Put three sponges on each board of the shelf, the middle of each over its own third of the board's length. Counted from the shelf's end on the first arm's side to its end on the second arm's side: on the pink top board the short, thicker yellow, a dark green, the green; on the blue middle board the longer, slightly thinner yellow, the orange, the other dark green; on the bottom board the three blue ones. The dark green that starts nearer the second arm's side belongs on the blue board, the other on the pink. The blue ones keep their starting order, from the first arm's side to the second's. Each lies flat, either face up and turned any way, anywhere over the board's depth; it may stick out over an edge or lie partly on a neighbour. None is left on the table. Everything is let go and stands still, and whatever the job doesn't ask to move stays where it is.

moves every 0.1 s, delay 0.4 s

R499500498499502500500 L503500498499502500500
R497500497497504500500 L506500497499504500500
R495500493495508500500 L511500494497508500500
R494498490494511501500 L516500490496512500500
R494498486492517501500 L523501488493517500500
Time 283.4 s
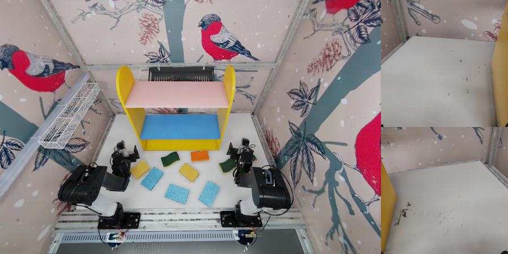C550 R570696376513521597599508485093 L399697371478519596598502522092

R496501483489521502500 L528504487491521500500
R497502482487525502500 L532508488489524501500
R500501480486528502500 L535513487487525502500
R502503478486529502500 L537516487485526502500
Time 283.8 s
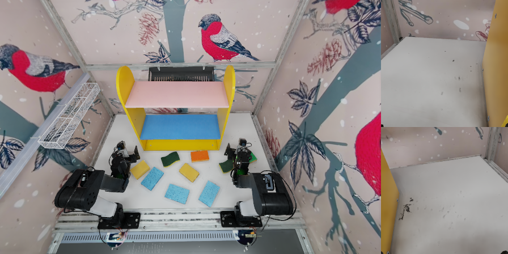C550 R566696373518526595598507480093 L403695369487519597599501513092

R503505475486529502500 L538513487486527503500
R504505473487528501500 L539507490487527503500
R504504473488527501500 L539504491489527503500
R503506473489526501500 L539503490489527503500
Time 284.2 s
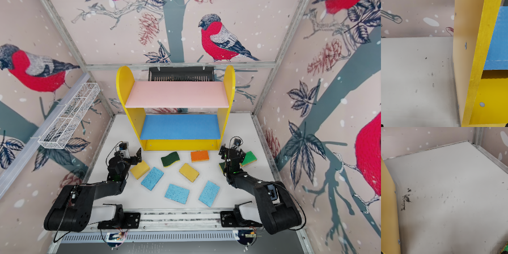C550 R559695370532538587593507463093 L412695366509527596600501491092

R503506473490525500500 L539503489490527504500
R502504472491524500500 L539502488490528504500
R502502472492523500500 L540500488491528504500
R501501472493523500500 L540501487491528505500
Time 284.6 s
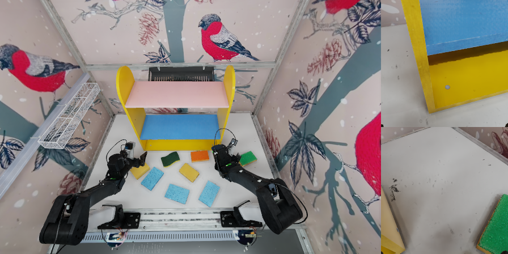C550 R555696365547549573582506443093 L421696365530537588595500467092

R501501471493524500500 L540504486491529505500
R499503470493524499500 L539508485491529505500
R499504470493524499500 L537508485491528505500
R500510471493521499500 L535510484492527505500
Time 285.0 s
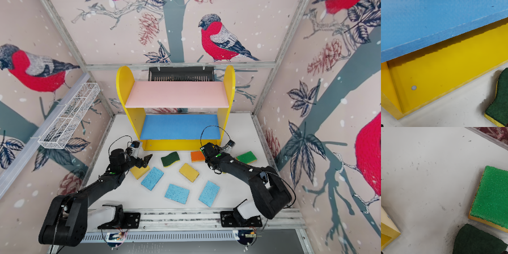C550 R551698360557558558569504428093 L431695363549545575584500445092

R501513473494518499500 L533510485493526505500
R504515479495512498500 L526513486495521504500
R505515485497507498500 L520514488496517502500
R505512491497504497500 L515513490497513501500
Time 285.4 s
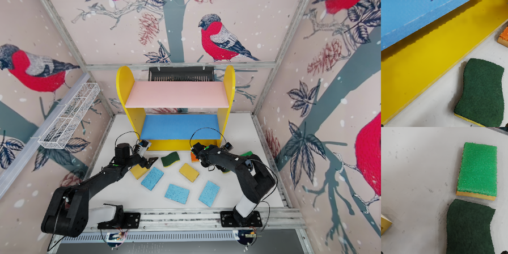C550 R547701355566562542553503415093 L441697362563553556567499426092

R506509492497502496500 L511506493498510500500
R505505494497501496500 L509503496500507499500
R506501494497500496500 L507502497501505499500
R506499494497500496500 L507504498501504499500
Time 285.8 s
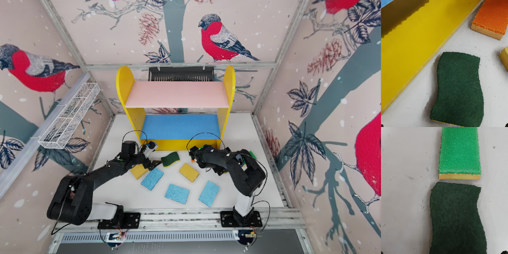C550 R546707351568564535544502410093 L447702359569559543555497416092

R506499494497500496500 L507507497500504499500
R506498493497500495500 L506509496500504499500
R506498493496500495500 L505511495500504499500
R506498493496500495500 L504509494499503499500
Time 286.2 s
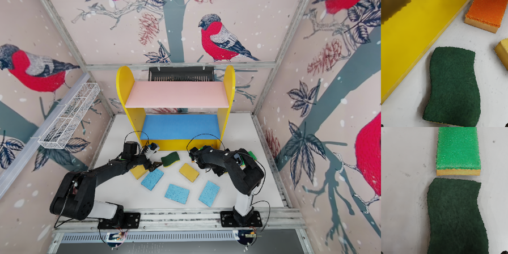C550 R546708351568565534543503410093 L448704359569559541552497415092

R506498493496499495500 L504505495500503499500
R506498493496499495500 L504502495500503499500
R506498493496499495500 L504502495499503499500
R506498494496499495500 L504503494499503499500
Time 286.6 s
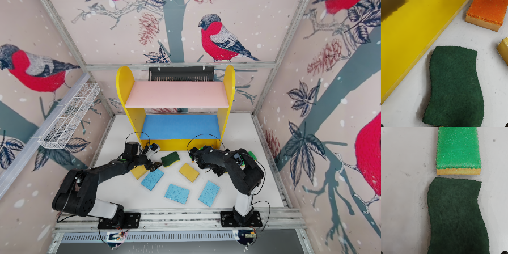C550 R546708351568565534542503409093 L448706359570559541552497415092

R506498494496499495500 L504503494499503499500
R506497494496499495500 L504503493499503499500
R506498494496499495500 L504503493498503499500
R506498494496499495500 L504504493498503499500
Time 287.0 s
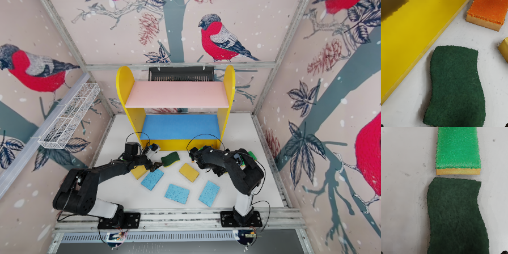C550 R546709351568565534542503409093 L448706360570559541552498415092

R506498494496499495500 L504503493498503499500
R506498494496499495500 L504503493498503499500
R506498494496499495500 L504503493498503499500
R505498495497499496500 L504503493498503499500
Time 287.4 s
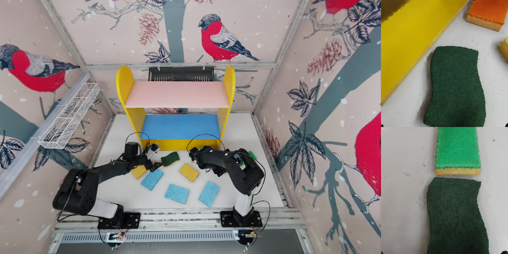C550 R546709351568565534542503409093 L448706360570559541552499415092

R504498496498499496500 L504503493498503499500
R503498498 L503503494498503499500
R502498500 L502503495498502499500
R502498501 L501503496
R502498501 L501503496
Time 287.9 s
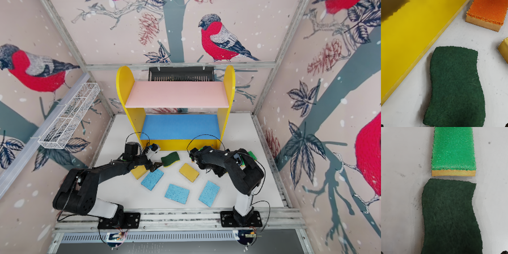C550 R547708350570564533543500410093 L448706360570558541551498414092

R501498501 L501503497
R501498501 L500502498
R501498501 L500502498
R501498501 L500501498
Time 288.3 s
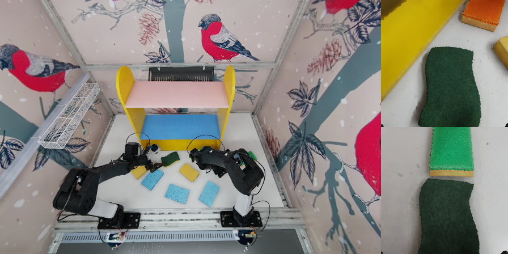C550 R547708350570564532543499410093 L449706359571558539550497413092

R501498501 L500501499
R501498501 L500501498
R501498502 L500501499
R501498501 L500502498
L500502498
L500501499
hold
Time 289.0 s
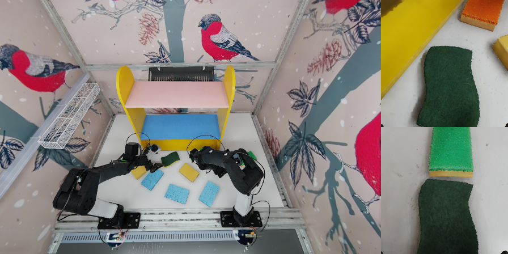C550 R547708349570563532543498410093 L449706359571558539550497413092

hold
L511506503499501500500
L521511507499502500500
R506506502500501501500 L525513511
R512514503 L521508518503500500500
R512519503 L513501523505498500500
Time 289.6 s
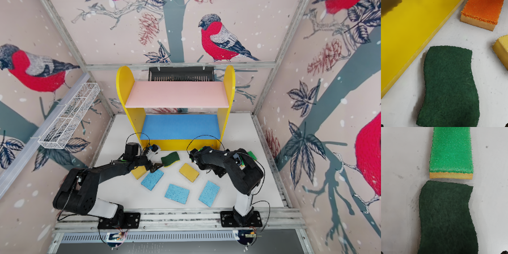C550 R548708350571563533543498410093 L450707358572558538549497413092

R509521505501502501500 L509500522506497500500
R502521508503501502500 L504505518505497500500
R499523508503500502500 L502510515505497500500
R499520506503500502500 L500510513504497500500
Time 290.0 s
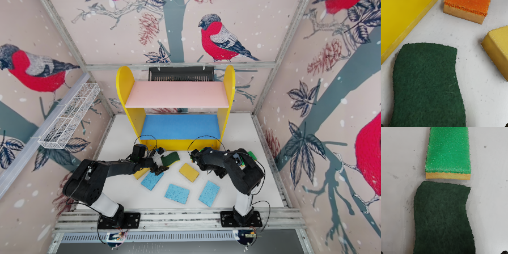C550 R551711348572562531542496410093 L457714358574560531544493410092

R498516506503500502500 L499508511504497500500
R498511506503500502500 L498504509503497500500
R499508505502500502500 L498503507503497501500
R499505505502500502495 L497502506502497501495
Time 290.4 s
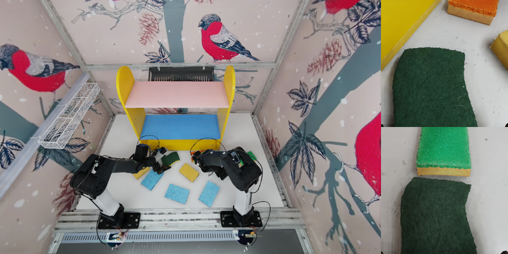C550 R552717349572562531542495409093 L459718360574559532544494410092

R500504504501500502495 L497502505501497501495
R500503503501501501494 L497503504501497501494
R501503503501501501494 L497503504500497501494
R500503503501501501494 L497503504500497501494
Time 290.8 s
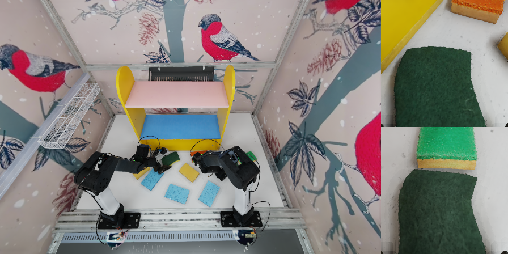C550 R551720349571562532543497410091 L459718361574558534544496410091

R500502503501501501494 L497502504500497501494
R500502503501501501494 L497502504500497501494
R500502503501501501494 L497502504500497501494
R500502503501501501494 L497502504500497501494
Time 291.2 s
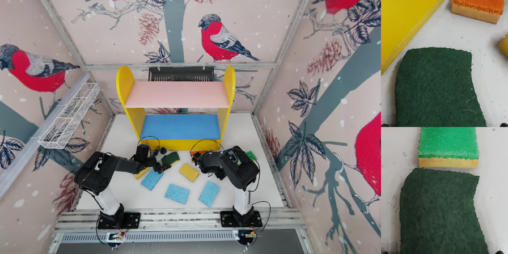C550 R551720349571562532543497410082 L459719361574558534544496410082

R500502503501501501494 L497502504500497501494
R500501503501501502494 L497502504500497501494
R499500503501500502494 L498501503500498501494
R499500503501500501494 L498501502500498501494
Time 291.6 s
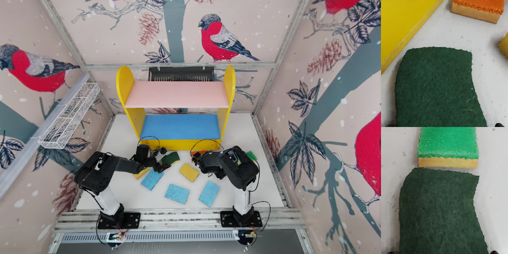C550 R551720349572562531543497410074 L459719361574558534544496410074

R498500502501500501494 L498501501500499501494
R498500502501500501494 L498501501500499501494
R498500502501500501494 L498501501500499501494
R498500502501500501494 L499501501500499501494
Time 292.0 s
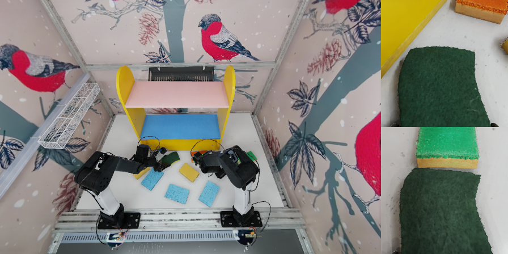C550 R552720350572562531542497409066 L459719362573558535545496411066

R498500502501500501494 L499501501500499501495
R498500502501500501495 L499501501500499501495
R498500502501500501495 L499501501500499501507
R499490501501500501507 L499491501
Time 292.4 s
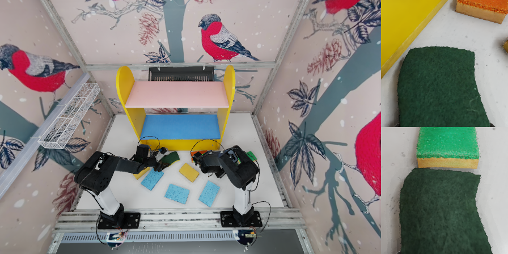C550 R552720350572563531542497409059 L459719362573558535546496411063

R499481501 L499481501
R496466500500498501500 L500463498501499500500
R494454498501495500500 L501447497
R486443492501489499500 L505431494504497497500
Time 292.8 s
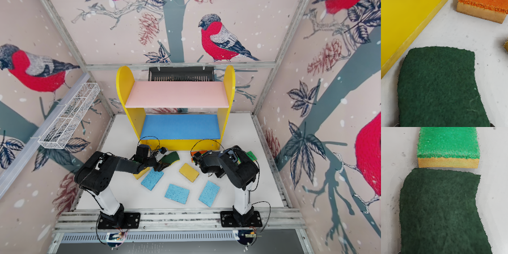C550 R552720350571563531542498409059 L459719362573558535546497411063

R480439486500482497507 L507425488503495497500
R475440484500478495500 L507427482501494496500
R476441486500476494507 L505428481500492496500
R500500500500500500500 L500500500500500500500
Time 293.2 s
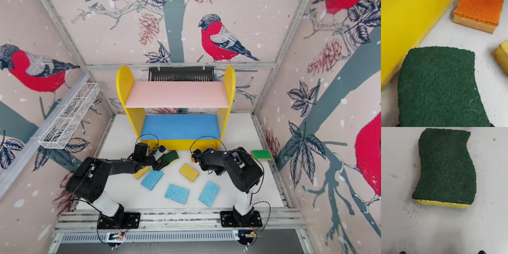C550 R549710351569563536545502411057 L459707361573557538547498412063

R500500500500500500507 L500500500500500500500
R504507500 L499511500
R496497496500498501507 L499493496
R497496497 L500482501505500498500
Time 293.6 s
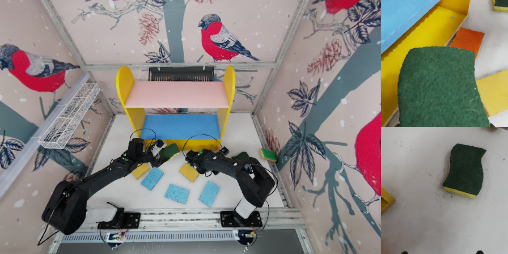C550 R539695348560561552563505422053 L462685356575550543549502413063

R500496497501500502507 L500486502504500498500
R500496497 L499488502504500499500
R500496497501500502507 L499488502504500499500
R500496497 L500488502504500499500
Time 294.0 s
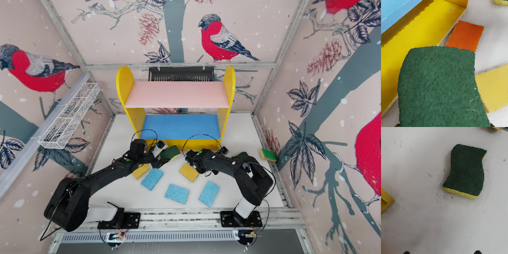C550 R541698349562561549560503420050 L462692356574554540549498413063

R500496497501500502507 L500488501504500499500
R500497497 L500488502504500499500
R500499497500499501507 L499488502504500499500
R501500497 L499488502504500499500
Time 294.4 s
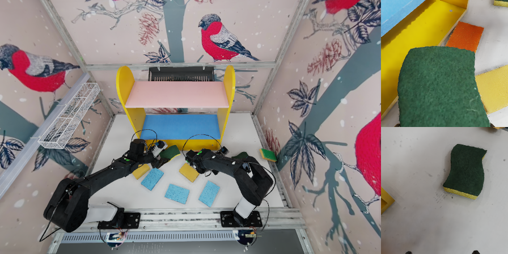C550 R541698349562561549560503420047 L462692356574554540549498413063

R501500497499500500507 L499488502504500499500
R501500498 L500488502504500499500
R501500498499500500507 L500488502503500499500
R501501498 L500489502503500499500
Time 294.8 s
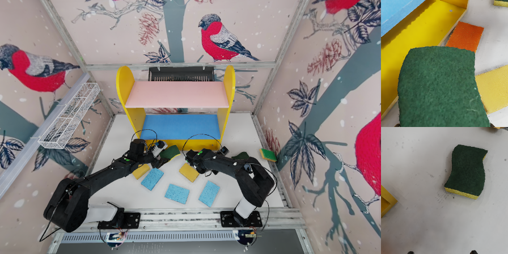C550 R541697349561561550560505420044 L462692356574554540549498413063

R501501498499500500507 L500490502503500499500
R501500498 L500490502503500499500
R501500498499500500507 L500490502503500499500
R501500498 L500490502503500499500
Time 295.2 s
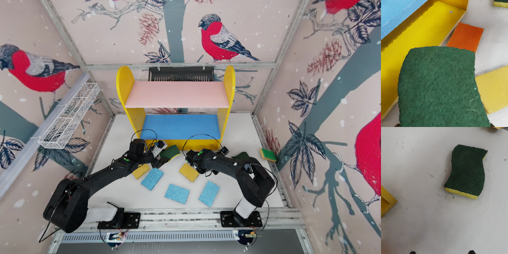C550 R541697349561561550560505420041 L462691356574554541549498413063

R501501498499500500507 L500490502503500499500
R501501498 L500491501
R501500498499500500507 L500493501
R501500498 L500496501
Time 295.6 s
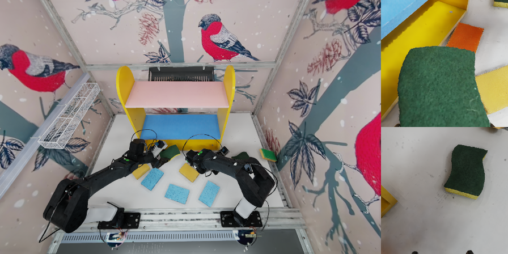C550 R541697349561561550560505420038 L462691356574554541549498413063

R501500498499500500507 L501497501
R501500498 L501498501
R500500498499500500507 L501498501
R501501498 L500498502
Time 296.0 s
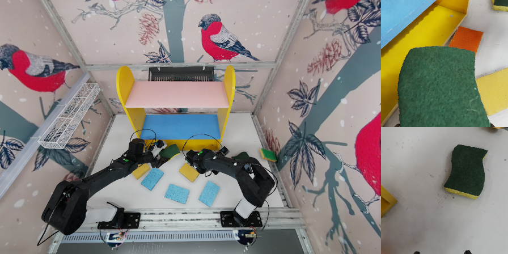C550 R541697349561561550560505420035 L462689356574552542549500413063

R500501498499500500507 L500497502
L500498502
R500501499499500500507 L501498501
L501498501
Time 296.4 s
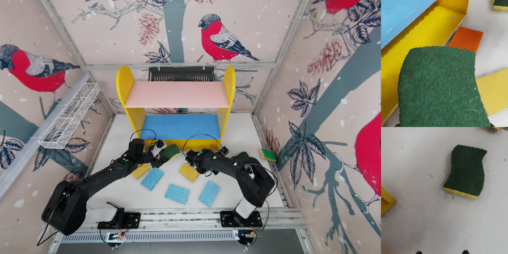C550 R541697349561561550560505420031 L462689356574552542549500413063

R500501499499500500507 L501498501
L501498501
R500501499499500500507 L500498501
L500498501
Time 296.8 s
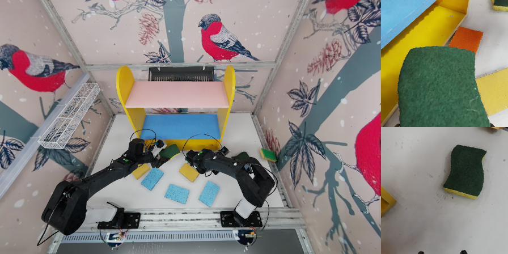C550 R541697349562561550560504420028 L462689356574552542549500413063

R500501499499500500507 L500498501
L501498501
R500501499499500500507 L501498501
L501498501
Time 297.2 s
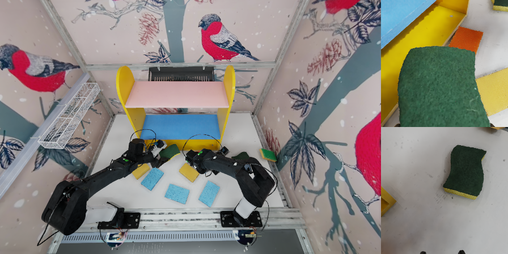C550 R541697349562561550560504420025 L462689356574552542549500413063

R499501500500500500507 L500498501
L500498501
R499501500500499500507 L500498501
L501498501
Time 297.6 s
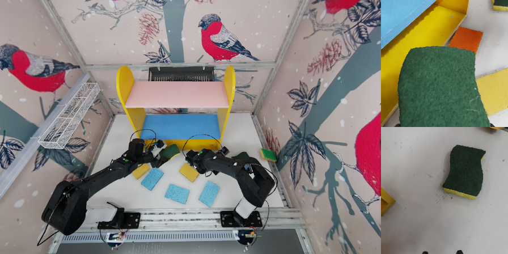C550 R541697349562561549560504420022 L462689356574552542549500413063

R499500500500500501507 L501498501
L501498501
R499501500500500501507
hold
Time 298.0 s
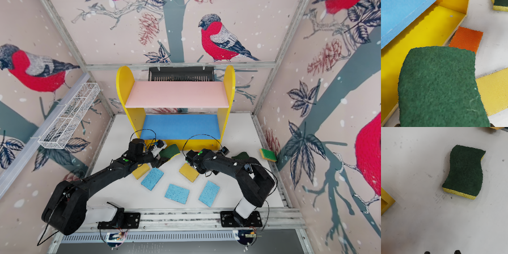C550 R541697349562561549560504420019 L462689356574552542549500413063

R499500500500500500507
hold
R499500500500500500507
hold
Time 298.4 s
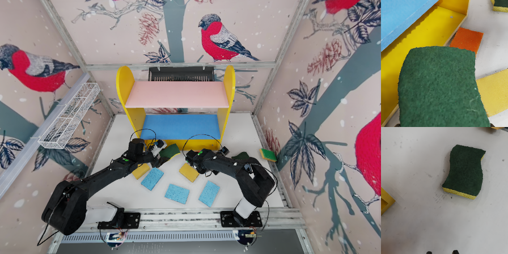C550 R541697349562561549560504420016 L462689356575552542549500413063

R499500500500500501507
hold
R499501500500500501507
hold
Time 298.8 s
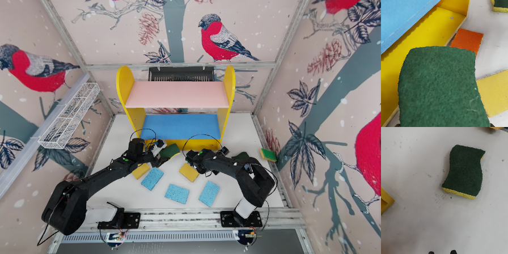C550 R541697348562561549560503420013 L462689356575552542549500413063

R499500501500500500507
hold
R499500501500500501507
hold
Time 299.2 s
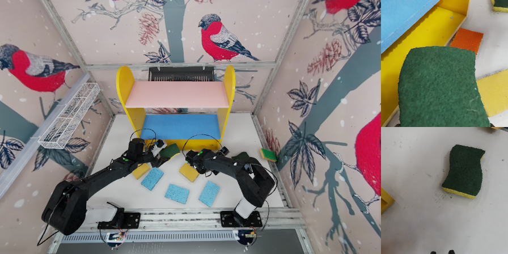C550 R541697348562561549560503420010 L462689356575552542549500413063

R499500501500500501507
hold
R499500501500500500507
hold
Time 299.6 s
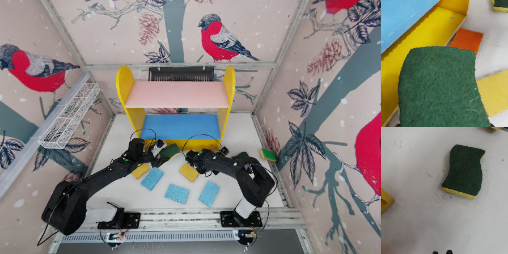C550 R541697348562561549560503420006 L462689356575552542549500413063

R499500501501500500507
hold
R499500501500500500507
hold
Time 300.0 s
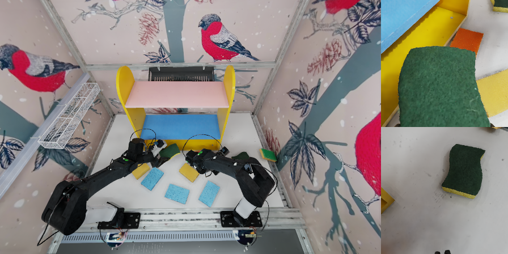C550 R541697348562562549560503420003 L462689356575552542549500413063

R499500501501499500507
hold
hold
R506500503500501499540 L501492498500499499500
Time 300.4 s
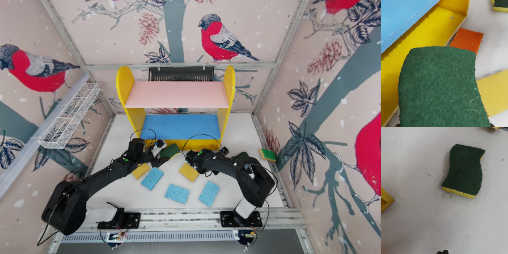C550 R541697348562562549560503420000 L462689356575552542549500413063

R513500506500503498540 L502484497501498499500
R523500509500506496540 L502470494502496498500
R531500512500508494540 L503458492503494497500
R526499510501506494540 L501464493502495497500
R524500510501505494524 L500466493501493497500
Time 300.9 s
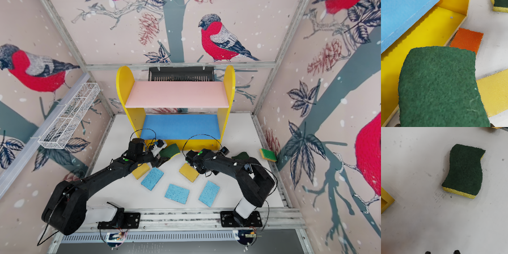C550 R541697349562562549560503420039 L462688356574552542549500413063

R523501510501504493509 L499470492499492498500
R526502511501505492500 L501464489499492497500
R521502508501503493500 L499471493499493497500
R520504508500503493500 L498470494500492497500
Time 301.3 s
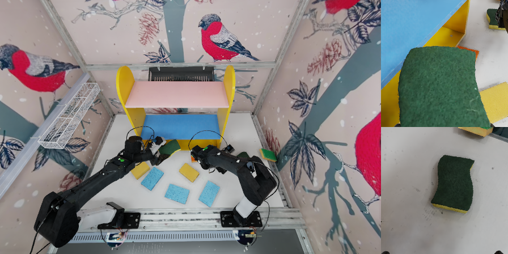C550 R549697351567561542552502415090 L463675354575546547551503414063

R520507509500504493500 L498471494499492498500
R524508511500505492500 L500463491500491497500
R520507509500504493500 L499468494501492497500
R515509507500502493500 L497468495501492497500
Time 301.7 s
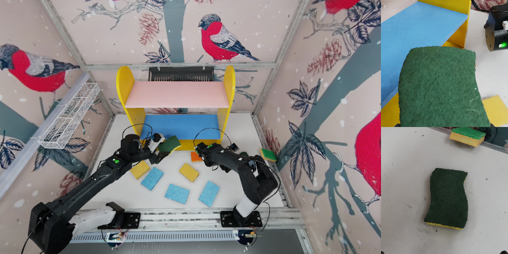C550 R555697353571558539548501412091 L464664352574543551555503417063

R513512506501501494500 L497469496500491498500
R514516506501502494500 L498462495500490497500
R512513505500502495500 L498469496501492497500
R508513506501501496500 L496470497501491497500
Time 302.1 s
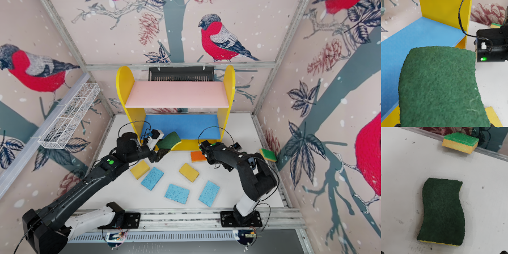C550 R561699355575556535543499410091 L466653349574540555558503419063

R505515504501500496500 L496470497500490498500
R505519502501500496500 L498461496501490497500
R504515502500500496500 L497469499501491497500
R504508503501500496500 L497474504500490498500
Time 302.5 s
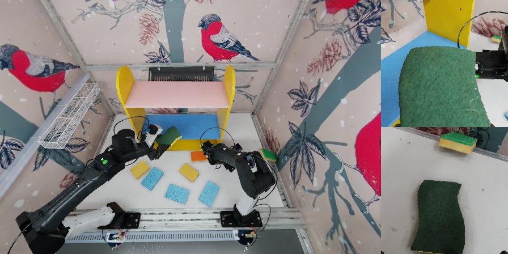C550 R563703356576555534541498409091 L467642347572536559562503422063

R504503503501500497500 L498476506499489499500
R505502502501500496500 L500467506500488499500
R505502501500500496500 L497474504500490498500
R505502501500500496500 L496474509500488498500
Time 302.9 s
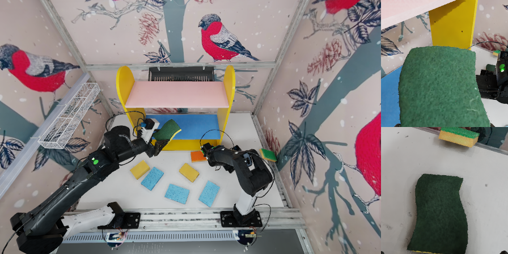C550 R563707356577555534541498409091 L468628345570531564567504425063

R505502501500500496500 L497475515499487499500
R505502501500500496500 L500475517499488499500
R505502500500500496500 L499475522499487499500
R506502500500500496500 L498477526499486499500
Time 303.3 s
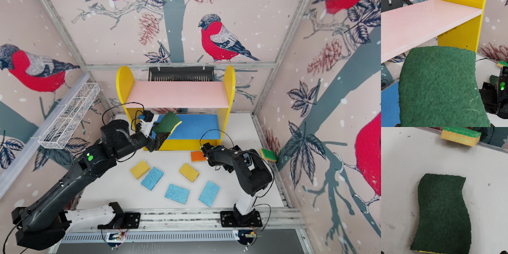C550 R563707357576555534541499409091 L469617345566528569572504430063

R506502500499500496500 L500479533498485499500
R505501500500501496500 L500483537497485499500
R505501501500501496500 L499490541496484500500
R505501501500501496500 L497494543496484500500
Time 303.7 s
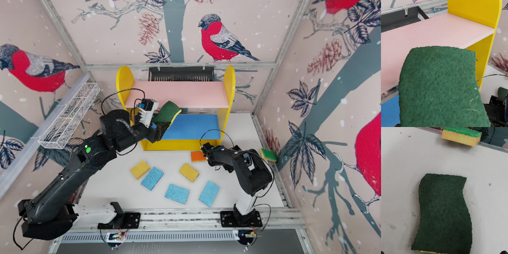C550 R563708357576555534542499409091 L471606351560526576578503437063

R505501501500501496500 L496500545496484500500
R505500501500501496500 L496504546495485500500
R505500501500501496500 L497510546495486500500
R505500501500501496500 L498513546495487500500
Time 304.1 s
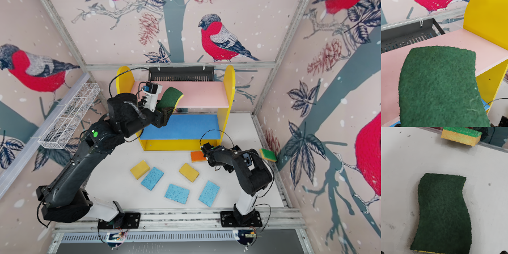C550 R563708356576555534542499409091 L474599362552526582584502446063

R505500501500501496500 L497515531495490501500
R505500501500501496500 L498515528496491500500
R504500501500500497500 L497515524497492500500
R503499501 L497512526498492499500
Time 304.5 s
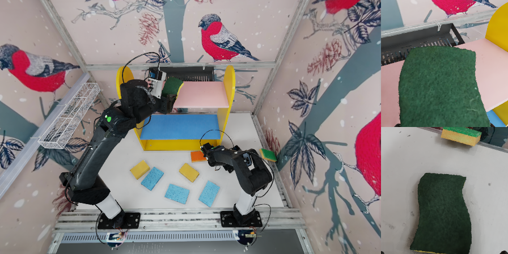C550 R563708356576555534542499409091 L475598376542528586590500456063

R502499500 L496511523498493500500
L498512520499494500500
L498513516499495500500
L498513514499496500500
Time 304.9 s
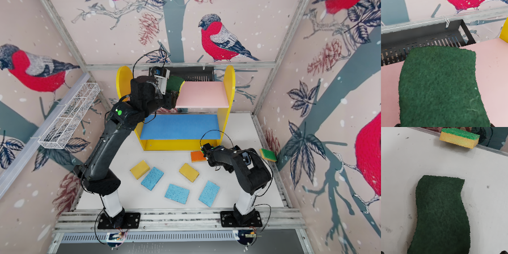C550 R564708357578553534541497409091 L476602383538530587592499460063

L498511515500496499500
L498508515501496498500
L499506513501497498500
L499505510501497498500
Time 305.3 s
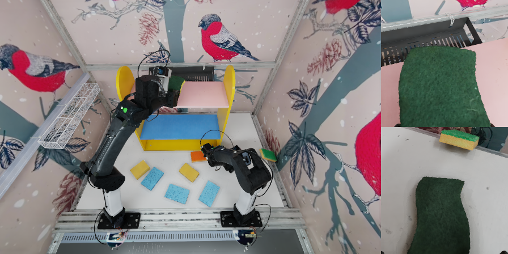C550 R564708357578552534541497409091 L477605387536532587592500462063

L499505509501497498500
L499506508501497498500
L497503507501497498500
L496497505502497498500
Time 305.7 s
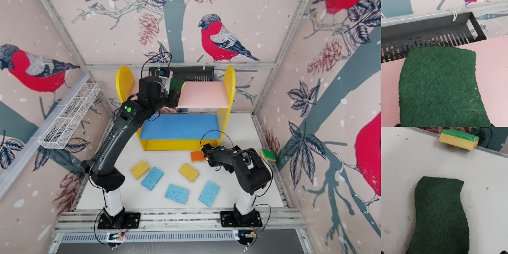C550 R565708356578552534541497409091 L477607389535532588593500463063

L495493503502497497500
L494493503502497497500
L494493503502497497500
L494493503502497497500
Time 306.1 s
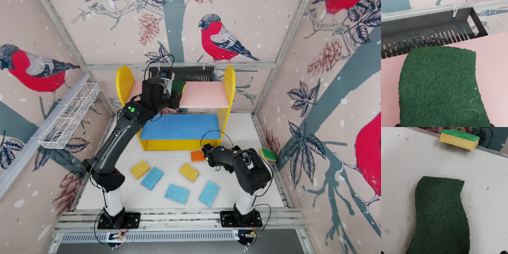C550 R565708356578552534542497409091 L478610391535534587593500463063

L494493503502497497500
L494493503502497497500
L495494502502498498500
L496495501502498498500
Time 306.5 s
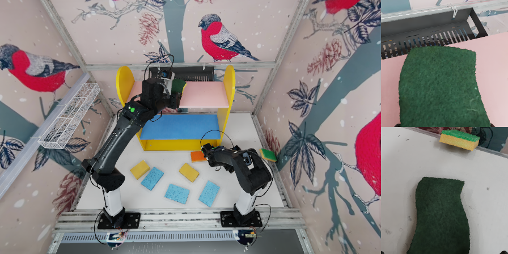C550 R565708357578552534542497409091 L478610391535534588593500463063

L497497500
L497498499
L497498498
L496497498
L496498498
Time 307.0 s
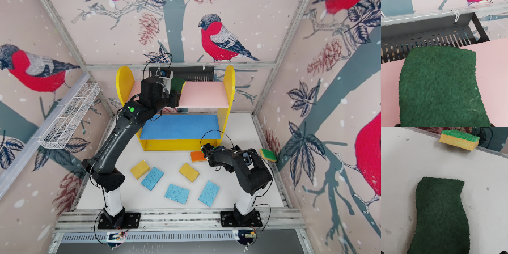C550 R565708357578552534542497409091 L478609392535531588593498464063

L497498498
L497498498
L496498498
L496498498
L497498498
L496498498
L496498498
L497498498
L497498498
L496498498
L497505499
L497511501
L497512501
L498506501
L498497500502499499529
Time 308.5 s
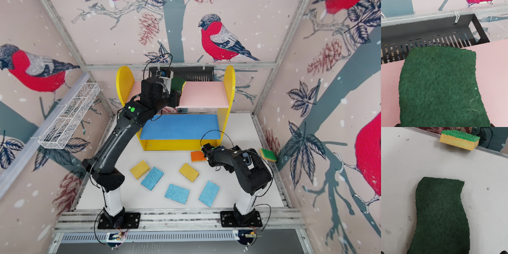C550 R565708357578552534542497409091 L478609392535531588593498464063

L497493498502499499529
L496493497502499499517
L496494496
L495488493
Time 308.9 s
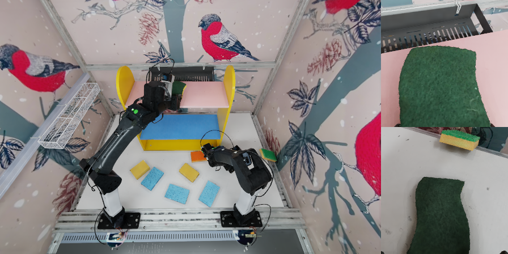C550 R565708357578552534542497409091 L478615393534533588593499464074

L494484491
L491479480500501501500
L490478471499502502500
L492490463495507506500
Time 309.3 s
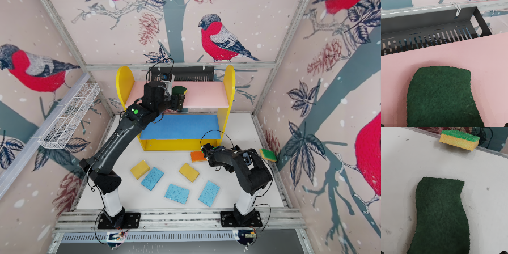C550 R565708357578552534542497409091 L478613393534532588593498464091

L494497456493511508500
L500505450491517510500
L504513447489521512500
L507523449488524513500
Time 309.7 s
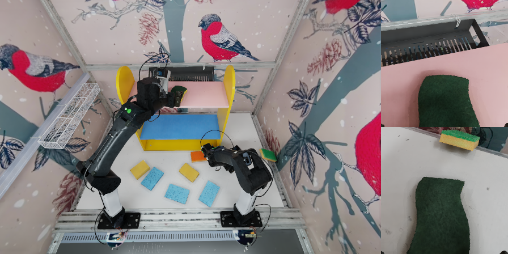C550 R565708357578552534542497409091 L475606388535530589593498464091

L510532452487526514500
L512539456487527514500
L513544460487528515500
L512548465488528515500
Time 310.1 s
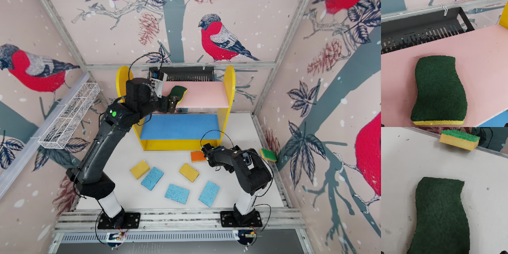C550 R565708357578552534542497409091 L473605376545538581588501452091

L512548467488528514500
L509549471489528513500
L508547472491528512500
L507548473492528512500
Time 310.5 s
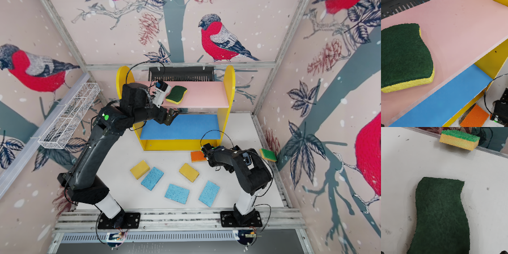C550 R565708357578552534542497409091 L476614366557551564573504432091

L507547473493529512500
L507545474493529511500
L506547476494529511500
L507551477493528512500
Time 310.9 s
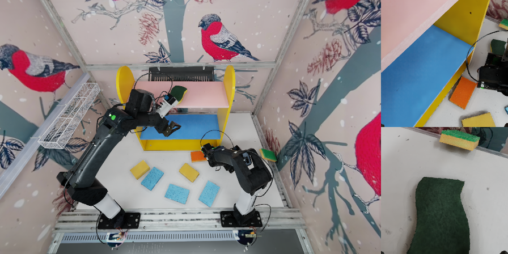C550 R565708357578552534542497409091 L478628361562564545555505417091

L507556479493528513500
L507559481493528513500
L506560481493528513500
L506559480493528512500
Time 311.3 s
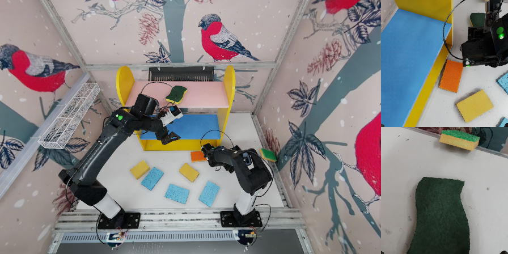C550 R565708357578552534542497409091 L479638356564571528533507406091

L505557480494528512500
L505557479494528512500
L504557479494528511500
L504557479494529511500
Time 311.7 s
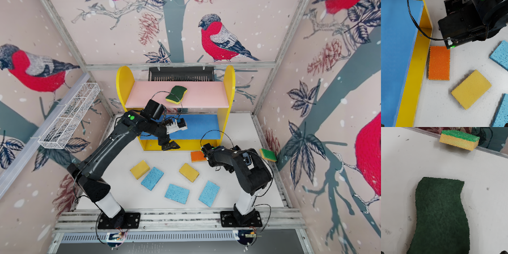C550 R565708357578552534542497409091 L481652355560579512510508401091

L504557478494530511500
L503556479494530511500
L502556480494529511500
L500557481494528511500
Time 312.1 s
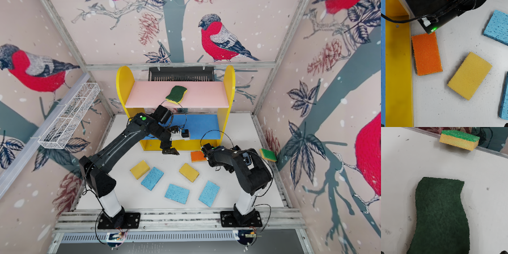C550 R565708357578552534542497409091 L482666354552585500487508401091

L498556481494527511500
L495543481494520510500
L494539482494517509500
L494535482494514508500
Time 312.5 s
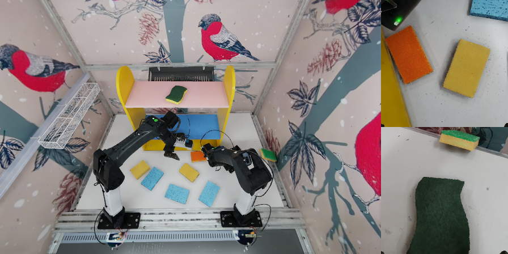C550 R565708357578552534542497409091 L485680354544589489462507408091

L494536483493513508500
L495536483492511508500
L495532483492509507500
L495528482493506506500
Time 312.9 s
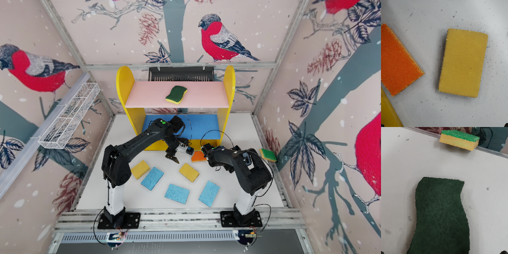C550 R565708357578552534542497409091 L485689354537592484448507415091

L494525482493505505500
L495524482493504505500
L495522483493504504500
L495522483493504505500
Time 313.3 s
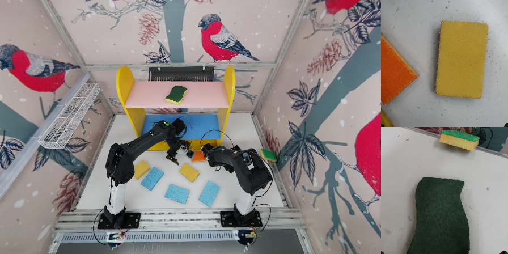C550 R565708357578552534542497409091 L485695354533592482442505418091

L495521483492504505500
L495518483492503505500
L495517482492503505500
L494516481492503505500
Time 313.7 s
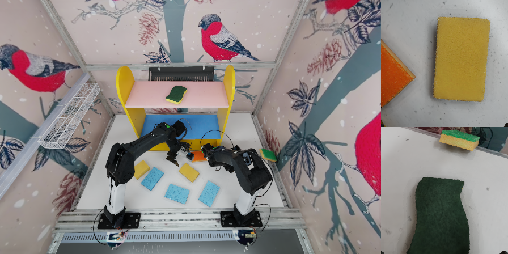C550 R565708357578552534542497409091 L485698354533593482442505419091

L494516481491503505500
L494515481491503505500
L494515481491503505500
L494515481491503505500
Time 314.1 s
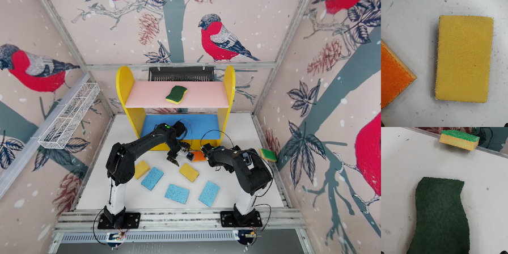C550 R565708357578552534542497409091 L486699355534593483441506419091

L494515481491503505500
L494515481491503505500
L494515481491503505500
L494513481492503505500
L495508485493502504500
L497502490496501502500
L498499494
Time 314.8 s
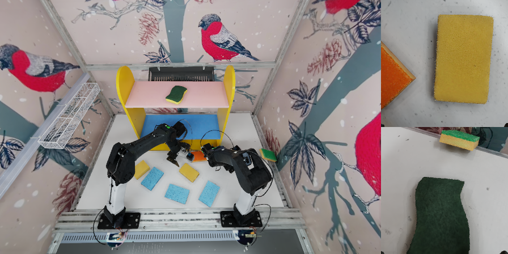C550 R565708357578552534542497409091 L485701354532593481441504420091

L499499495
L499499495
L499499495
L499499495
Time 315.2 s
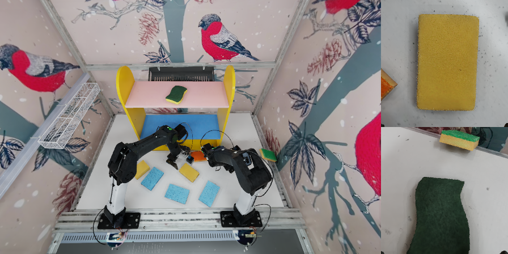C550 R565708357578552534542497409091 L484703351529593477439499421091

L499499495
L499499496
L499499497
L500498498
L501498498
L501498499
L501498499
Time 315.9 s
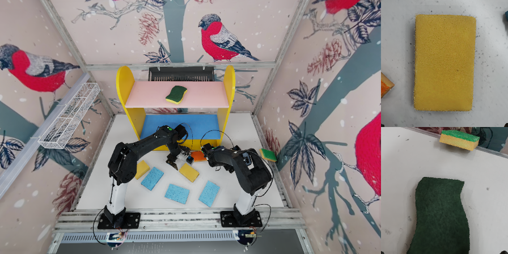C550 R565708357578552534542497409091 L484703350528593476439498421091

L501498499
L501498499
L501498499
L501498499
R512505507 L506504496499500499500
R525509513 L511510493498501498500
R522508513 L511510494
R517508516502499500500 L512512496
R511508520503498501500 L511514499500499497500
R508507516503498501500 L509512501500499497500
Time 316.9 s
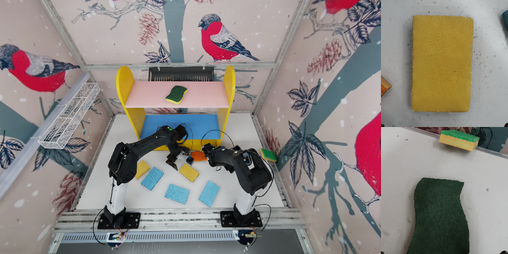C550 R569709357579552532540495408091 L484704349527593474438496421091

R507510513 L509513502500499497500
R503513511 L509514503500499497500
R501516509 L507516503500499497500
R499518507 L506517503
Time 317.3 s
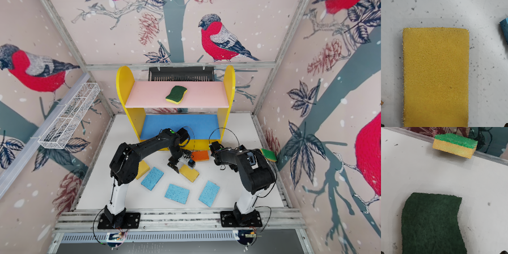C550 R575711359580552531538496408091 L487708346528592472437496423091

R498518505 L506515504
R497516505 L506513504
R498514504 L506510504
R498514504 L505510504
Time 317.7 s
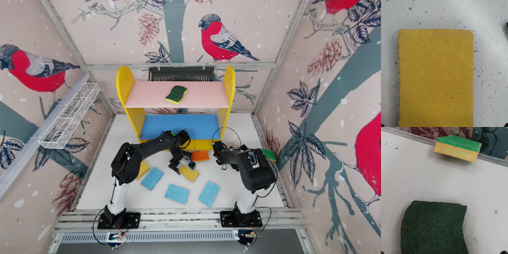C550 R577714361579551532539497408091 L487712346528591471437495423091

R498515503 L505510504
R498514503 L504509503
R498513503 L504508503
R498512503 L504506503
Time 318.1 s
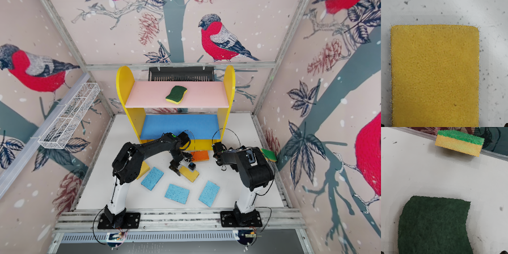C550 R577716361579551533540497408091 L487715346529591472437496423091

R498511503500500501495 L504505504500499499495
R498510502499500501495 L504504503500499499495
R499509502499500501494 L504503503500499499494
R498507503500500501494 L504501503500499498494
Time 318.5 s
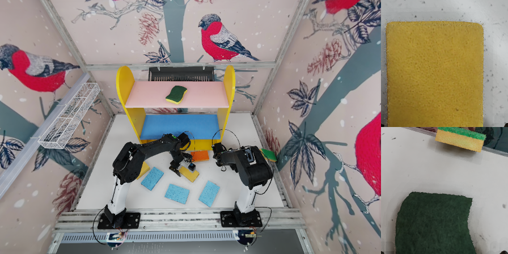C550 R577718361579551533540497408091 L488717346529591472437497423091

R498507503500500501494 L504501503500499498494
R498507503500500501494 L504501503501499498494
R498507503500500501494 L504501504501499498494
R498507503500500501494 L504501503501499499494
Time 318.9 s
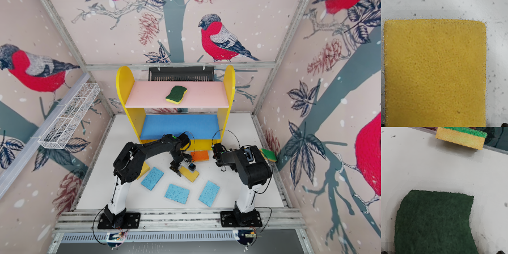C550 R577719361579551533540497408083 L488718346529591471437496423083

R498505503501500501494 L503501504501499499494
R498502504502500502494 L503501503501499499494
R498500504502500502494 L503501503501499499494
R498500503501500501494 L503501503501499499494
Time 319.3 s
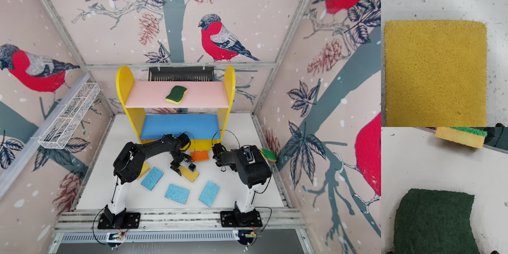C550 R577720361580552532540495408075 L488718346529591471437496423075

R498500503501500501494 L503501503501499499494
R498500503501500501494 L503501503501499499494
R499500503501500501494 L503501503500499499494
R498500503501499501494 L502501502500499499494
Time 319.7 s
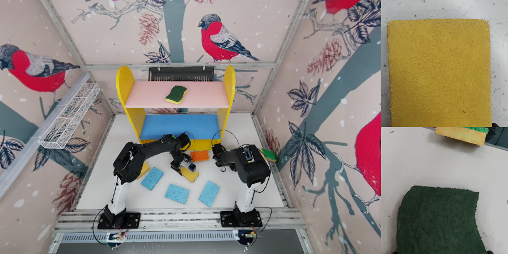C550 R577720361579552532540496408067 L488718346529591471437496423067

R499500503501499501494 L502501502500499499494
R499500502501500501494 L502500501500499499494
R499500502500500501495 L501500501500499500495
R499500501500500501507 L501501501499499500495
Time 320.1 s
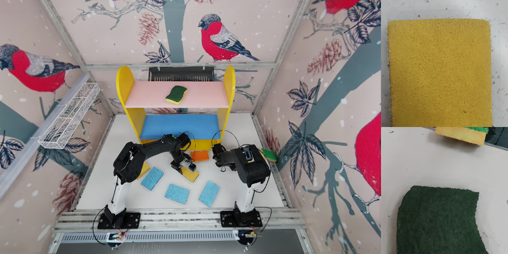C550 R577720361579552532540496408060 L488718347530591472437497423059

R499500502 L500500500499499500507
R499500502 L500500500
R499500502
R499500502
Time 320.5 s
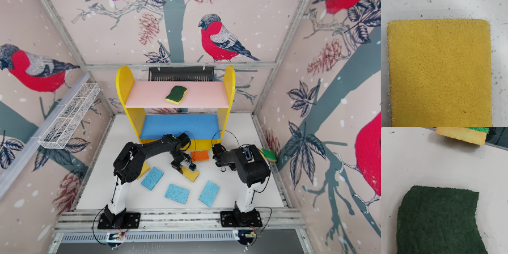C550 R576720361579551532540496408060 L488718347530591473437497422059

R499500502
R499500502
R499500502
hold
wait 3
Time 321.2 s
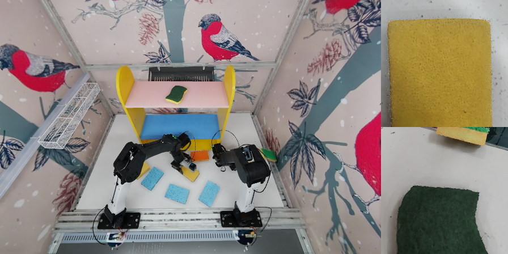C550 R576720362579552533540497408060 L489718347531591472438497422059

hold
R500491500 L500490501
R500481500 L500481501
R498469498501498500500 L500467501501499499500
R495459495502496500500 L498456501501496499500
R486453489503491500500 L494452501501491498500
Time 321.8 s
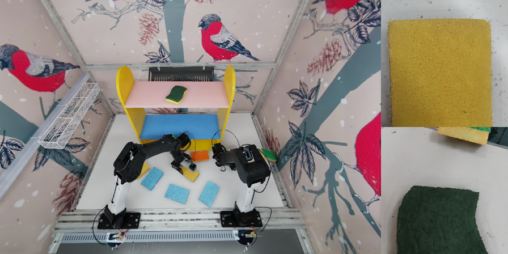C550 R576720362579552532540497408060 L488718347530591472438497422059

R479453484501487499500 L491447502502486496500
R473458481500484498500 L488446504502480494500
R475465478498484497500 L484451506502476494500
R476471478496484495500 L481460506500474494500
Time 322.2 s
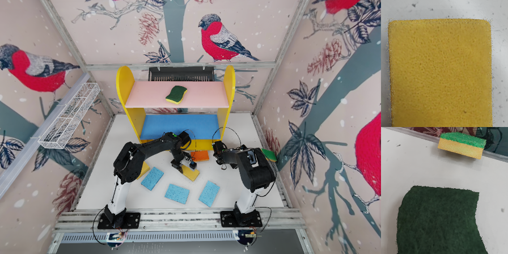C550 R575710362578552536542500409060 L488712346530591471440494420059

R477472479497484495500 L483466508501473494500
R476471481498484495500 L485467511502473493500
R475470482499484495500 L486467512503472492500
R473469485500484495500 L487466514504472492500
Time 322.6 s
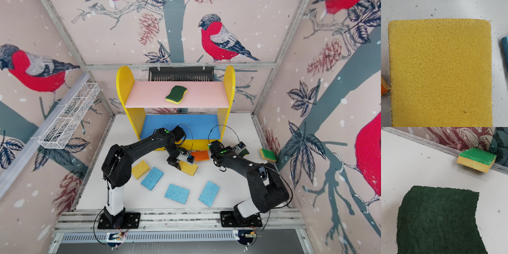C550 R565696358569551551557505418060 L483699347538590478457496410059

R472466489501484495500 L487466514505472492500
R471465493502484495500 L487467516505472492500
R470465495503484495500 L485469516506472492500
R469467498503484495500 L483470518507472493500
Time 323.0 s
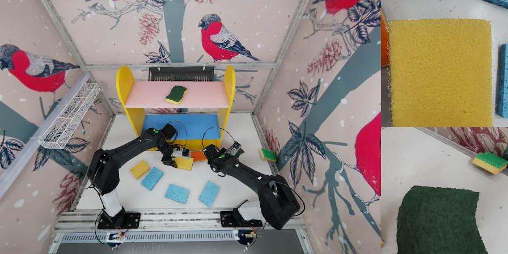C550 R555689353559551562571502430060 L477692348546588488483495402059

R467469501503484496500 L482470519508471493500
R466471506503484496500 L481470521509471494500
R465472510503483497500 L480471521509470495500
R463476517502483498500 L480472523509470495500
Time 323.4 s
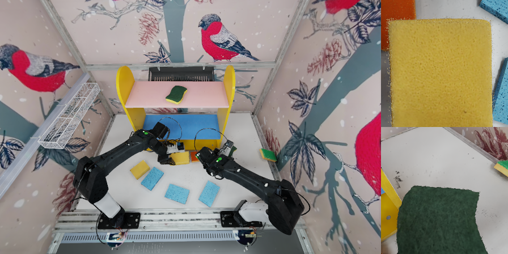C550 R543681352547550572583501445060 L472686349552585500509494401059

R460480521501481499500 L479473523510470495500
R460484528500481500500 L478474525510469495500
R462486533500480500500 L477474525511469496500
R467489540500481501500 L477474527511469496500
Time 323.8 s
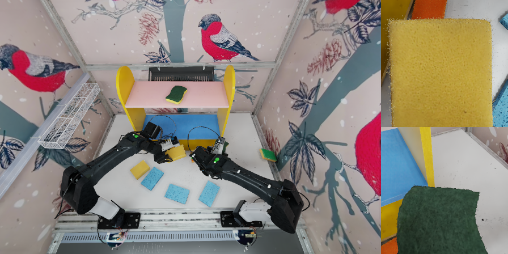C550 R534673354536548580591499459060 L467680351554583515534495406059

R473491545501482502500 L476475528512469496500
R478494547501482503500 L474476529512468497500
R480496548502482503500 L473476529512468497500
R482498547502483504500 L473476530513468497500
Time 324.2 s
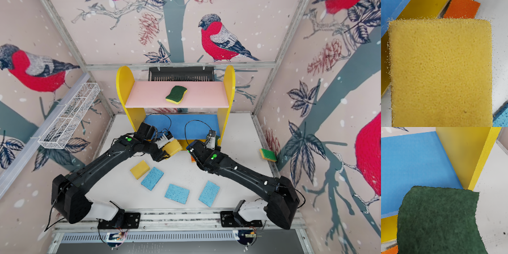C550 R524672363524551583597496475060 L462676354550581530557495418059

R482498547503484504500 L473476531513467497500
R484500547503485504500 L472478532513467498500
R486500546504486505500 L471478533513467498500
R487501541505488505500 L471481536512467498500
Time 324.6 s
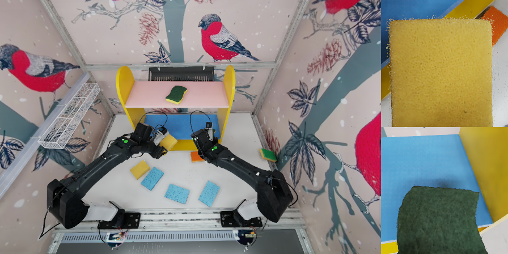C550 R523676377515555582599494486060 L457674358541580544577496436059

R487502537506491504500 L472483540511467499500
R485499528507493504500 L472488547509467499500
R486497521507494504500 L473489551509468499500
R489496512506495503500 L475488551508472499500
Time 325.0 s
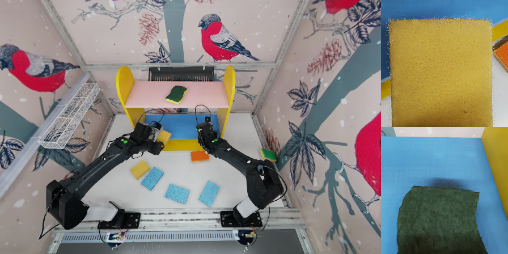C550 R523682389507559580600495495060 L451673363527579555591498459059

R491495508505496503500 L479486547508477500500
R492495506504497503500 L482483540508481500500
R493495505504497502500 L485485532508486501500
R494495504503498502500 L486488525507490502500
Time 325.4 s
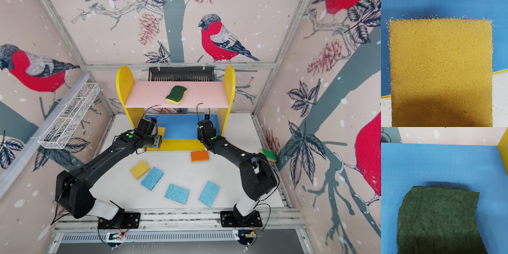C550 R522684396503557582600496499060 L446677374511581558599498484059

R494495504503498502500 L488490522507492502500
R494495504503498502500 L489490520508494502500
R494495504503498502500 L490488519508494502500
R494495504503498502500 L491488519509495502500
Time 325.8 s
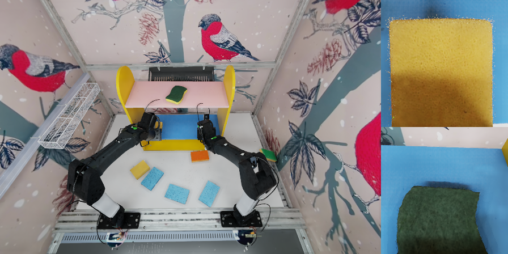C550 R521684396502556583600497500060 L444678383505581559600497496059

R495495504503498502500 L492488520510495502500
R495495504503498502500 L492488520510496502500
R496495503503498502500 L492487518510496502500
R497496502503499501500 L492486516510496502500
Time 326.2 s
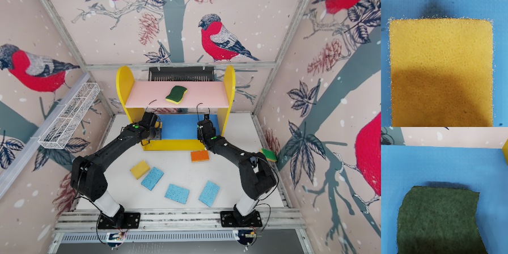C550 R521684396502556583600497500060 L443681385503582557600497498059

R498496502 L492486515509496502500
R498497502 L492486514509496502500
R499497501 L492487513509496502500
R499498501 L492486513509496502500
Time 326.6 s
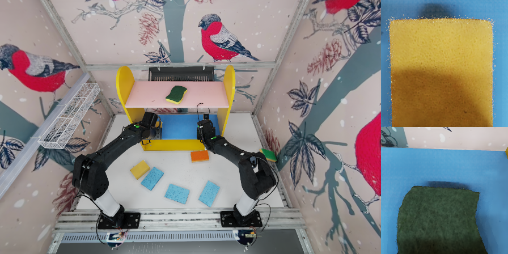C550 R520684397500556583600498501060 L443681386503581558600497498059

R499498501 L492486513508496502500
R499498501 L491487512508496503500
R499498501 L491487512508496503500
R499498501 L491487512508496502500
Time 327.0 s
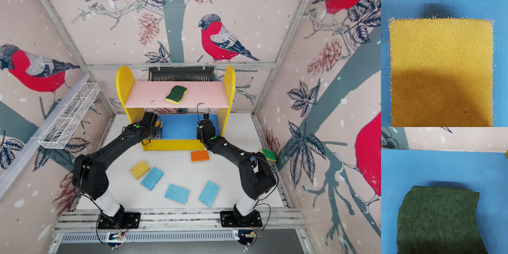C550 R520684397500555583600498501060 L444681387504581559600497498059

L491487512508496502500
L491487512508496503500
L492487512508496503500
L492487512508496502500
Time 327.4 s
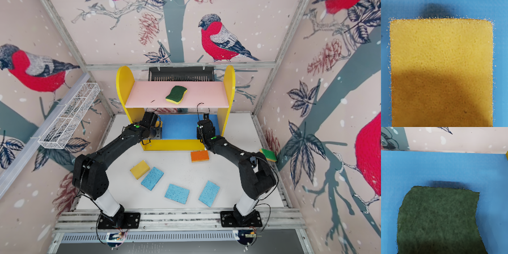C550 R520683397500554584600498501060 L444681387504581558600497498059

L492486512508496502500
L492486512508496502500
L492486512508496502500
L492486512508496502500
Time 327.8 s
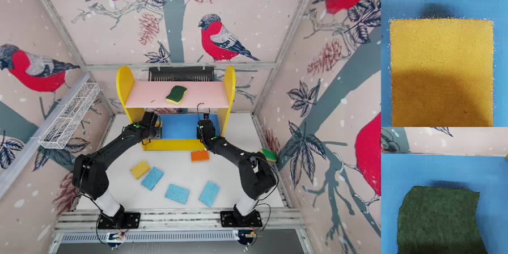C550 R520683397500554584600498501060 L443681387504581558600497499059

L492486512508496502500
L492487511508497502500
L494489508506498502500
L497491505505499501500
L498493502503499501500
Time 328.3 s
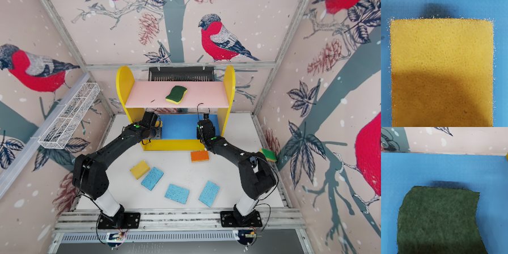C550 R520683397500554584600498501060 L443681387503580560600497499059

L499494501
L499495500
L499494500
L500495500
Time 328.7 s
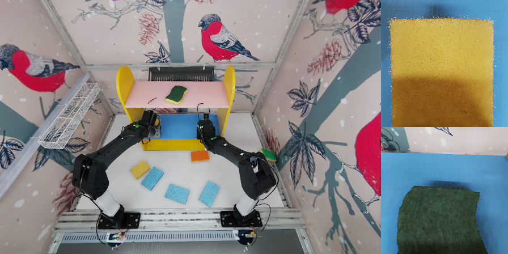C550 R520683397500554584600498501060 L442679389501578563600498502059

L500495500
R500500500500500500533 L500495500502500501533
R500499499500500500533 L500495500502500501533
R500500499500500500518 L500495499502500500519
L500495499
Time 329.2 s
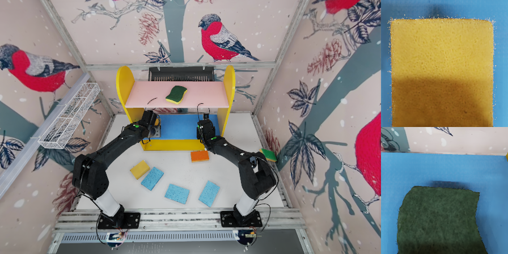C550 R520683397500554584600498501060 L442679389500578563600498502059

R501493496 L500488495
R502486492 L500481491
R499478484 L502477481502501501500
R495470477501499499500 L504472471503501501500
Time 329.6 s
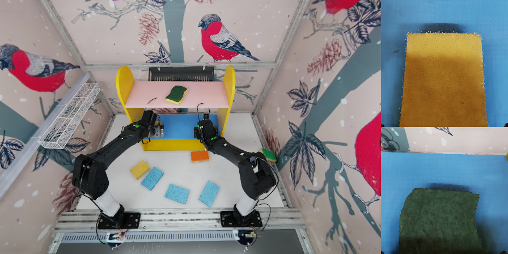C550 R520683397500554584600498501091 L441679390500578563600499502091

R488468470501497498500 L504472461505502501500
R484470467500496497500 L504479453505504502500
R485479463499493497500 L495493450504507502500
R487485461499491498500 L489501453504510501500
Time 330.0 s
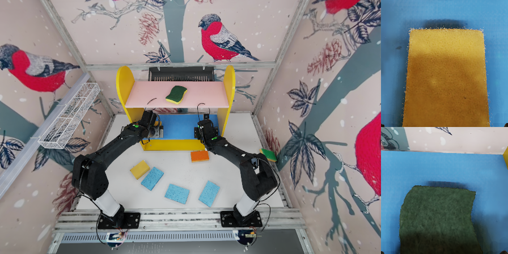C550 R519680394500554584600497502091 L441677387499578563600499502091

R491492458498489498500 L483505458505513500500
R491500456497487498500 L484503463507517498500
R488506456497484498500 L483503468508519496500
R487510456496482499500 L483505470509521495500
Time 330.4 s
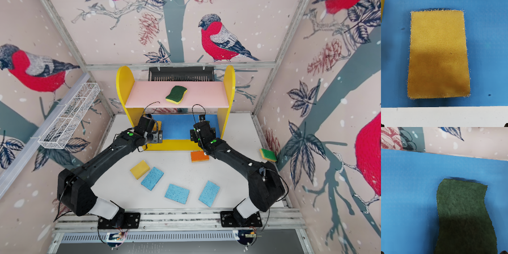C550 R513672384493553585599496510091 L440674372502575566600500497091

R486511456496481500500 L485508472509523495500
R486511457497480500500 L487509472509525495500
R485512456497479501500 L489510473510527495500
R485513456497479501500 L491510473510528495500
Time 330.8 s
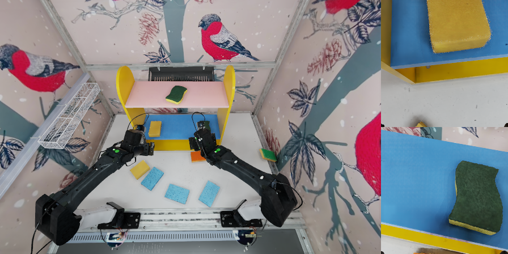C550 R510673370483554582597495524091 L431677360511572569599499485091

R485513457497479501500 L493512472511529495500
R485513458498479501500 L496513472511530495500
R486515457498479501500 L497514471512530494500
R486515457498479501500 L499515470512531494500
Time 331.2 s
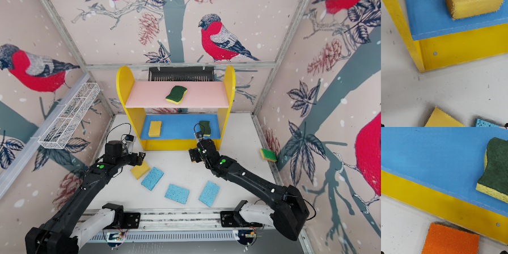C550 R508677357468556576591496541091 L420683352524567571596496472091

R486514458498478501500 L503516470512530494500
R486514458498478501500 L507516471512529494500
R486515458498478501500 L510518473511527493500
R486516457498478501500 L510517475512524493500
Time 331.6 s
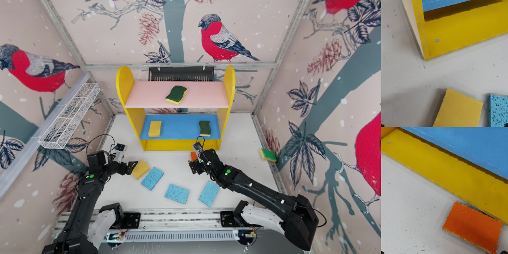C550 R505683344454558567581497559091 L409689345536561571590496458091

R487517457498479501500 L512515479513520493500
R488516458499479502500 L513514482513516494500
R488517459499479502500 L515514487511512495500
R488517460499479502500 L515515492509509495500
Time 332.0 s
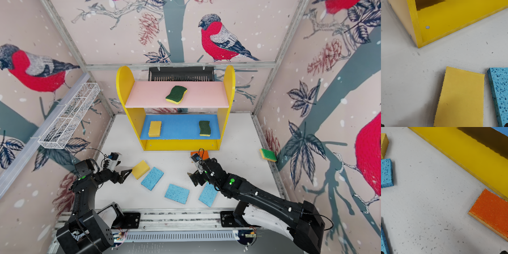C550 R502689332442559556568498574091 L404697339550556565581495442091

R487518461499480502500 L514508495508506496500
R488517464499481503500 L511499498507504496500
R490510474499486503500 L509492500507503496500
R492508481500489504500 L509492499506502495500
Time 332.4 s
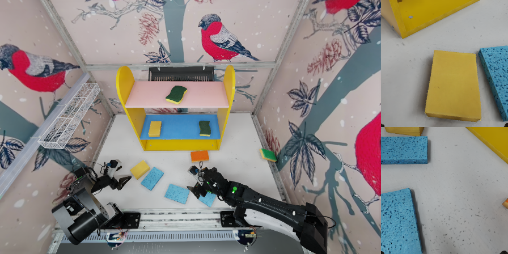C550 R500696319432560542552498586091 L405705335559553562574495433091

R491507484500491504500 L510492498505502494500
R493510485500491503500 L510492498504502494500
R493508486500492503500 L511492497504502493500
R493502491500494504500 L511493497503502493500
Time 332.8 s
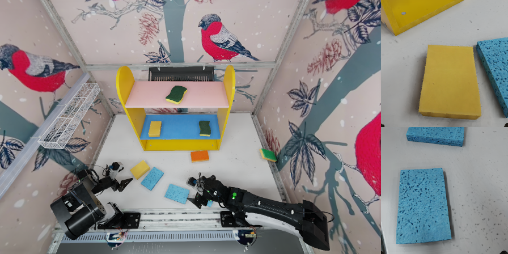C550 R498703311427561531539499592091 L405707336559552562573499432091

R494502493500495503500 L511493497503501493500
R494503495499496503500 L511493497503501493500
R495505495499497502500 L511493497503501493500
R496506496499497502500 L511493497503501493500
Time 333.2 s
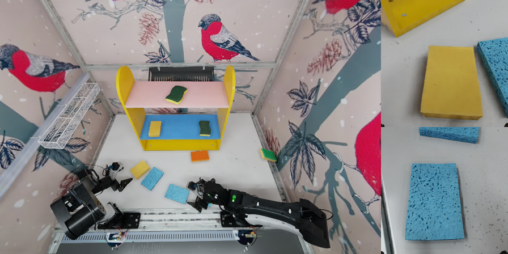C550 R497707308425560527534499594091 L405707336559552562573500431091

R496505497499498502500 L511493497503501493500
R496503497500498503500 L511493496502501493500
R496499497500498503500 L512493496502501492500
R496497497500498503500 L512493496502502492500
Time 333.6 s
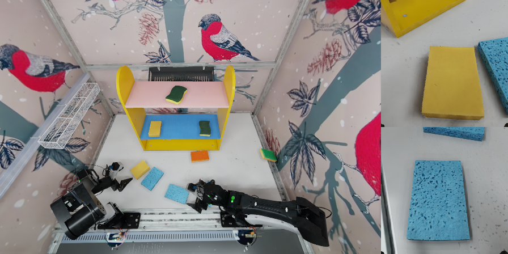C550 R497710307425561526533499595091 L404707336559552563573501431091

R496496497499498502500 L512493496502501492500
R496497497 L512493496502501492500
R497498497 L512493496502501492500
R497497497 L512493496502501492500
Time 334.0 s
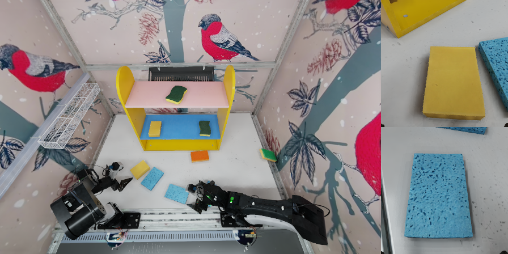C550 R497711307425560526533499595091 L404707336558552563573501431091

R497496497499498502500 L512493496502501492500
R496496496499498502500 L512493496502501492500
R497497496499498502500 L512493496502501492500
R497496497499498502500 L512493496502501492500
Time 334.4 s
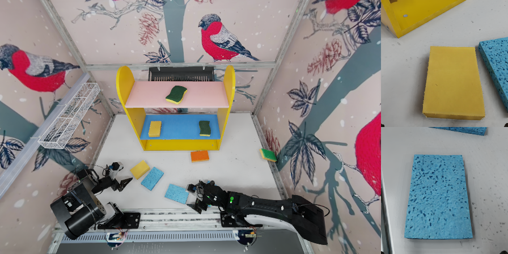C550 R497711307425560526533500595091 L404707336558552563573501431091

R497497497 L510493496502501493500
R497497497 L508494497501501495500
R497497496499498502500 L505496498501501497500
R497497496 L504497499
R497497497 L503498499
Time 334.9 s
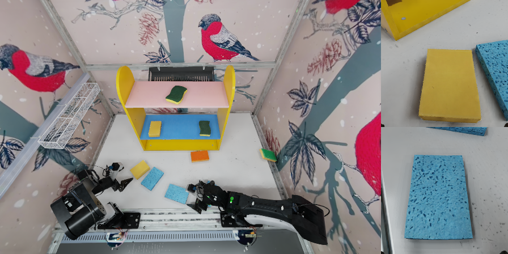C550 R497711307425560526533499595091 L406706335561549563572499431091

R497497496 L503499499
R497497496 L502499499
R497497497 L503499499
R497497497 L503499499
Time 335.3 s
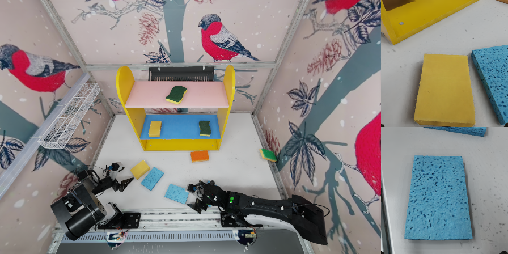C550 R497711307424560526533499595091 L406705335562547563572498431091

R497497497 L502499499
R497497497 L502499499
R497497496 L502499499
R498498497 L503499499
R498498497 L503499499
R498498498 L502499499
R498498498 L502499499
R498498498 L502499499
R499498498 L502499499
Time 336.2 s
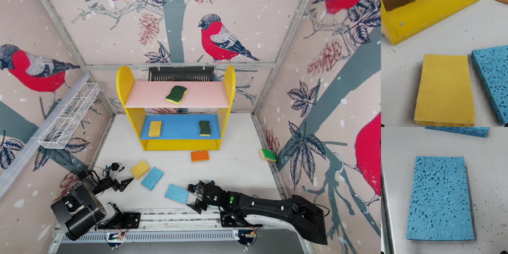C550 R496711307424560526532500595091 L407705335562547563572498431091

R499498498 L503499499
R489503500 L503499499
R480507502500499502500 L502499499
R476509504 L510504507
R475504506502500505500 L518509515
R477494508503501510500 L519512520
R479492507503501511500 L510511524
R486495506503502509500 L500510524502495503500
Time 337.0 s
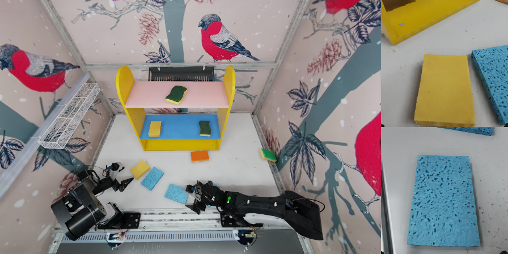C550 R494717306427564522530501595091 L407706335562547563573497431091

R492500503502501506500 L497512520502495504500
R495502502501501505500 L494517515501495504500
R496503502501501504500 L493522512502496504500
R497502502501501503500 L492520510502497505500
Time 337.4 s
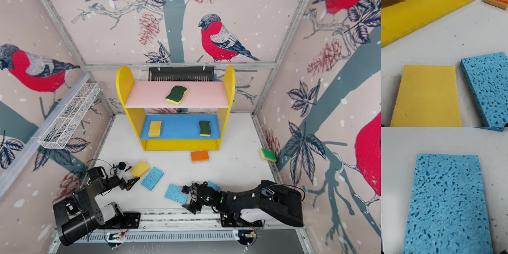C550 R489718308423560523529501596091 L415710339566545560569494428091

R497501502501501503500 L493515509503498506500
R497499501 L493507510505499507500
R499500501 L494506508504499506500
R499500501500501501495 L496505505503499505495
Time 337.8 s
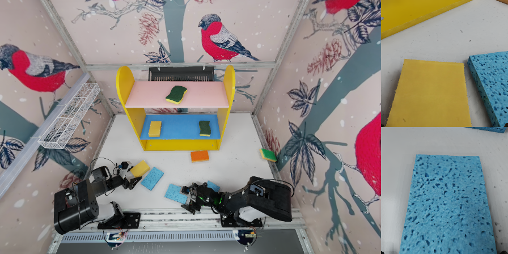C550 R488721308422558524529500596091 L415716340565546561571490431091

R500501500499501500495 L496505504502499504495
R501502500499501500494 L497504504501499504494
R501502500499501500494 L497504504500499504494
R501502500499501499494 L497503503500499504494
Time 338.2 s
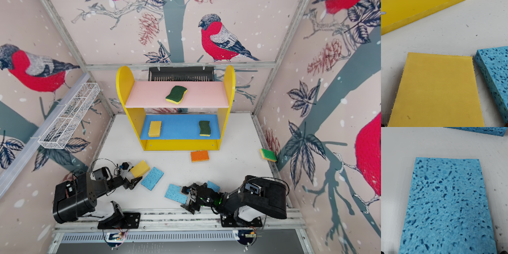C550 R487720308421556524529500596090 L415718341564545562572494431090

R501502500499501499494 L497503503500499504494
R501503500499501499494 L497503503500499504494
R501503500499501499494 L497503503500499504494
R501503500499501499494 L497503503500499504494
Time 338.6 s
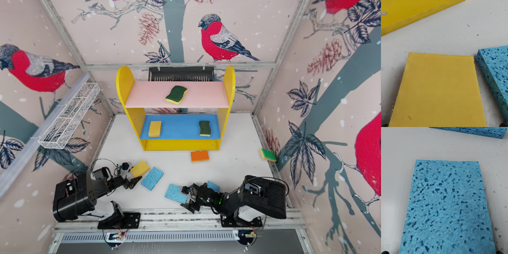C550 R487720308420555524530500596081 L415718342564545563572494431081

R501503500499501499494 L497503503500499504494
R501502500499501499494 L497502503501499503494
R501502500499501499494 L497501503501500502494
R501502500500501499494 L498501502501500501494
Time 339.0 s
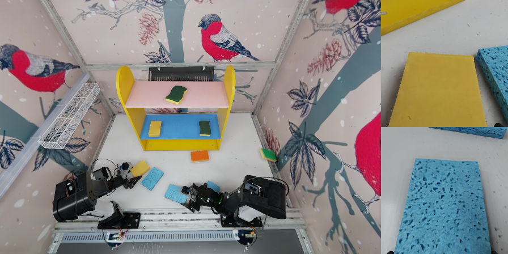C550 R487720308420555524530500596073 L415718342564545563572495431073

R501502500500501499494 L499501501501500501494
R501502500500501499495 L498501501500500501494
R501502500499500499495 L499501501500500501495
R501502500499500499507 L499501501500500500507
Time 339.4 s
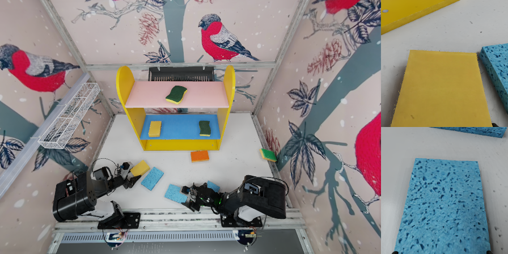C550 R487720308421556525530501595068 L414718342562546563572496431067

R501497500 L499495501
R501492500 L499488501
R501484500 L499476501
R499478500 L499465502
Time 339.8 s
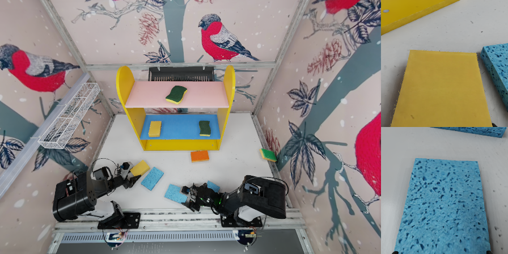C550 R487720308421556525530500595067 L414718342562546563573496431066

R499479503500502499500 L502459502499498500500
R500486504499503497500 L505459499495497499500
R502492505498504496500 L508461497492495498500
R502495504499503496500 L505475497491495497500
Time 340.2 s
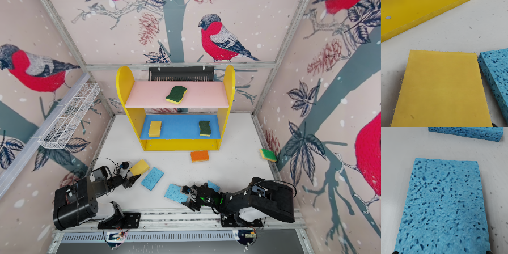C550 R487715308420554525530500595067 L414712343561545565572500431066

R499492509500506498500 L504476497491494497500
R498490513500508500500 L504473498491493498500
R496486518501510501500 L505460500494493499500
R496487515501508501500 L503465502497494500500
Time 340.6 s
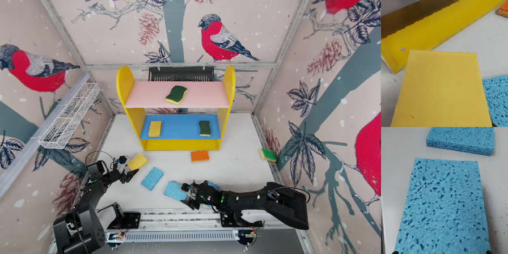C550 R487711309421555527532500595067 L416697344559545567574504432066

R495488519501511502500 L502468501495493500500
R495490523501514502500 L503469500494492499500
R494490527502516502500 L504459501495491500500
R494487523503513503500 L501466501497492501500
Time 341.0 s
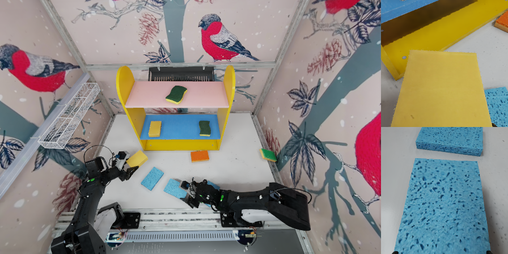C550 R487709312423555532538500592067 L418687344557547568576501435066

R493484526504514505500 L500465501498492501500
R493484529504516505500 L500466501496491500500
R491485532504518505500 L503458502497491501500
R493485527504515506500 L501465502499492501500
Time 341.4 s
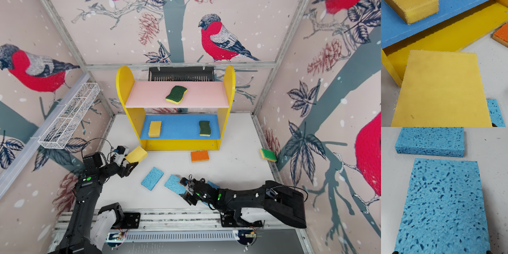C550 R487710317428557541549499587067 L420676343553549569579499439066

R494485528504515506500 L500466502499491501500
R494486530504516506500 L499467502497490500500
R493486534504518506500 L502456502499490501500
R494486528504515506500 L499464504500491501500
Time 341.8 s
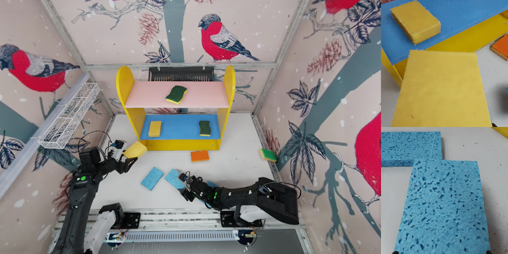C550 R485709323434555551559497580067 L423664343550550571582499443066

R495486528505516506500 L498466504500490501500
R495487530505517505500 L498466504499489501500
R494488533505519505500 L501457504500489500500
R496488527505515505500 L498464504501490500500
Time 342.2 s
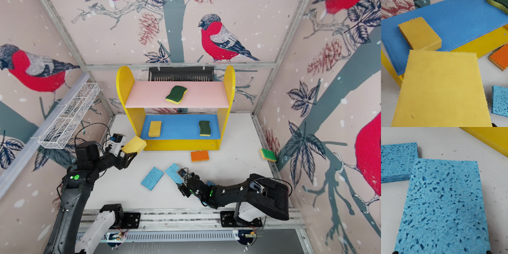C550 R484709330440553560570497572067 L425652343546550573585499447066

R497488528505516505500 L496465505501488500500
R498490530505517505500 L497465505501488501500
R496490534505519505500 L500456507502488501500
R498490527505515504500 L497465506502489500500
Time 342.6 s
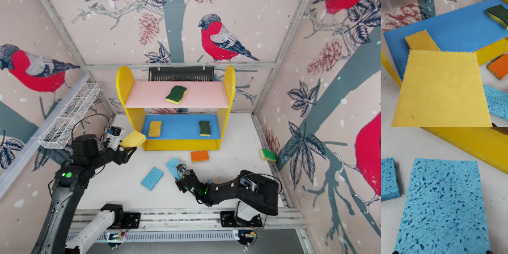C550 R482708337448549570579496562067 L428641343542551575588498452066

R499491527505515504500 L495465508503487500500
R499492529505517504500 L496465509502487500500
R498494533505519504500 L500455511504487500500
R499493526505515503500 L497465510504488500500
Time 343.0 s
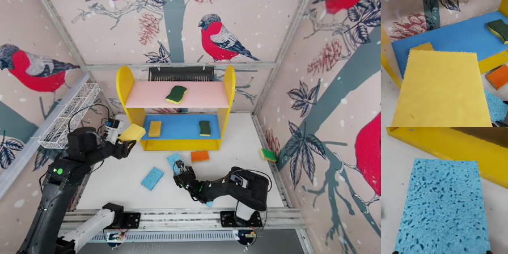C550 R481708344457546578586496550067 L430630344538550578590498457066

R501494528505516503500 L496468512504487500500
R501496532505519503500 L496469515503486501500
R500497533505519503500 L498463516505487500500
R501500537505520502500 L498463522506486499500
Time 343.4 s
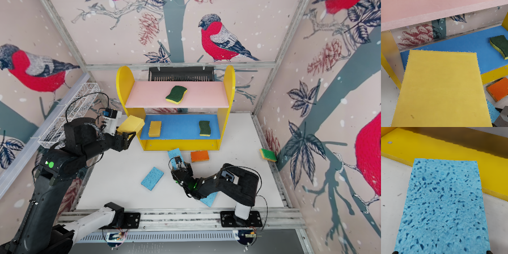C550 R479708351467543584592496538067 L433619346532548581593499464066

R503504539505522501500 L498469526505485500500
R504511542504521500500 L500472533505485500500
R505516541503520500500 L501476538505485500500
R508516537502514499500 L500484541504486500500
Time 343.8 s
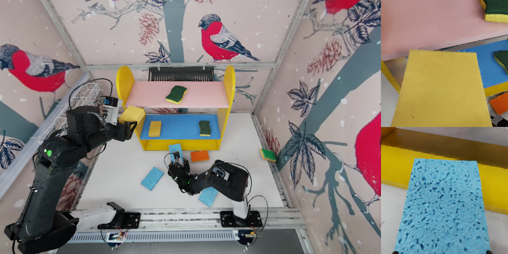C550 R477708360479539590597498524067 L435610351525547585596499472066

R508514534501510498500 L501488543504487499500
R507509526501506498500 L501494543504488499500
R504505521501504499500 L500498544504488499500
R501502512 L499501545504489499500
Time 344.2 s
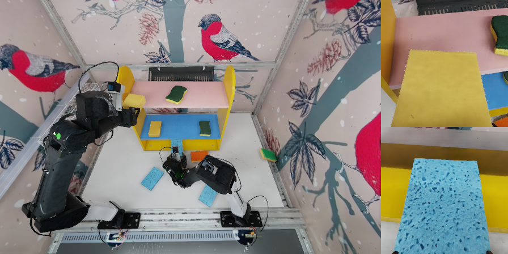C550 R476713372494535593600499507067 L438603362516544588599500483066

R499500508 L498501546506489498500
R498499505 L496496533506491498500
R498499505 L496496530507492498500
R499500504 L495497529506493498500
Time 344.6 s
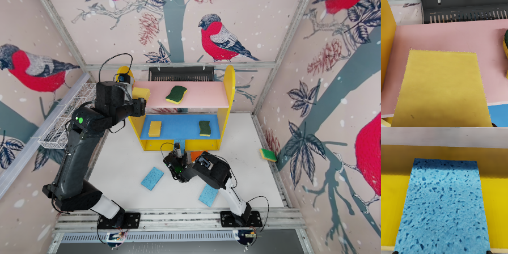C550 R478716379499535594600498501067 L442606374509546589599500490066

R499501504 L495498531506493498500
R499501504 L495499526505494499500
R499501504 L496500522505495499500
R499500504 L495498519505495499500
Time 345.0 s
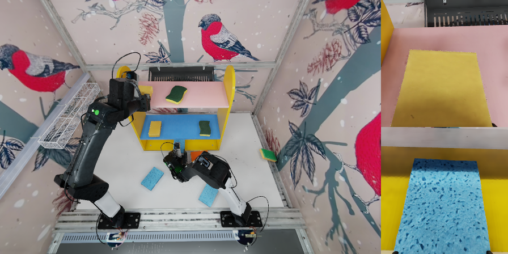C550 R478716379499535594600499501067 L443608382505544589600500495066

R499500504 L494500518505495499500
R500500503 L493500518504496499500
R501501503 L493502518504496500500
R501501503 L494499515504496499500
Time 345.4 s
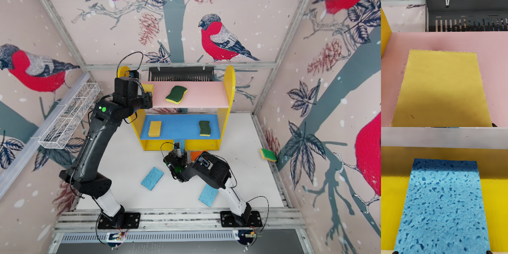C550 R478716379499535594600498501067 L443611388503544590600499496066

R501501503 L496501514504497500500
R501501503 L496502513503497500500
R501501503 L495502512503497500500
R500500502 L494498510504497499500
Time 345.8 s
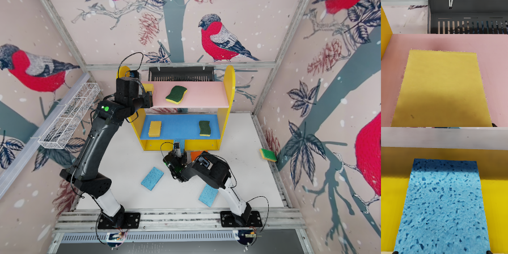C550 R478716379499535594600498501067 L443613390502544590600499498066

L494496509504497499500
L494493507504498499500
L494490506505498499500
L494491506505498499500
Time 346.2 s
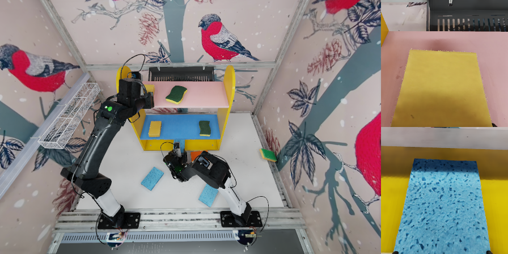C550 R478716380500535594600498501067 L443615392502544590600499498066

L495491505504498499500
L494491504504498499500
L494490504504498499500
L494490504504498499500
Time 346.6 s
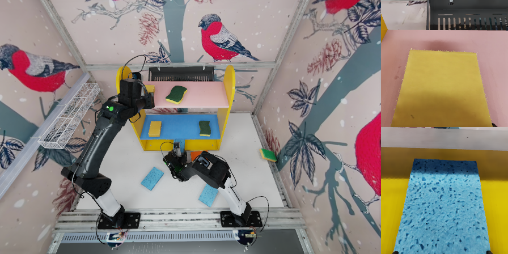C550 R478716380500535594600498501067 L443616393501544590600499499066

L494490504504498499500
L494490504504498499500
L494490504504498499500
L495490503504498499500
L496491502503499500500
L498493501
L498494501
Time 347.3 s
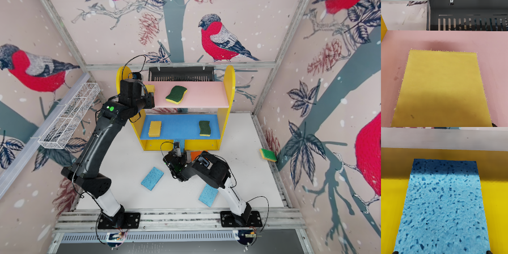C550 R478716380500535594600498501067 L443616393501544590600499499066

L498495501
L498496501
L498496501
L499496501
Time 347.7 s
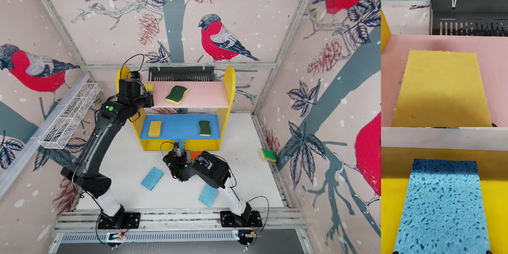C550 R478716380500535594600498501067 L442615393501542591600498500066

L499496501
L499496501
L499497501
L499498501
L499499501
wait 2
R500500500500500500525 L499499501501499501526
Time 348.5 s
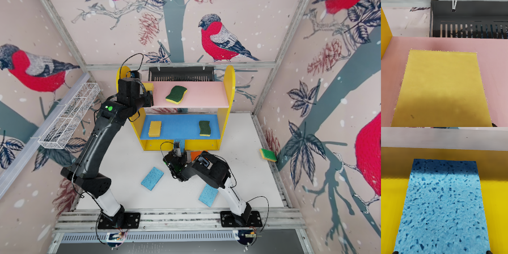C550 R478716380500535594600497501067 L442614393501542591600498500066

R500500500500500500525 L499499501501499501526
R500500500500500500514 L499499500501499501515
R500500499
R500497491 L499495496
R501494484 L499490493
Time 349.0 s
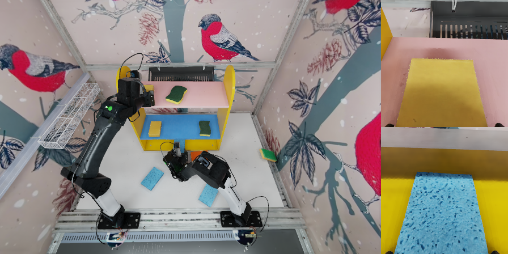C550 R478716380500535594600497501091 L442614393501541591600498500091

R501489476 L501482482
R499483470499502501500 L503480474
R501475472498505503500 L507490466496500504500
R503472476497509504500 L509501462494501505500
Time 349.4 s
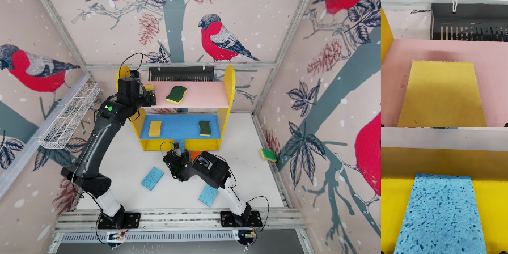C550 R478716379501535594600497500091 L442612393501540592600497500091

R510476482495513504500 L506518461491502506500
R513481485493515504500 L500523456490502505500
R519486486491517504500 L494526455491503503500
R523490485490518503500 L493527457492504501500
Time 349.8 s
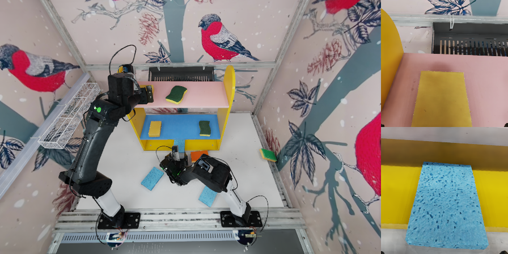C550 R477713371503537593600495499091 L444602385502536593600498499091

R527491485489519503500 L493533463492504501500
R529493485489520503500 L497535468493506500500
R532496485488522503500 L501538472493507499500
R533501485486523504500 L503538473493508498500
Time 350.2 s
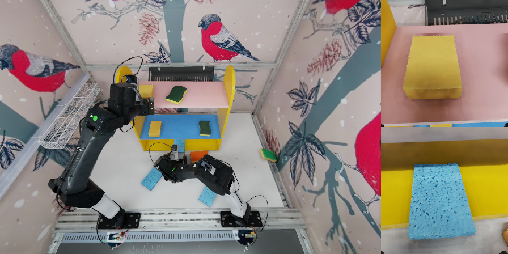C550 R478709368514545588599500485091 L443610372504545589600502495091

R534508484484524503500 L503537474494508498500
R536513483482524503500 L503536474494508497500
R537514483482525503500 L503537475494509498500
R535511482483525503500 L503538475494509498500
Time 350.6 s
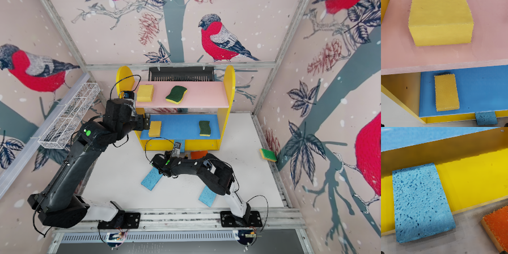C550 R481704366526553581594506466091 L440622362506553585599504490091

R533509482483525504500 L503539476494509498500
R531508482483524504500 L502540476494509499500
R531508482483524505500 L502539476494509499500
R530508483483524505500 L501540477494510500500
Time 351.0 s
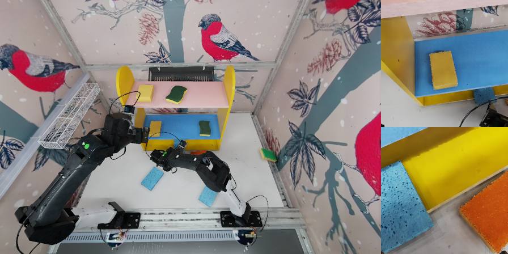C550 R488705366538564566583508445091 L438634354512558581599503484091

R527508484484523505500 L500541477494510500500
R525508485484522504500 L500542477494510500500
R521508485485518503500 L500542477494509501500
R519507485486515502500 L499541478494509501500
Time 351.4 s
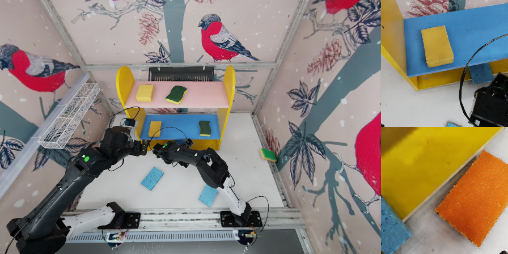C550 R493706365545575549567508427091 L437646347517563576597501477091

R515505484489510499500 L499542478494509501500
R511503485491506498500 L498543478494509501500
R509502486493503497500 L498543478494509501500
R509502487494502497500 L498543478494509501500
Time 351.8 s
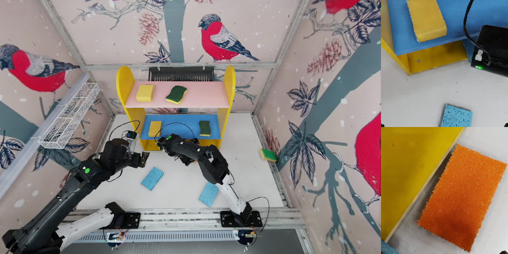C550 R498708365546583533552505415091 L435659339522567571595500470091

R509502488494502496500 L498543478494509501500
R509501488494502496500 L498544478494509502500
R509501489494502496500 L498544478494509502500
R509501489494501496500 L498545478494509502500
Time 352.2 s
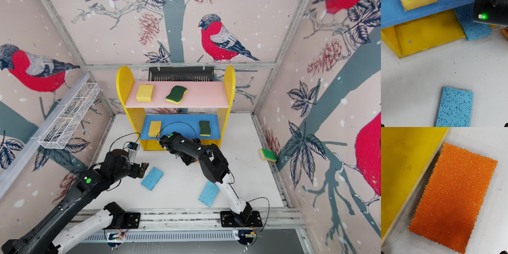C550 R499708365546584529549504413091 L433672333526571566593500463091

R509502489494501496500 L498544479495508501500
R509502489494501496500 L498543480495508501500
R509502489494501496500 L500531486496506501500
R509502489494501496500 L500528489496505501500
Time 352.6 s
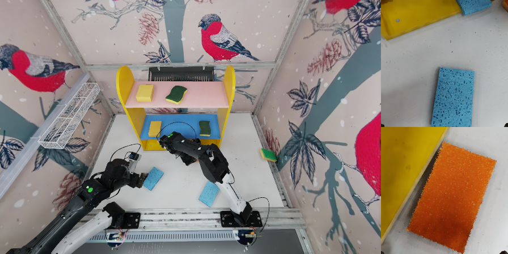C550 R499708364546584529548504412091 L431685326529574561590500457091

R509502489495501496500 L501526490497505500500
R509502489495501496500 L500528489497505500500
R508502490495501496500 L500524490497504500500
R508502490495501497500 L502520493498504500500
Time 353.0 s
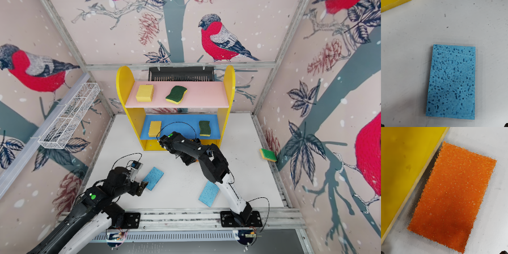C550 R499708364546584529548503412091 L430695322530576557588500453091

R508502491495501497500 L502518495498503500500
R507502491496501497500 L502517496498502500500
R507502491496501497500 L502515496
R507501491496501497500 L502514496
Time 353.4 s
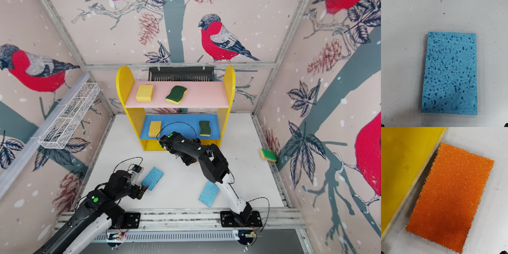C550 R499708364546584528548502412091 L429701320531577555587499451091

R508502491496501496500 L502515496
R508502491496501497500 L501515496
R508501492496501497500 L501512496
R508502492496501497500 L501509497
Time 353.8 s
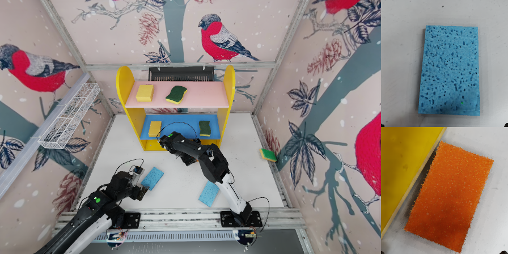C550 R499708364546584527548502412091 L429705320531578555587499451091

R507502491496501497500 L502506497
R507501491496501497500 L502507496
R507502491496501497500 L501508495498502500500
R507501492496501497500 L501508495497502500500
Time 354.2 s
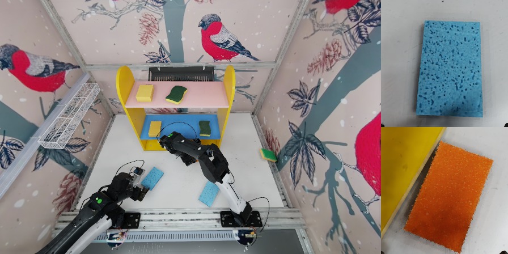C550 R499708364546584527548502412091 L429707320531577555587499451091

R508501492496501497500 L500508495497502500500
R507501492496501497500 L501508495497502500500
R507501492496501497500 L501508495498502500500
R507501491496501497500 L501508495498502500500
R507501492496501497500 L501508495498502500500
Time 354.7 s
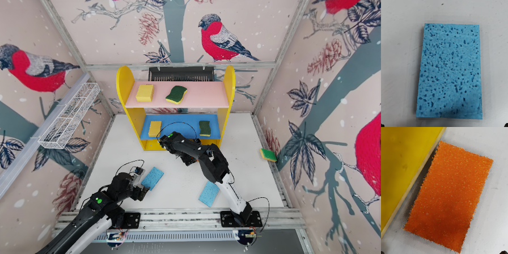C550 R499708364546584527548502412091 L429706321532577555587499451091

R507501492496501497500 L501508495497502500500
R507501492496501497500 L501508495497502500500
R507501492496501497500 L501508495497502501500
R507501492496501497500 L501508495498502501500
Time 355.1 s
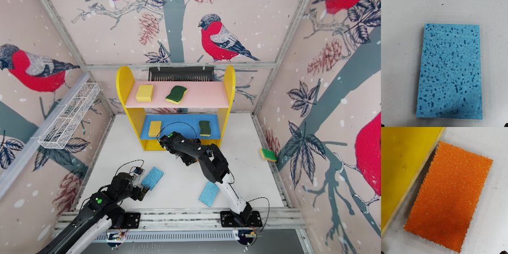C550 R499708364546584527548502412091 L429707321532577555587499451091

R506501493497501497500 L501508495498502501500
R504502494498501498500 L501508495497501500500
R503502496 L501508495497502500500
R502502498 L501508495497502500500
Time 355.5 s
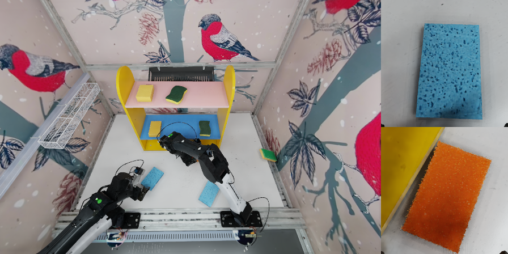C550 R500708363547584526548500412091 L429706321532577555587499451091

R503502498 L501508495497502501500
R502502498 L501508495497502501500
R502502498 L501508495497502501500
R502502498 L500508495
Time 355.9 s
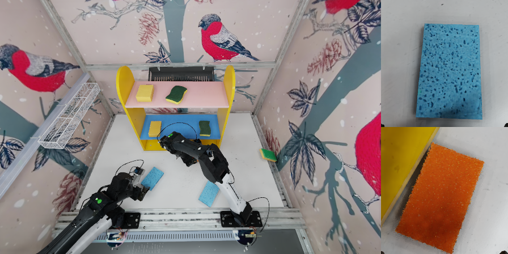C550 R500708362548584525547499412091 L429706321532577555587499451091

R502502498 L500508495
R502502498 L501508495497502501500
R502502498 L501508495497502501500
R502502498 L501508495497502501500
R502502498 L500508495
L500508495
L500507495
L501507495
L501507495
L501507495
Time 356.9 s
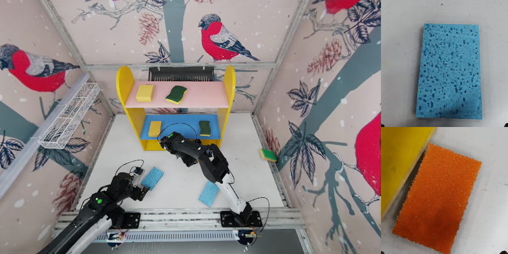C550 R501708362549584524547498412091 L429707321532577555587499450091

L500507495
L500507496
L500507496
L500507495
L501507495
L501507495
L500507496
L500507496
L500507495
L501507495
L501507495
L500507495
L500507496
L500507496
L500507496
L501507495
L501507495
L501507495
L500507496
R504504508500500499500 L504514500
R509509516 L508520504
R507509515 L508519503
R508512516501500498500 L508516504
R506514515502499497500 L507513506502501498500
R503512512502498497500 L504512504
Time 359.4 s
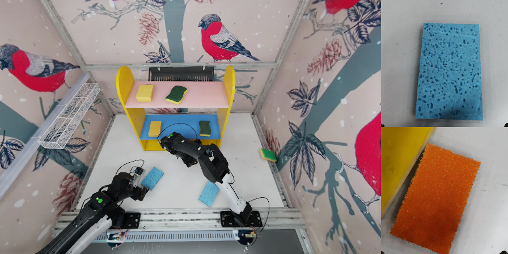C550 R502709362549584523546498411091 L430709321532578553586499450091

R503512511502498497500 L502513501
R503512510502498497500 L502511501
R504509509502498497500 L501510500
R503510508502498497500 L500511498
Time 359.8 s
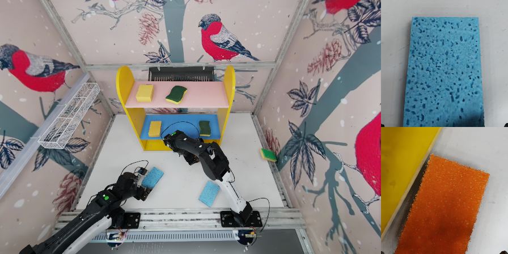C550 R504712366550584522545497411091 L432714322533579552586499448091

R502510507502498497500 L501510498
R502509506502498497500 L501509497
R502510505502498497500 L500509497
R502510505502498497500 L499509497
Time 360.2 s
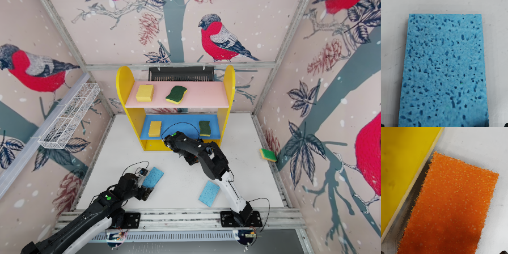C550 R504714367550584522545497411091 L432716323533578553586499448091

R501508506502499497500 L499509497
R501507506502499498500 L499508496
R501506506502499498500 L500508496
R500504506502499498495 L499507496498500500495
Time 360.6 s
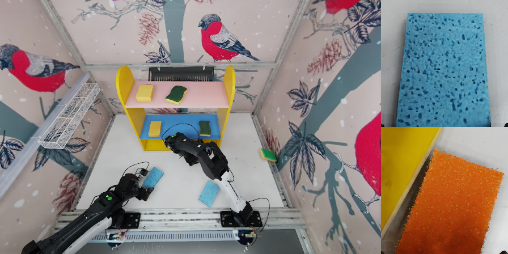C550 R505717367550583523545497411091 L433717323534577554586499448091

R501503505502499498495 L499507496498500500495
R501503505502499498494 L499507496498500501494
R501502505502498498494 L499506496498501501494
R501502505502498498494 L499506496498500501494
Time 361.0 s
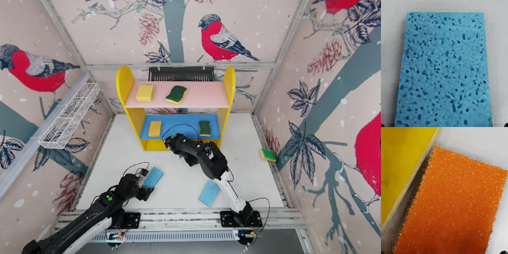C550 R504718367550583523545497411090 L433718323534577554586499448089

R502502505502499498494 L499506496498500500494
R502501505502499498494 L499506496498500500494
R502501505502499498494 L499506496498500501494
R502501505502499498494 L499506496498501501494
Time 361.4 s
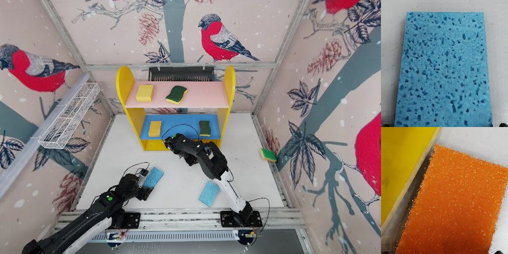C550 R504718367550583523545497411081 L433718323534577554586499448081

R502501505502499498494 L499506496498500501494
R502501504501499498494 L499506496498500501494
R501502503500499498494 L499506496498500501494
R501501502500499498494 L499506496498500501494
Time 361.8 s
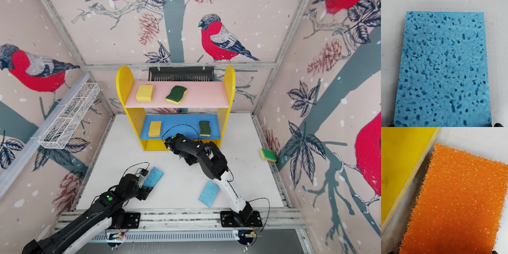C550 R504718367550583523545498411074 L433718323534577554586499448073

R500500501500499499494 L499506496498500501494
R500499501500499500495 L499506496498500501495
R500499501500499500507 L499506496498500501507
L498506496
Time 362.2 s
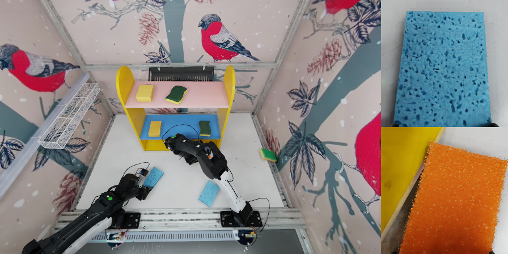C550 R505719368552582524545498411070 L433718323534577554586499448068

L498506496
L498506496
L498505497
L498505497
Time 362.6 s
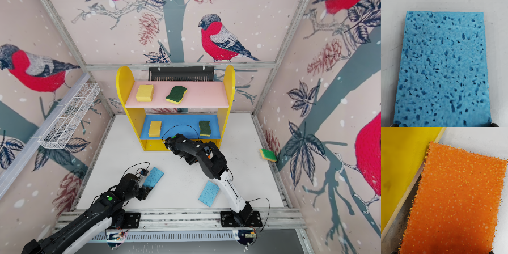C550 R505719368552582524546498411069 L433718323534577554585499448068

L498505497
L498505496
L498505496
L498505497
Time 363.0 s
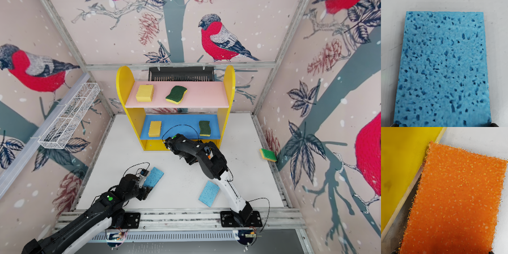C550 R505719368552582524546497411069 L433718323534577554585499448068

L498504497
L498504497
L498504497
L498504497
L498504497
L498504497
L498504497
L498504497
L498504497
L498503497
L498503497
L498503497
L498503497
L498503497
L498503497
L498503497
R499490501 L499493498
R500481501 L499484498
R499474501 L499476500
R499468500 L501470504501499499500
R498471491501498499500 L505468515505495498500
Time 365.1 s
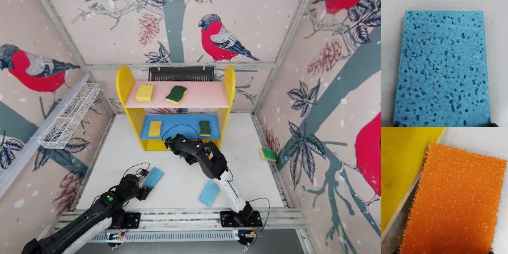C550 R505719368552582524546497411069 L433718323534577554586499448068

R498476481501497498500 L509468526509493496500
R497477471502494497500 L511470540514488494500
R494478462502491496500 L513470551518485493500
R491472463504489495500 L517468560522482491500
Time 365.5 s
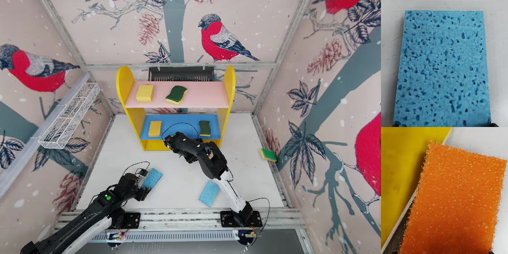C550 R505714368552582524546497411069 L431715321531581550586498449068

R490466468505488496500 L519467565525481490500
R490460474506486496500 L520465566527481489500
R493456477506485495500 L519463566528482488500
R495462482505487495500 L517462558526485488500
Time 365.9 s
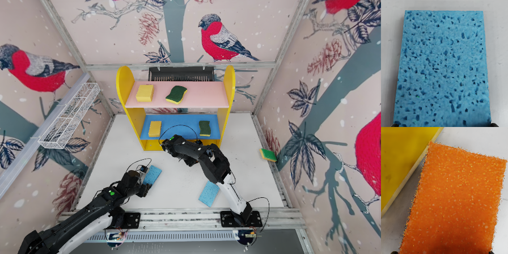C550 R503708358552580530554497416069 L432716328523580555592502460068

R495461486504485494500 L516463557525485489500
R494459489504483494500 L516465557524485490500
R494462492503484494500 L516468551522487491500
R490457499504482496500 L516470553522487491500
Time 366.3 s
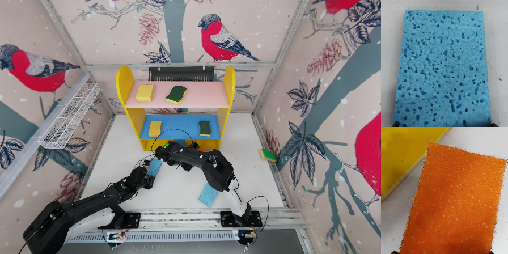C550 R498697351548576544566502425069 L434717339514573567597505474068

R487453505504480496500 L515473554522487491500
R490461506504483497500 L513473547520489492500
R488463512503481497500 L511477548518490493500
R485465518503479496500 L509482549517490493500
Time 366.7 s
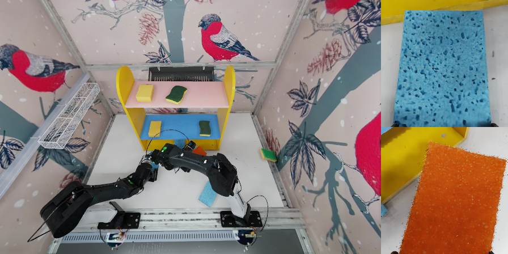C550 R496688349544573553577501436069 L436717350507565575599505486068

R479466528502477498500 L509486552515492494500
R477467535502476499500 L505488549512494495500
R478473541501476500500 L502490538509496496500
R477478543500476501500 L502492530507498498500
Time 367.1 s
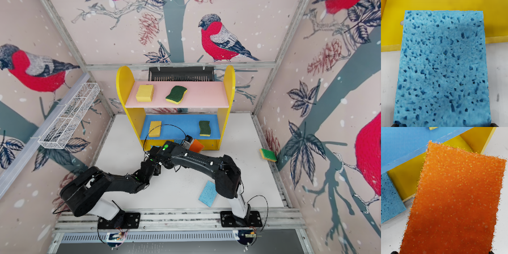C550 R494678351536570561587498451069 L439717360502557582600503495068

R474487542497477503500 L504492521506500498500
R472494542495478505500 L505492516505501499500
R471501542494479506500 L505492512504501499500
R470511542492480505500 L505492512504501499500
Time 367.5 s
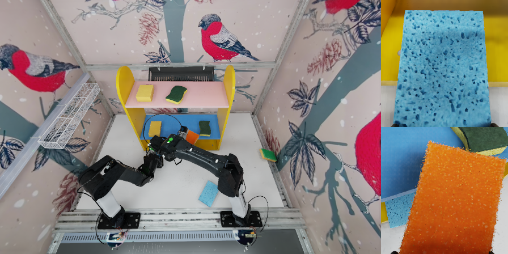C550 R490673363526570567595494469069 L440718370499552585600500502068

R470517540492482505500 L505492512504501499500
R471515535492483505500 L505492512504501499500
R474510529494485506500 L504492512504501499500
R476508523496489506500 L504492512504501499500
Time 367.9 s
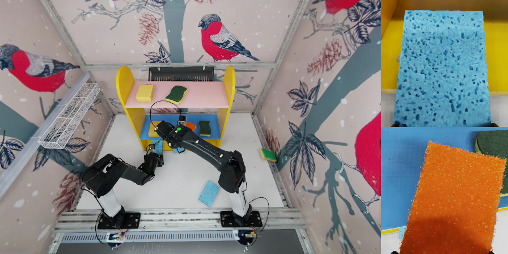C550 R489671376515574566599494485069 L440718371499551586600499502068

R479508518498491506500 L504492510504501499500
R480510515499493505500 L504492509504501499500
R482510513500495505500 L504492509503501499500
R482508513500496506500 L504492508503501499500
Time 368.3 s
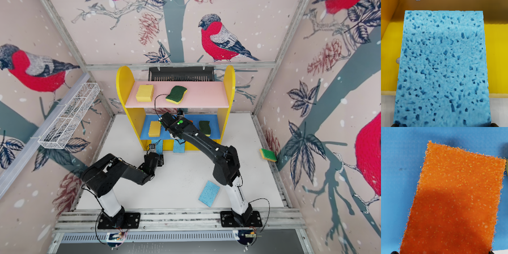C550 R486675386508578561600494495069 L440718372499551586600500502068

R483508513500497506500 L504492508503501499500
R483508512501497506500 L504493508503501499500
R483509512501497506500 L504493508503501499500
R484507510501497506500 L504493508503501499500
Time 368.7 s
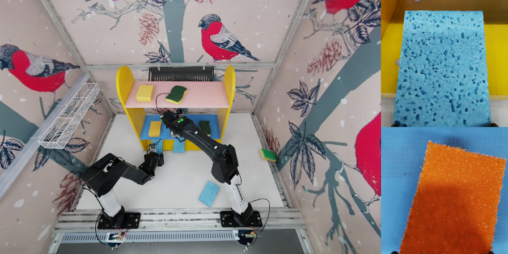C550 R486677388506580560600493499069 L440718372499551586600500502068

R485508508501497505500 L504492508503501499500
R486508506500498505500 L504492508503501499500
R486509505500498504500 L503493507503500499500
R486507505500498505500 L503494506503500499500
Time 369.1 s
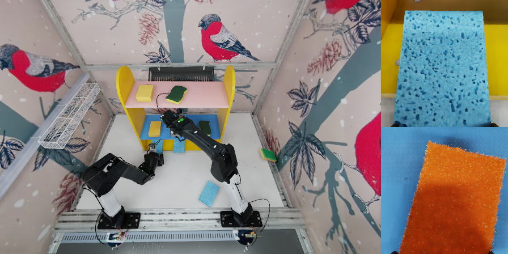C550 R485678390505579561600494499069 L440718372499551586600500501068

R486507505500498505500 L503494506503500499500
R486507505500498504500 L503493506503500499500
R486508504499498504500 L503493506503500499500
R486508504499498504500 L503493506503500499500
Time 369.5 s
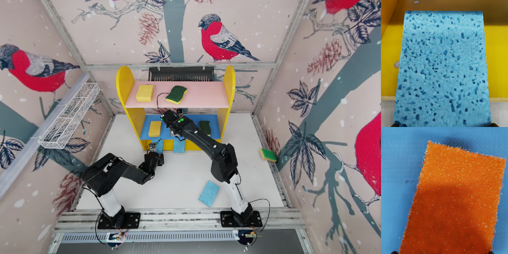C550 R485678390505579561600495499069 L440718373499551586600500501068

R486507504499498504500 L503493506503500499500
R486506504500498505500 L503493506503500499500
R486505504500498505500 L502493505503500499500
R487505504500498505500 L502494504503500499500
R487505504500498505500 L501495503
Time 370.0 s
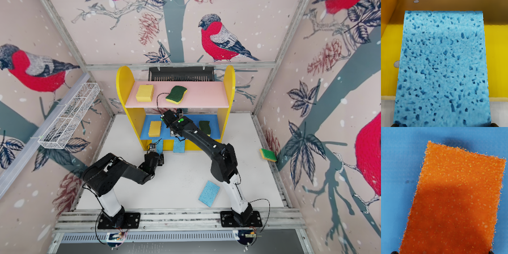C550 R485679390505579561600494499069 L440718373499551586600500501068

R487505504500498505500 L501495503
R487505504500498505500 L501496503
R486505504500498505500 L501496503
R488505504500498504500 L501496502
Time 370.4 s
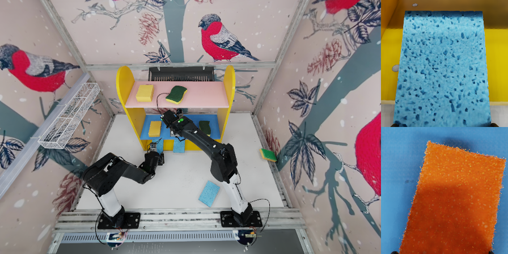C550 R485679390505579561600494499069 L441717374499550587600500501068

R491505503 L501495502
R493504502 L501495502
R494503502 L500495502
R494504501 L501495502
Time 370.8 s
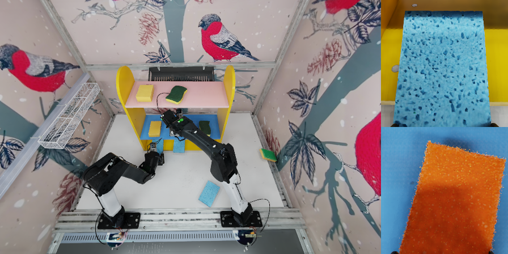C550 R483679391502579561600497500069 L441717374499550587600500501068

R495504501 L501495502
R495504501 L501495502
R495504501 L501495502
R495503501 L501495502
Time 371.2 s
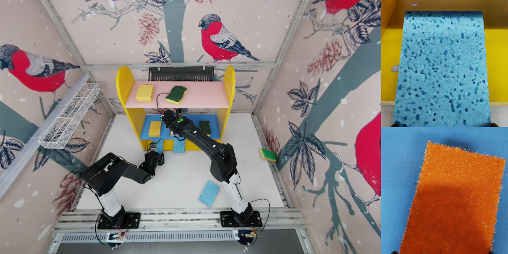C550 R483679391502579561600498500069 L441717374500550587600500501068

R495503501 L500496502
R495503501 L500496502
R495503501 L500497501
R495503501 L500498501
R495503501 L500498501
R496502501 L500498501
R498500501 L500498501
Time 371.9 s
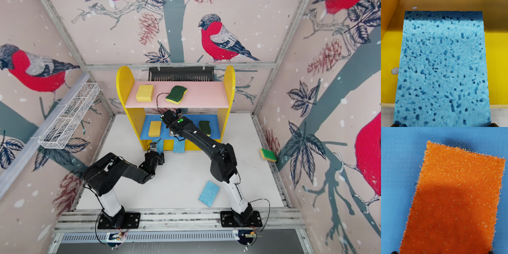C550 R483680391501579561600498500069 L441717374500549587600499501068

R499498501 L500498501
R500497501 L500498501
R500497501 L500498501
R500497501
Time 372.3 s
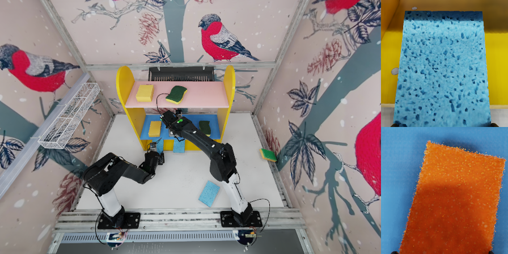C550 R482681391501580560600498501069 L441717374500549587600499501068

R500498500
R500497500
R500497500500500500523 L499499500500500499524
R500498500500500500523 L499499500500500500524
R500498500500500500513 L499499499500500500514
R500497499
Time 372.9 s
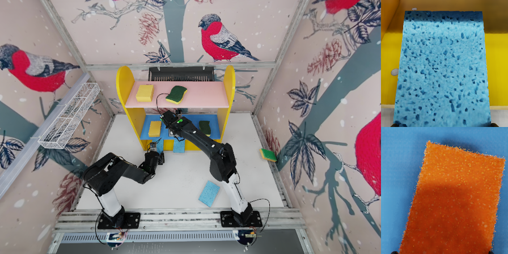C550 R482681392501579561600498501069 L441716374500549587600499501068

R500490495 L499496491
R500483490 L499493483
R504479480501502500500 L501489470
R507478470501503501500 L503489459
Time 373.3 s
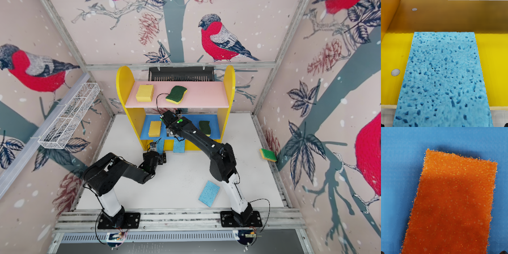C550 R482681392501579561600498501091 L441716374500549587600499501091

R519481462502507501500 L509492455498501501500
R530478460504511502500 L510496455497501502500
R540477467507515502500 L511500457496501503500
R542480474508517502500 L512503457496501503500
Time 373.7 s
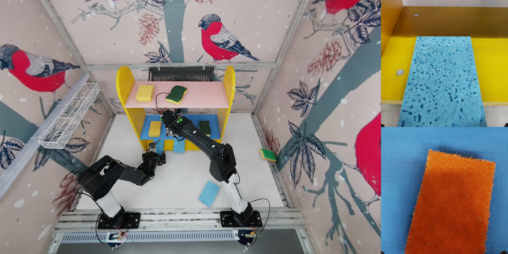C550 R481680388501580560600498501091 L443711369502546589600498499091

R544485479509517502500 L512504459496501504500
R545489480508518501500 L512505460496501504500
R546490481509518501500 L513504462496502504500
R547489483509518501500 L515502464497502504500
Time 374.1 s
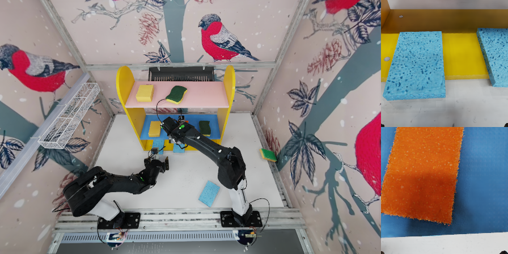C550 R490678376507580559600497492091 L451706357508544589600496492091

R549490484509518500500 L518498467498502503500
R550490485509518500500 L520496469499502502500
R552492487509519499500 L519496470500502502500
R553493487508519499500 L518497470500503503500
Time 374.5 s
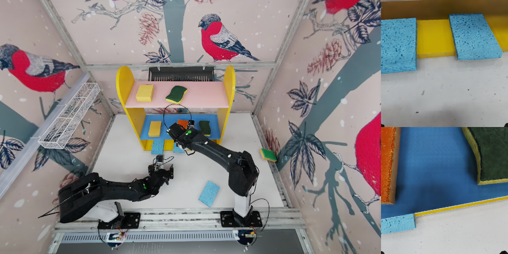C550 R502680369516578560598497478091 L459706345514547587599498485091

R553493488508518499500 L519499470500503504500
R554494487508518499500 L519501470500503505500
R555495488507518498500 L520502471500503505500
R554495489507518498500 L519501471500503505500
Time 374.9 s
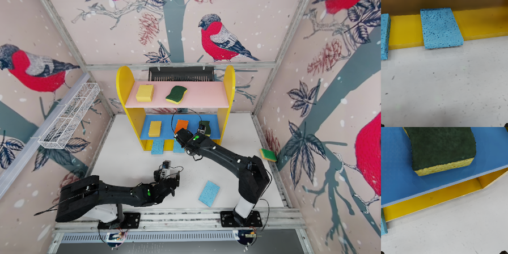C550 R515681364526576560593497463091 L470703335522546586597496477091

R553496491506517498500 L519501472500503505500
R553497492505517498500 L519501471501504505500
R553497494505516498500 L519502472501504505500
R552498495505516498500 L519502472502504505500
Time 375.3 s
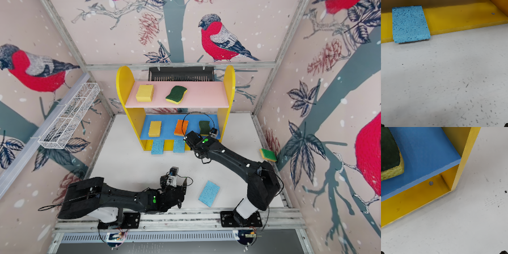C550 R530683361536574557585499448091 L481701325529546584595495469091

R551499495504515498500 L520502472502504505500
R550499497504515498500 L520502472502505505500
R550499498503515498500 L521503472502505505500
R549500498502514498500 L521504472502505505500
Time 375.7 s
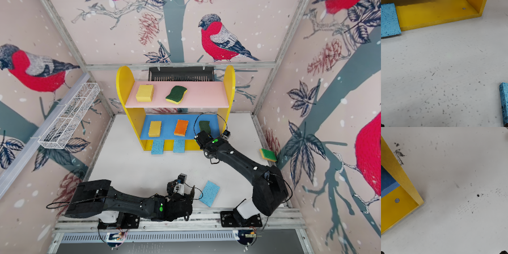C550 R545685360545573551575499434091 L491700315536547581592495462091

R548500498502513498500 L521507472503505505500
R546501498501513498500 L521509472503505505500
R544502500501513499500 L517515477503504505500
R543503501501513499500 L514519481503503505500
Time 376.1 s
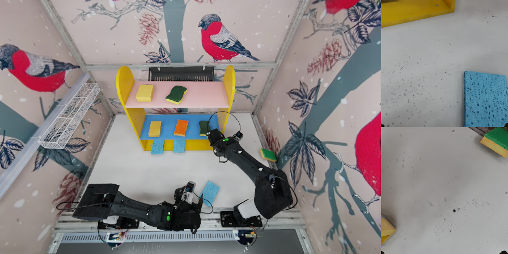C550 R560687360553573543562500422091 L502699306542547578589494455091

R543507502499513500500 L505526489503501504500
R542510504498513500500 L499529495503500503500
R541510506498513500500 L495521498502499502500
R539506510500514500500 L493513500502499502500
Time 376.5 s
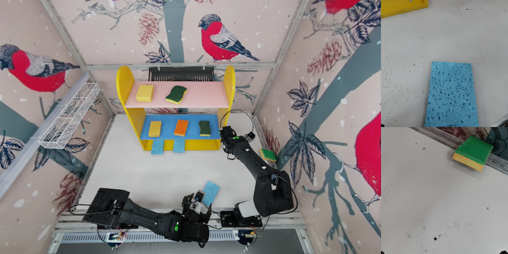C550 R575688361560572535548502413091 L510701297547547575586496449091

R539504513501514499500 L491509500502499503500
R539505513501515499500 L490509500503499504500
R538509512500516499500 L489509501503499505500
R536509511500516499500 L489510501503499505500
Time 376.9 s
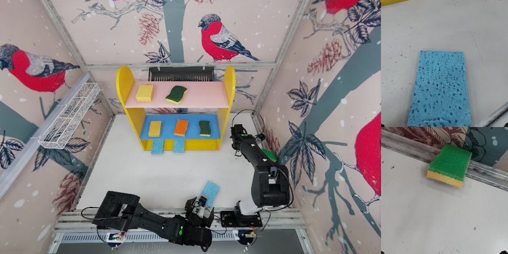C550 R589694362565573522533498406091 L512707296548547574585495448091

R525505507500512498500 L489510501503499505500
R520505503500510498500 L489510501503499505500
R517505500500509498500 L489510501503499505500
R517507500500509497500 L488510501503499505500
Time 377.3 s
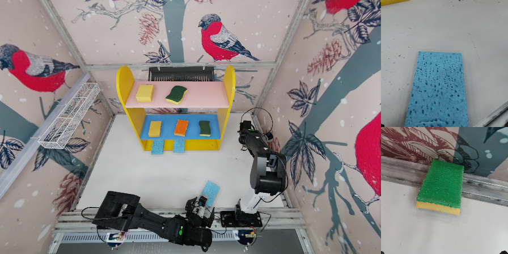C550 R602699368567574510518497402091 L513706296548546574585494448091

R516506499499508497500 L489509500503499505500
R511504499500506497500 L491508500502499505500
R508501498500504497500 L491508500502500505500
R506500497501503496500 L491508500502500505500
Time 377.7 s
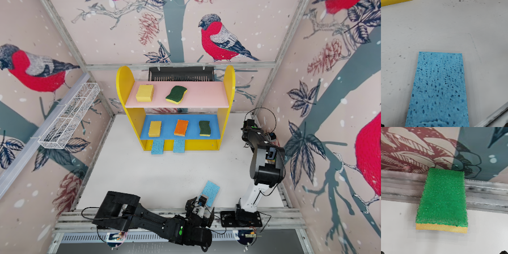C550 R607703370567574504510497401091 L512707296548546575585495448091

R505502496500503496500 L492508500502500505500
R505505495499503497500 L492508500502499504500
R504509492498503497500 L492508500502499504500
R504507491497502497500 L492508500502500505500
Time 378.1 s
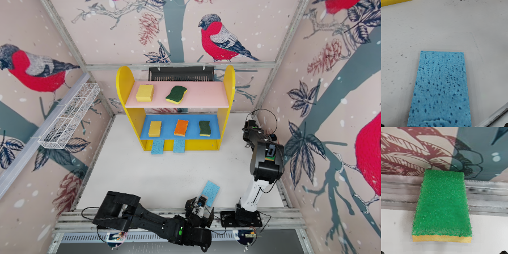C550 R609706371567574503507498400091 L512707296548546575586495448091

R504504490497502497500 L492507500502500504500
R504501491497502497500 L492507500502500504500
R504500491497502497500 L492507500502500504500
R504500490497502497500 L492507500502500504500
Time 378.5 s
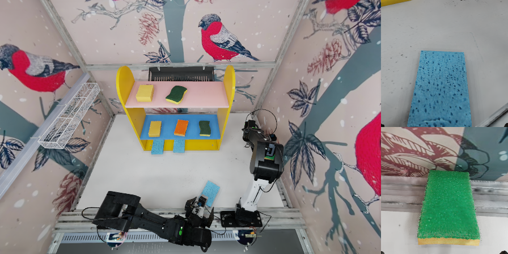C550 R609708371567574504506499400091 L512707296548546575586495449091

R504500490497502497500 L492507500502500504500
R504500490496502497500 L492507500502500504500
R504500490496502497500 L492507500502500504500
R504499490496502497500 L492507500502500504500
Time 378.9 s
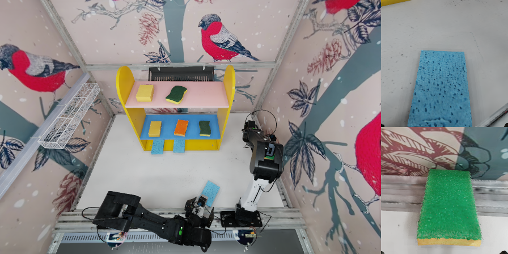C550 R609708372567574504506500400091 L512707296548546575586495449091

R504499490496502497500 L494505500502500504500
R504499490497502497500 L496504500501499503500
R504499490497502497500 L497503501
R504499490497502497500 L498502501
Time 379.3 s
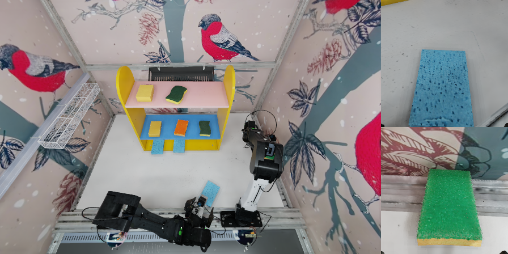C550 R609708372567574504506500400091 L511708296547546575586496448091

R504499490496502497500
R504499489496502497500
R503499490497502497500
R503499491497502498500
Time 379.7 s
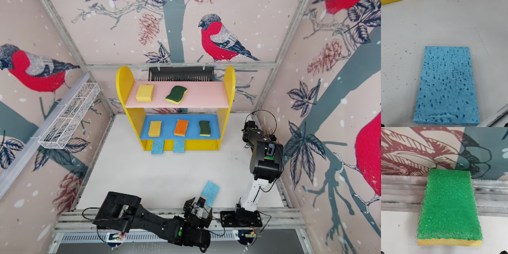C550 R609708372567574504506500400091 L510709296546547576586499448091

R502499491497502498500
R502498492497502498500 L502498499
R502498492497502498500 L502497499
R502498493497502498500 L502498499
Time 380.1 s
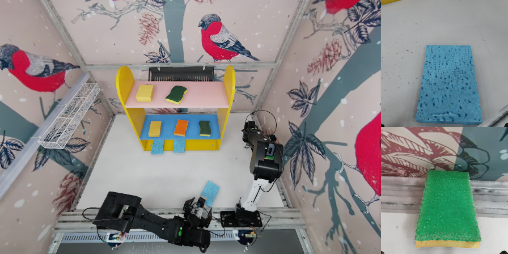C550 R609708371568574504506499400091 L510709296545547576586500449091

R503498493498501498500 L501498499
R502498493498501498500 L501498499
R502498493497501498500 L502498499
R502498493497501498500 L502498499
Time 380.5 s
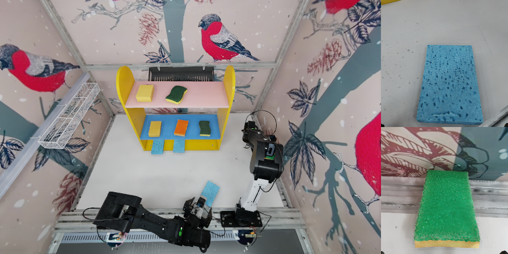C550 R609708371568574504506500400091 L510709296545547576586500449091

R502497493497501498500 L502498499
R502497494497501498500 L502498499
R502497494497501498500 L502498499
R503497494498501498500 L501499499
R503497494498501498500
R502497494498501498500
R502497494497501498500
R502497493497501498500
R502497494497501498500 L506505508
R502497494498501498500 L512511515
R507501494498501498500 L514516519
R513505494498501498500 L515517520500502500500
R518510493497501498500 L514515514499503499500
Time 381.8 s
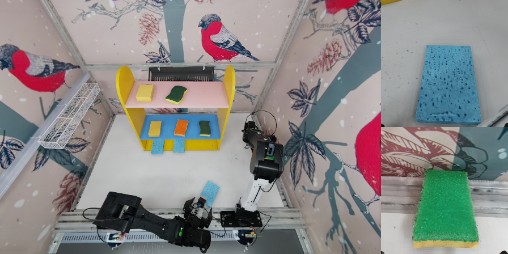C550 R609709371568574503505499400091 L510709296545547576586499449091

R520514494497501498500 L513514507498504498500
R513512496497500498500 L509511503497504499500
R510511498 L505512502497503500500
R508510499 L503512502497502500500
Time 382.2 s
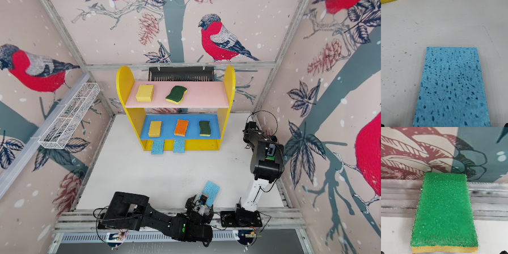C550 R612710370568573502504500400091 L513714301544545578587501450091

R509511498 L501513502498502501500
R507509496 L500512502498502501500
R506508496 L500510502498502501500
R505508497 L499510502498502501500
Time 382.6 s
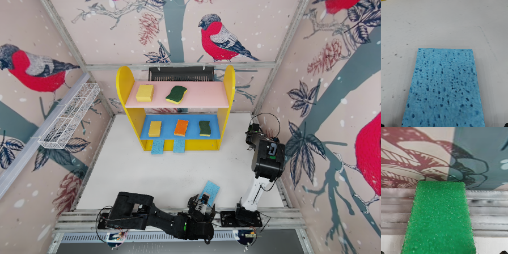C550 R616713370569573502504499400091 L515716302546545577586499449091

R505509497 L499512502498502502500
R504509496 L498512502498502502500
R503508497 L497512502498502502500
R502507497 L497512502498502502500
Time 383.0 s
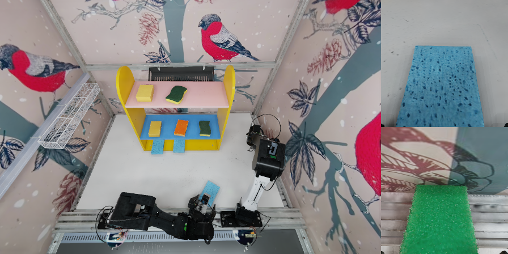C550 R618716370569572502504499400091 L516717301546544577586499449091

R501506497 L497512502498502502500
R501505496 L497512502498502503500
R500504496498499501495 L497511502498502503495
R500504495498499501495 L497509502498502503495
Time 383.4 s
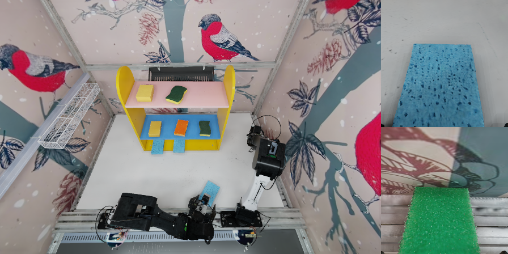C550 R619718370569572502504499400091 L516718301547544577586498449091

R500504495498500501494 L497509502498502502494
R499503496498500501494 L498509502498502502494
R499502497498500501494 L497509502498502502494
R499502497498500501494 L497509502498502503494
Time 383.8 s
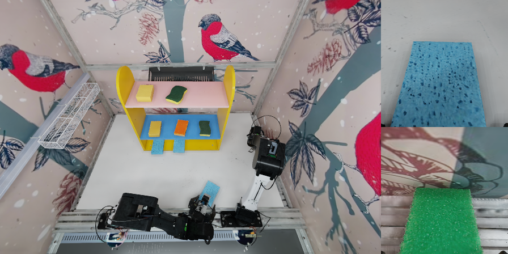C550 R620718370569572502504499400087 L516719301546544577586499449087

R499502497498500501494 L497509502498502503494
R499502497498500501494 L497509502498502503494
R499502497498500501494 L497509502498502503494
R499502497498500501494 L497509502498502503494
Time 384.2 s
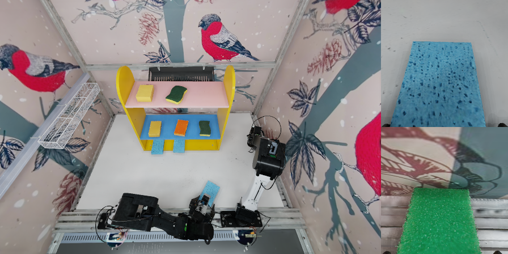C550 R620719370569572502504498400079 L516719301547544577586498449079

R499501498499500501494 L497509502498502503494
R499500499500500500494 L497508502498502503494
R500500500500500500494 L497507502498501502494
R500500500500500500494 L498505501499501502494
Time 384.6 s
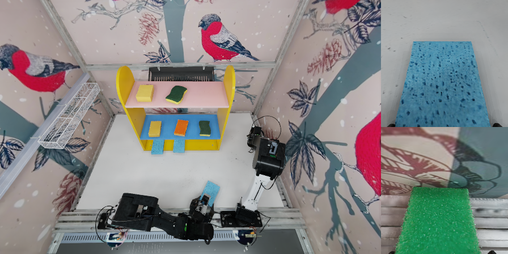C550 R619719369569572501504497400070 L516719301547544577586498449071

R500500500500500500494 L498505501499500502494
R500500500500500500495 L498504501499500502495
R500500500500500500507 L498504501499500502507
L498504501
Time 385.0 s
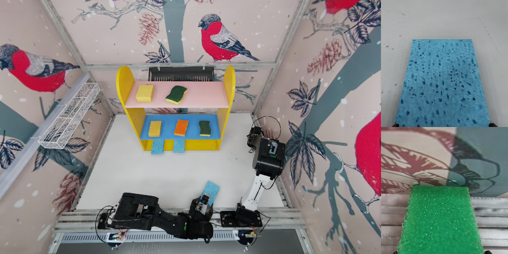C550 R619719369569572501504497400066 L516720302547545576585498448066

L498504501
L498504501
L498504501
L498504501
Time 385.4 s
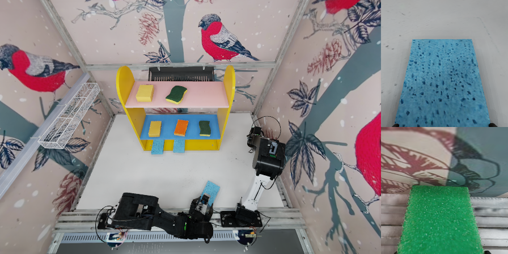C550 R619719369569572500504497400065 L516720302547545576585498448066

L498503500
L498503500
L498503500
L498503500
L498503500
L498504500
L498503500
L498503500
L498503500
L498503500
L498503500
L498503500
L498503500
L498503500
L498503500
L498503500
R498494500 L499493500
R495489500 L499483500
R490479500 L498473502
R487468501 L499463504
R482456502 L503458514502497497500
R479447503504500498500 L507455524503494494500
R478443502504501498500 L511457531505491492500
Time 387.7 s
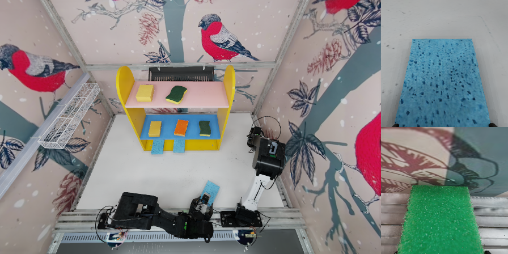C550 R619719368568573499504495400065 L515719302546548575585501448066

R478443499503501498500 L514457534506491490500
R482452495501502498500 L515459527506492489500
R481454490501499497500 L514462527507493489500
R480453486501497496500 L514464529508492489500
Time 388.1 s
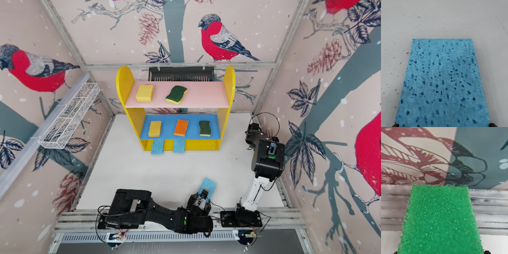C550 R613709370568574501505496400065 L512716309538551577588506452066

R480453486502495495500 L513466529508492490500
R479450486503493494500 L514467533509491489500
R479452485503491493500 L513470536510490490500
R483461486502492493500 L512473530510491491500
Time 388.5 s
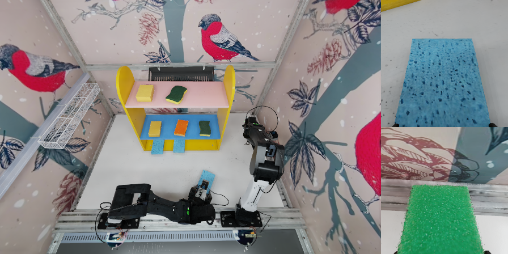C550 R606698370567574502507496400065 L512713318533550580591506459066

R483463484502490493500 L512473534510490491500
R481463482501489493500 L513471537511489491500
R486470484501491494500 L513471531510491490500
R484466485502490493500 L511472535511490491500
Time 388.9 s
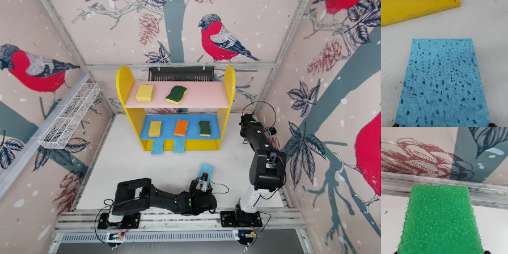C550 R598685368568572512516501401065 L513712328527549583594505466066

R483466483502489492500 L510472538512489491500
R478462481502486492500 L512473544512488491500
R476458480503485492500 L510474549512487491500
R478457480504486491500 L509475549512487491500
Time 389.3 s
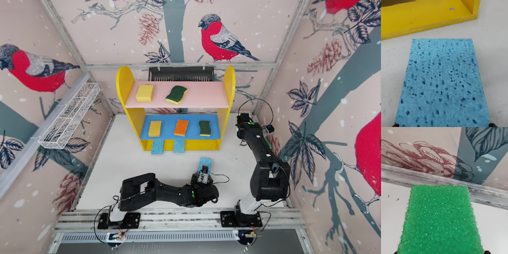C550 R593677365569570520526502404065 L513712337521547586596506474066

R478460480503486491500 L509476547513487492500
R478462480503486491500 L509479546512488492500
R479461480504486491500 L508480546512489493500
R479458481505486492500 L508485545511490493500
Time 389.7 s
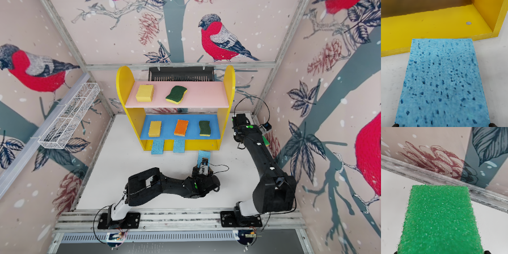C550 R584666361568565534542504409065 L514713351512544589599505484066

R479455481506486492500 L508488543510490493500
R479453482507486493500 L508488539509493493500
R479455482507486493500 L508488535509495494500
R480456482508487493500 L505491528507497496500
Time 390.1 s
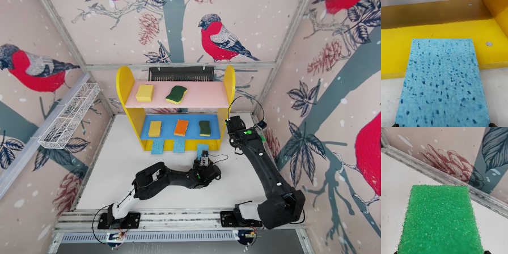C550 R575658356564561547557503418065 L514716365504541591600505494066

R480457482508487493500 L506493522506498497500
R480457482508487493500 L506493513505499498500
R481457482508487493500 L506493507505500498500
R481457483509488493500 L505494505504500498500
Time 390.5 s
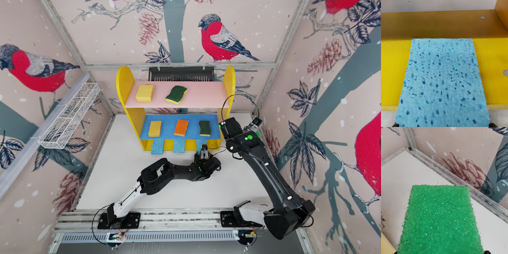C550 R565646353557555561571504430065 L515717376500538593600501500066

R482458485509488494500 L505494504504500498500
R481459487509489494500 L505494504504500498500
R480461490508489494500 L505494504504500498500
R477462494508489494500 L505494504504500498500
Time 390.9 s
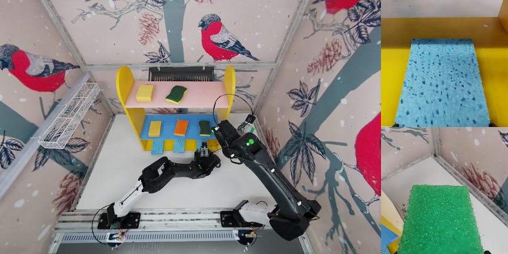C550 R554635349547549574583504444065 L515717378499537593600501501066

R477463496508489495500 L505494504504500498500
R477464500508489495500 L505494504504500498500
R475464503507489495500 L504494503503500498500
R474466509507490496500 L503494502503500498500
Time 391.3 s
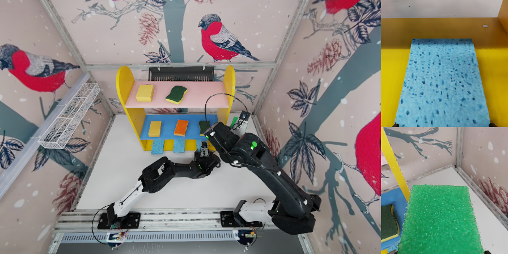C550 R544623347535542583591505459065 L515717378499537593600501500066

R471466514507490497500 L502494501
R470469519506489497500 L502494501
R469470523506488498500 L502494500
R470473528505488499500 L502494500
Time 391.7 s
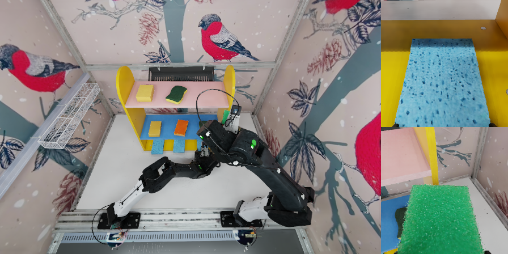C550 R535614348526537589596502472065 L516717379500535594600500500066

R472476533504488500500 L502494500
R475479538504488502500 L502494500
R478483540504487502500 L502494500
R483488541504488503500 L502494500
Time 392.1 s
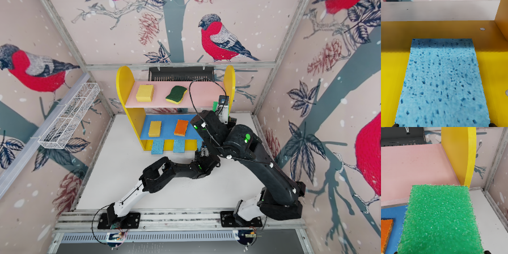C550 R526608355519533592598497481065 L516717379500535594600501500066

R484491542504488503500 L502494500
R486494542503488504500 L501495500
R486498542503489504500 L501495500
R488499538503490505500 L501495500
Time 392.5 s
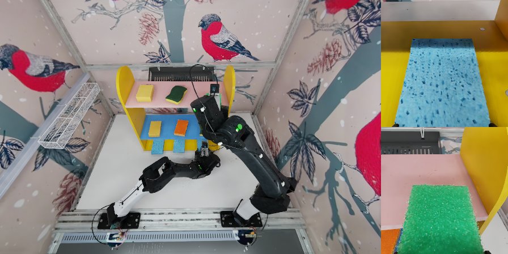C550 R522608368513535593599494488065 L516717379500535594600501500066

R489497532504491505500 L501495500
R490494526505492505500 L501495500
R491494521506493505500 L501495500
R491495517506494505500 L501495500
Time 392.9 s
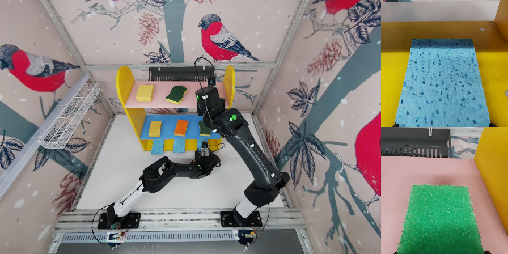C550 R521613382508538592600493494065 L516717379500535594600500500066

R492497514505495504500 L501495500
R493495512505496504500 L501496500
R493494511505497504500 L500496500
R494493509505497503500 L500496500
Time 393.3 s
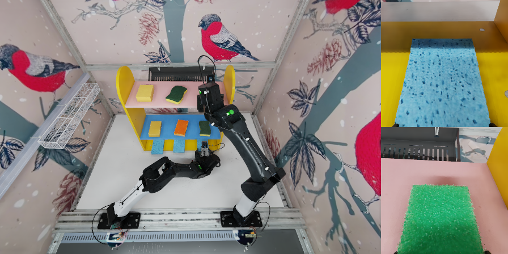C550 R520615389504539592600495498065 L516717379500535594600500500066

R494495508505498503500 L500496500
R495497507505498503500 L500496500
R495498507504498503500 L499496501
R496496505504498503500 L499496501
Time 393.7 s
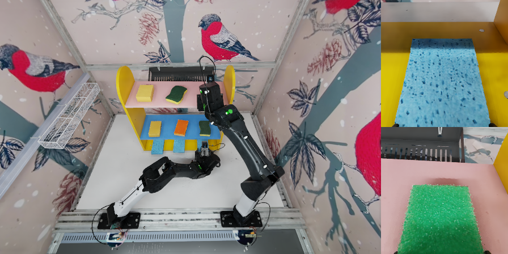C550 R520617392502538592600496500065 L516717379501534594600500500066

R497495502504498502500 L500496500
R497495502503498502500 L500496500
R497494500503498502500 L500496500
R498494499502498502500 L499496501
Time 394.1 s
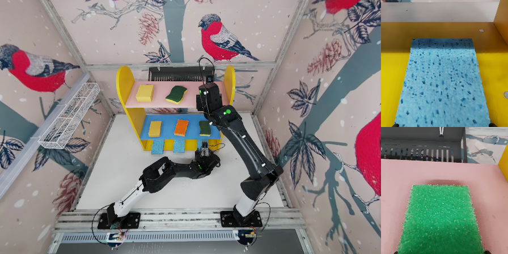C550 R519618394502537593600496500065 L516717379501534594600500500066

R498494499502498502500 L500496500
R498494499503498502500 L500496500
R498494499502498502500 L500496500
R498494499502498502500 L499496501
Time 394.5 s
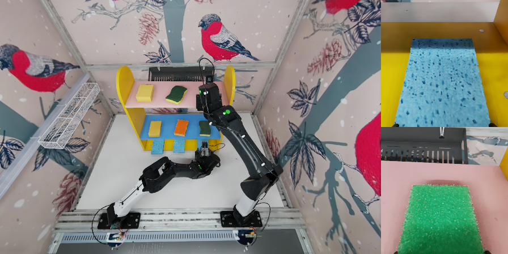C550 R519618394502537593600497500065 L516717379501534594600500500066

R498494499502498502500 L499496501
R498494499502498502500 L500496501
R498494499502498502500 L500496500
R498494499502498502500 L500496500
R498494499502498502500 L500497500
R499494499502498501500 L500497500
R499494498 L500497501
R499494498 L500497501
R500494498 L500497501
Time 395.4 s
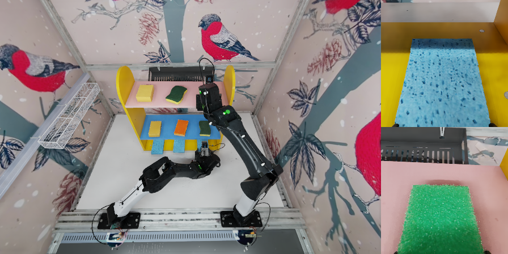C550 R519619394501537593600497500065 L516717379500534594600500500066

R500494498 L500496500
R500494498 L500497500
R500494498 L500497500
R500494498 L500497500
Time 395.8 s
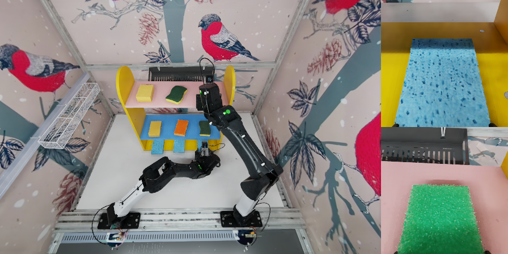C550 R519618395501536593600497501065 L516717379500534594600500500066

R500494498 L500497500
R500495498 L500497500
R501495498 L500497501
R501495498 L500497501
R501495497502500501528 L500497500500499500526
R501495497502500501528 L501497500500500500526
R501494497502501501516 L500498500500500500515
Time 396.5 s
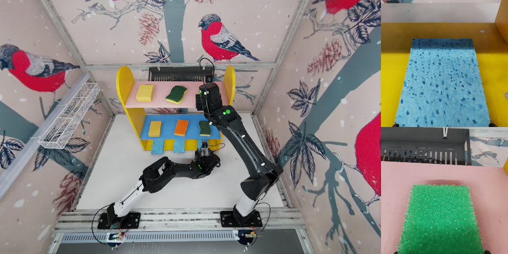C550 R518618395500536593600497501065 L516716379500534594600500500066

R501491497503501502500 L499500499
R502485494502501502500 L499498491
R503479490502501502500 L499495484
R501470481503501501500 L499488474
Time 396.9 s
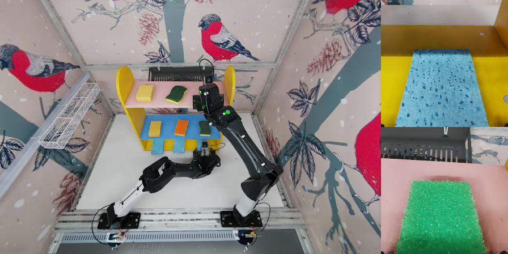C550 R518619395500537593600497502091 L516716379500533594600499501091

R498466475503502500500 L499479465
R495471469502502499500 L500463464
R496476468501504498500 L500448468
R500488476499505497500 L497452478501499497500
R505495472498505498500 L493459482
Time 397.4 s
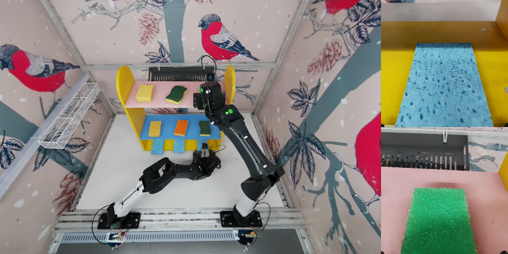C550 R518612391498534594600498503091 L516717374499534594600502500091

R507502469498505498500 L492467483
R507504474498504499500 L492478486
R510504473499504500500 L495483487
R513504477500505502500 L496487490
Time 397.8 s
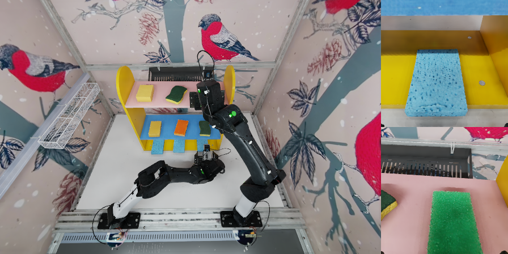C550 R515604382498532595600497504091 L518704367501533595600498500091

R512508477500505501500 L496489491
R509506481501504502500 L497488492
R508503486501504502500 L497491492
R508501489502504503500 L497494493
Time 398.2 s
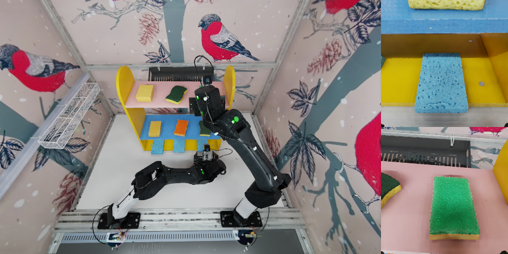C550 R516607374498534594600495504091 L517702364499534594600501500091

R506500491502503503500 L496496494
R506501491502503502500 L496498494
R505498492502503503500 L497500495
R505498492502503503500 L497501495
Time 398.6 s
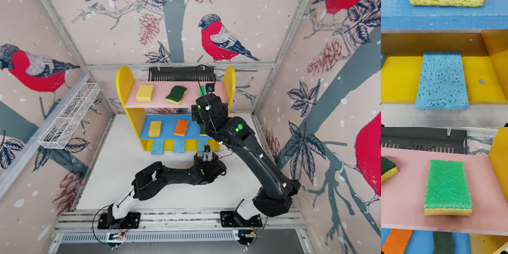C550 R517610368499536593600495503091 L517702364499534594600501501091

R505498492502503503500 L498502495
R505498495502503502500 L497502495
R504496497502503502500 L497501495
R503495499502503502500 L497502495
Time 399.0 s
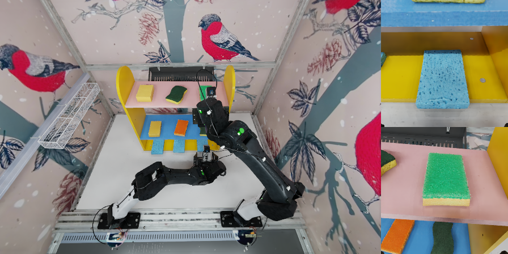C550 R518612366498536593600496504091 L517703364499533594600500501091

R503496499502503502500 L497502495
R503496499502503502500 L497502494
R503496499502503502500 L497502494
R503495499502503502500 L497502495
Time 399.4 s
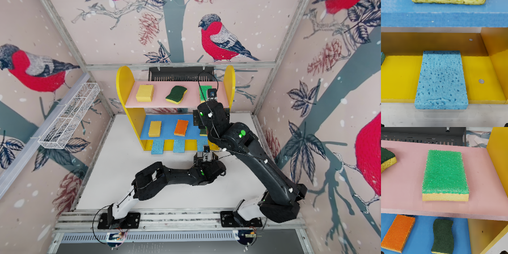C550 R518612365498536593600496504091 L517703364500533594600499501091

R503495499502503502500 L497502495
R503496499502503501500 L497502495
R503496499502502501500 L497502495
R502496499 L497502495
R502496499 L497501495
R502496499 L498499496
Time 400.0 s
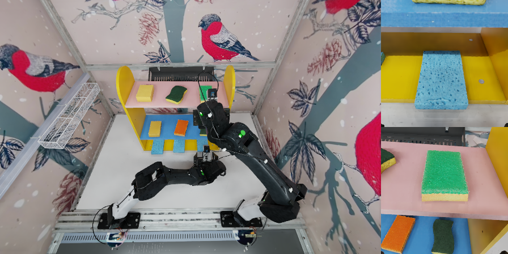C550 R518612365499536593600497503091 L517703364500533594600499501091

R502496499 L499497498
R502496499 L499495499
R502496499 L499494500
R502496499 L499495500
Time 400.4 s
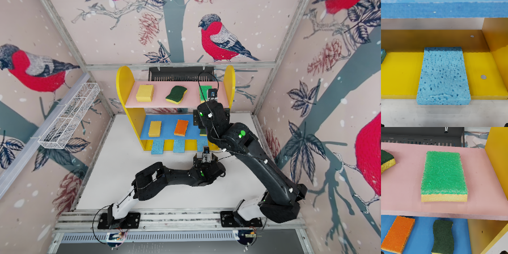C550 R518612365499535594600497503091 L516704363500534594600501500091

R502497499 L499494500
R502497499 L500494500
R502497499 L499494499
R502498499 L500494500
L500494500
L500494500
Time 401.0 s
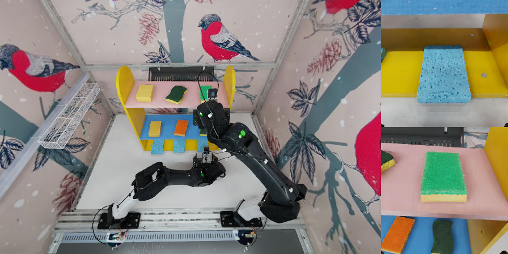C550 R518612365499535594600497502091 L516705362500534594600501500091

L500494500
L500494500
L499495500
L499495500
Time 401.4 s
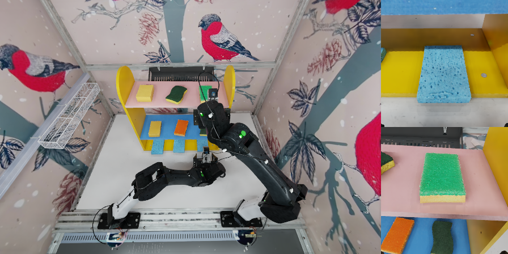C550 R519611364499535594600497502091 L516705362500534594600501500091

L500495499
L500495499
L499495500
L500495500
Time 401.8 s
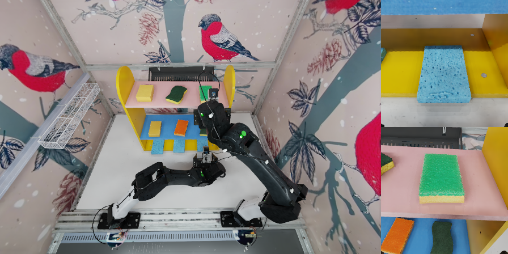C550 R519611364500534594600497501091 L516705362499534594600501500091

L500495500
L500495500
L500495500
L500495500
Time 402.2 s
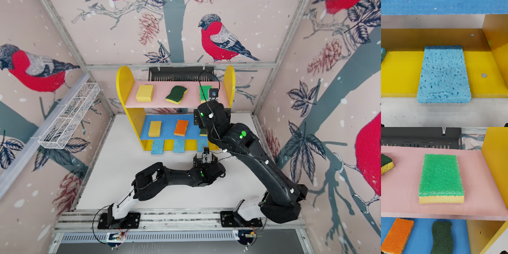C550 R519611364500534594600497501091 L516704362499534594600500500091

done
